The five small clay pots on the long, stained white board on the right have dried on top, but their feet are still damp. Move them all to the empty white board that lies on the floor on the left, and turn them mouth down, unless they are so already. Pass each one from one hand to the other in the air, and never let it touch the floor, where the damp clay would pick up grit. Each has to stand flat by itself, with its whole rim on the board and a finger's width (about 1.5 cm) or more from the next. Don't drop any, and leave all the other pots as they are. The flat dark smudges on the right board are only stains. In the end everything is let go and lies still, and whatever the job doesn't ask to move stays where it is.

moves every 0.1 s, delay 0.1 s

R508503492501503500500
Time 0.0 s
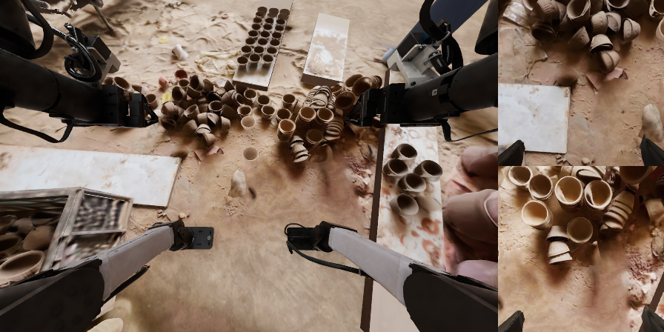C568 R568568307501589545600498502092 L433567306503589545600498498092

R515506484502505499500
R522509476504509498500
R522506472508511497500
R522507470508512497500
R522510470508513497500
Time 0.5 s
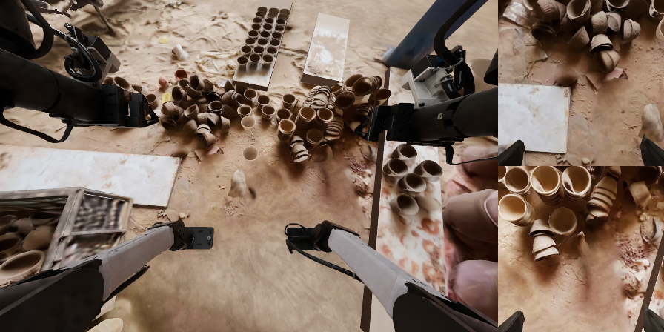C568 R577573298510588547599496487092 L433567306503589545600498498092

R522513472507513497500
R521515472507512497500
R520515473507512497500
R519515474507512497500
R519516475507511497500
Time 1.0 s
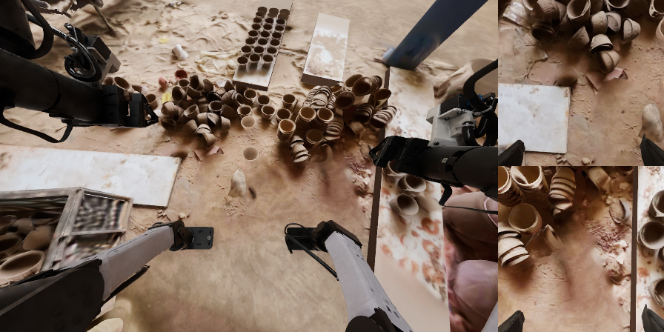C568 R588581285525583550593494464092 L433567306503589545600498498092

R519517475507511497500
R518518476507510497500
R518518477507510497500
R518519478507510497500
R518519480507509497500
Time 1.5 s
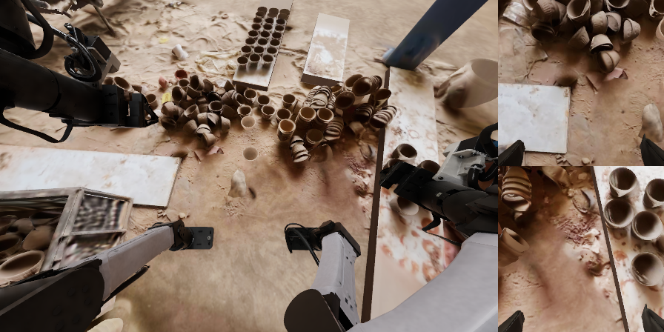C568 R599589273540577549582493443092 L433567306503589545600498498092

R518520481507509497500
R518521482507509497500
R517521482508509496500
R518522483508510496500
R518523486508510496500
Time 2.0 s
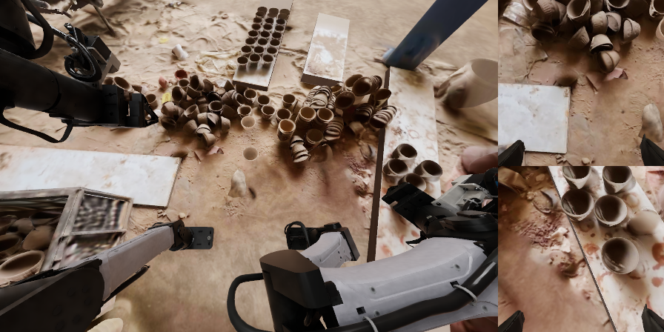C568 R609600263553572545568495427092 L433567306503589545600498498092

R516522489507509497500
R510516493506506499500
R509513496506506499500
R510511498506506499500
R509513498505506500500
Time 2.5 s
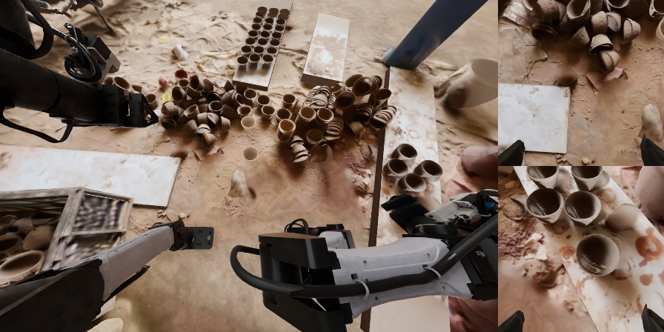C568 R616607259561567542560496420092 L433567306503589545600498498092

R507512498505506501500
R506511499504504501500
R505509499503503501500
R505508500502503501500
R505508500502502501500
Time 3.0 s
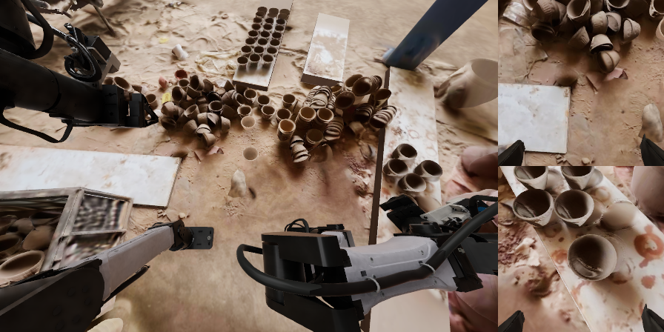C568 R618611258563565542557498418092 L433567306503589545600498498092

R505508501
R504507500
R502504500
R502501500
hold
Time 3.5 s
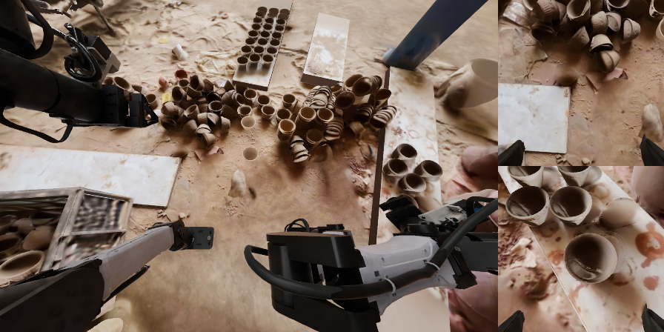C568 R619613258563566542556499417092 L433567306503589545600498498092

hold
hold
hold
hold
hold
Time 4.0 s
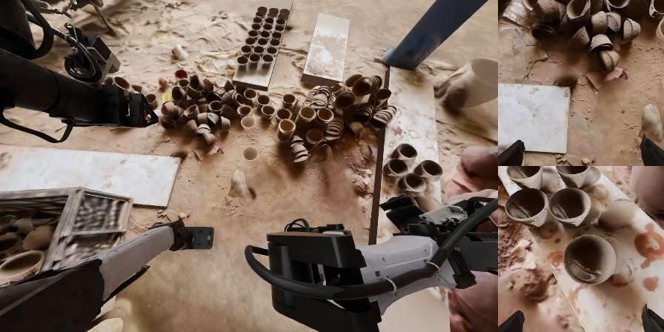C568 R620613258563565542556500417092 L433567306503589545600498498092

hold
hold
R509504503
R518506507499500501500
R521512510498500504500
R521513511497500506500
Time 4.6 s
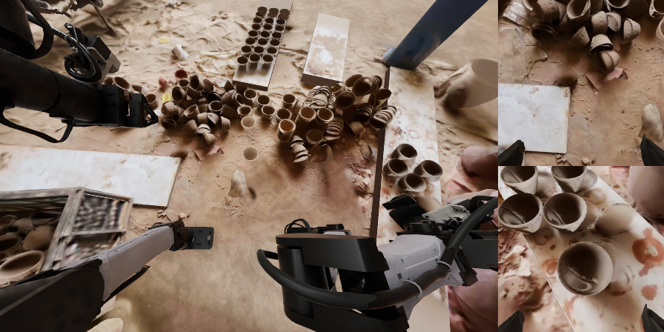C568 R624617260562567542556501417092 L433567306503589545600498498092

R522508510497501504500
R525500510497501501500
R525496510
R522497509498501498500
R516495506
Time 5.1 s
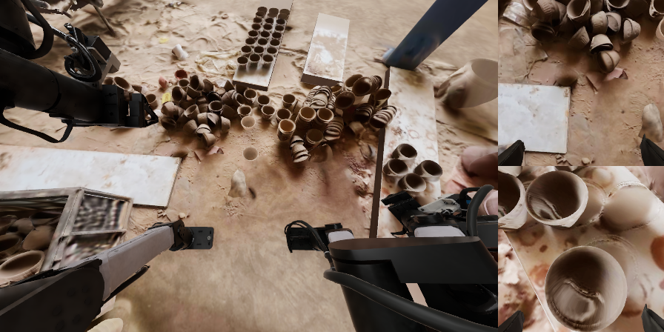C568 R630625263556574538555502416092 L433567306503589545600498498092

R515493506
R516492506500499496500
R515492507500499496500
R514493507500499497500
R514493508500499496500
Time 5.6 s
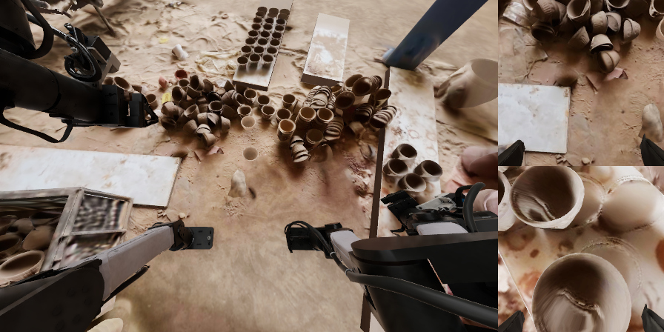C568 R632628264556574537554501416092 L433567306503589545600498498092

R513492507501499496500
R511491506501499496500
R510493506
R509493506500499498495
R507492505500499498495
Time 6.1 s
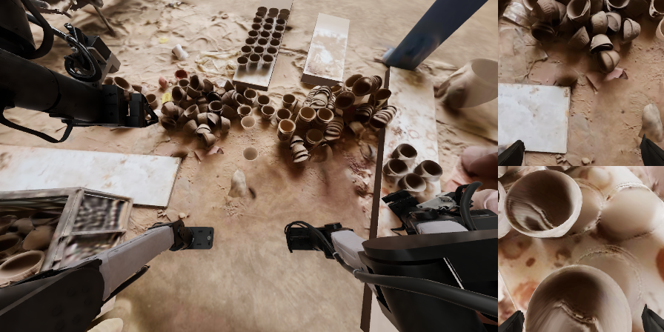C568 R634629265557574537554501416090 L433567306503589545600498498092

R507490505500499498492
R507489505500499498492
R507489505500499497492
R507489505500499497492
R507490503501499497492
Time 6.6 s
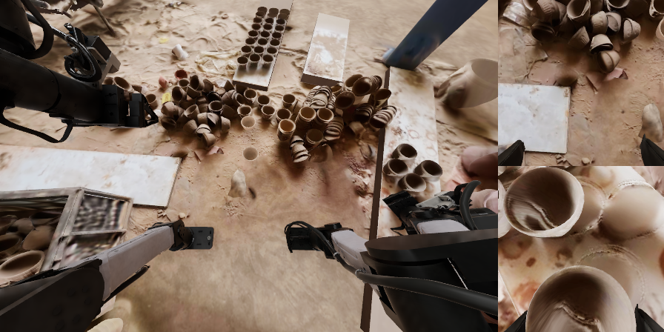C568 R635628265557573537554500416075 L433567306503589545600498498092

R505493502501499498492
R502496501500499499492
R501498501500499500492
R500499501500499500492
R500500501500499500492
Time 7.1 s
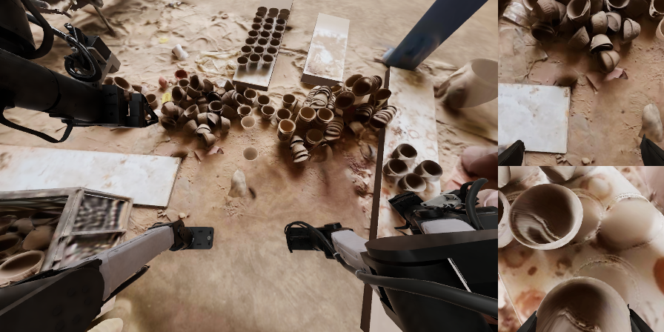C568 R636627266558573537555500416064 L433567306503589545600498498092

R500500501500499500495
R498488501500499500495 L507501502500498496500
R497477502500500500506 L515502504499497492500
R492464505501499498500 L519502506498495488500
R490454508502499496500 L522502507498495485500
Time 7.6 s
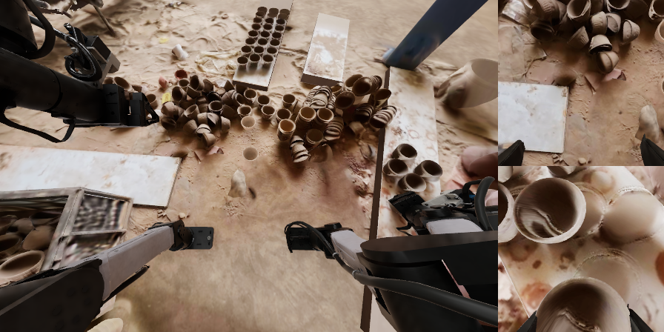C568 R633623266554575537555502417064 L435567306505589545600494502092

R490456508503500496500 L521501506499495485500
R485461510505499499500 L522498505499496485500
R479466511506498502500 L523498505498496485500
R478469512506497502500 L523498505498496485500
R476469516509496503500 L525497506498495483500
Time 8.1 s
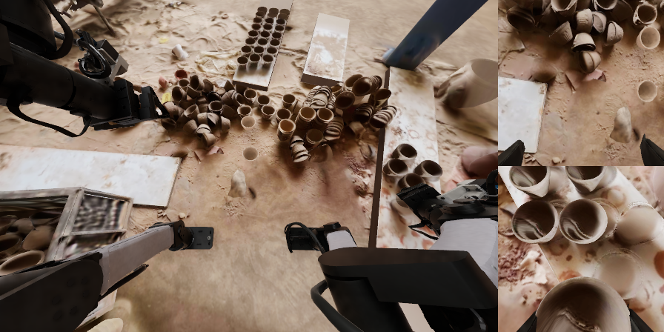C568 R625609269551576541558505419064 L440569308515590542597479510092

R472471517511494505500 L527496506497494481500
R468473519513493507500 L529496507496494480500
R467474521514492508500 L530496508495493479500
R465476522514491508500 L531495507494493479500
R463477522514491509500 L530494507494493479500
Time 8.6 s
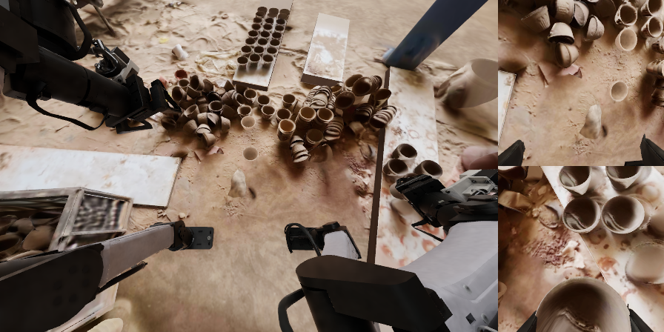C568 R612600275538575554563521426064 L448571310530588537589460522092

R462479522515491509500 L530494507493493480495
R462479523515492509500 L530493507492493480495
R461481522514492510500 L531493506492493480495
R460482522514492511500 L530493506491493480500
R460483521514492511500 L530493505490494481500
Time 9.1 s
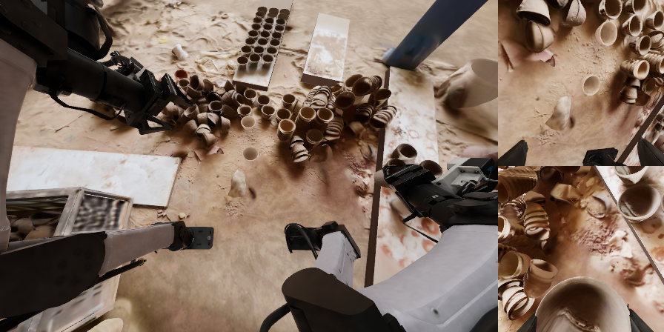C568 R597594283522570568568539438064 L457572313545584531575446537086

R458485520514492512500 L530494506490494481500
R457488519513492513500 L529494506489494482500
R456492519512493515500 L529494505489494482500
R456496518511493516500 L529494506488494482494
R457501517510494517500 L529493506488494482494
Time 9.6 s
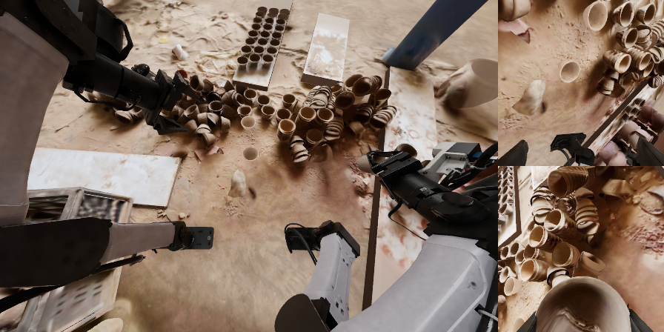C568 R580586291506558581572554456064 L466573315558578523560440553083

R458505516508494518500 L529494506487494483495
R459506515507494519500 L529493506487494483500
R460507514506495519500 L528493506486495484500
R462508513505496518500 L528493505485495484500
R464509513505497517500 L528494505485495484500
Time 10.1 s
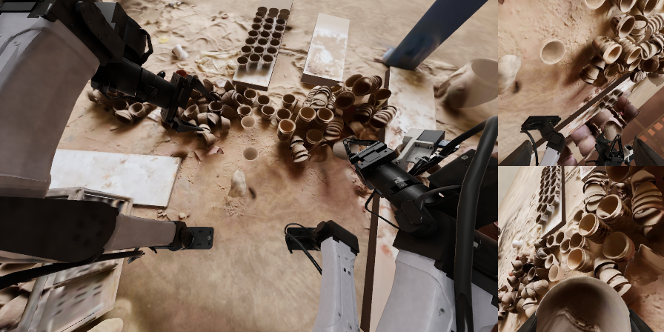C568 R561582299484544589567570478064 L474575317569571514545443569079

R466511514504498517500 L528493504485495485500
R468513514503499517500 L528493504484496485500
R470514515502499516500 L527494504483496486500
R471514515502500515500 L527494504483496486500
R472515516502500514500 L527493503483496486500
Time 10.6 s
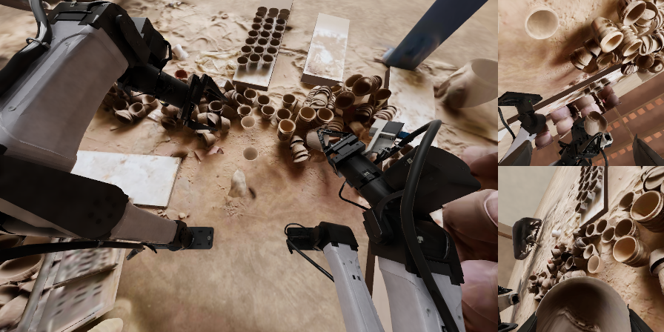C568 R543579305465526590556583498064 L482577318578563504533455583079

R472518518501499514500 L527493503483496486500
R473522519500499513500 L526494503483497487500
R473523518499499512500 L526495502482497488500
R475523516499499511500 L525495502483498489500
R484522512498501508500 L521493502487498490500
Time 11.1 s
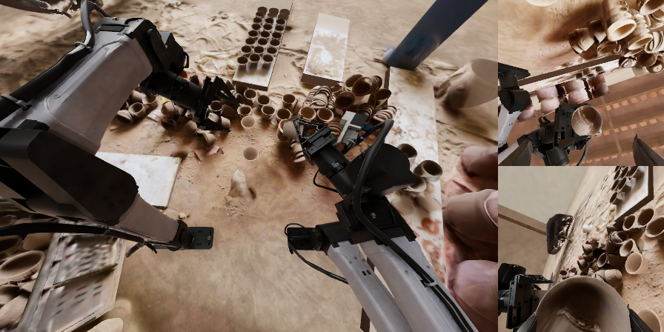C568 R529577312453510588543589513064 L490579319584555495525470592079

R489522510496501506500 L520493503492499492500
R490519509497502505500 L519493502496499493500
R490516507498501504500 L519495500496500494500
R492518505498501503500 L516498498494500495500
R495518504497502502500 L514499496495500496500
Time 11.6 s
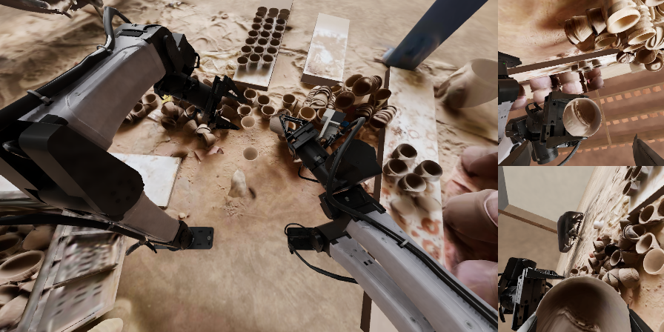C568 R521579317449504586535592516064 L496579320587550493521476595079

R496518504496503501500 L512500496496500496500
R497517503496503500500 L512500495496501497500
R498514503498503500500 L511498495497501497500
R498511504498503500500 L511497495498501496500
R499510503498503500500 L509497495498501496500
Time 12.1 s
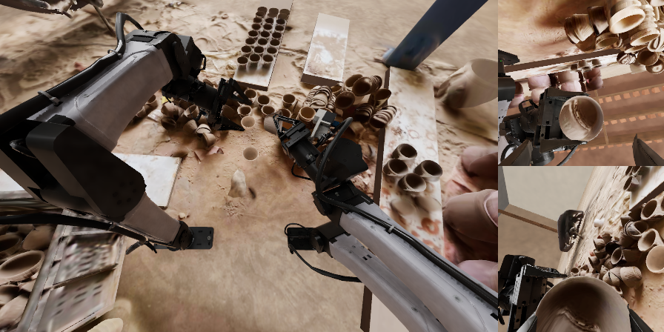C568 R517582318449506586535593515064 L499581321587549493521477595079

R501509502498503500500 L507495495498501497500
R503504501500503501500 L507493495499501497500
R503504500 L506493495500501496500
R503504500 L506493495500501496500
R503506499 L505493494500502497500
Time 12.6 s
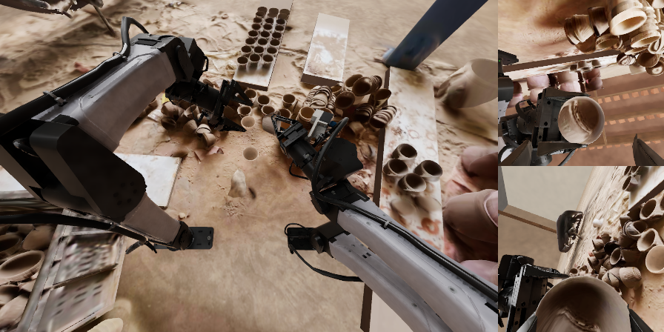C568 R517583319450506586535593514064 L499582321587549492520479596079

R503507499 L504491495500502497500
R502507499 L503492497
R502506499 L502493499
R501504499 L501494500
R500502499 L500495500
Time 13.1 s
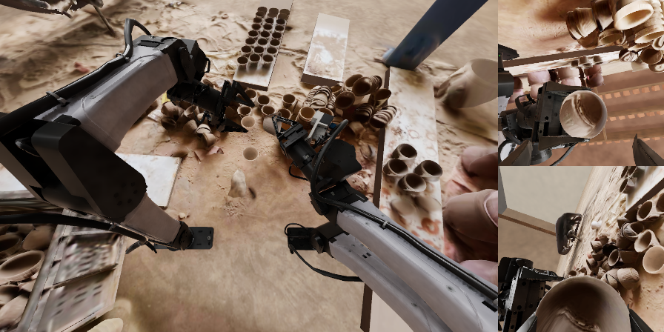C568 R517584319451506587535593513064 L501581320588547491521480596079

L500496501
L500497501
L500498501
hold
hold
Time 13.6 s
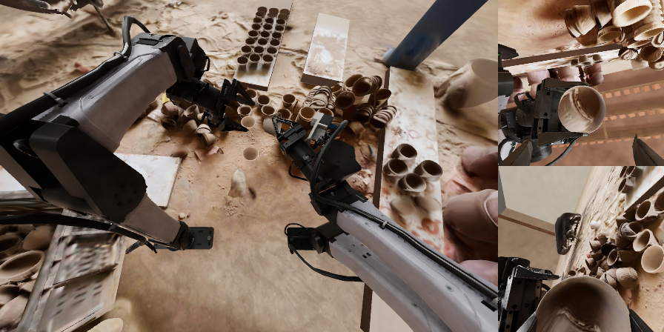C568 R517584319451507587535593512064 L501580320588546491521478595079

hold
hold
L508504498
L516507497
L521511494
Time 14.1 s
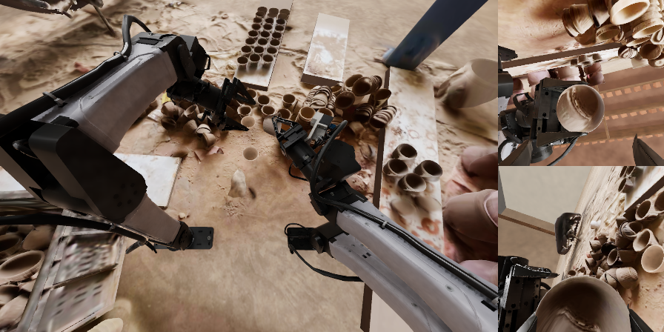C568 R517584319451507587535593512064 L503579320589546492522472593079

L520517492493498502500
L517520494491497503500
L513520495491496504500
L507518496492496504500
L505516497493496504500
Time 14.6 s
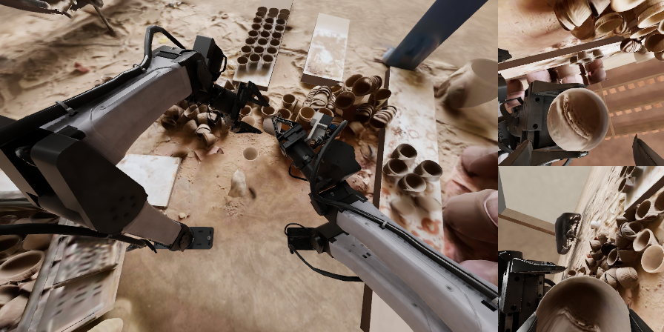C568 R517584319451507587535593512064 L511581318589544491523472593079

L505515498494496504500
L505515498494497504500
L505516497494497504500
L505516498495497504500
L503516498495497504500
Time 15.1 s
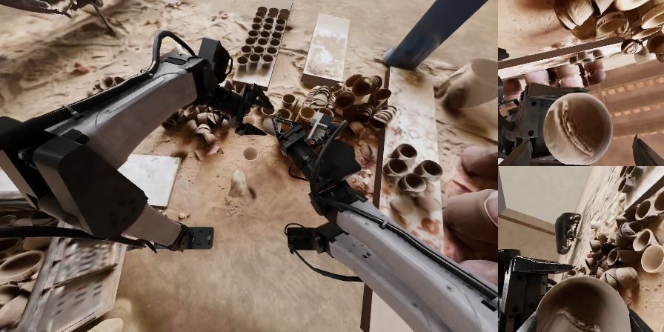C568 R517584319451507587535593512064 L515582318589544491523473594079

L502515498495497504500
L501514499495497503500
L500513499495497503495
L499513499496497503495
L498512499496497503492
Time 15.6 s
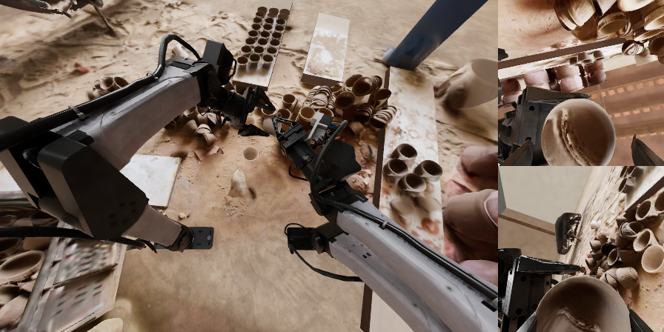C568 R517584319451507587535593513064 L516583318589544491522474594075

L498512499496498504492
L498512499496498504492
L498511499497498503492
L499509500497498502492
L499504500498499501492
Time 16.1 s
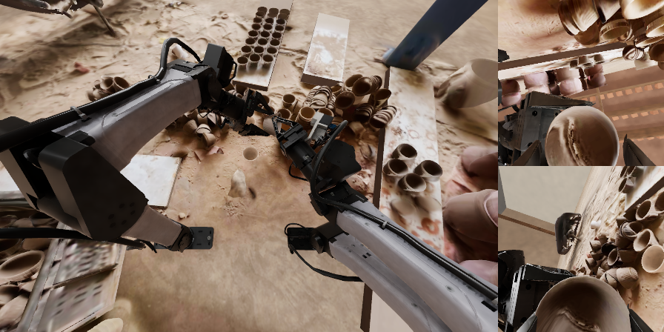C568 R517584319451507587535593513064 L516586317588547491521478595061

L500500501500500500492
L500499501500500500492
L500499501500500500492
L500499501500500500492
L500499500500500500492
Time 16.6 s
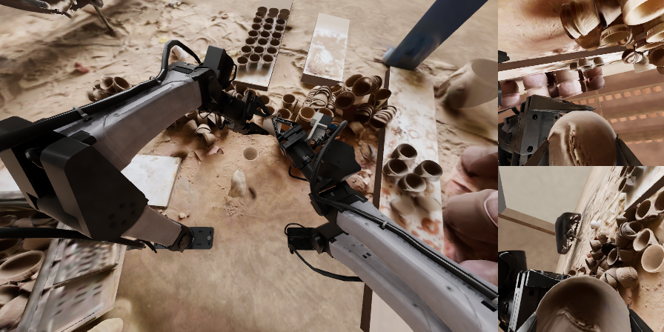C568 R517584319451507587535593513064 L516586317588547492520479596049

L500499500500500500495
R500500501500500500521 L500499500500500500495
R500500501500500500521 L500499500500500499506
R500500501500500500512
hold
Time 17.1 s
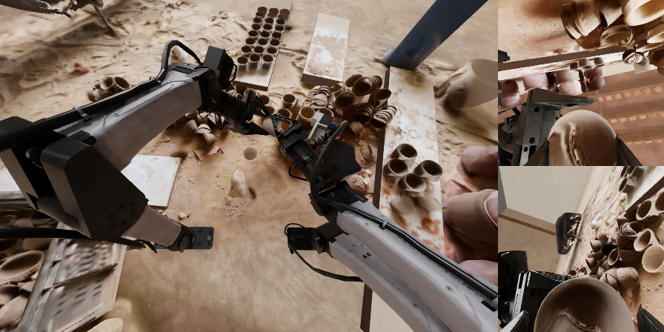C568 R517584319451506587535593513084 L516587317588547492521479596049

hold
hold
R506501494 L489496501
R511501487 L478493501
R518501480499500499500 L467491502502501500500
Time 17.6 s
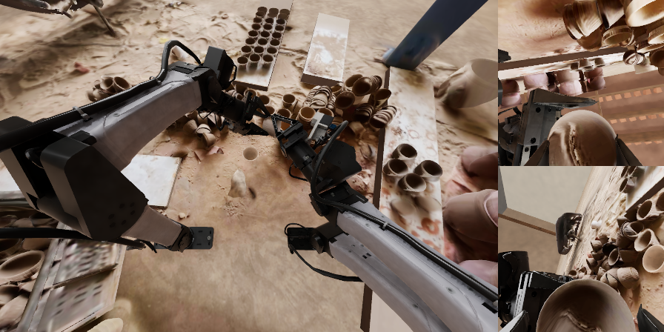C568 R518584318451506587535593513084 L514587316587548490521482596049

R523503478 L461486508507500499500
R526503479500500495500 L460487508512500500500
R525505480500500492500 L460490507513500502500
R524506480500500488500 L459491505515499506500
R524506481500499485500 L457492506516498509500
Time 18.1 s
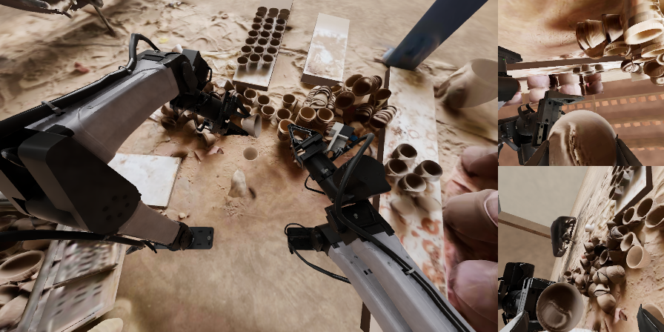C568 R530585308455511589540591509084 L497586316585552493517484597049

R524503482500499483500 L455495505516497512500
R523498483501498482500 L454498505515496514500
R522488483504496482500 L453501504514496515500
R522483484505495481500 L452503502512496516500
R521485484504494481500 L452506501510497517500
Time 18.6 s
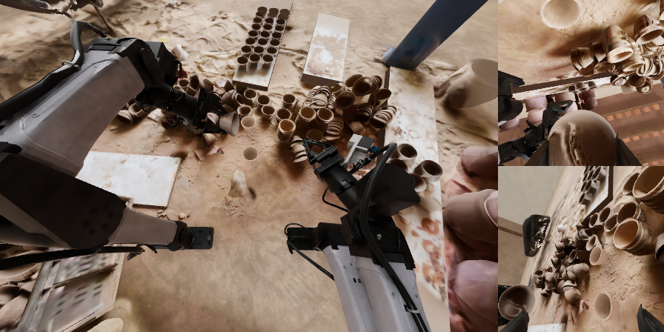C568 R544591302464527589556583497084 L480584317577564507513473595049

R520485484504492481500 L452508501509497517500
R520486484505491481500 L451508501509497518500
R519487485504490481500 L451508500508497518500
R519489486503489481500 L451508498507497519500
R520488488504489480500 L451509497506497519500
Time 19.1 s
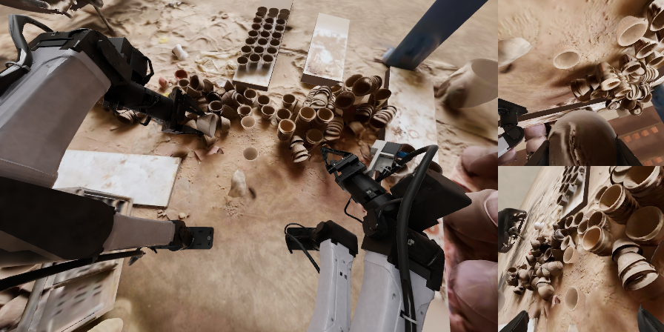C568 R557593295470540587568573490084 L463586317562576518512468594049

R522487489506489479500 L450510497505497519500
R524488490506488478500 L449511496504497519500
R526488492506488477500 L449512495503497519500
R529489493506489476500 L450512493502497520500
R531491492506489477505 L450513493501497520500
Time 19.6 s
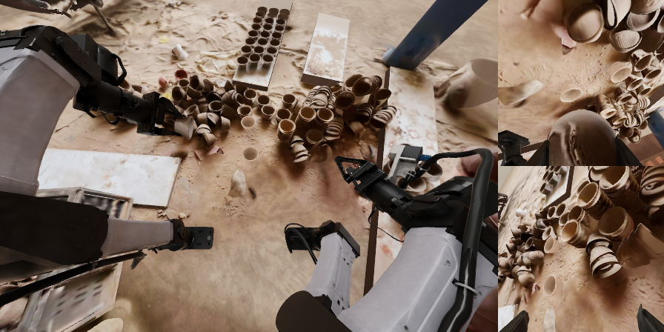C568 R568594289472549582577562489084 L445588317544586526512465593049

R532493492505490478505 L450513494501497520500
R533494493504490478500 L448514494501496520500
R533495492503491479500 L448514493500496520500
R534497490501493481500 L449513492499497521500
R534499489500493482500 L449513492498497521500
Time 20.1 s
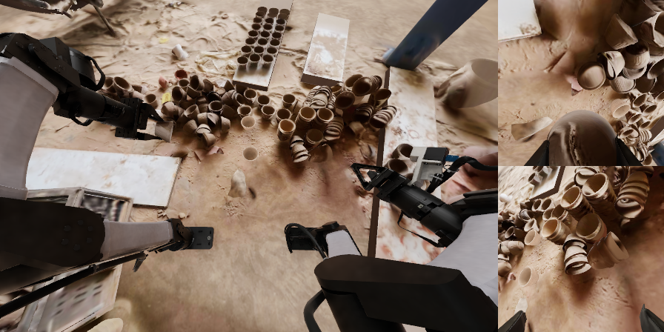C568 R581594286474554580587549495089 L427592316523592532512465593049

R534500489499494484500 L448513491497497521500
R534501489498494485500 L448513490497496520500
R534501489498494487500 L448513490496496520500
R534502489498494488500 L449514489495496520500
R534503489498495489500 L448514489494496520500
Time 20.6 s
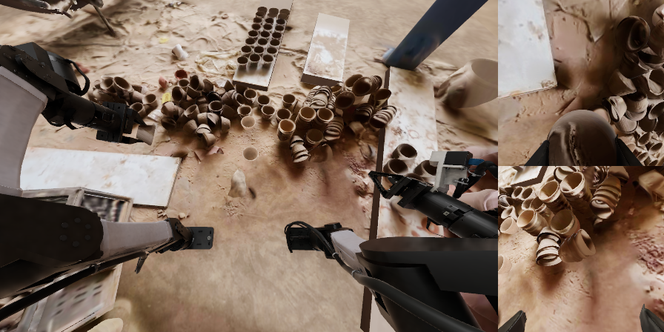C568 R594597282478560577593536498089 L410595316501594534513466593049

R534502489498495490500 L448516488493496520500
R534502489499496490500 L448517488492495520500
R534503489499496491500 L449519488491495519500
R534503489499496491500 L448521487490495518500
R535503489499496491500 L448523486489495517500
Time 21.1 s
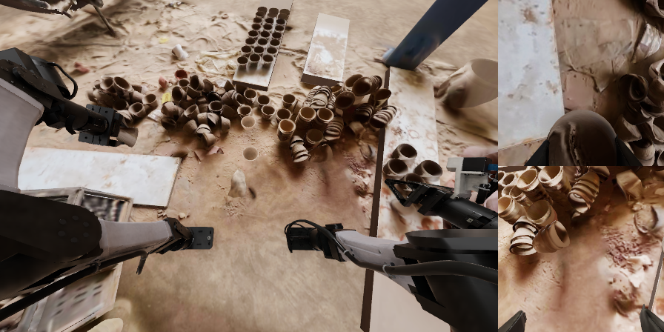C568 R607599278481564574596527501089 L392598316477591534514469594049

R535504489500496491500 L449524485488494517500
R535504490500497492500 L450524485487494517500
R535505490501497492500 L450524485487494516500
R535505490501497492500 L450524484486494516500
R536505490502497492500 L450524483486493516500
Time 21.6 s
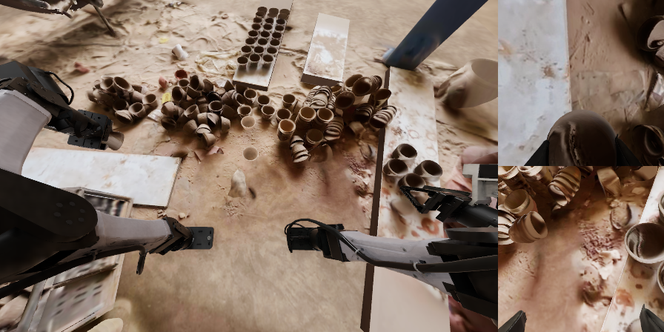C568 R620602274484566573598520504089 L374603315458587527512476596049

R537506491502497492500 L451525482485493515500
R537506491502498492500 L452526481485493515500
R536507492502498492500 L452526481485493514500
R536507492502499492500 L454527480484492514500
R536509493503499492500 L454528480484492513500
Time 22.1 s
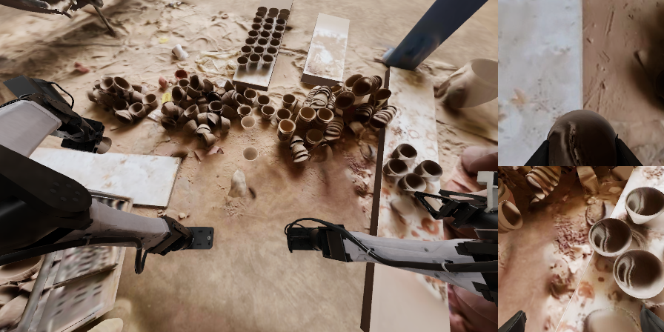C568 R634606272488567574599511507089 L357609314441579517507484598049

R534510493503499493500 L456528480484493512500
R531509495503500494500 L460527480485493510500
R523505497503500495500 L469521482487495507500
R519504498504500496500 L474518484489496505500
R517504499504500497500 L475514487491497505500
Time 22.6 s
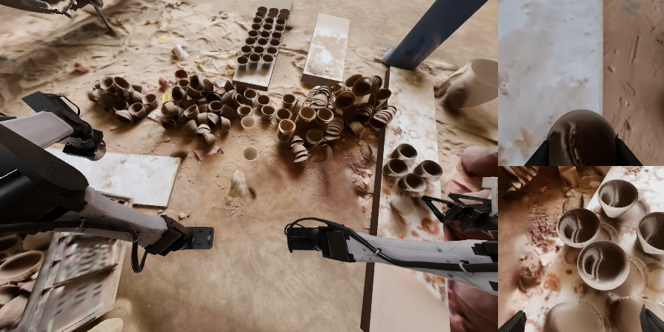C568 R644611271492567574600504508089 L345618312433574507503493600049

R517505500504501498500 L476513488492497504500
R515503500504501498500 L478512489493497503500
R513502501504501499500 L480510491494498503500
R511501502503501499500 L482508492495498504500
R509502503503501499500 L483509492495498503500
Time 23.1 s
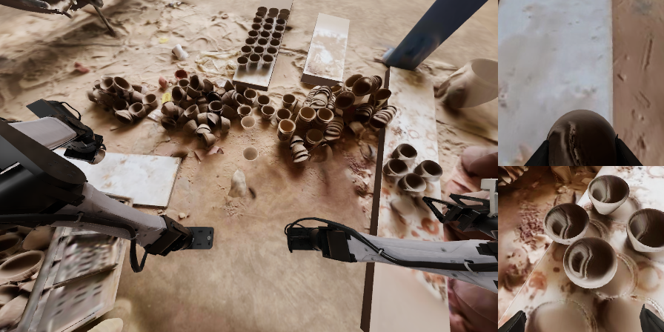C568 R648614271493567574600502508089 L341622311432573505502495600049

R508503503503501500500 L485510492494498502500
R507504503503501501500 L485512491494498502500
R505504503503501502500 L486509492495498502500
R504502503503501502500 L487506492495498502500
R504500503503501502500 L489505492495498502500
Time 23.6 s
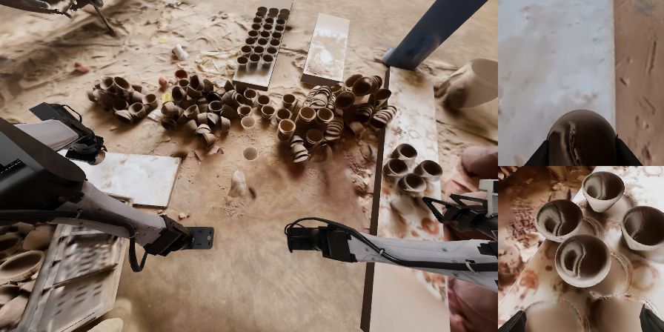C568 R649615271494567574600500507089 L339624311431573504502496600049

R504500503503501502500 L490504493495498502500
R504499503503501502500 L490503493495498502500
R503499502503501501500 L489503493495498502500
R502497502 L491503492496498502500
R501498501 L494501494497499502500
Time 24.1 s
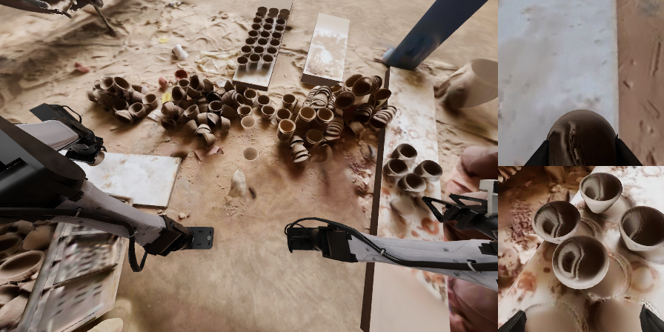C568 R650615271494565576600501507089 L337626309431572502501498600049

L497499497
hold
hold
hold
hold
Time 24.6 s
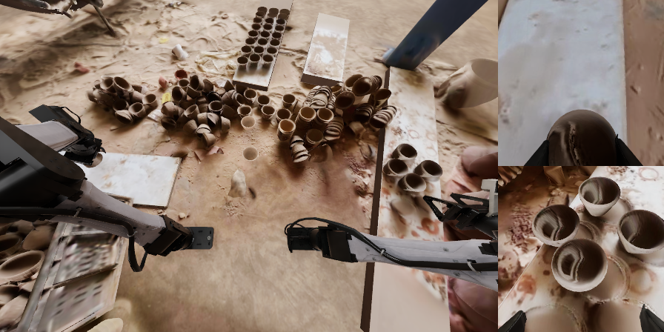C568 R650615272494564576600501506089 L336625309430571500501500600049

R499502505 L501506500
R499504510 L501511500
R497506515498500501500 L503517498
R492508519497499502500 L505522495498500497500
R489510519496499503500 L507524494497500497500
R487512517495500504500 L507523494498500497500
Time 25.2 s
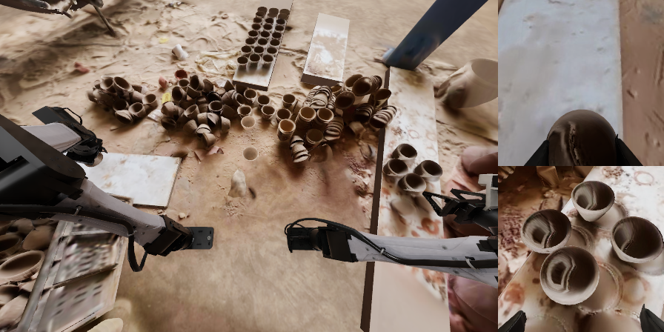C568 R652616277496565576600498507089 L335628310428570502501498600049

R488512514494500503500 L507520494498500497500
R488512513493501503500 L507517494498500497500
R489512512493501502500 L506514495498500498500
R489512512494501502500 L506512495
R490507507495500501500 L506511494498500497500
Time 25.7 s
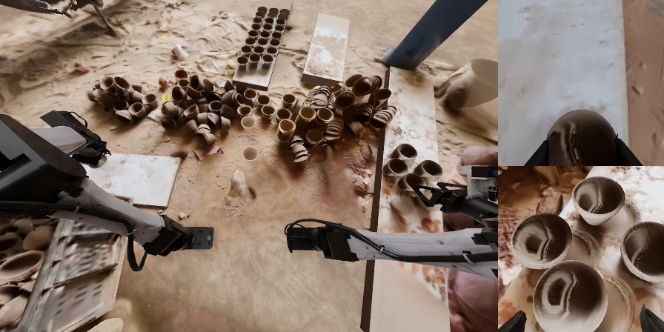C568 R651622283495568573600500507089 L335631310428570502501498600049

R490506505496500501500 L507511494498500497500
R491507505496500500500 L506510495498500497500
R490508505496500501500 L505508496
R490508505496500501500 L504505497
R491508505497500501500 L503503498
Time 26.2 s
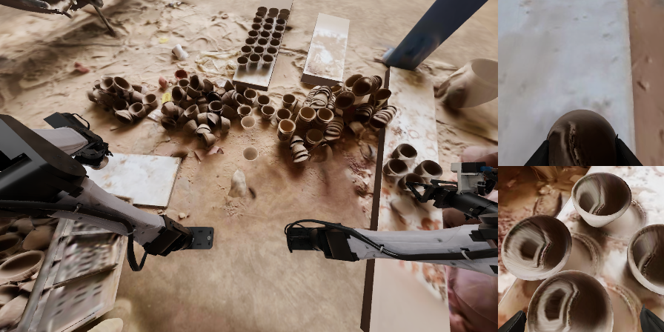C568 R651624285495569572600501506089 L336632309429571501501500600049

R491508503497500501500 L503503498
R490508503497500501500 L503503498
R490509502497500501500 L502503499
R490507502497499501495 L502503499
R490505500497499501495 L502503499
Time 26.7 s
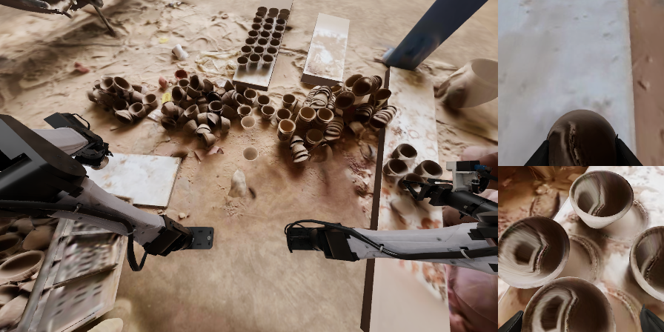C568 R651625287495570572600500506087 L336632309429571501501500600049

R491504500497499501492 L502502499
R491504500497499501492 L502502499
R492504499497499501492 L502502499
R493502499498499500492 L502502499
R496500499499500500492 L502502499
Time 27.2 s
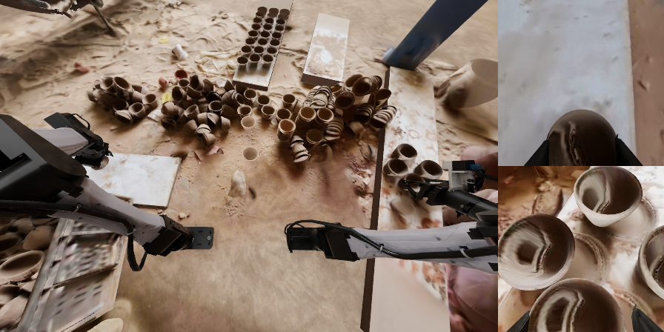C568 R649627287494571570600502506072 L336632309429571501500500600049

R498497500499500499492 L502502499
R500495500500500498492 L502502499
R500494501500500498492 L502502499
R501495500501500499492 L502502499
R501498500501500499492 L502502499
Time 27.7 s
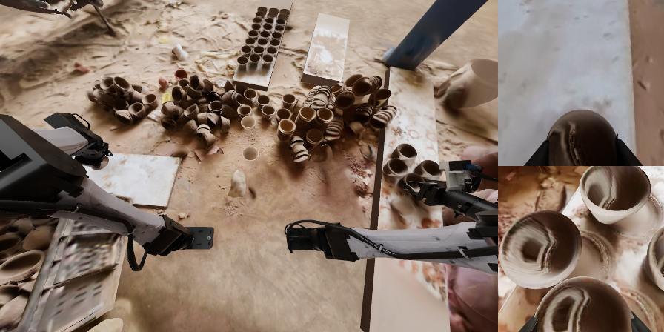C568 R648627287494572570600502507061 L336632309429571501500499600049

R501498501501500500495 L502502499
R501498501501500500495 L502502499
R501498501501500500506 L502502499
L501502499
L502502499
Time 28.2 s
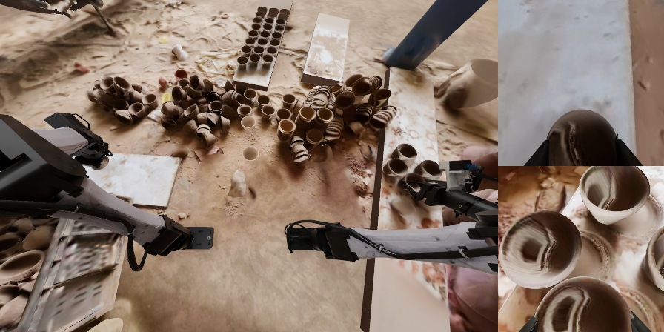C568 R648627287494572570600502507061 L336632309429571501500499600049

L502502499
L501502499
hold
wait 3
L501501500500500500540
L501501500500500500540
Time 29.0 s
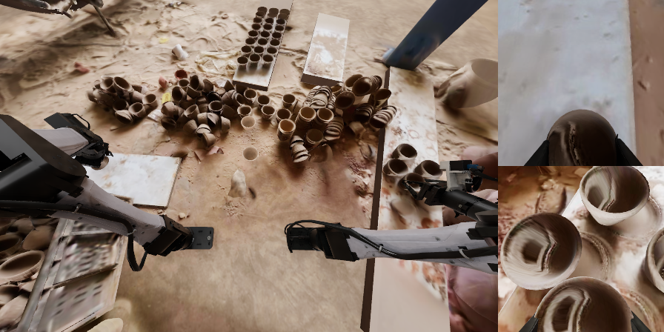C568 R648627287494571570600502507061 L337634308431572499500501600067

L497496503501500501522
L494491507502500503500
L494491507502500503500
L494491506502500503500
R501488498 L498480506502500503500
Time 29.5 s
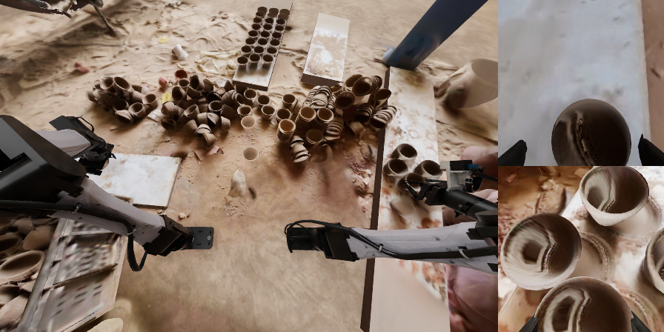C568 R648627287494571570600502507061 L338635307431573499500502600089

R501476496 L503470506
R497458496 L516456505502501501500
R494445495500500496500 L524440506504501503500
R482438497501500497500 L533430512508502504500
R474439499502500499500 L540433513509503502500
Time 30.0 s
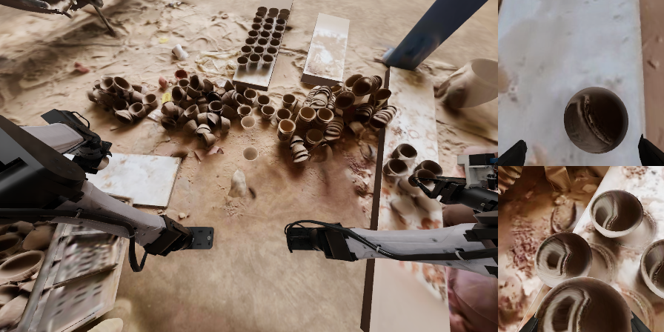C568 R644610286492571570600505507061 L345624307434575499502504600089

R469453501502500503500 L538448510509503500500
R470464503503501505500 L533461509509504498500
R474476505502501506500 L527472508508503497500
R471480507503501508500 L532476507508505495500
R467481508503500510500 L537474508509506493500
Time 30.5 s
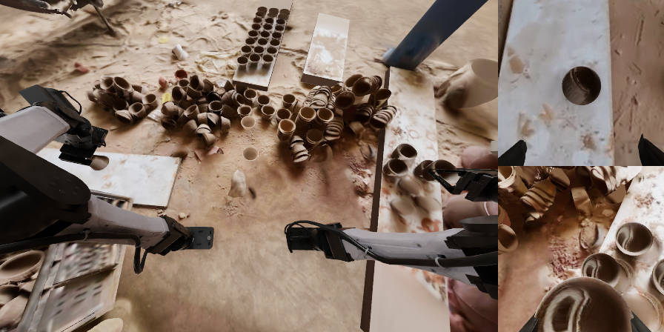C568 R632594286488569572599511506061 L357611308437578505507499600089

R462482508503500511500 L543471509510507492500
R460485509504501512500 L545471509511508491500
R457489509504501513500 L545473511511508490500
R455491509503501515500 L546475510511508489500
R455493509503501516500 L546475511511508488500
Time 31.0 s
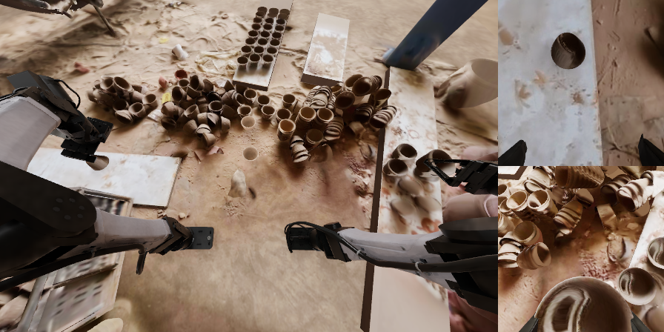C568 R617584290481563575597522506061 L373604309449585515516491598089

R456494509503501516500 L546473512512508488500
R455496509503501516500 L547473512512508487495
R455496509503501517500 L548474511511508487495
R454497509502502517500 L549475511511508485500
R455498510502502517500 L549476511510508484500
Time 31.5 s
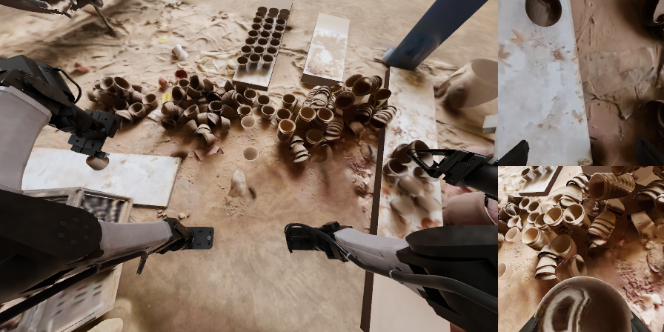C568 R601579293473557577594534508061 L389598311465590525522482596085

R455499510502502518500 L550477510510508483500
R457500510502502518500 L551478510509509483500
R457501510501502519500 L552478509509509482495
R456502510501503520500 L552477509508509481495
R456503509500503521500 L553478507507508480500
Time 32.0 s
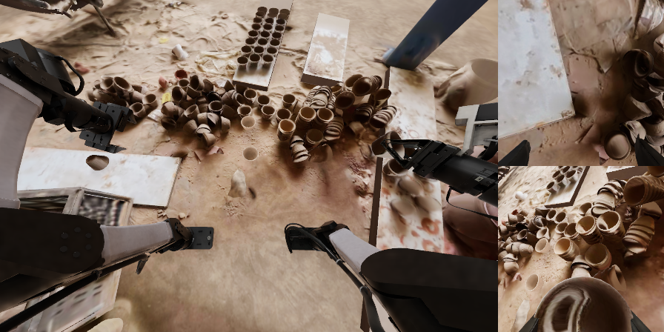C568 R581575297465548581588546511061 L407592313490594532527472592081

R455504508499503523500 L553479507507508479500
R456505509498503524500 L554481507505508478500
R456507509496503525500 L554481506504508477500
R456510508494504526500 L555483507503508476500
R458514508492505527500 L555486507501508475500
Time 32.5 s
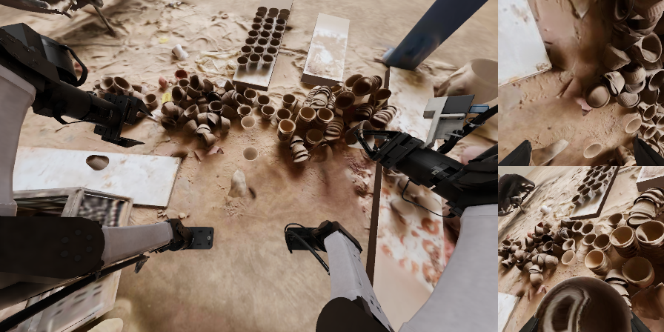C568 R561571302457533584581555520061 L425586315516592535528461588081

R462518509489506527500 L555488506498508474495
R466521511488508526500 L555488505497508473495
R469523513488509524500 L555487505496507473500
R472525515487511522500 L556487504495507472500
R475526518488512520500 L556486504494507472500
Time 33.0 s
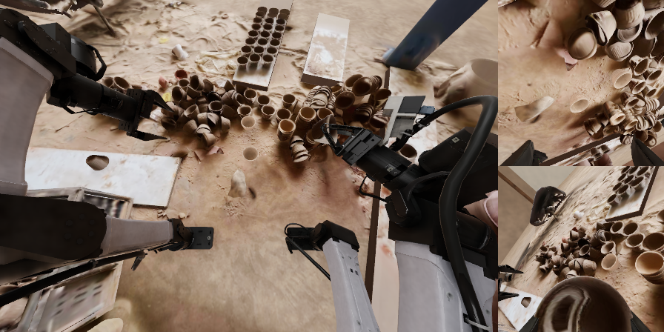C568 R540570303445520581565571527061 L444584317546585526525459588077

R477526521490513518500 L555486503493507472500
R478527523491514516500 L554486502491507472500
R479528524491515515500 L554486501490507472500
R480529525491515514500 L552487502489506473500
R481533527491515513500 L551487502487506473500
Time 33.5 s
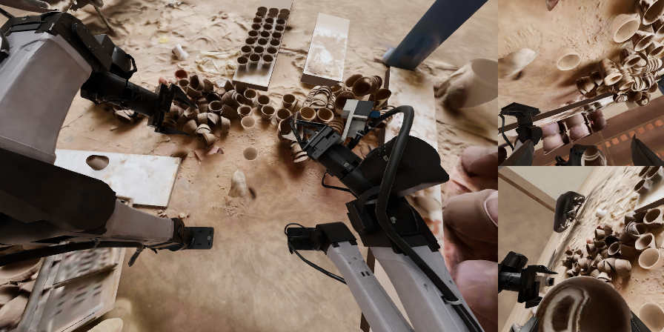C568 R522570307440508579548583527061 L462583318572569510522464591077

R481535527492514511500 L550487501487505474500
R483536524492514509500 L548487502488504477500
R492534519492513506500 L537487500491502482500
R496532517493512504500 L532488500493501486500
R498526515496511503500 L528490500495500489500
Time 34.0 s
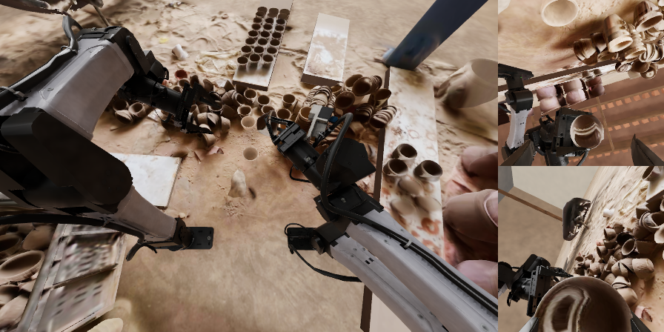C568 R511576313443503582537590523061 L477582319585552497521471593077

R496528514495509501500 L527492499494500491500
R498530512495508500500 L524495498493500493500
R502526509495508499500 L517497496493499494500
R503525507495507498500 L515499496494499495500
R503524506496506498500 L514500495494499496500
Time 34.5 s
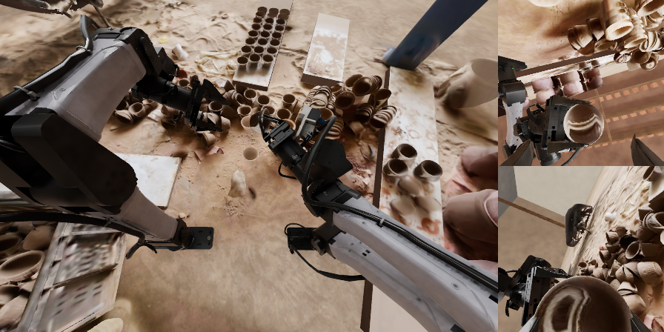C568 R507578316445501583534592521061 L483581320588548496520471594077

R502524507496506498500 L515499493495500496500
R501526507496506497500 L516498492495500496500
R501526506496506497500 L515497492495500496500
R502524506496506497500 L514495491496500496500
R504522505496506497500 L511494491496500496500
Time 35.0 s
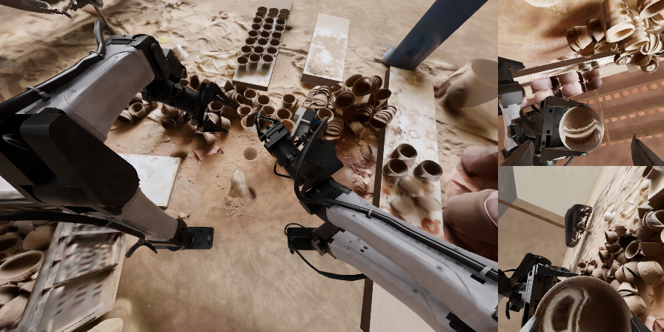C568 R504580318445502584534592521061 L487583321588548496520473594077

R506520504497506497500 L508493491497500496500
R507517503498505498500 L507491491498500496500
R507517503497505497500 L507491491498500496500
R507519503496505497500 L507491491498500496500
R507520503496505497500 L507491491498500496500
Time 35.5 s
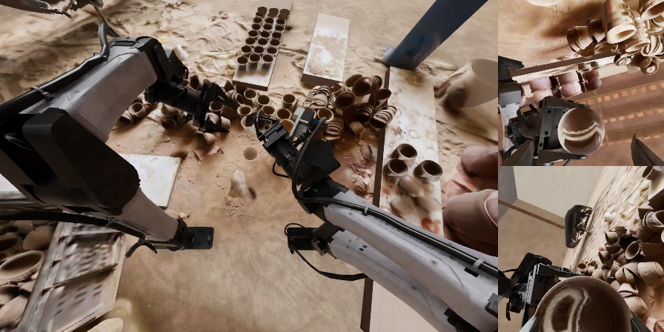C568 R504581318446501584534592520061 L487583320588548495519475595077

R506517502497504497500 L506491493499500497500
R504511501498503498500 L504493495
R502503501 L502497498
hold
hold
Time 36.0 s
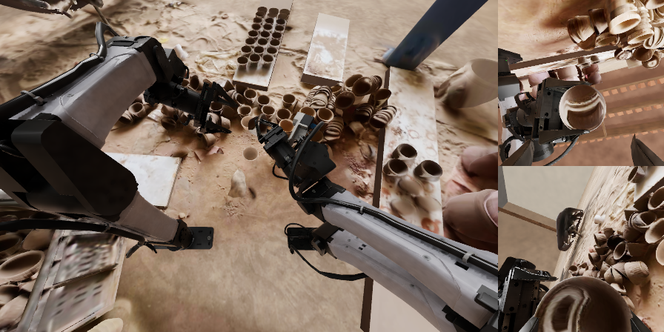C568 R506585319450505586537592516061 L489581319589545495518475595077

hold
hold
L509505499
L518508498
L523508495
L523506494496499500500
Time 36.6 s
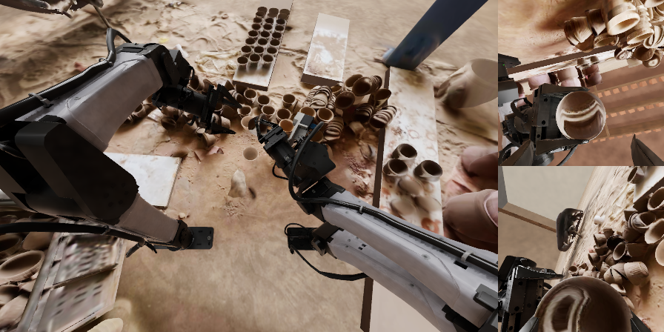C568 R506585319450505586537592516061 L494583319589545495520471594077

L520506495496498501500
L516506496495498501500
L510504497495498502500
L507504498496498502500
L507504499498498502500
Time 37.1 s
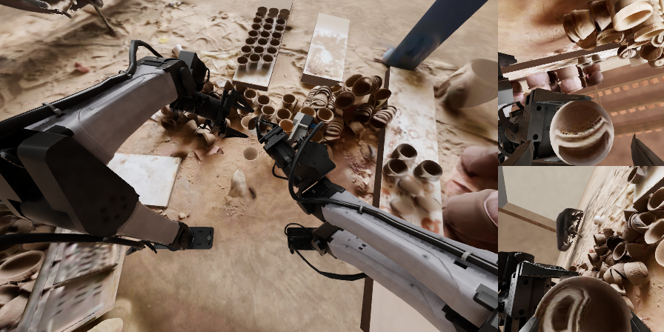C568 R506585319450505586537591516061 L501585318590543494519473594077

L507504499
L506504499498498502500
L506505500499498503500
L504504500499499503500
L503504500499499503500
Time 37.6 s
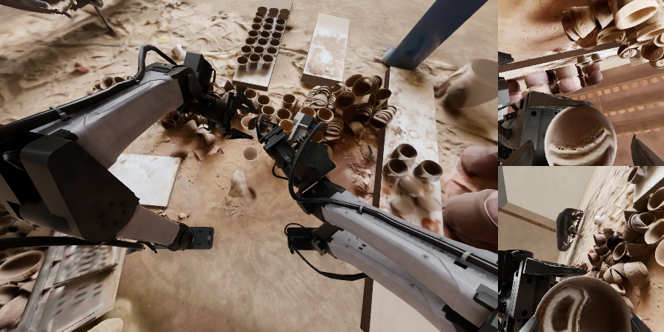C568 R506585319450505586537591516061 L505586317590543494519474595077

L502504501500498503500
L501504502500498503495
L499503501500499503495
L498502502501499502492
L498502502501499502492
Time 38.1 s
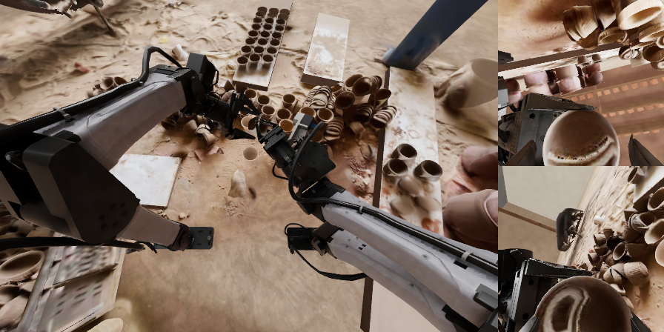C568 R506585319450505586537591516061 L506587317590543493519475595070

L498502502501499502492
L498502502501499502492
L498501501501499502492
L499500501501499501492
L499499501500500500492
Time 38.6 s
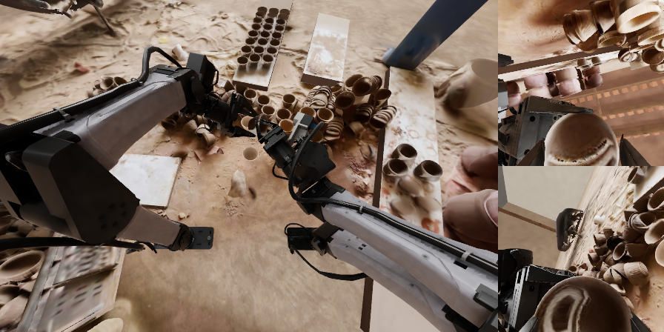C568 R506585319450505586537591516061 L506587317589545495518475595055

L499499500500500500492
L500500501500500500492
L500500501500500500495
R500500499500500500522 L500500501500500500495
R500500499500500500522 L500500501500500500506
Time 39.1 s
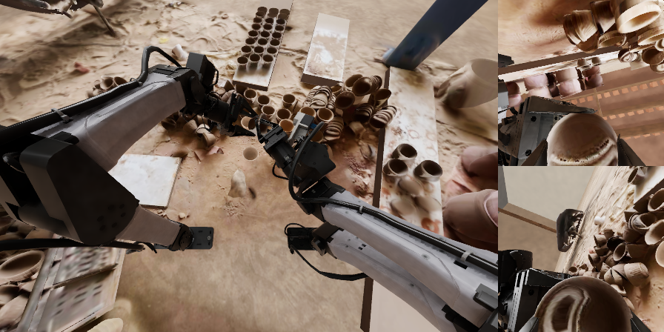C568 R506585319450505586537591516070 L505587317589545495519475595053

R500500500500500500512
hold
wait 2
R507500493 L489496501
R514501486 L478492501
R524499483 L467491505504500500500
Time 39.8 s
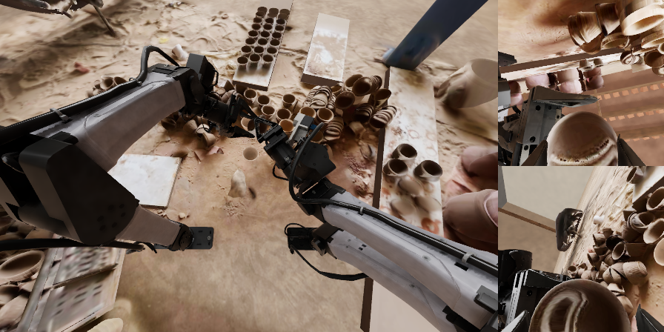C568 R507587316449506586538591515082 L503587315588547492519481596053

R531497486501501500500 L462491509509500500500
R536502491498503497500 L460495509512500503500
R535501493497503495500 L460500507514500507500
R534499495497503493500 L458504506515499512500
R534498496497503492500 L456504504516498515500
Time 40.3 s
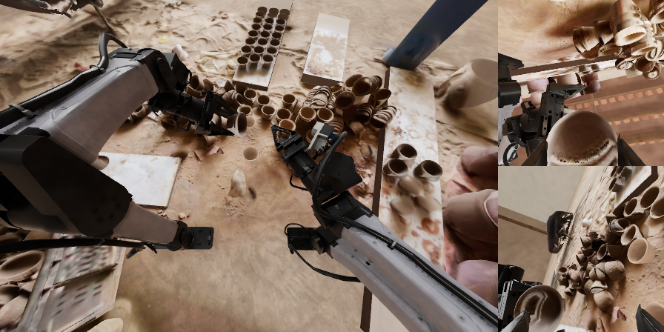C568 R522590312455515588543590507082 L486586316585552499516477596053

R533495497498503491500 L455502502517498517500
R533488499500503491500 L454501500516498518500
R532481501501502491500 L454504499514498519500
R532479501501502490500 L453507499512498520500
R531480500501502490505 L452508499511498521500
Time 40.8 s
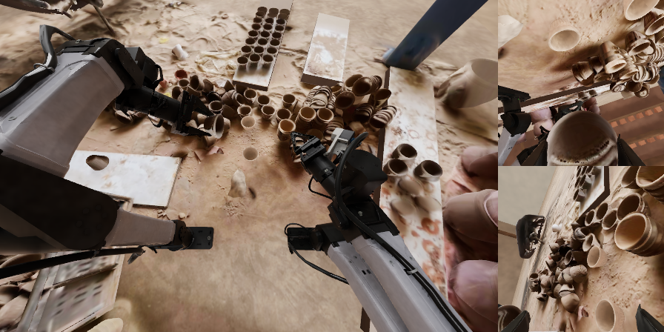C568 R538596311466531589554583491082 L469586317572568513517465592053

R532481500501502489505 L452509498510497522500
R533482500501502489500 L451510497509497522500
R533482500502501488500 L451512495508497522500
R533484500501501488500 L451515494506498522500
R533487500500501488500 L451516494505498523500
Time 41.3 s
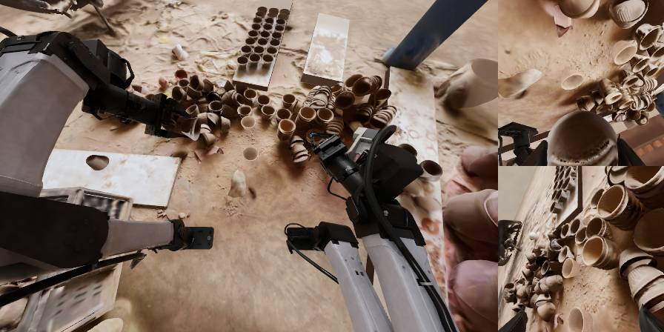C568 R552596310476540588562576482087 L453588316555580524519461590053

R533488499499502487500 L451516495505498523500
R534487499499502487500 L450516494505497523500
R535487499499502486500 L450516493504497523500
R537488498499502486500 L450516492502497524500
R537489497498502486500 L450516492501497524500
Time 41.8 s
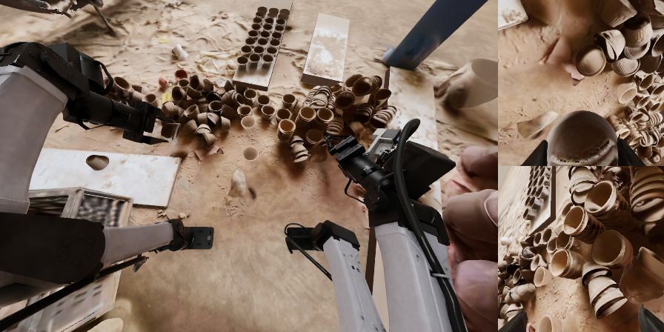C568 R568599308489552585571564470087 L433592315528590533525460588053

R537489497498503486500 L449516492500497524500
R537489497498503486500 L449516491500497524500
R538490495498503485500 L449516491499497524500
R539491494497503485500 L449516490498496524500
R540491493497504485500 L449516489497496524500
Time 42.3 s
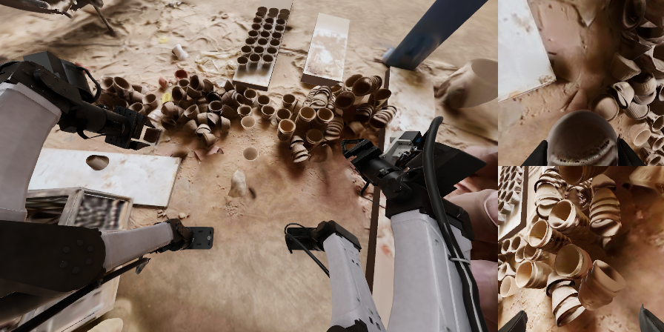C568 R582602304502559580576551460087 L416597314502593538530464588053

R541492493496504485500 L450516488496496524500
R541492491496505485500 L450516487496495524500
R542494490495506485500 L450516487495495523500
R543494489495506485500 L450516486494495523500
R544494488494506484500 L451517486493495523500
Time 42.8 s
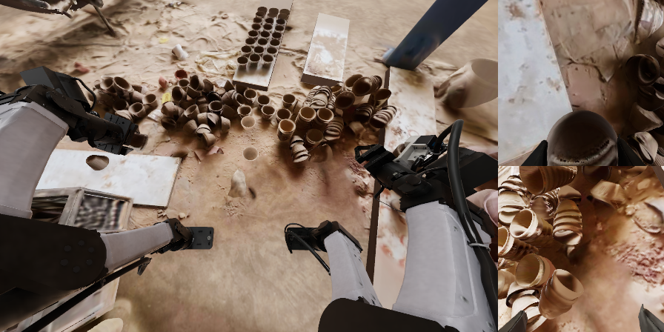C568 R596605300515565575579537452087 L398603314476589538533471590053

R545494488494506484500 L452519485492494522500
R544494487494507484500 L452522484490494521500
R544495486494507484500 L452525483489493521500
R544496485494507484500 L453529483488493520500
R544498485494507485500 L455530482487493519500
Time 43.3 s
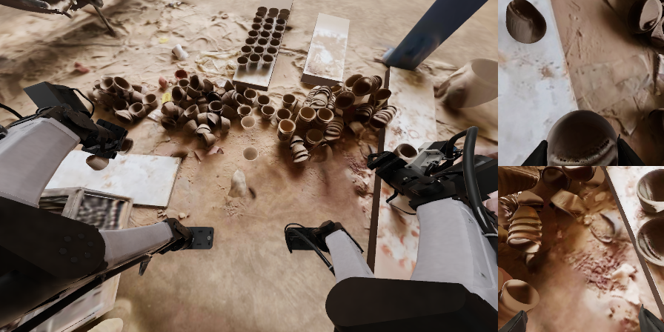C568 R611608295530567567580520444087 L380608313450580534532481593053

R542502484493507486500 L457530481487493517500
R538504485493507488500 L461530481487493515500
R528503487494506491500 L471525482488494511500
R523505489495505494500 L477524483489495508500
R521506490496504495500 L480521485491496506500
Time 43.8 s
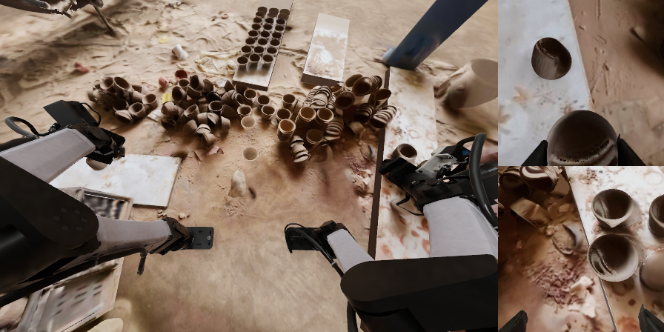C568 R623610292543566561579505439087 L367616311436572526529492595053

R519508490497504496500 L482521486492497504500
R516507491497504497500 L485521486492497503500
R512508493498503498500 L488520487493498502500
R510508494498503499500 L490519488493498502500
R509509495499503500500 L491519488494498502500
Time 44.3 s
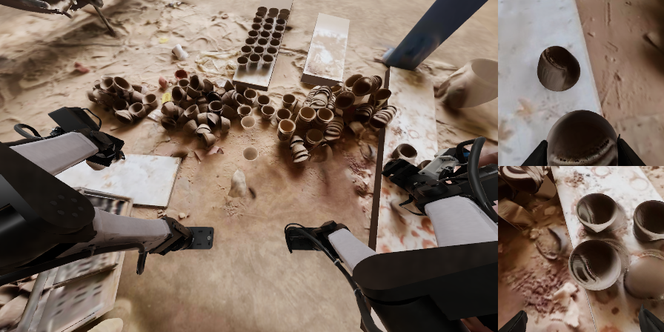C568 R628612291547565559578501438087 L362620310434571523528495596053

R509508495499503500500 L492519489494498501500
R509509495499503501500 L493519488494498501500
R508507495499503501500 L494517489494499501500
R506505495499503501500 L495514489495499501500
R505502495 L496513489495499500500
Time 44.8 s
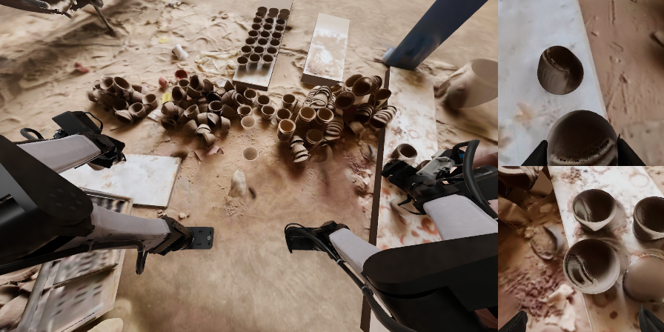C568 R629615291547566559578501437087 L361622310433571523528496596053

R505501495 L497512490495498500500
R506501494 L498512491495499500500
R505501495 L498511491495499500500
R504501496 L498511491495499500500
R503500498 L498509492496498501500
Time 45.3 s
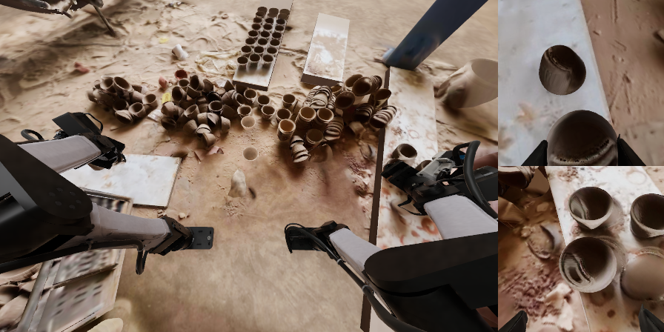C568 R630615290548566558577500436087 L361624309434572521528497596053

R502499498 L498505494497498501500
L498501496
L498499498
hold
hold
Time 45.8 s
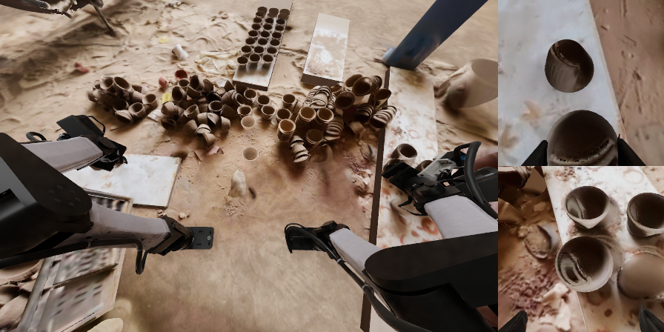C568 R630615290548567557576500435087 L360625307433572518526500597053

hold
hold
R508502508 L500505501
R514506515499500501500 L500510500
R519509519497500502500 L501515499
R521505523497500502500 L502518498
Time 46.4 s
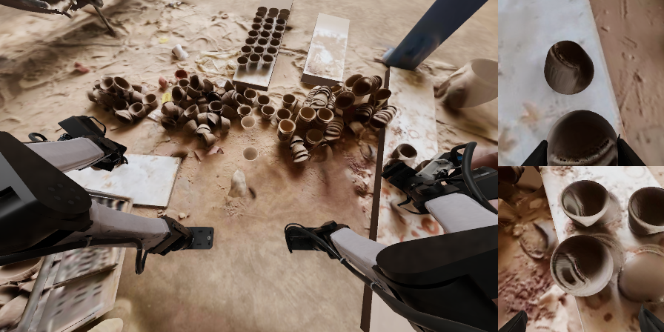C568 R633620291546570554576501435087 L360627307432571519526500597053

R519502523498500501500 L502516498
R516502521 L501513498
R511500516500500499500 L501508499
R510499514 L501507499
R509498514500499499500 L501506500
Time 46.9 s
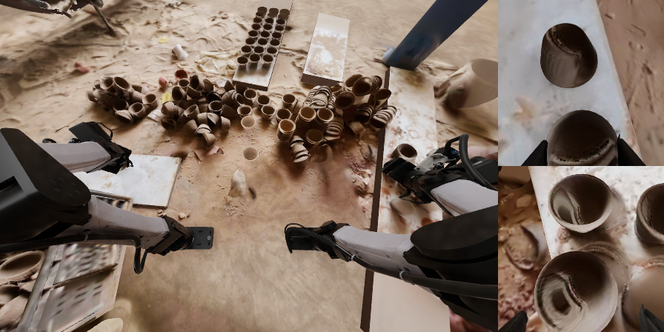C568 R638624296544573552576500435087 L360632307432571518526500597053

R509499514 L501505499
R507499514 L501504499
R506500513 L501503499
R506498513 L501503499
R506497513 L501503499
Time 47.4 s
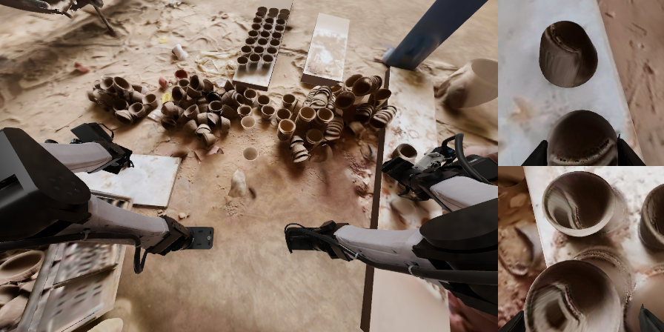C568 R640627297544574551576500435087 L360633307432571518526500597053

R506497512 L501503499
R505495512502500498495 L502503499500501499538
R504494511502500499495 L502502499500501499538
R503493510502499499492 L501502500500501499519
R503493509502499499492 L501500502
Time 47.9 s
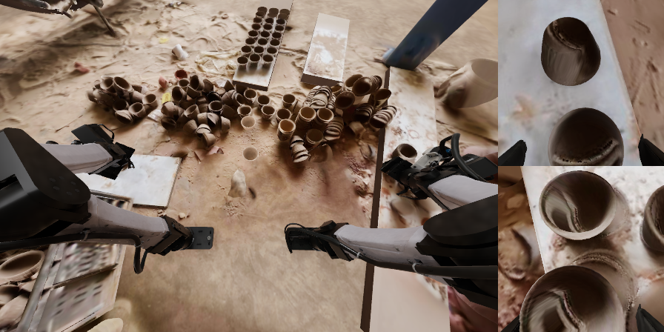C568 R641628298544574551576500435081 L360633306432571518526500597089

R503493509502499499492 L501500503
R503493509502499499492 L501499503
R502495508501499499492 L501499502
R500497505501499499492 L501499502
R500499503500500500492 L500499502
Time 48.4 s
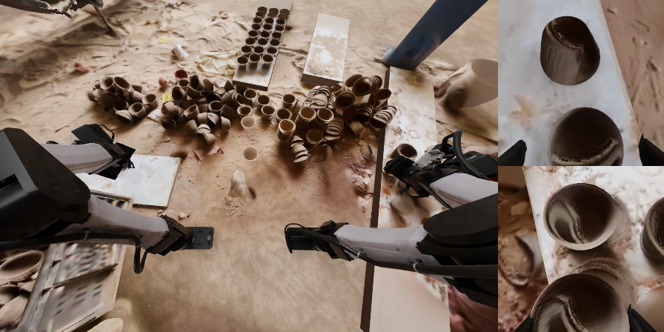C568 R641626300544573552576500435064 L360634306433572518526500596089

R500499501500500500492
R500499500500500500492
R500500500500500500495
R500500500500500500495
R499489500500500500506 L503487500
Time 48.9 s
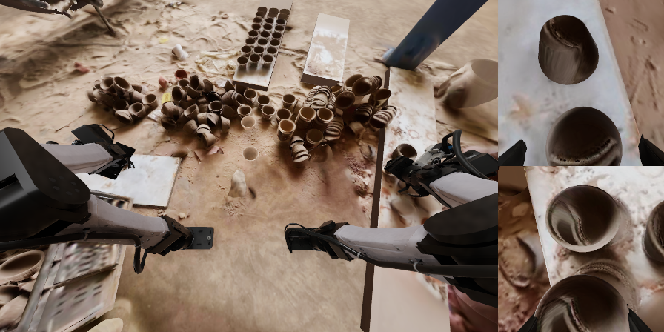C568 R641626300545573552576500435063 L360634306433572519527500596089

R497478500 L507476500
R490462501 L516456503503501501500
R484447503503500498500 L520436509507501503500
R476438505507498498500 L530429516512503500500
R470439506509498500500 L537432517514504496500
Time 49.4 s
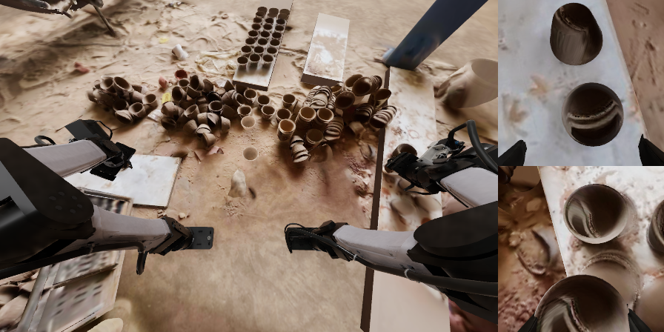C568 R635616300540576551577503436063 L369624304438577517530503595089

R466452505510496504500 L539445516515506491500
R466462507511495506500 L538453517517507489500
R476474506509496505500 L526467516514505491500
R473477507510495506500 L529471516513506489500
R468476507511494508500 L534471515512507486500
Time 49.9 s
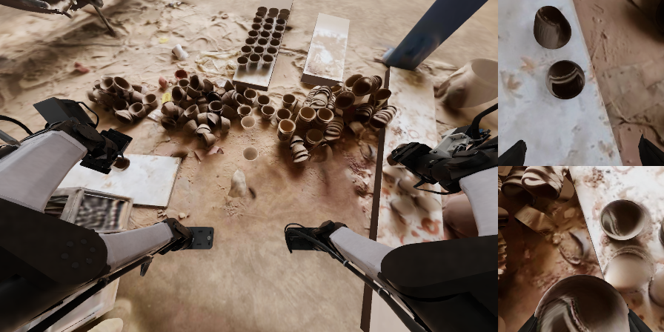C568 R624605301533575558578513439063 L382611306451582529536489593089

R461473507512494509500 L541466515513508484500
R459472508513493509500 L542462517515508484500
R458475508513493510500 L544464517514508482500
R456479507512493511500 L545467516512508481500
R454482506512493512500 L547469516511507480495
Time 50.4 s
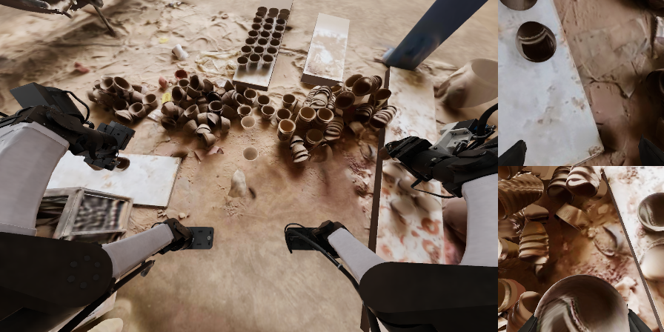C568 R609596303520570568579529446063 L397602308474589538540474588089

R453485505511493513500 L547469515510507480495
R452491504510493514500 L548469514509507480495
R451497503509493515500 L548469514508506479500
R450499502509493516500 L549472513506506479500
R450499501509493516500 L549474512505506478500
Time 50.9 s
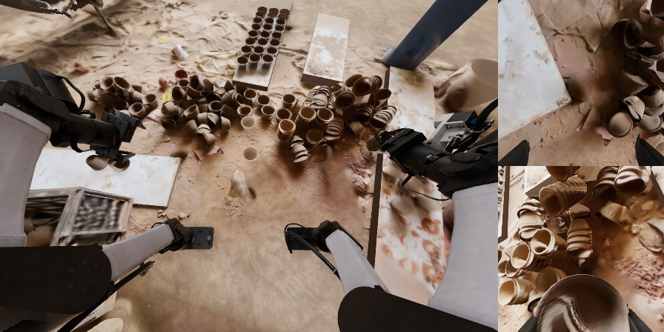C568 R593589306506562578578546458063 L414594311501590544539459583083

R451499501508493516500 L550478512502505477500
R452499501508493516500 L550480511500505477500
R453500502508494516500 L550480511499505477495
R453501501508494516500 L550480510498505477495
R454502501507494516500 L550480510497504477500
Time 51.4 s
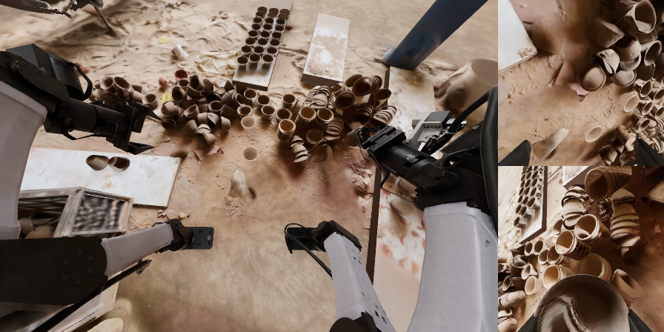C568 R575586308490552585574561472063 L432589313529587539533452581079

R455504500506494517500 L551481509496504477500
R456505500505495517500 L551481508494504477500
R456507500505495517500 L551481506493504478500
R458507501504496516500 L551482506492504478500
R462510501503497516500 L551482506491503478500
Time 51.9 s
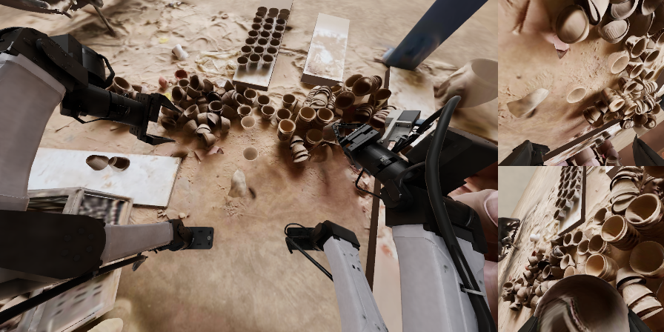C568 R556582311472537589565575490063 L450585316554580528527452584079

R465511501502498515500 L551483505489503478500
R466513502502499515500 L551483504487503479500
R467513503502500514500 L551483504486504479500
R469514504501500514500 L551484504486504480500
R471515505501501513500 L551485503485504480500
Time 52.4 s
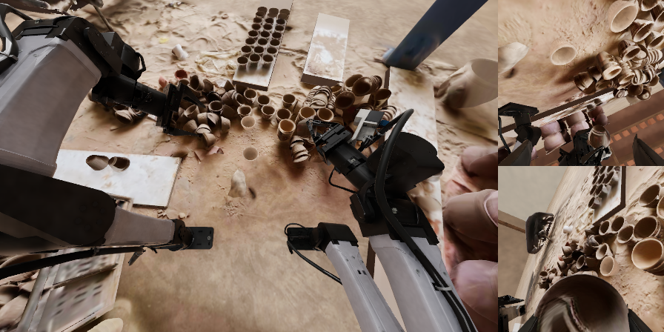C568 R537580312457521588552585505063 L468582318572568512523460589079

R472515506501501513500 L551485502484503480500
R472519508500501512500 L550486502484503482500
R476521508499501510500 L547486501484503484500
R486521506497502507500 L536487500487502487500
R491520505497503505500 L530489499490500490500
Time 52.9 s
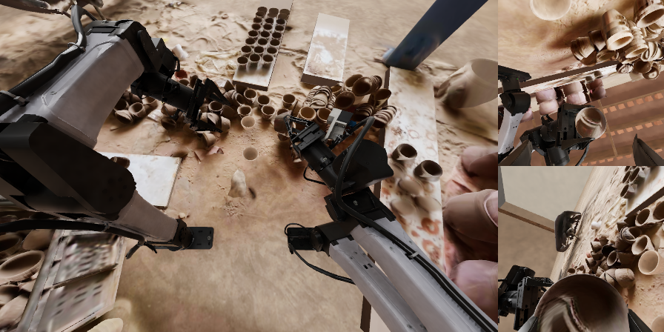C568 R522580315449507586538592514063 L485581320584554495523472593079

R491516504498503504500 L527491499493499493500
R491516504499502503500 L526492498494500494500
R494517503498502501500 L523494496493500495500
R499517501497503500500 L516495496494499496500
R499515500497503499500 L514497496494499497500
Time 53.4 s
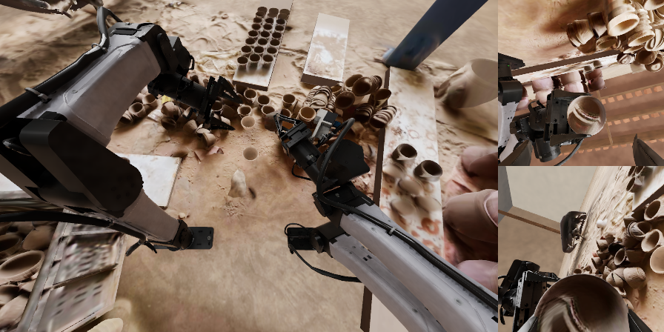C568 R517581318449504586533593515063 L492579321586550494522474594079

R499512500 L513499495494499498500
R498512501 L514500493495500498500
R498510502 L515500493495500498500
R498508502 L514499492495500498500
R499506502 L512497492496500498500
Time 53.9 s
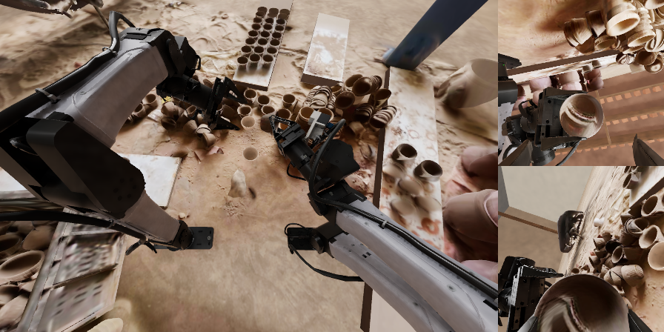C568 R515584318450506586534593513063 L496581321586550493522475594079

R501504501 L509496492496500498500
R503501500 L507494492497500498500
R503500500 L506493492497500498500
R503500499 L506493492498500498500
R503500499 L506493492498501498500
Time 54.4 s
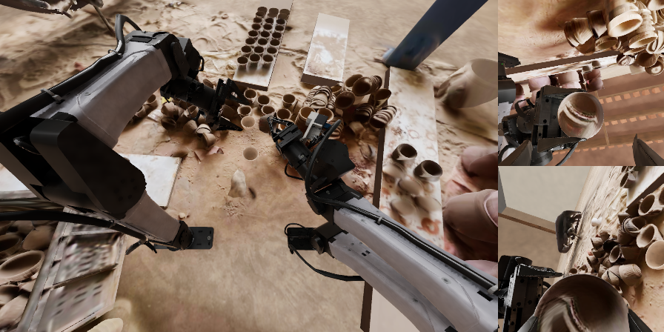C568 R514585319450507587534593512063 L497582321586550493521477595079

R502500499 L505492493
R502501499 L503492495
R502501498 L501493497
R501502498 L501496498
R501502498
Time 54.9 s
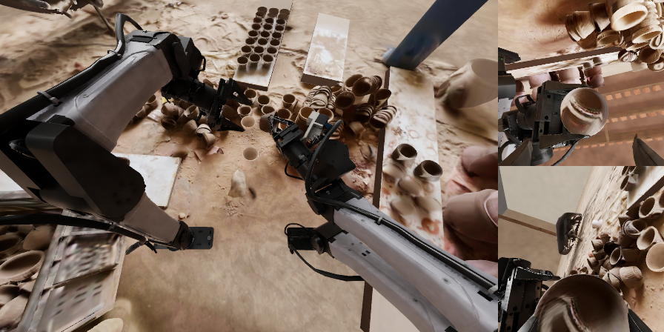C568 R515584319451506587534593513063 L498580320587548492521477595079

R501504499
R500504499
R500503499
hold
hold
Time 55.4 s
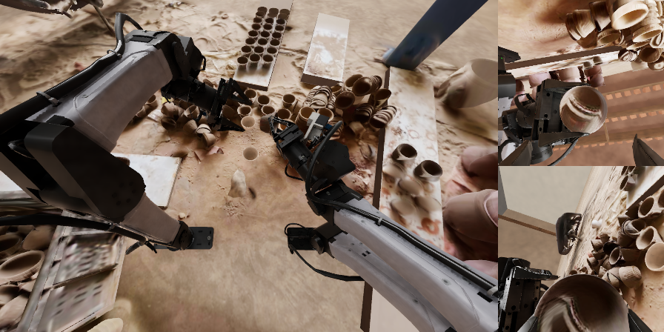C568 R515584319451506587534593512063 L498580320587548492521477595079

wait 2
L508504500
L516507499
L521511496
L520513494496498501500
L517513495495498502500
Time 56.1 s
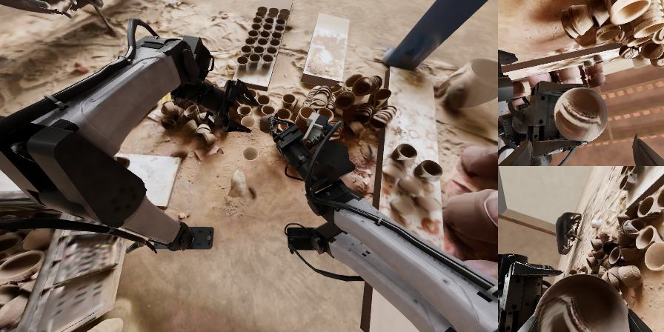C568 R515585319451506587534593512063 L505581319588547492523474594079

L514512496495497502500
L508510498496497503500
L505510499497497503500
L505509500498498503500
L505510500499498503500
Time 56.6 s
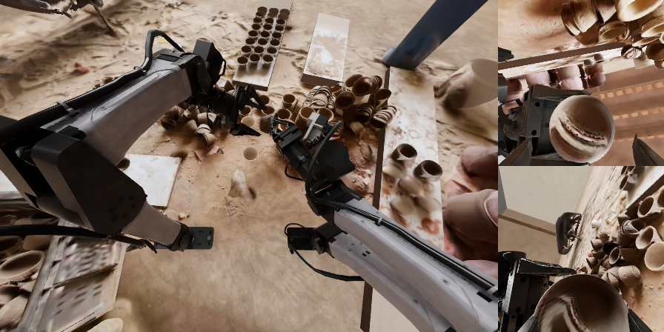C568 R515585319451506587534593512063 L510583318588546491522477595079

L505511500499498503500
L505511500499498503500
L503509500499498503500
L502508500499498503500
L501508501500498503500
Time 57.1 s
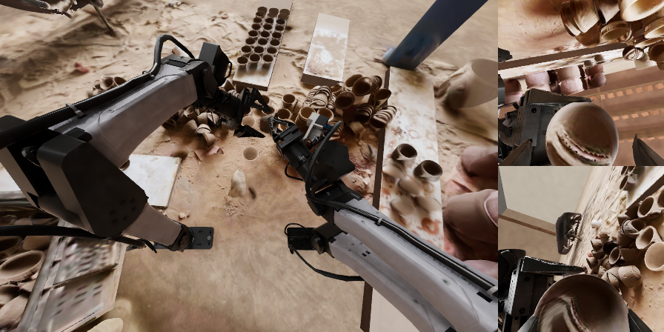C568 R515585319451506587534593512063 L513585317588546491522478595079

L500507501500498502495
L499506501500499502495
L498506501500499502492
L498506501501499502492
L498506501500499502492
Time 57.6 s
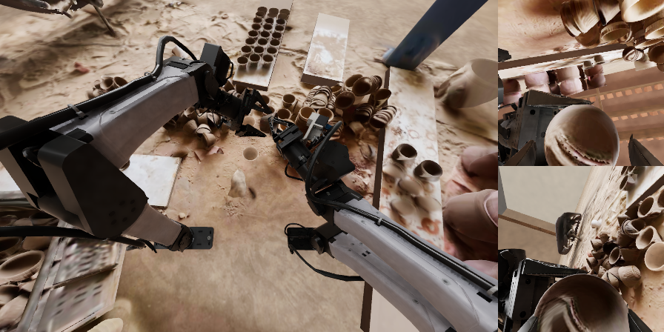C568 R515585319451506587534593512063 L514585317588546491521478595069

L498505501500499502492
L499503502501499502492
L499502501501499501492
L499501501500500501492
L500500500500500500492
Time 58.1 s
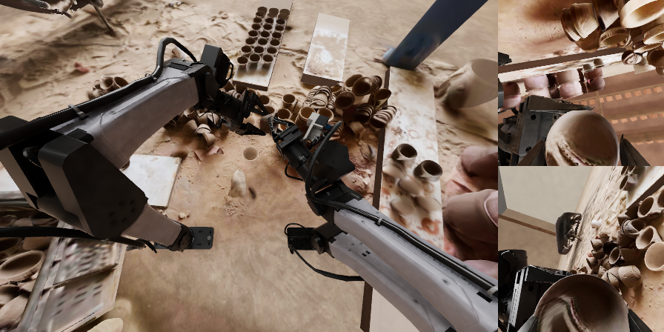C568 R515585319451506587534593512063 L513586318587548492521478595055

L500499500500500500492
L501499501500500499492
L501499500500500499492
L500499500500500499495
R501499501501500501522 L500499500500500499495
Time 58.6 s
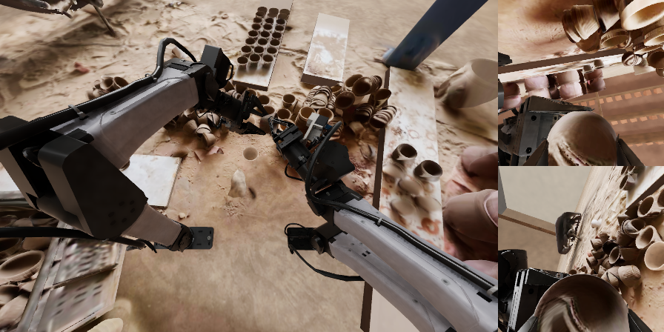C568 R515585319451506587534593512063 L513587318587549492521478595051

R501499501501500501522 L500499500500500500506
R500502500499500500512
R500505500
R500505500
R501502500
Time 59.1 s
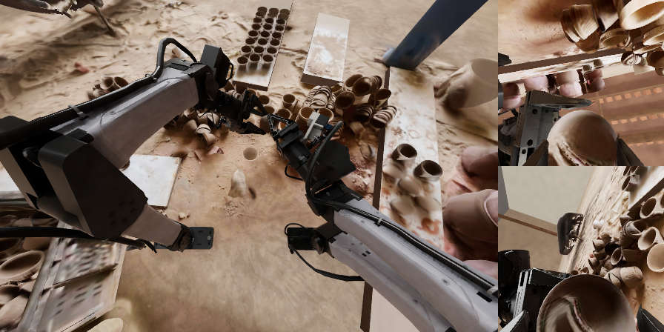C568 R515584319451505587534593514084 L513587318587548492521478595051

R509502493 L489496500
R516502486 L478492501
R527500486500500500500 L468489504504501500500
R532499491500500500500 L461485509510502500500
R534503497496503497500 L459488509514504504500
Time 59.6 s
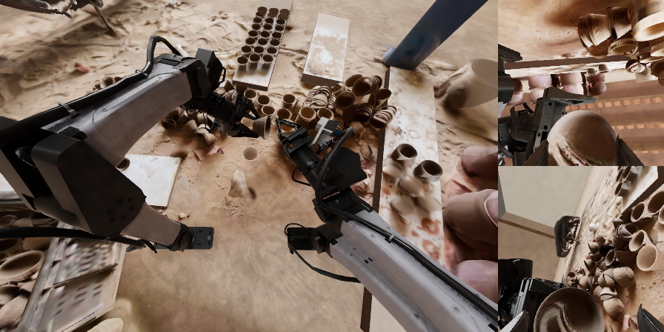C568 R525585316456507589535593510084 L504586315585552489520488597051

R531505499492504495500 L459492508517505508500
R531501503492506493500 L457499509519506513500
R532489507495508493500 L455504508519506516500
R533481511497509492500 L453506508519507518500
R535481511496509491500 L452507506519507520500
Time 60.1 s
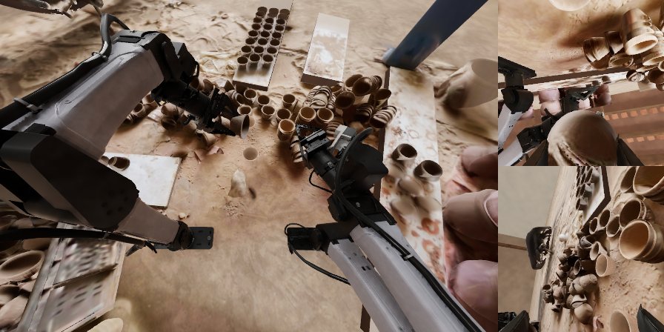C568 R540593316469528591542590486084 L488585315576564492527480594051

R537484512495510491500 L451506505519507520500
R537485513495510490500 L449506504518506521500
R537489513494510490500 L448507503517506521500
R539490513494511490500 L448509502515506522500
R542490512493513489505 L448511499513506523500
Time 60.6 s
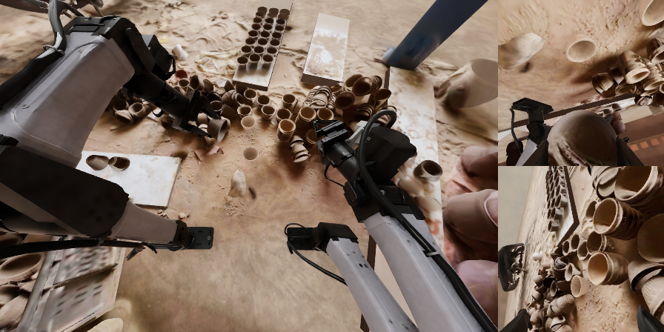C568 R556595319487545588547581466084 L471587315559581503537470588051

R544491512493513489505 L448514497511506523500
R545490511493514488500 L447516496510506523500
R546491510492514488500 L447517496510506523500
R546492509492514488500 L447517497510506523500
R548492509492514487500 L447517496509506523500
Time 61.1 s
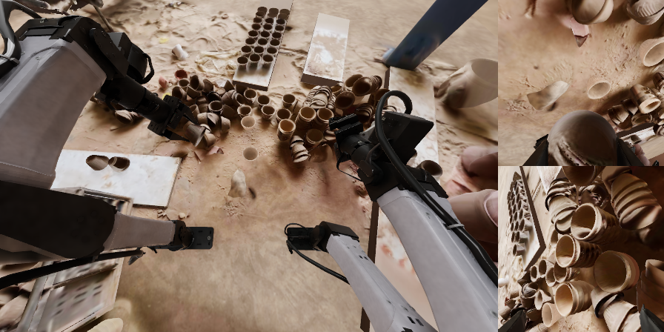C568 R572598322507559580548569445088 L453591313538592512547470583051

R548493508491514487500 L446517496509505524500
R549494507491515487500 L446517495508505524500
R549494506491515487500 L446517494508505524500
R550495504490515488500 L447517494507505524500
R550495502490515488500 L447517493506505524500
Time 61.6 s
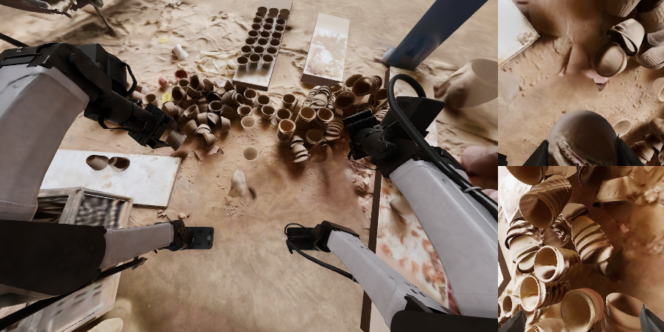C568 R589602323528569566544552427088 L436597312515596525557471577051

R550495502490515487500 L447517492506505524500
R550495501490515487500 L447518491506505524500
R550496499489515487500 L448518490505505524500
R550497497489516488500 L450518490504505524500
R550498497489516488500 L450519490503505523500
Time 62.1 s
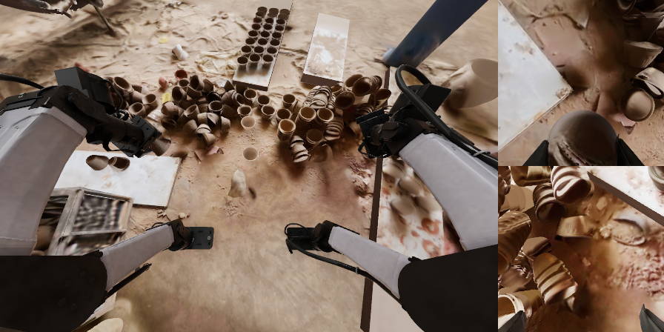C568 R606605322547574548535534413088 L418603311491592539566476571051

R550498496488516487500 L451520489503504523500
R550499495488516487500 L452521489503504523500
R550499493488516487500 L454522488502504523500
R550500492488516488500 L455523487502504523500
R548501491488516488500 L458525487501504521500
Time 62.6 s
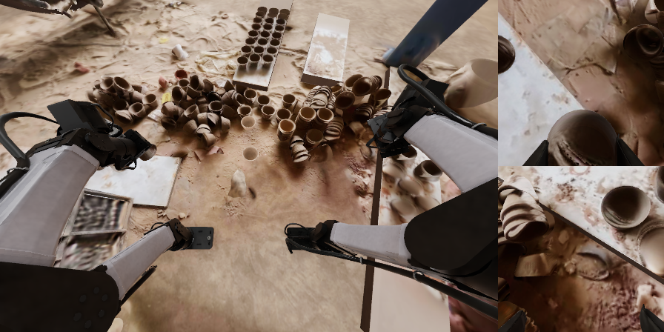C568 R623610320563574525521515403088 L401611310469580552573485567051

R544501492488515488500 L462526487499503519500
R534498494491511490500 L472520488497503514500
R530497495493509491500 L478520490495502510500
R527496496495508493500 L480521492495501507500
R526497498496507493500 L482522493495501505500
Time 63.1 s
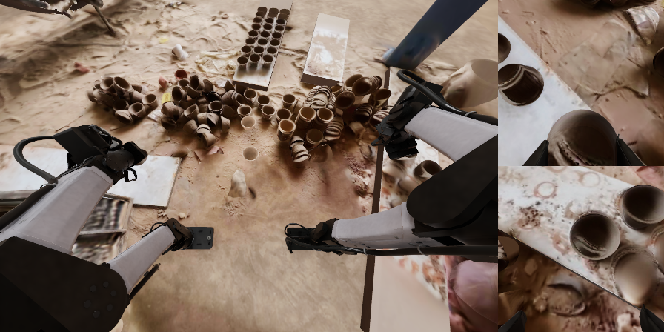C568 R634613317571570507509501400088 L390616308457570557576494564051

R523498499497506494500 L484522492495501503500
R520498500498504495500 L487519494496501502500
R518497501499503496500 L490518495496501501500
R517497502500502496500 L493518496496501501500
R516497503500502496500 L493517496496501501500
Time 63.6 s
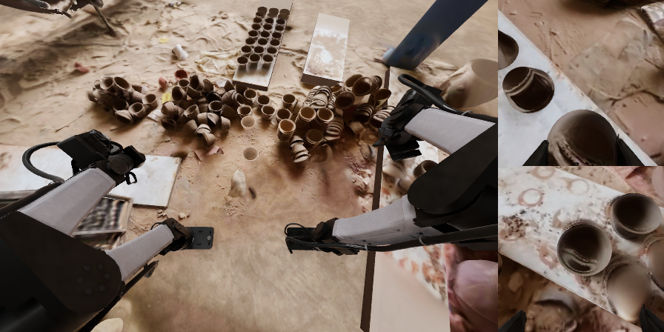C568 R639615316573568503506498400088 L386621307456570556576497565051

R515499502500502497500 L492517495496500501500
R514500501500502498500 L493515495496500500500
R512498502 L494513495496500500500
R510497502 L495511496497500500500
R508496504 L495509496497500501500
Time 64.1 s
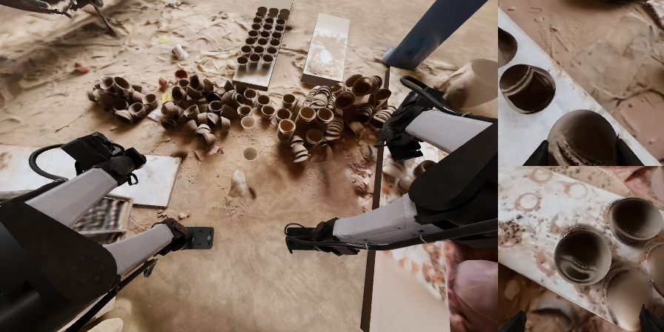C568 R641616315574567502505497400088 L385623307456570556576497565051

R508496504 L496509495497500501500
R508496504 L496509495497500500500
R508496504 L496509496497500500500
R507496503 L497507497
R506496501 L498504498
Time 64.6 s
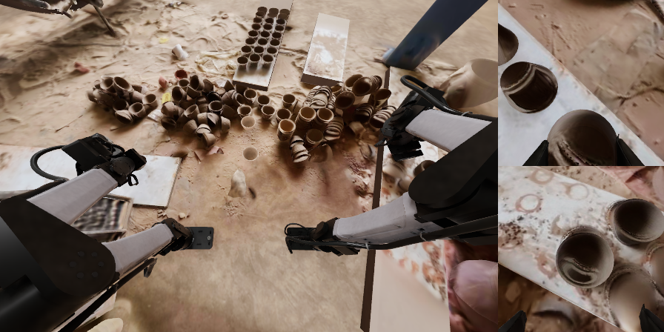C568 R642616316574567502505498400088 L385625306456571554576498565051

R504497500 L499501499
R502498499
hold
hold
hold
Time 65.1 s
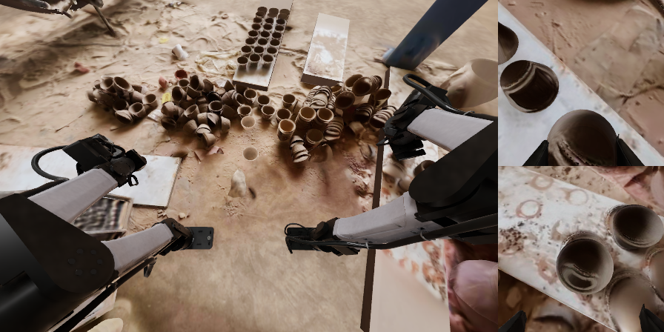C568 R643615316575566502504498400088 L384625306456571554577499564051

R506502500 L500505500
R512504500 L500510500
R516507499499500502500 L501515499
R515509499499499504500 L501516498
R514510501500498505500 L501514498
R512512502500497507500 L501512499
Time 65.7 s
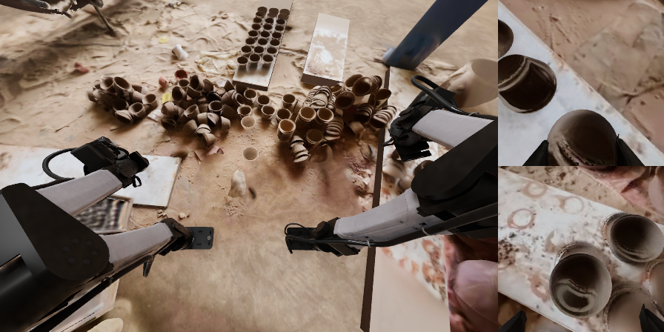C568 R650617315575566499502497400088 L384630306455571554577499564051

R511514503501497507500 L501510499
R510515504501497507500 L501508499
R508516504500497506500 L501505499
R506515504501497505500 L500502499
R504513504501497505500 L501502499
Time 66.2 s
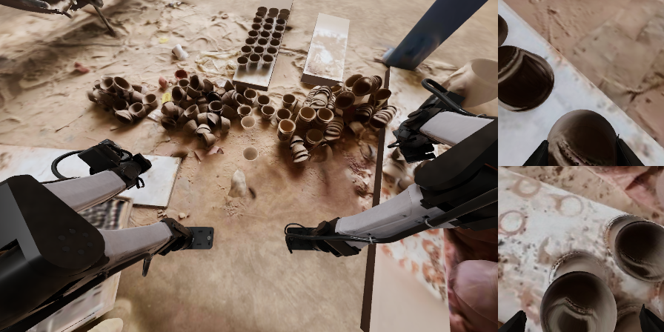C568 R656622315571570499502497400088 L384632306455571554577499564051

R503511504501498504500 L501502499
R503509504501498503500 L501502499
R502510504501498502500 L501502499
R502509504502498502500 L500502499499500500539
R501509503501498502500 L500502499499500500539
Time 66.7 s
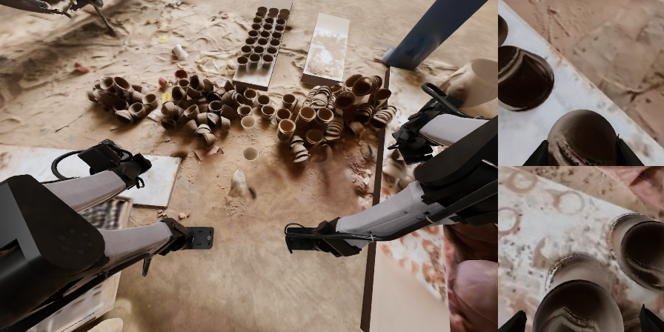C568 R658624315571571499502497400088 L384633306455571554577499564060

R499507503501498503495 L500501499499500500521
R497506503501498503495
R497504503501498503492
R497503503501498502492
R497503503501498502492
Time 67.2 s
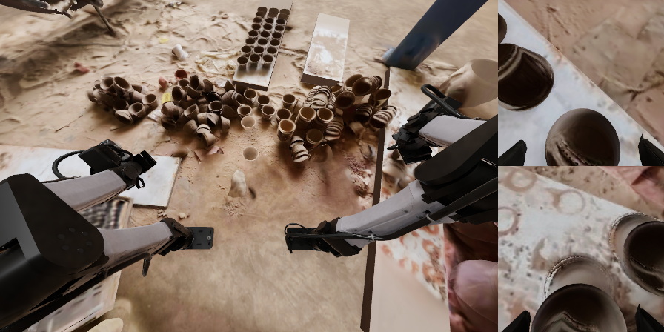C568 R659625315570571500503497400078 L384633306456571554577499564089

R497503502501498502492
R498503502501499502492
R498503501501499502492
R499502500500500501492
R499502499500500501492
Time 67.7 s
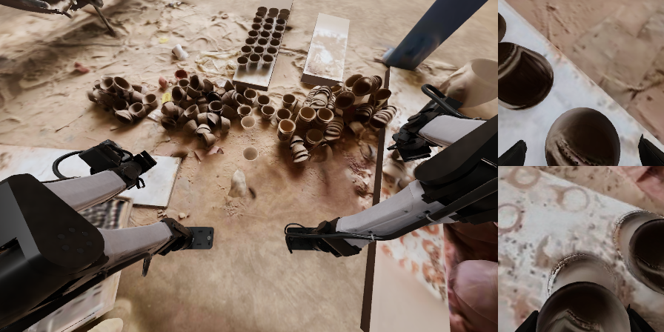C568 R658626316569572501504498400065 L384633306456572554577499564089

R499501499500500500492
R499501499500500500495
R499501499500500500495
R499501499500500500506
hold
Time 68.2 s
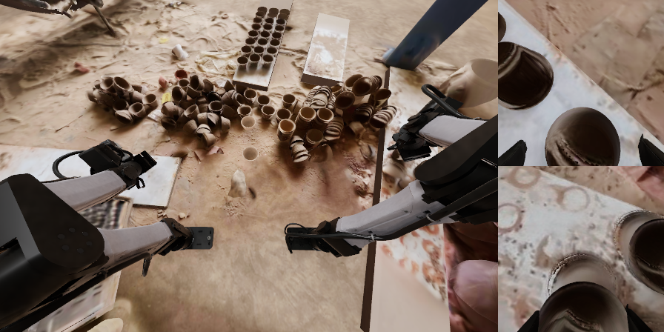C568 R658626316569572501504498400063 L384633305456572554577499564089

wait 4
R499501499
R499501499
R499501498
R499501499
R499502499
R497490498 L503488500
R495478498 L505476499
R486460498500499501500 L512456502503500501500
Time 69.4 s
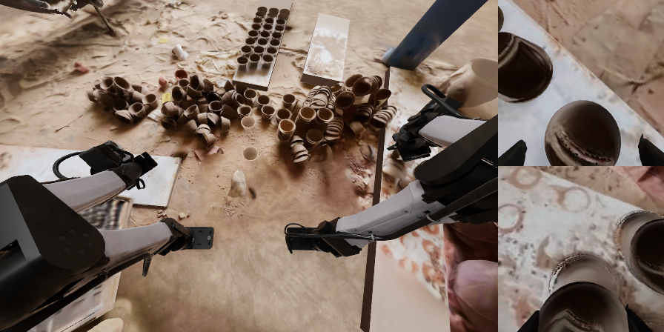C568 R657626315568573501504497400063 L387633303458575551577499564089

R479443501503498500500 L516441507505500501500
R474432506511496498500 L527438511505500496500
R468425514518493497500 L534440513505499491500
R464435514519490500500 L535450514505498488500
R461456508517489503500 L533458514505498486500
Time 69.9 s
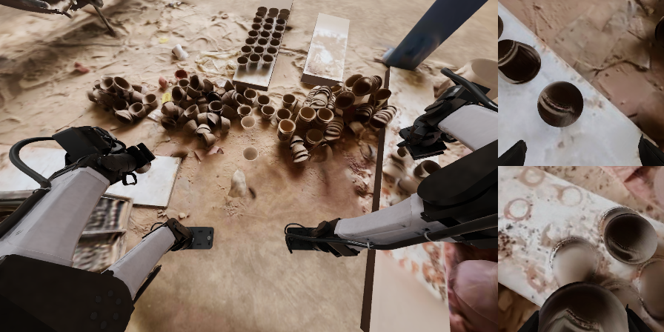C568 R646608312565575508510503401063 L400613304467580551579493561089

R470476507512491504500 L524471512504497488500
R466481507512490506500 L526474512503498486500
R462477508514488506500 L532474512502499483500
R455473507516486507500 L537474514501499480500
R453469508518486506500 L540476516501499479500
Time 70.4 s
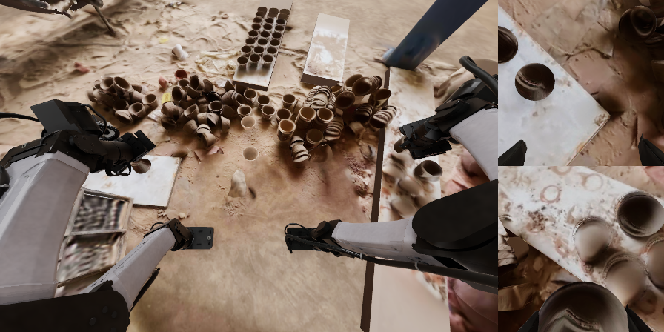C568 R634602312557578526520517404063 L411603305482586548576481563089

R451472508518485507500 L542478516499499478496
R450477508517485508500 L543479515498499477500
R450479508517485508500 L543480516497499477495
R449479508517485509500 L544481515496498476500
R449480507517485509500 L545482515495498476500
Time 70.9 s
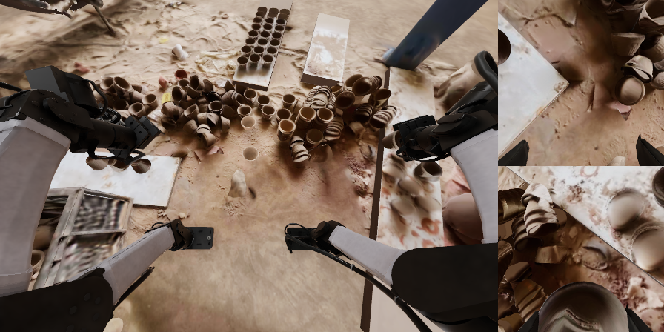C568 R616596312544575549533537413063 L426595308506591541569467564084

R449480507517485509500 L546482514495498476500
R448481507517484509500 L547483514493498476500
R448481507517484509500 L548483513492498476500
R448481507518484508500 L548484513491498477495
R447482507517485509500 L549484512490498477495
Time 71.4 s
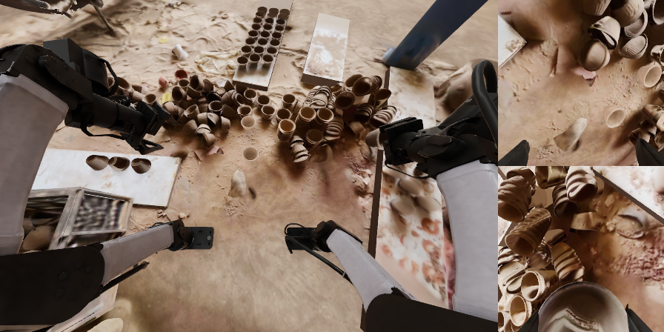C568 R599592312527568568542555428063 L443589312530590531559457569082

R447483506517485509500 L549485511489498477500
R448484505516485510500 L549486511488497477500
R448485504516485510500 L550486510487497477500
R447485504516485510500 L550486509486498477500
R447486503515485510500 L551487509485498478495
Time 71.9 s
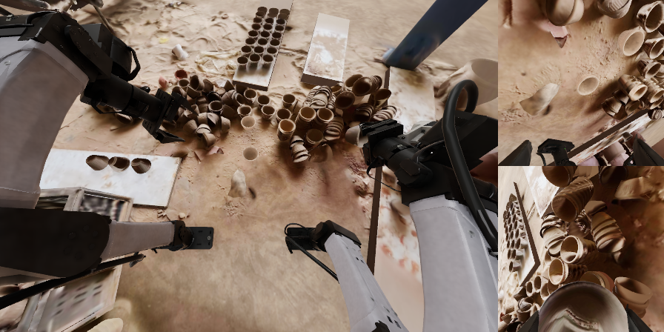C568 R580589313508554584547572449063 L460584315552584517547455576080

R448486502515485510500 L551487509484498478495
R449488502514485511500 L551488508483498479500
R449489501514485511500 L551488507482498479500
R449491501513486511500 L551488507481498480500
R450491500513486511500 L551488506481498480500
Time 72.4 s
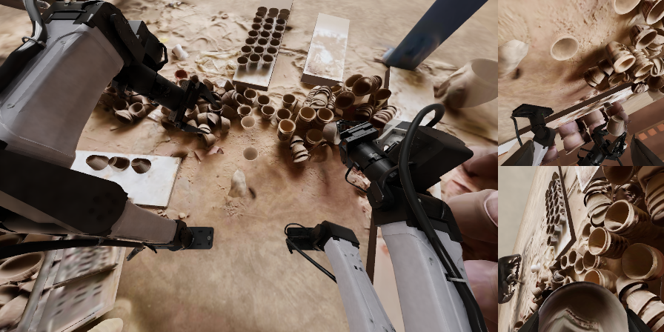C568 R560586314487536592548584474063 L477581319569572503538460583076

R451492500512487511500 L551489506480498481500
R454493501511488510500 L551490505479499481500
R456494502511488510500 L550491504479499483500
R462496503509490509500 L546493503480499485500
R473497502506494507500 L536493502484499488500
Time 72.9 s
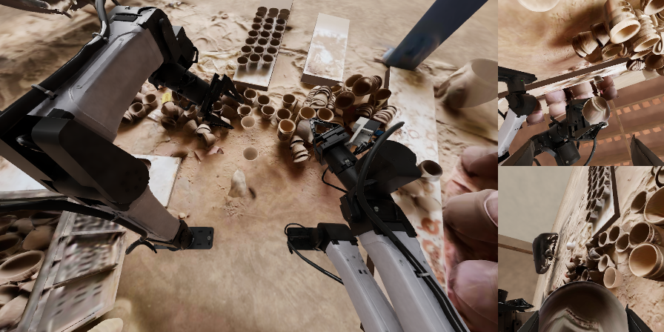C568 R540583315465514593541591501063 L495579321581557488532472590076

R478501503503496506500 L531494501487498491500
R481498504503497505500 L528496502491498493500
R482497505503497504500 L526498501491499494500
R484498504502498503500 L523500499491499495500
R490497503 L516502499492499496500
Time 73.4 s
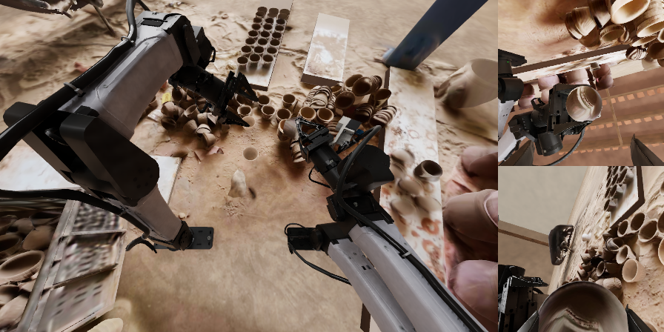C568 R532584317459509591536593507063 L504578322585551486530475592076

R492497503 L514504498492499497500
R492494503 L514506497492500498500
R490494504 L515507496492500498500
R491494504 L515507495493500498500
R491493505 L515508495492500498500
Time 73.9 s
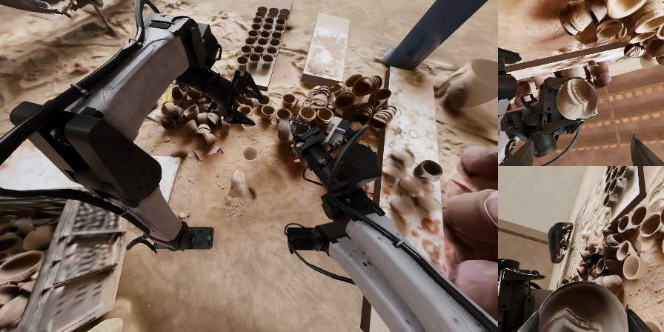C568 R529586318458511590536593506063 L507578322586550487529475592076

R492492504502500502500 L513506494493500499500
R495490503503500502500 L510504495493500498500
R496489502503500502500 L507503495494500499500
R496490501 L506503495494501498500
R496492500 L506502495495501498500
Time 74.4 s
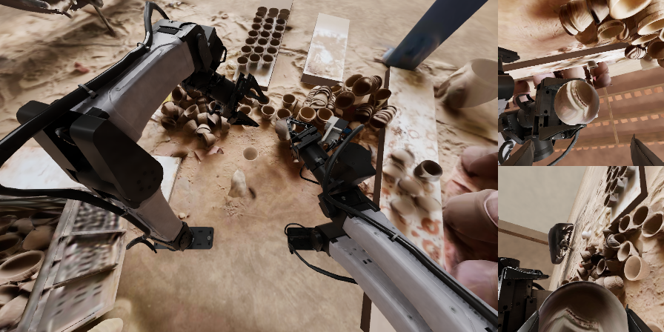C568 R528586319459510590536593506063 L509579322586550486529477593076

R497491500 L506502496495501498500
R498492501 L505503496495501499500
R498492501 L503503497496500499500
R498492501 L502504499
R499494501 L501504500
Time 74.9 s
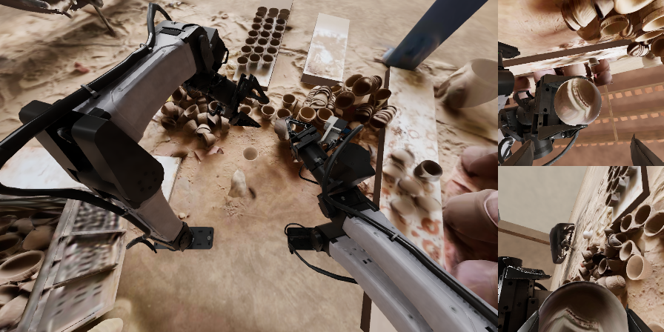C568 R527586318458509590535593507063 L510579321586548484529480594076

R500494501
R500494501
R500494501
R500495501
R500497500
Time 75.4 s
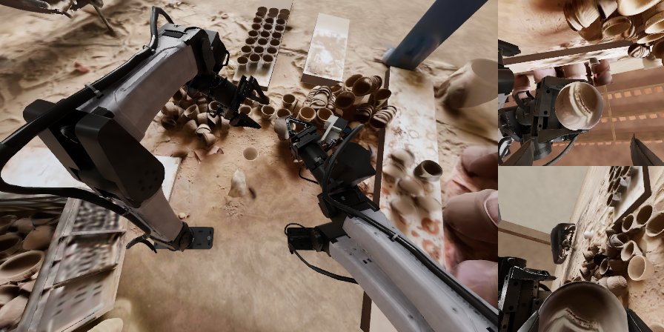C568 R527585319458508590535594508063 L511580321587547483528481594076

hold
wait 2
L509505497
L518509495
L522511490
L518506489
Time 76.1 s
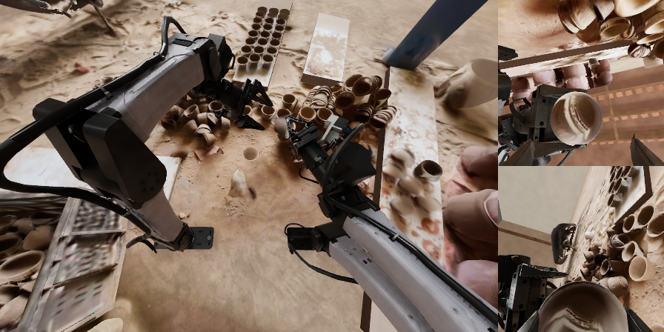C568 R527585319458508590535594508063 L515583321587547483530479593076

L509499492498498502500
L506495493
L506494495502498501500
L506495494503498501500
L502492495503498501500
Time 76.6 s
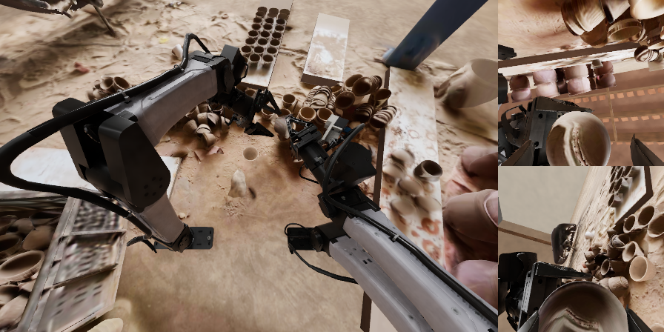C568 R527584319458508590534594508063 L522589319587546481530483594076

L501490496503498502500
L502490497503498501500
L503490496504498501500
L502491496503498501500
L501491496503498501500
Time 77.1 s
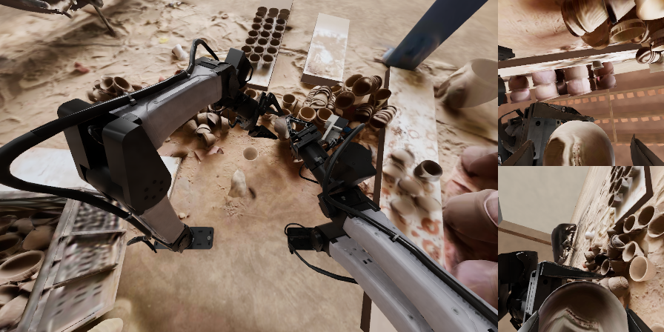C568 R527584319458508590534594508063 L524590318587546481530484594076

L500489497504499501495
L498488497504499501495
L497487498504499501492
L496487499504498500492
L497487499505498500492
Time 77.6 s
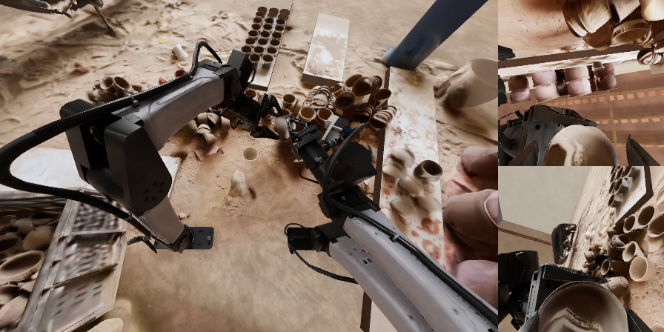C568 R527584319458508590534594508063 L525590317586547480530484594065

L497487499505499500492
L497488499504499500492
L498494500502499501492
L499498501501499501492
L499499501501500500492
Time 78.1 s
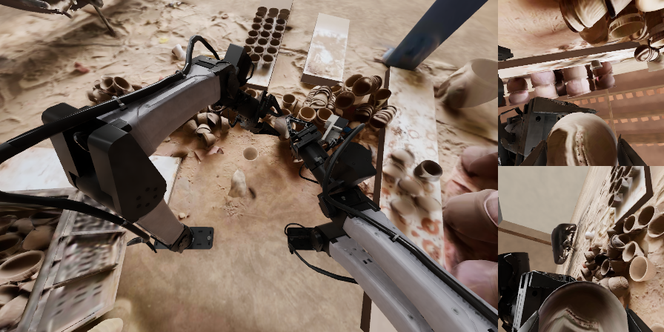C568 R527584319458508590534594508063 L524587317586548483529481594051

L500498501500500500492
L500498501500500500492
L500498501500500500495
L500498501501500500506
L500498501
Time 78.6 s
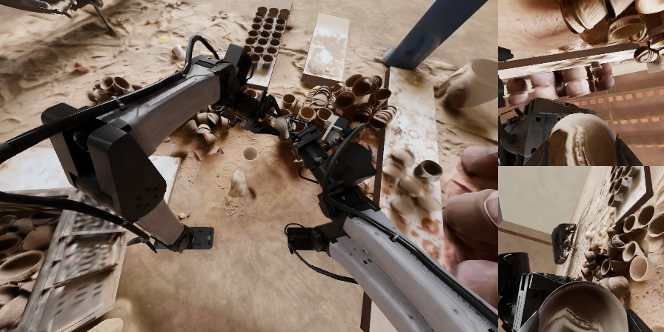C568 R527584319458508590534594508063 L524587317586548483529481594050

hold
hold
hold
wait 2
R500500500500500499522
R500500500500500500522
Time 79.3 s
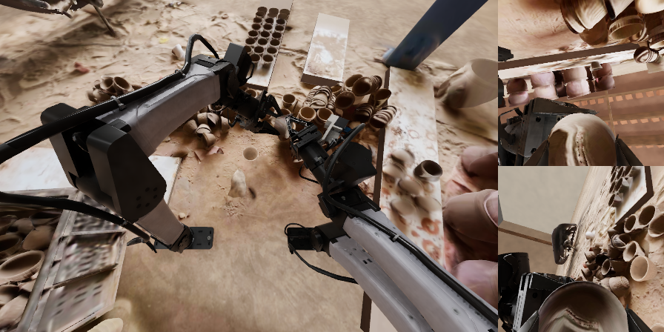C568 R527584319458508590534594508068 L524587317586548483529481594050

R500501501500500500512
R500502501
R500502501
R500502501
R508502492 L491496501
R516502484 L481493503
R527502480499501499500 L471492503502501500500
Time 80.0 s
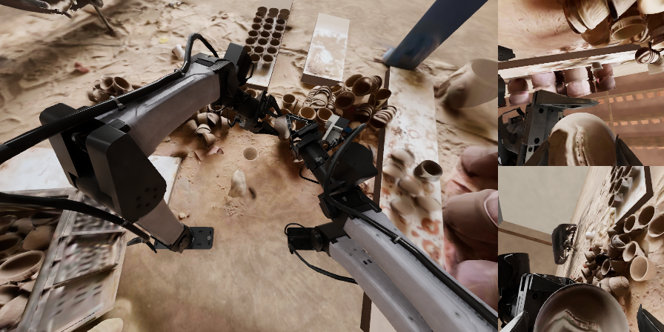C568 R529582317459507591534594508084 L523587316585549482529484594050

R532508480497500497500 L463492506505501500500
R534517485493501495500 L461495505510503503500
R532518488491501493500 L461496504514505506500
R531513491491501492500 L461499503518506510500
R532504494493501490500 L459503503520507513500
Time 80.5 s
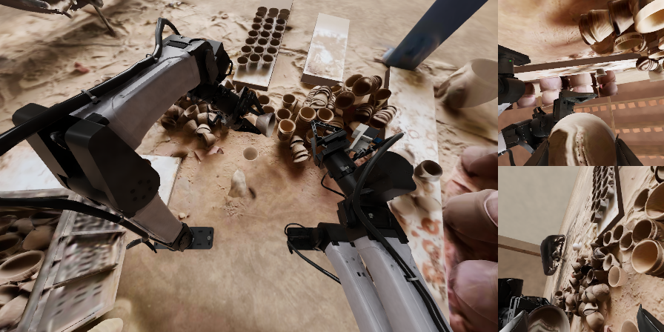C568 R548587312470519593539592493084 L507585316581557483532482593050

R532496496495501489500 L458506502519507515500
R532499497494502489500 L456508502519507517500
R533504498492502489500 L455511502518506518500
R535505498492503488500 L455512501518506518500
R537504499493503488500 L454514498516506519500
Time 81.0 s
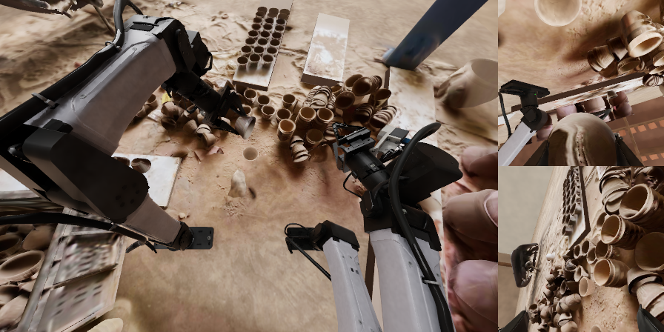C568 R565588311483534592548585478084 L492585316567574493543469585050

R537504499493504488500 L453518495513506520500
R538505498492504488505 L452522494511505521500
R538506497492504488505 L452523494511505521500
R540505497492505488500 L451523493510505521500
R540506496491506488500 L451522494511505521500
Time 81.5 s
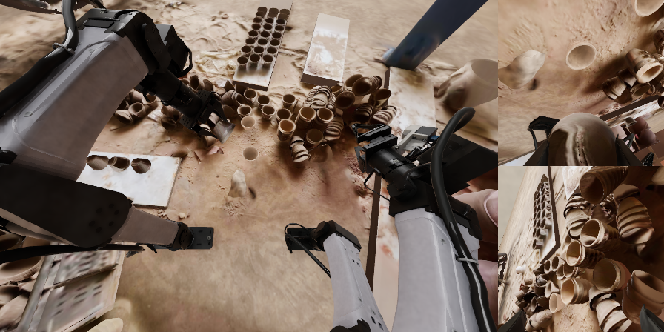C568 R581591311496547588555574462088 L476588314549587504555466576050

R542507495490507487500 L451523494511505521500
R544508494490508487500 L452523494511505521500
R545510492489508488500 L452524493510505521500
R545511490489509488500 L452524493510505521500
R545510489489509488500 L451525492509505522500
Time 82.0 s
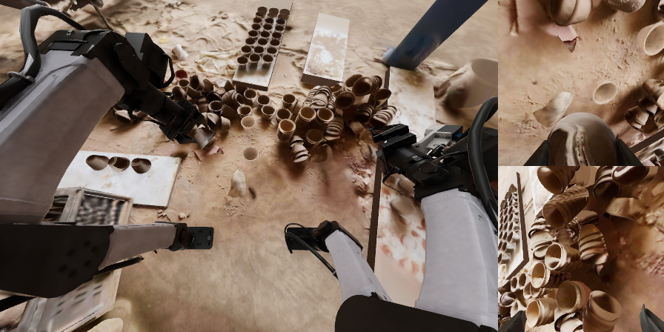C568 R599594310513557581560560448088 L460593312529594519566465566050

R544510489489509488500 L452525491509505522500
R545511488488509489500 L452525491509505522500
R545512487488510489500 L452525490508505522500
R546512485488510489500 L452526490508504522500
R545511484488510489500 L453527489507504522500
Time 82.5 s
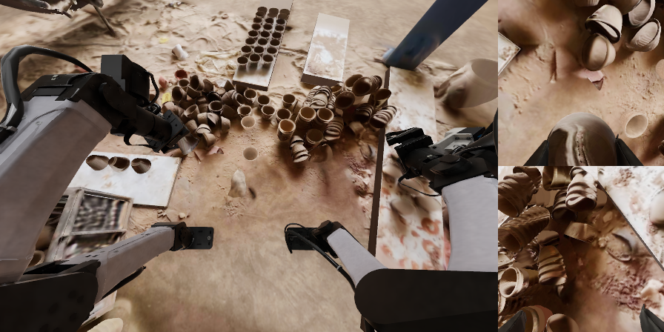C568 R616598306530565570560544434088 L444599311509593537577470556050

R545511484488510489500 L454528488507504522500
R545511483488511488500 L455529488506505522500
R545513482488511489500 L456530487505505522500
R545514480488511489500 L457531486505504521500
R544514479487511490500 L459532486505504521500
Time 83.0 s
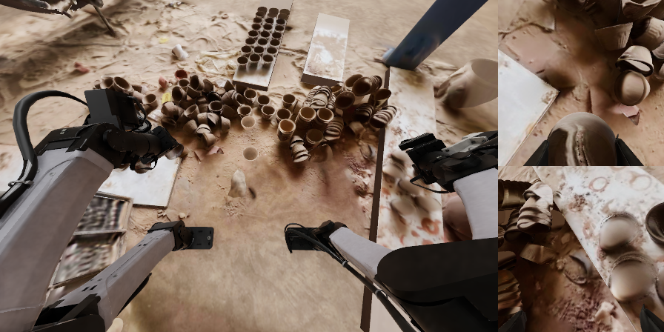C568 R633602302547567557557526422088 L428606309489584554585480548050

R543515478487511490500 L460533486505504520500
R542515478488511490500 L463536485503504519500
R538516479488510491500 L468536485501504517500
R528514482490508494500 L478532486498504512500
R523512485492507496500 L484529488496503508500
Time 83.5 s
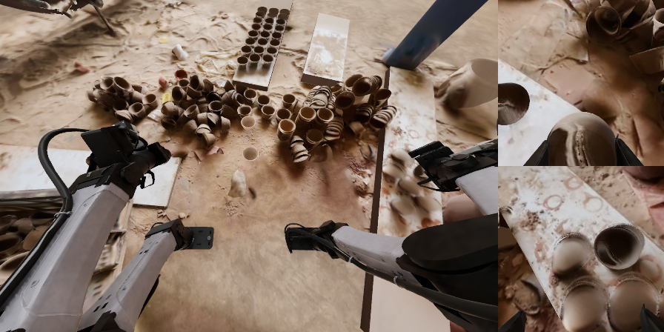C568 R648608296561567542550508414088 L414614307473571565589494544050

R521510487494506496500 L487527490496502505500
R520510488495505497500 L490527491496502503500
R517511489496505498500 L493528491495502501500
R512508491497504499500 L497525492495502500500
R510507493498503499500 L498523492495501499500
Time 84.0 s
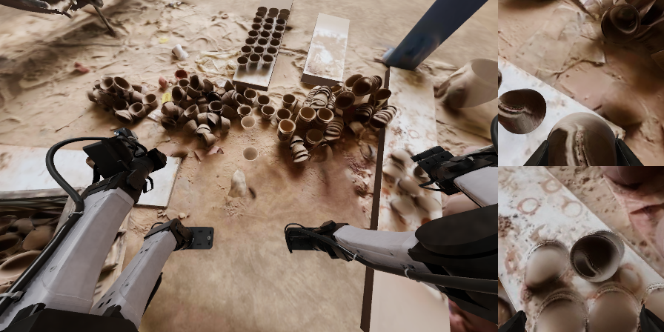C568 R655611293566566535546501411088 L410618306470569566590499543050

R509507494 L498523493496501499500
R510509495 L497525492496500498500
R509511495 L498526491495500498500
R510511495 L498526491495500498500
R508508495 L499523492495500498500
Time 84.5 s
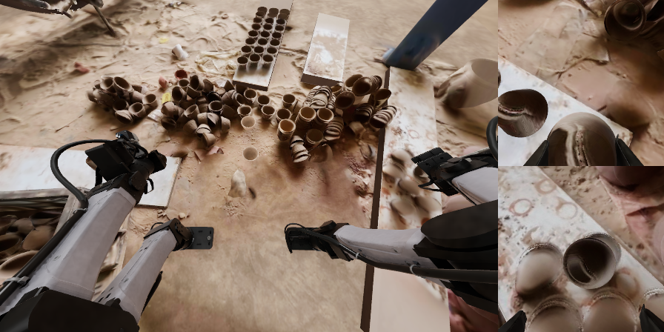C568 R657613293567566534546500411088 L408620306470568567591499542050

R506506495 L500521492495500498500
R504504496 L501518492496500498500
R504503497 L501517492496500498500
R503504497 L501517492496500498500
R503504497 L501517492496499498500
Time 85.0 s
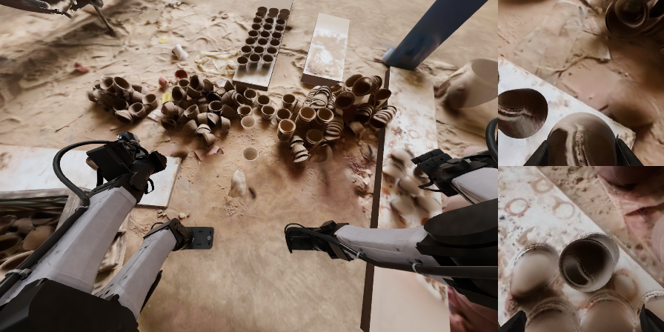C568 R658614293567566534545500411088 L408622306470569566591499542050

R502504497 L501514494496500499500
R501502498 L500508496
L499503498
hold
hold
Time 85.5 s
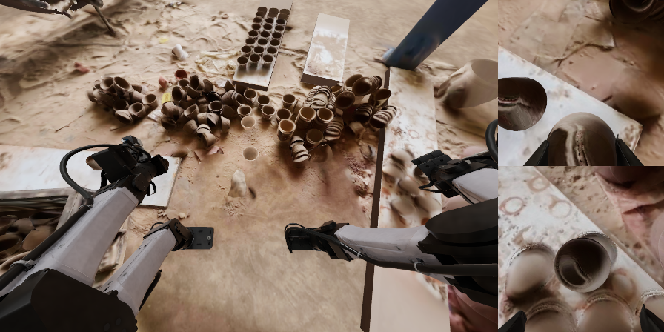C568 R659615292567566533545500410088 L408625304471571564591499542050

hold
R509504504499500501500 L500505500
R519507509499500502500 L500510500
R523512511498500504500 L500515499
R520516510497500506500 L500516499
R517517508497500506500 L500514499
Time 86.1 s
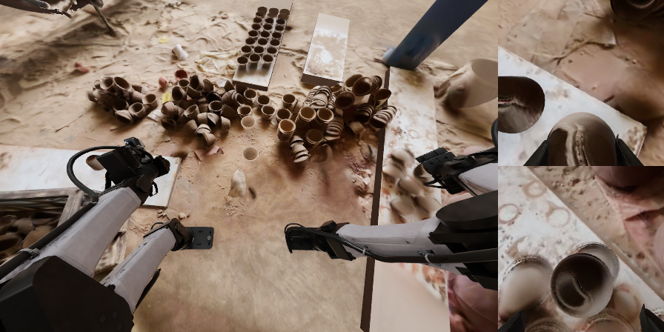C568 R666617295565569532544499410088 L408629305471571564591500542050

R514515507498500505500 L501512499
R508511504499500503500 L501507499
R505511503499499503500 L500505499
R504510503 L500504500
R504510503 L500505500
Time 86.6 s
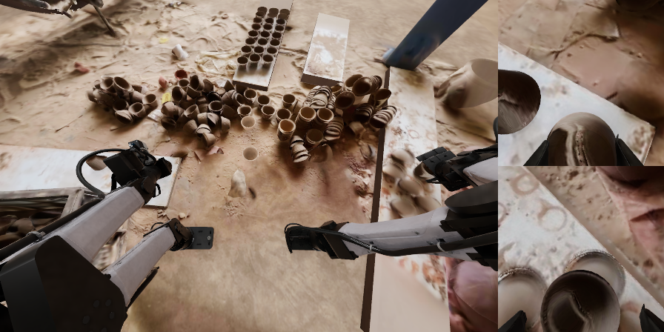C568 R671622298563571530544499410088 L408632305471571564591500542050

R503511503 L501505498
R503510503 L501505497
R503509503 L502505497
R502507503 L502505497
R502507503 L501505497
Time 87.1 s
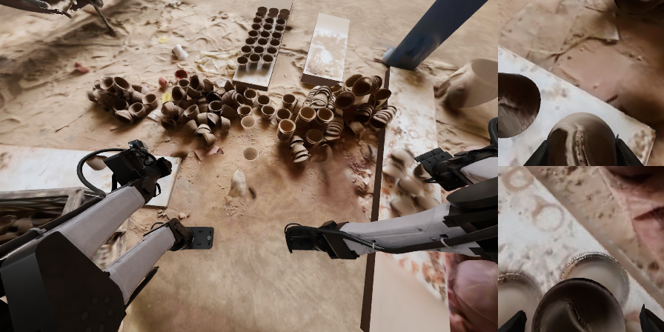C568 R673625298562572530544499410088 L407632305470570565591500542050

R501504502500499501495 L502505497499499499540
R500502501500499501495 L501505497499499499540
R499501501500499500492 L500501499500499499521
R498502501500499501492 L498495503
R498503501500499501492 L498495503
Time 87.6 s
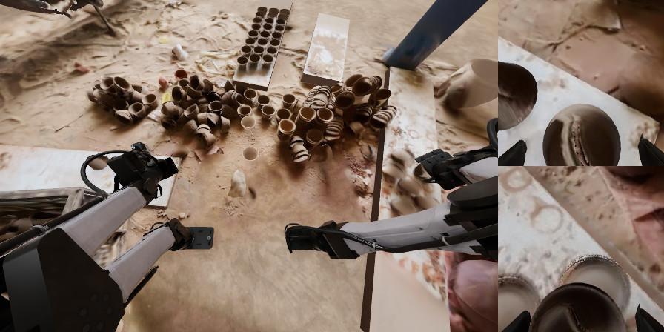C568 R674626298563572530543499410078 L408634304471572563591499542089

R498502501500499501492 L498495503
R498502501500499501492 L498495503
R498502501500499501492 L498495503
R498502501499500501492 L498495503
R499502500499500501492 L498495503
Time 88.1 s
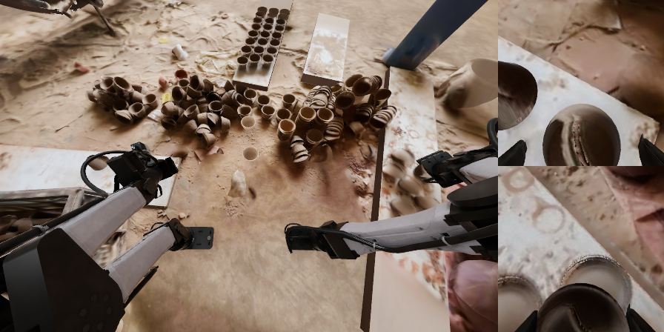C568 R673626299562572530544500410063 L408634304471572563591499542089

R499502500499500500492 L498495503
R499502500499500500492 L499496502
R499502500500500500495 L499497501
R499502500500500500495
R499502500500500500506
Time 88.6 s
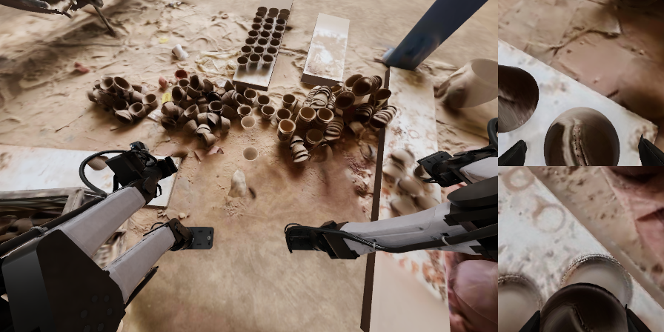C568 R673626299562573530544500410061 L408633304471571564591499542089

hold
hold
hold
R499502499
R499502499
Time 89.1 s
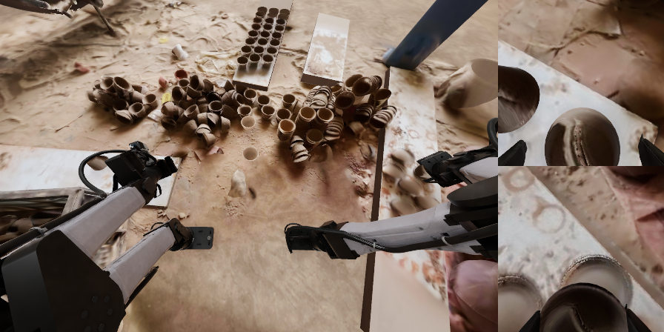C568 R673626299562572530544500410061 L408633304471571564591499543089

R499502499
R499502499
R498502499
R498502500
R498502500
R499502499
R499502499
R497490499 L501493499
R495479499 L502485498
R485462500 L504474500
R477445502501500500500 L506467501
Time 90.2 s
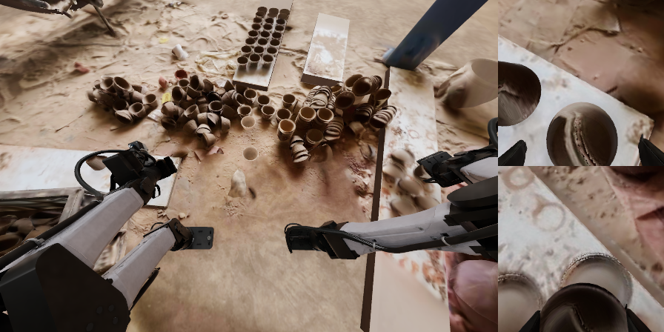C568 R672626298560574529544500410062 L409631303472573562590499543089

R472437506505498498500 L512462502501500498500
R470430512510496496500 L517460504500500495500
R468437512513495498500 L521459507500500491500
R464451511513494502500 L523461507499499487500
R472468510511495503500 L518474507500499490500
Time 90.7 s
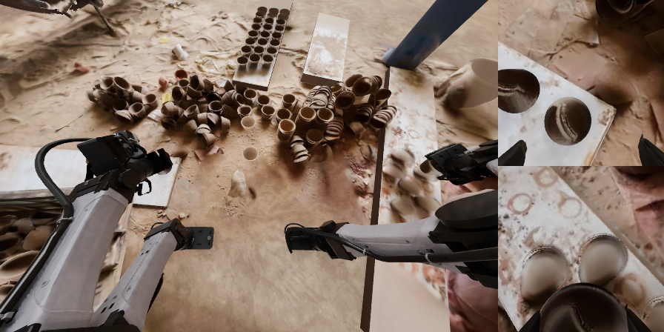C568 R658609297555576534548505412062 L415614302479578559590492543089

R469473511511494504500 L522476509500499489500
R464472511512493505500 L529478507497500486500
R470472511510494503500 L523483508498500488500
R469468512512493502500 L524483510498499487500
R464470512512492503500 L529486507495499485500
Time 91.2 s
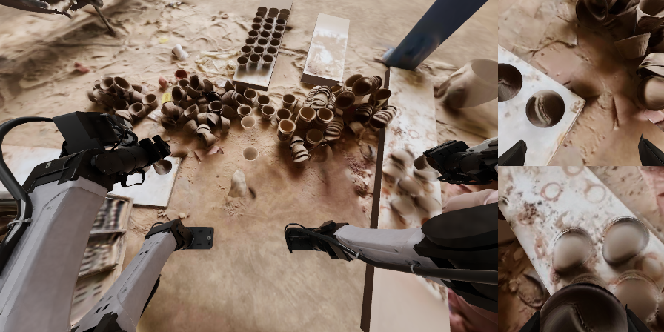C568 R648605299547577543552515416062 L422604304488581557587481546089

R455471511513491506500 L533484509495500483500
R453469512514491506500 L532483510495499482500
R452470512515491506500 L530487509494499481500
R452472512515491507500 L530489510493499481500
R451474512515490508500 L531490509493499481495
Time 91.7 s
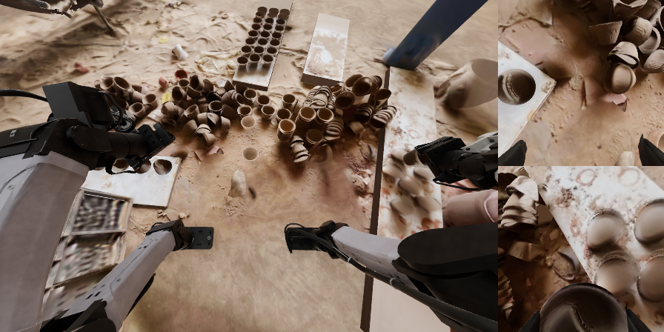C568 R632599300535575556557530424062 L432596306505586550580467550089

R451475512514490508500 L532490509492499481495
R450476512514490508500 L531491508492499481500
R449477511514490508500 L531491508492499481500
R449478510514490508500 L532492508491499481500
R448479510514490509500 L533492508490500481500
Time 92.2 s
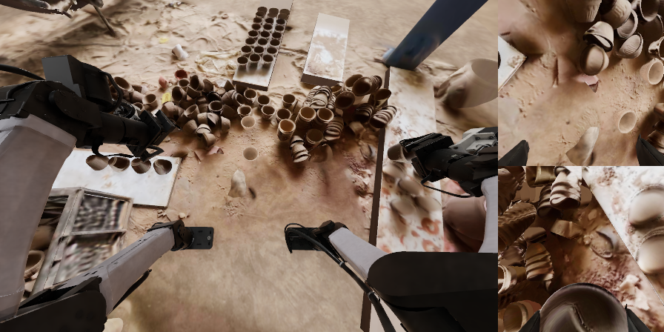C568 R615595303522570568561545435062 L442590308523588542569455556085

R448480510514491509500 L533492508490500482500
R448481509513491510500 L533493507490499482500
R449481508513491510500 L533493507489499482495
R450481507513491510500 L533494506488499482495
R449483507513490510500 L533494507488499482500
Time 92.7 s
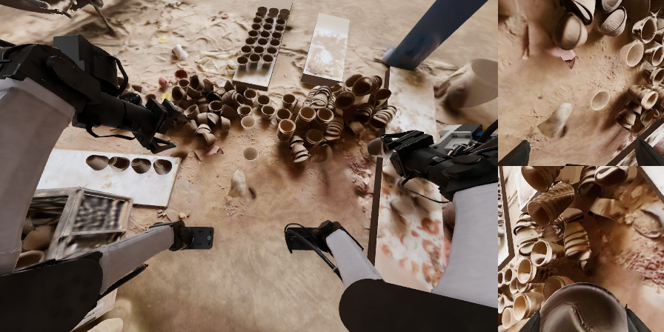C568 R597591305507562578562559448062 L452586311540586532558449564081

R449483507513490510500 L534494506488499482500
R449483507513491510500 L534494506487499482500
R449484506513491511500 L534495505486499482500
R450485505512491511500 L534495506486499483495
R451486505511492512500 L534495506486499483495
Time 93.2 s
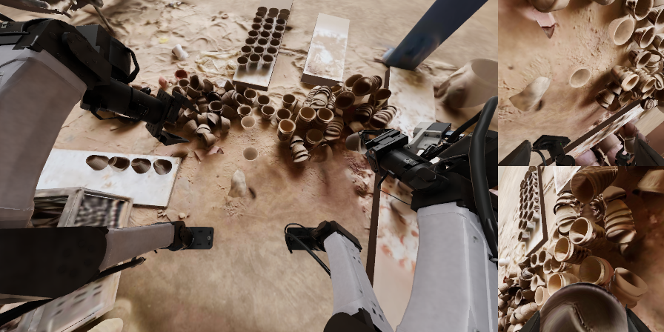C568 R578588308492550586561571465062 L462582313556580521545449573079

R451487504510492512500 L535495505485500483500
R452488503509492513500 L535496504485500483500
R455490503509493513500 L535497505484499483500
R457491503508494512500 L535496504484499484500
R458492503507495512500 L535496504483499484500
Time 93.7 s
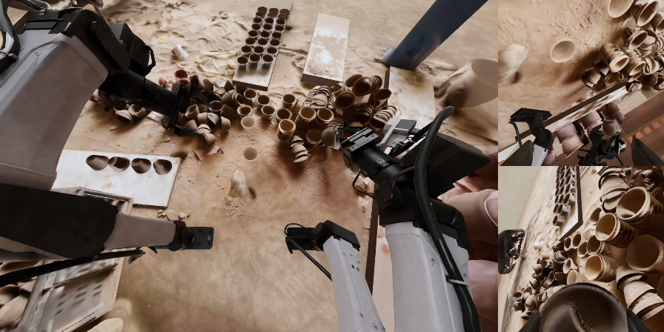C568 R558586311474536589556581484062 L472580316570571511535453581077

R459492503507496512500 L535497504483499484500
R461493504507497512500 L535498504482499484500
R463495504507497512500 L535498503481499485500
R465495505507497511500 L535498502481499485500
R465496505506498511500 L535498502481499485500
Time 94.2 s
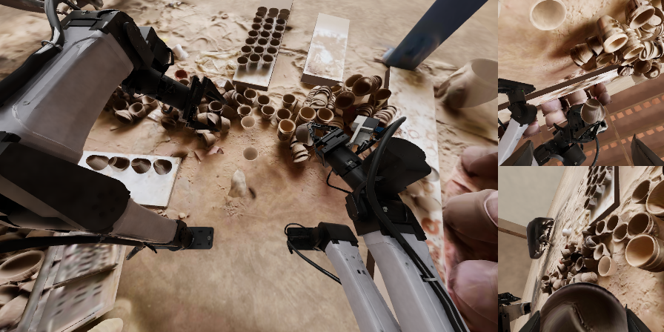C568 R539584313458520589547588502061 L483578318580559501526464590077

R466496507506498511500 L535500502482500486500
R470499508504498510500 L534501502484500488500
R481500507501500508500 L527502502488500491500
R484499505501501506500 L523503500490500494500
R485496505502501505500 L520505500492500496500
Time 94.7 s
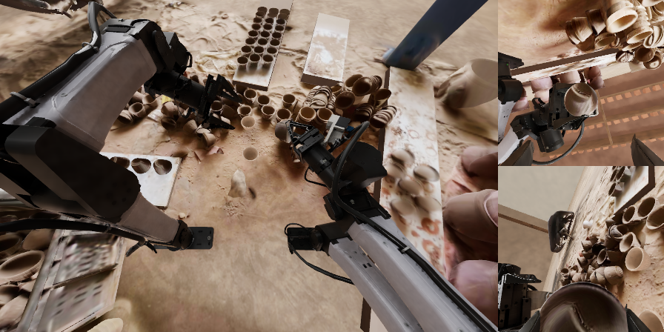C568 R526585316451511587538592510061 L492577320587550495521473594077

R485494505503501504500 L520507499493501497500
R489496504502501503500 L518509497492501497500
R491496503501502503500 L515510496492501498500
R493495503501502502500 L514512495492502498500
R493494504501502502500 L513513494493502498500
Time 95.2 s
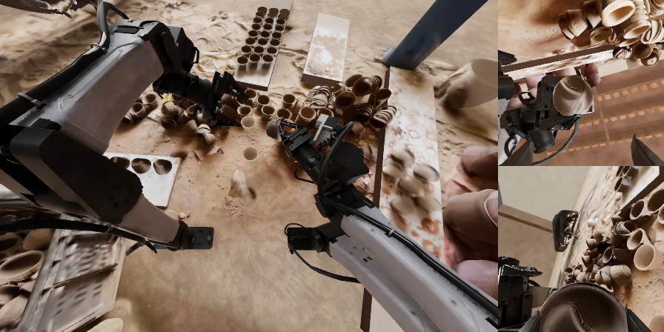C568 R520586317450509586537592511061 L497576321588548496520473594077

R493492504502501502500 L513514494493502498500
R492490504502501503500 L513514494493502499500
R494488503503501503500 L512511493494502499500
R496486502503501503500 L510511493494502499500
R498485502503501503500 L508511493494502499500
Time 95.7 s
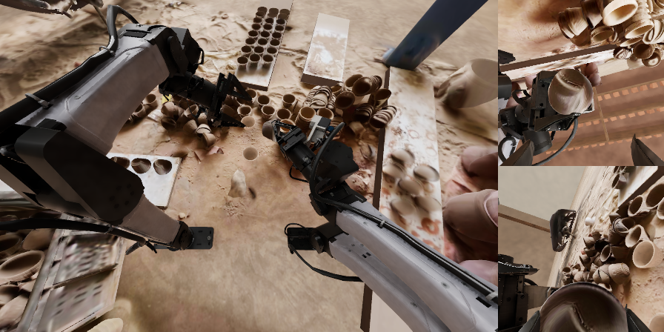C568 R518588318451510586537592510061 L499577321588548495520474595077

R498485501503501503500 L507510494495502499500
R498485501503500503500 L507510494495502499500
R498484501503500502500 L507510494495502499500
R498484501503500502500 L506507495496502499500
R498484501504500502500 L504505498
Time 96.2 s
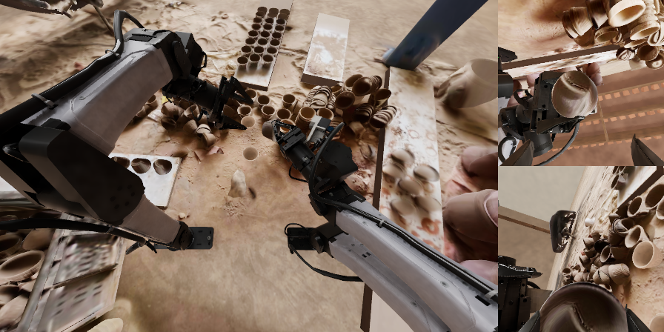C568 R518588318451510587537593510061 L500579319588547492521477595077

R499487501503500502500 L502504500
R500491500 L501504500
R500494500 L500503500
R500496500
hold
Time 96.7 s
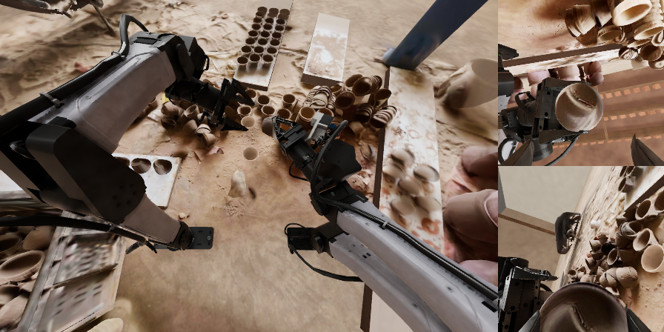C568 R517584319451507587535593513061 L501580319588547491521478595077

hold
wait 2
L509505498
L519509496
L523510493
L520505491497498501500
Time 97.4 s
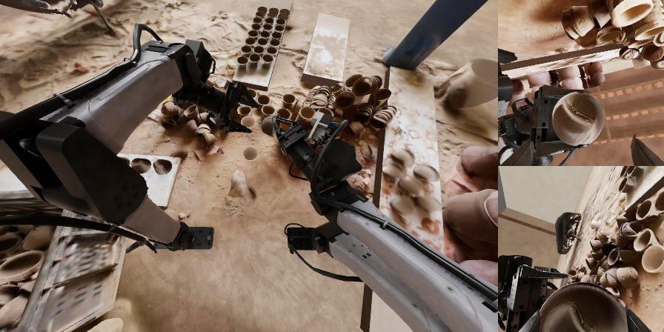C568 R517584319451507587535593513061 L506584319588546490523477594077

L511499494498497501500
L508495495500497501500
L507493496502497501500
L507493495502498502500
L503492496502498502500
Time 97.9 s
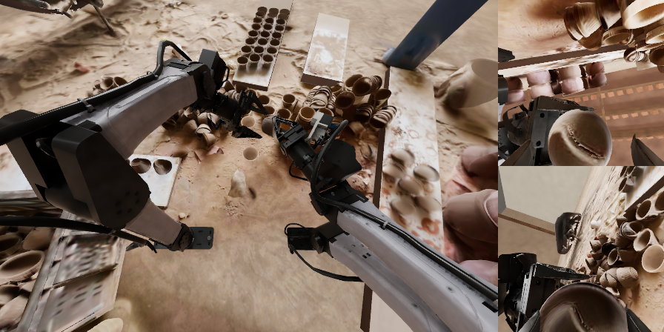C568 R517584319451507587535593512061 L512588318589545488523480595077

L503493498503497502500
L503494499504497501500
L504493497503498502500
L503492497503498502500
L503492498504498501500
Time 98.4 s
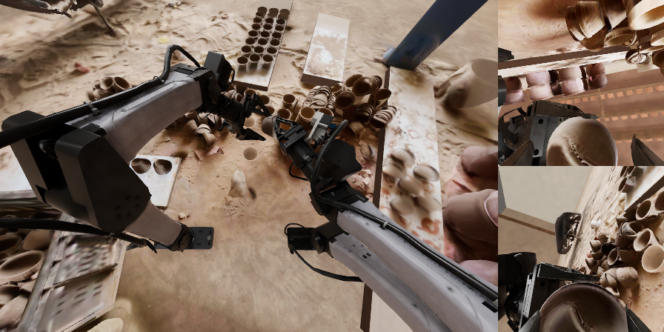C568 R517584319451507587535593512061 L515589317588546488522481596077

L500491499504498501495
L498490499503498501495
L498489500504498501492
L498489500504498501492
L497489500504498501492
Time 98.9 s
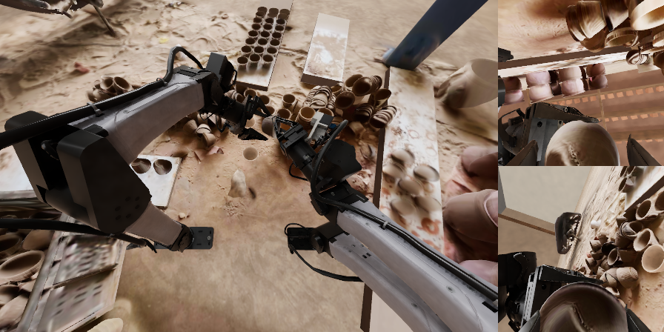C568 R517584319451507587535593512061 L515589317588546489522481596066

L498490500504498501492
L499494500503499501492
L500499501501500500492
L500501501500500500492
L500501501500500500492
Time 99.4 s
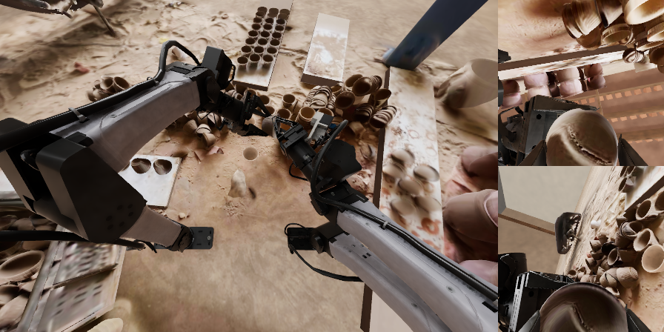C568 R517584319451507587535593512061 L515586317588547491521478595052

L500501501500500500492
L500501501500500500492
L500501501500500500495
R500501500500500500522 L500501501500500500495
R500500500500500500522 L500501501500500500506
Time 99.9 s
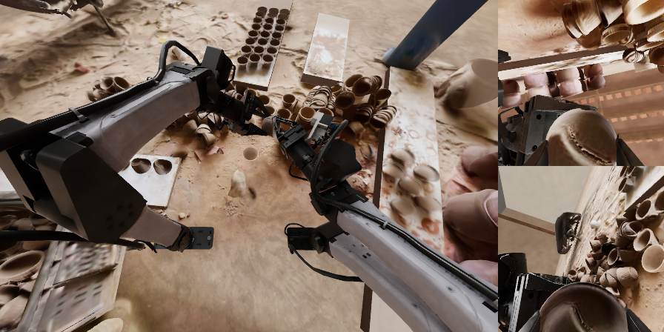C568 R517584319451507587535593512071 L515586317588547492521478595051

R500501500500500500512
hold
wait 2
R503501495 L489497500
R507501489 L478493499
R513500484 L467491498502500501500
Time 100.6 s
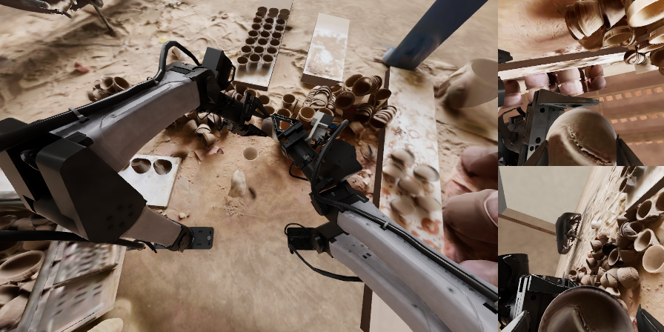C568 R518583318451506587534593513083 L513588315587549489521484596051

R517504481499500498500 L460487501507501502500
R519511483497499493500 L459485499511502507500
R519515485497498488500 L459487498515502512500
R517513488498497484500 L458492496517502517500
R514507490500496482500 L455495494516502520500
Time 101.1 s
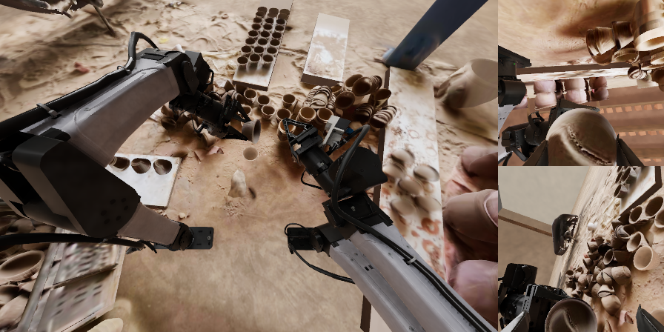C568 R526583312453512588541591509083 L497587312580559490522487597051

R513498492502495482500 L453498494515501522500
R513492494504495481500 L452501494515501524500
R514492494504495481500 L452503493513501525500
R513493495504494481500 L451505490512501525500
R514493495504494481500 L450508490510500526500
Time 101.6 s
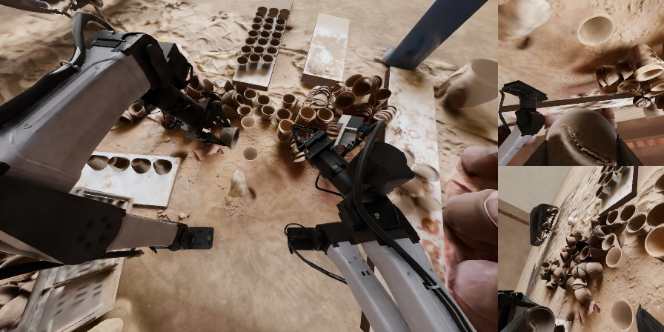C568 R533583309456524586559580508083 L481588308560580498527482595051

R514494496504494481500 L449512487508500526500
R514495496503494481500 L449515484507500527500
R514495496503494480500 L448516484506499527500
R514496496502494480500 L448515483506499528500
R514496497502494480500 L447515483505499528500
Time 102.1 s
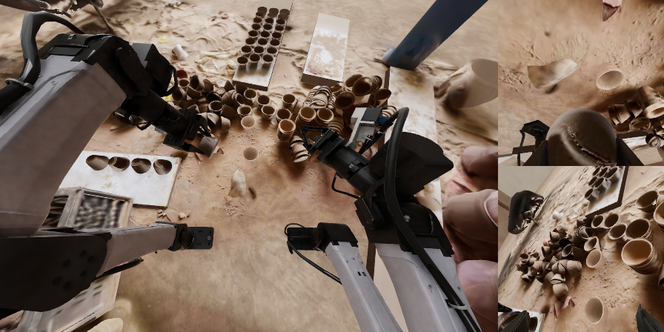C568 R540581308459533585575565510083 L464593301534594506531483594051

R514496497502494481500 L447515484505499528500
R515496497502494481500 L447515486506499528500
R515497496502494481500 L447516485506499528500
R515497496502494480500 L446515484505499529500
R515497495502495480500 L446515483504499529500
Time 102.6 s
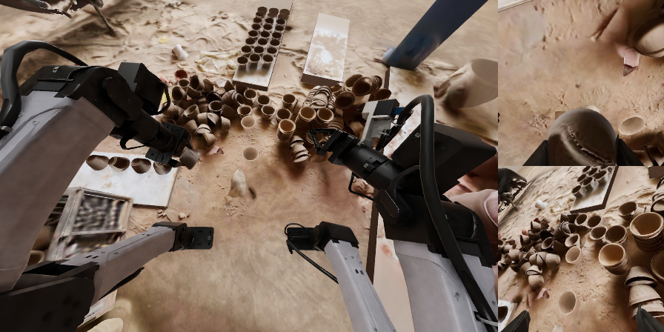C568 R547580306465542584587547512083 L448599295505599513533486593051

R516496496502495481500 L447515484504499529500
R517496495502495481500 L447515483504498529500
R516497495501495481500 L447515483504498530500
R514497494501495481500 L447515482503498530500
R514496494501495481500 L448515482502498530500
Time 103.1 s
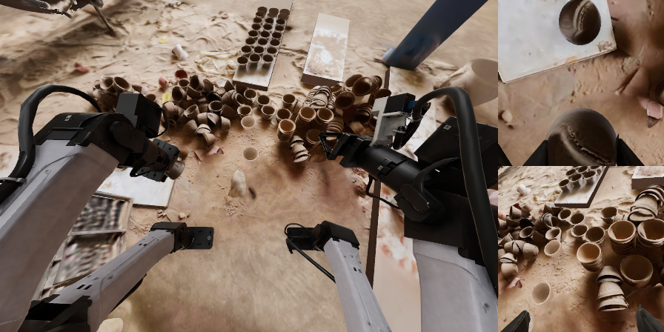C568 R554578303473549583595527515083 L432607290475595521535489593051

R516497494500496481500 L449516481502498530500
R517498495500497480500 L450516481502498530500
R517499495499497482500 L451517480501498530500
R517500495499498485500 L455516481499498528500
R514501497499498489500 L464511482496498523500
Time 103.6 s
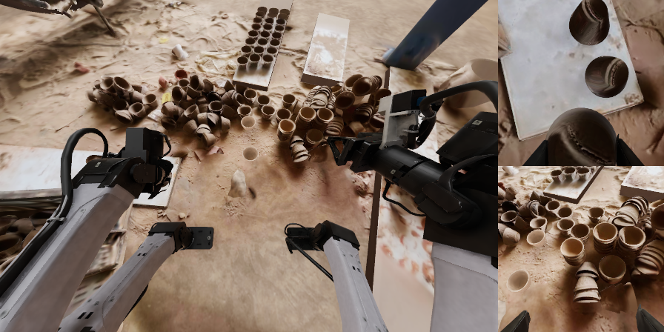C568 R559576301481553582598506518083 L417617286448580528535490593051

R511502498499498493500 L470509484495498517500
R510502498499499496500 L474508487496498514500
R508502499 L478509488496499511500
R505501499 L481508488495499509500
R502501499 L486503490495499508500
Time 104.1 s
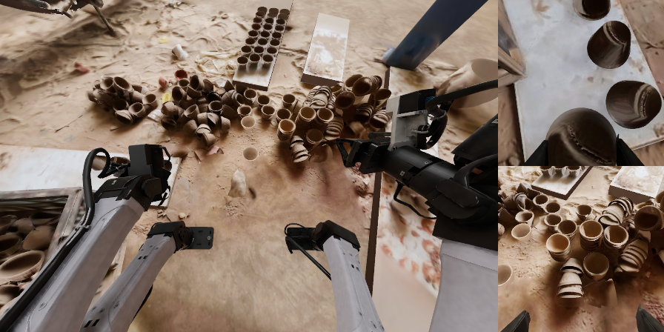C568 R564575300486555582598499517083 L410622283438574527535495594051

R500502499500497501500 L488503491496500507500
R498502500500497501500 L488504492497499506500
R498502500 L488505491496499505500
R498502500 L489506492496499504500
R498502500 L490507492496499504500
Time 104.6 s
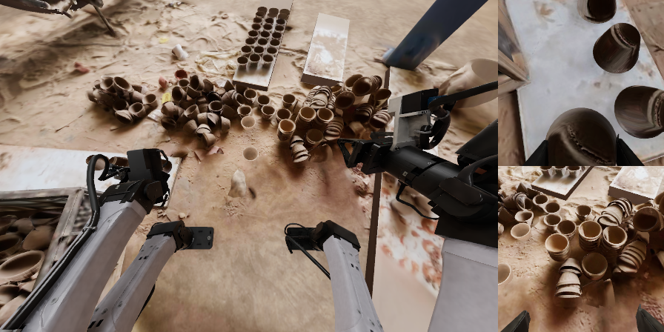C568 R564575300485554583598499519083 L408624282436572527535496594051

R499502499 L492507492496500503500
L494505493496500503500
L495503494496500503500
L495502495496499502500
L495502494496499502500
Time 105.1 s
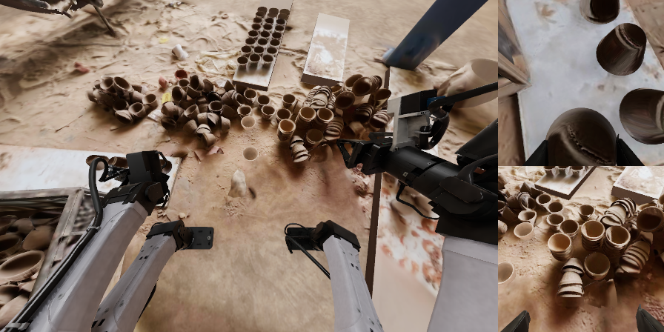C568 R563576300483554582598500520083 L407625282436572527535497593051

L495501495497499502500
L496500496498499502500
L497500496
L498500497
L498499498
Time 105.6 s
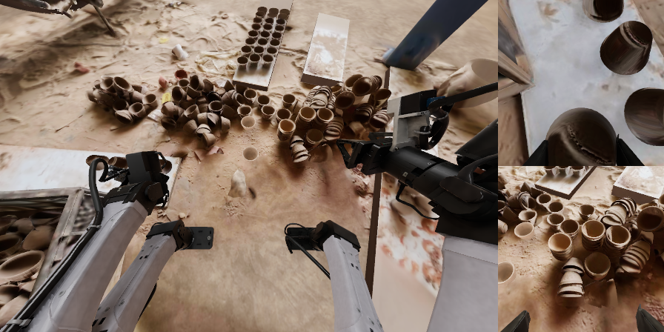C568 R564576300483555582598500520083 L406626281435572525535499594051

L498499499
hold
hold
hold
hold
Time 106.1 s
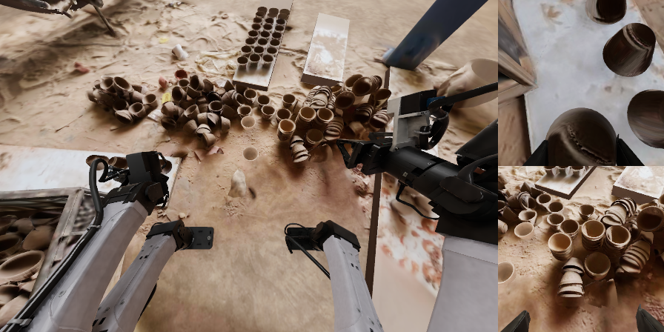C568 R564576300483555582598500520083 L406626280434571524534500594051

L501505500
L501510500
L501513499
L502513499
L502511499
L502509499
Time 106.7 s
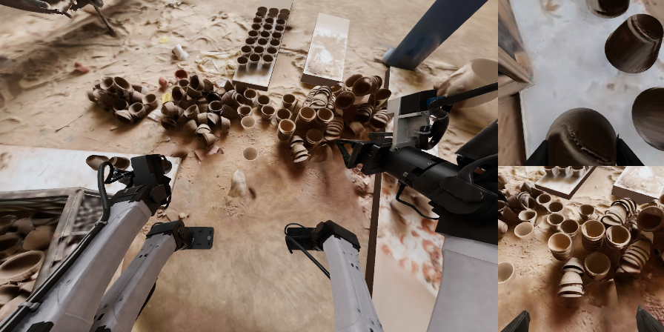C568 R564576300483555582598500520083 L405630280434571524534500594051

L502508500
L502507500
L502507500
L502506501
L502505501
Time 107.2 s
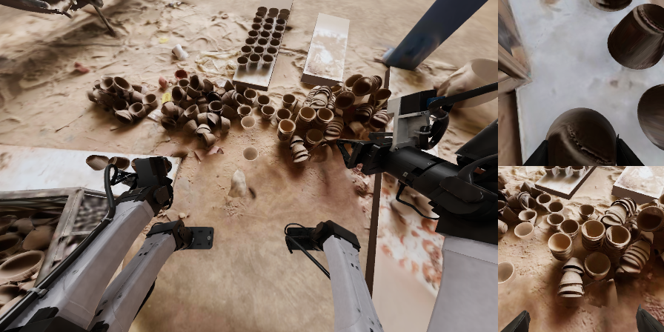C568 R564576300483555582598500520083 L405632280433570525534500594051

L503505500
L503505499
L503504499
L504504499499501499539
L504504499499501499539
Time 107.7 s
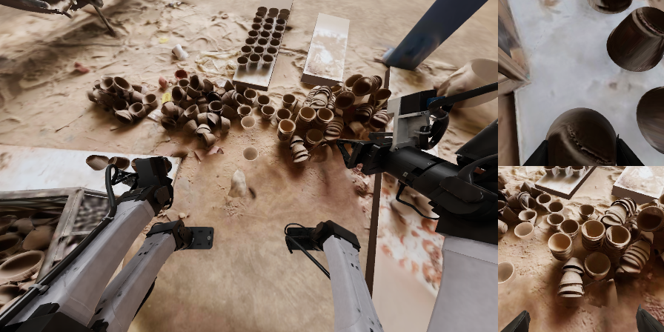C568 R564576300483555582598500520083 L405633280433570524534500594068

L503503500500500499521
L502501501
L502500501
hold
hold
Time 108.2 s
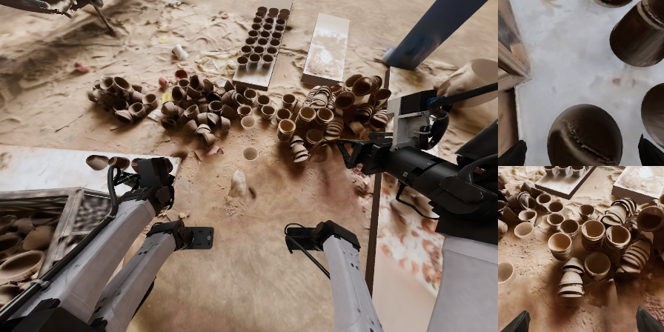C568 R564576300483555582598500520083 L406634280433571524534500594089

hold
hold
hold
L502488501
L504477501
L505456510504501501500
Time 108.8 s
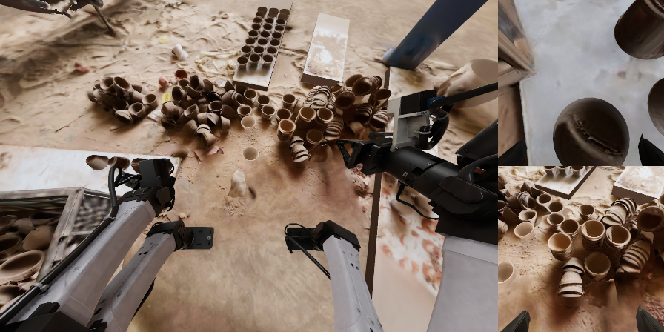C568 R564576300483555582598500520083 L407633276435573520535505594089

L506441519507502502500
L507436523508505503500
L508438524508507503500
L508443522507508504500
L508447521506509504500
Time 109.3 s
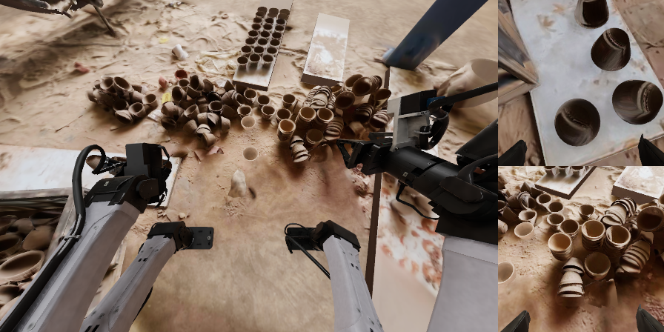C568 R564576300483555582598500520083 L412612283436572529543502590089

L506452518505510504500
L504455516505511504500
L502460512503511505500
L502464509502512504500
L502475507501509503500
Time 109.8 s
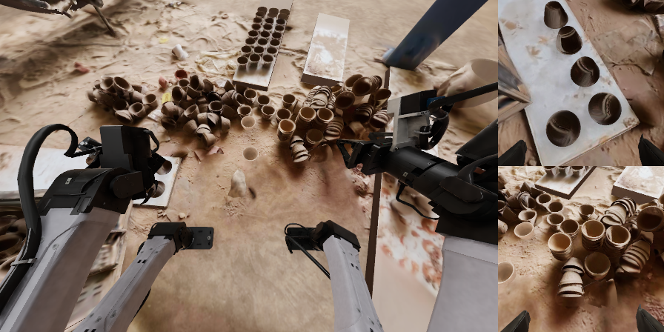C568 R564576300483555582598500520083 L413598287437567539553499585089

L502484505500507502500
L501491504500504501500
L501492504500503500500
L501492504
L501491504
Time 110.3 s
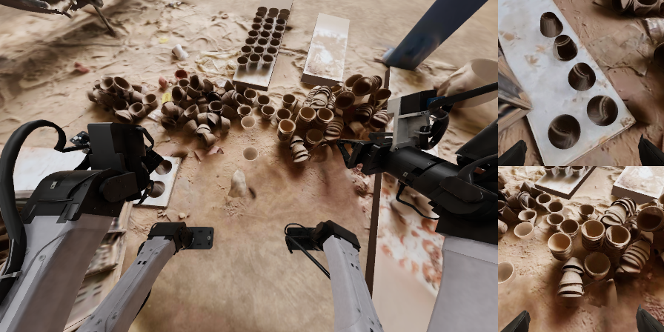C568 R564576300483555582598500520083 L414595288438567542556501583089

L500493504
L500496502
hold
hold
hold
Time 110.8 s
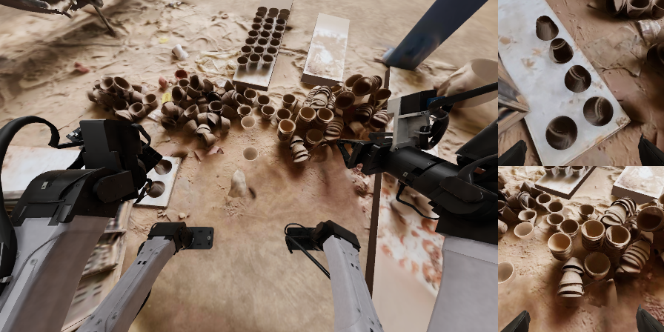C568 R564576300483555582598500520083 L414593289439566544558500581089

hold
hold
hold
hold
hold
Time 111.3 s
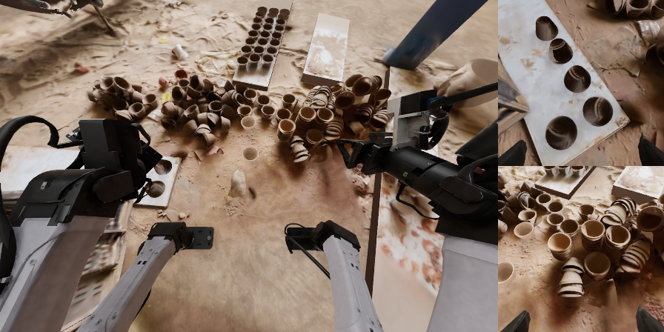C568 R564576300483555582598500520083 L414593289439566544558500581089

hold
hold
hold
hold
hold
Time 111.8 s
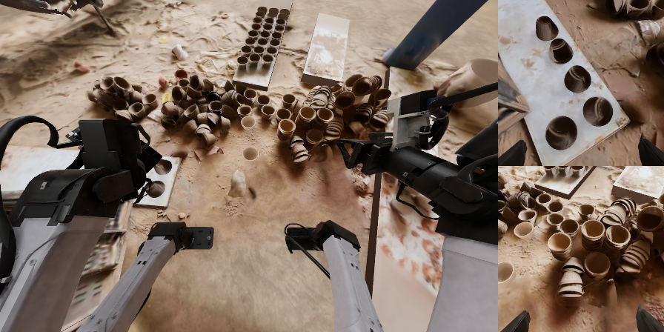C568 R564576300483555582598500520083 L414593289439566544558500581089

hold
hold
hold
hold
hold
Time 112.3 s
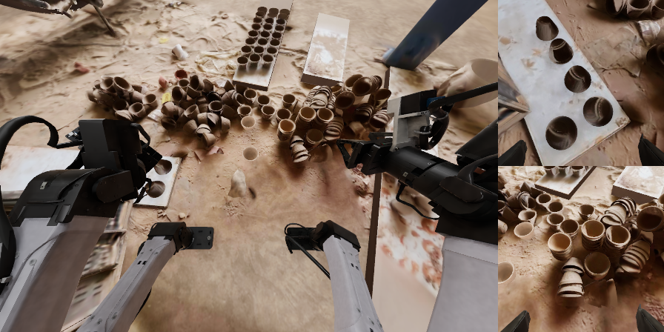C568 R564576300483555582598500520083 L414593289439566544558500581089

done
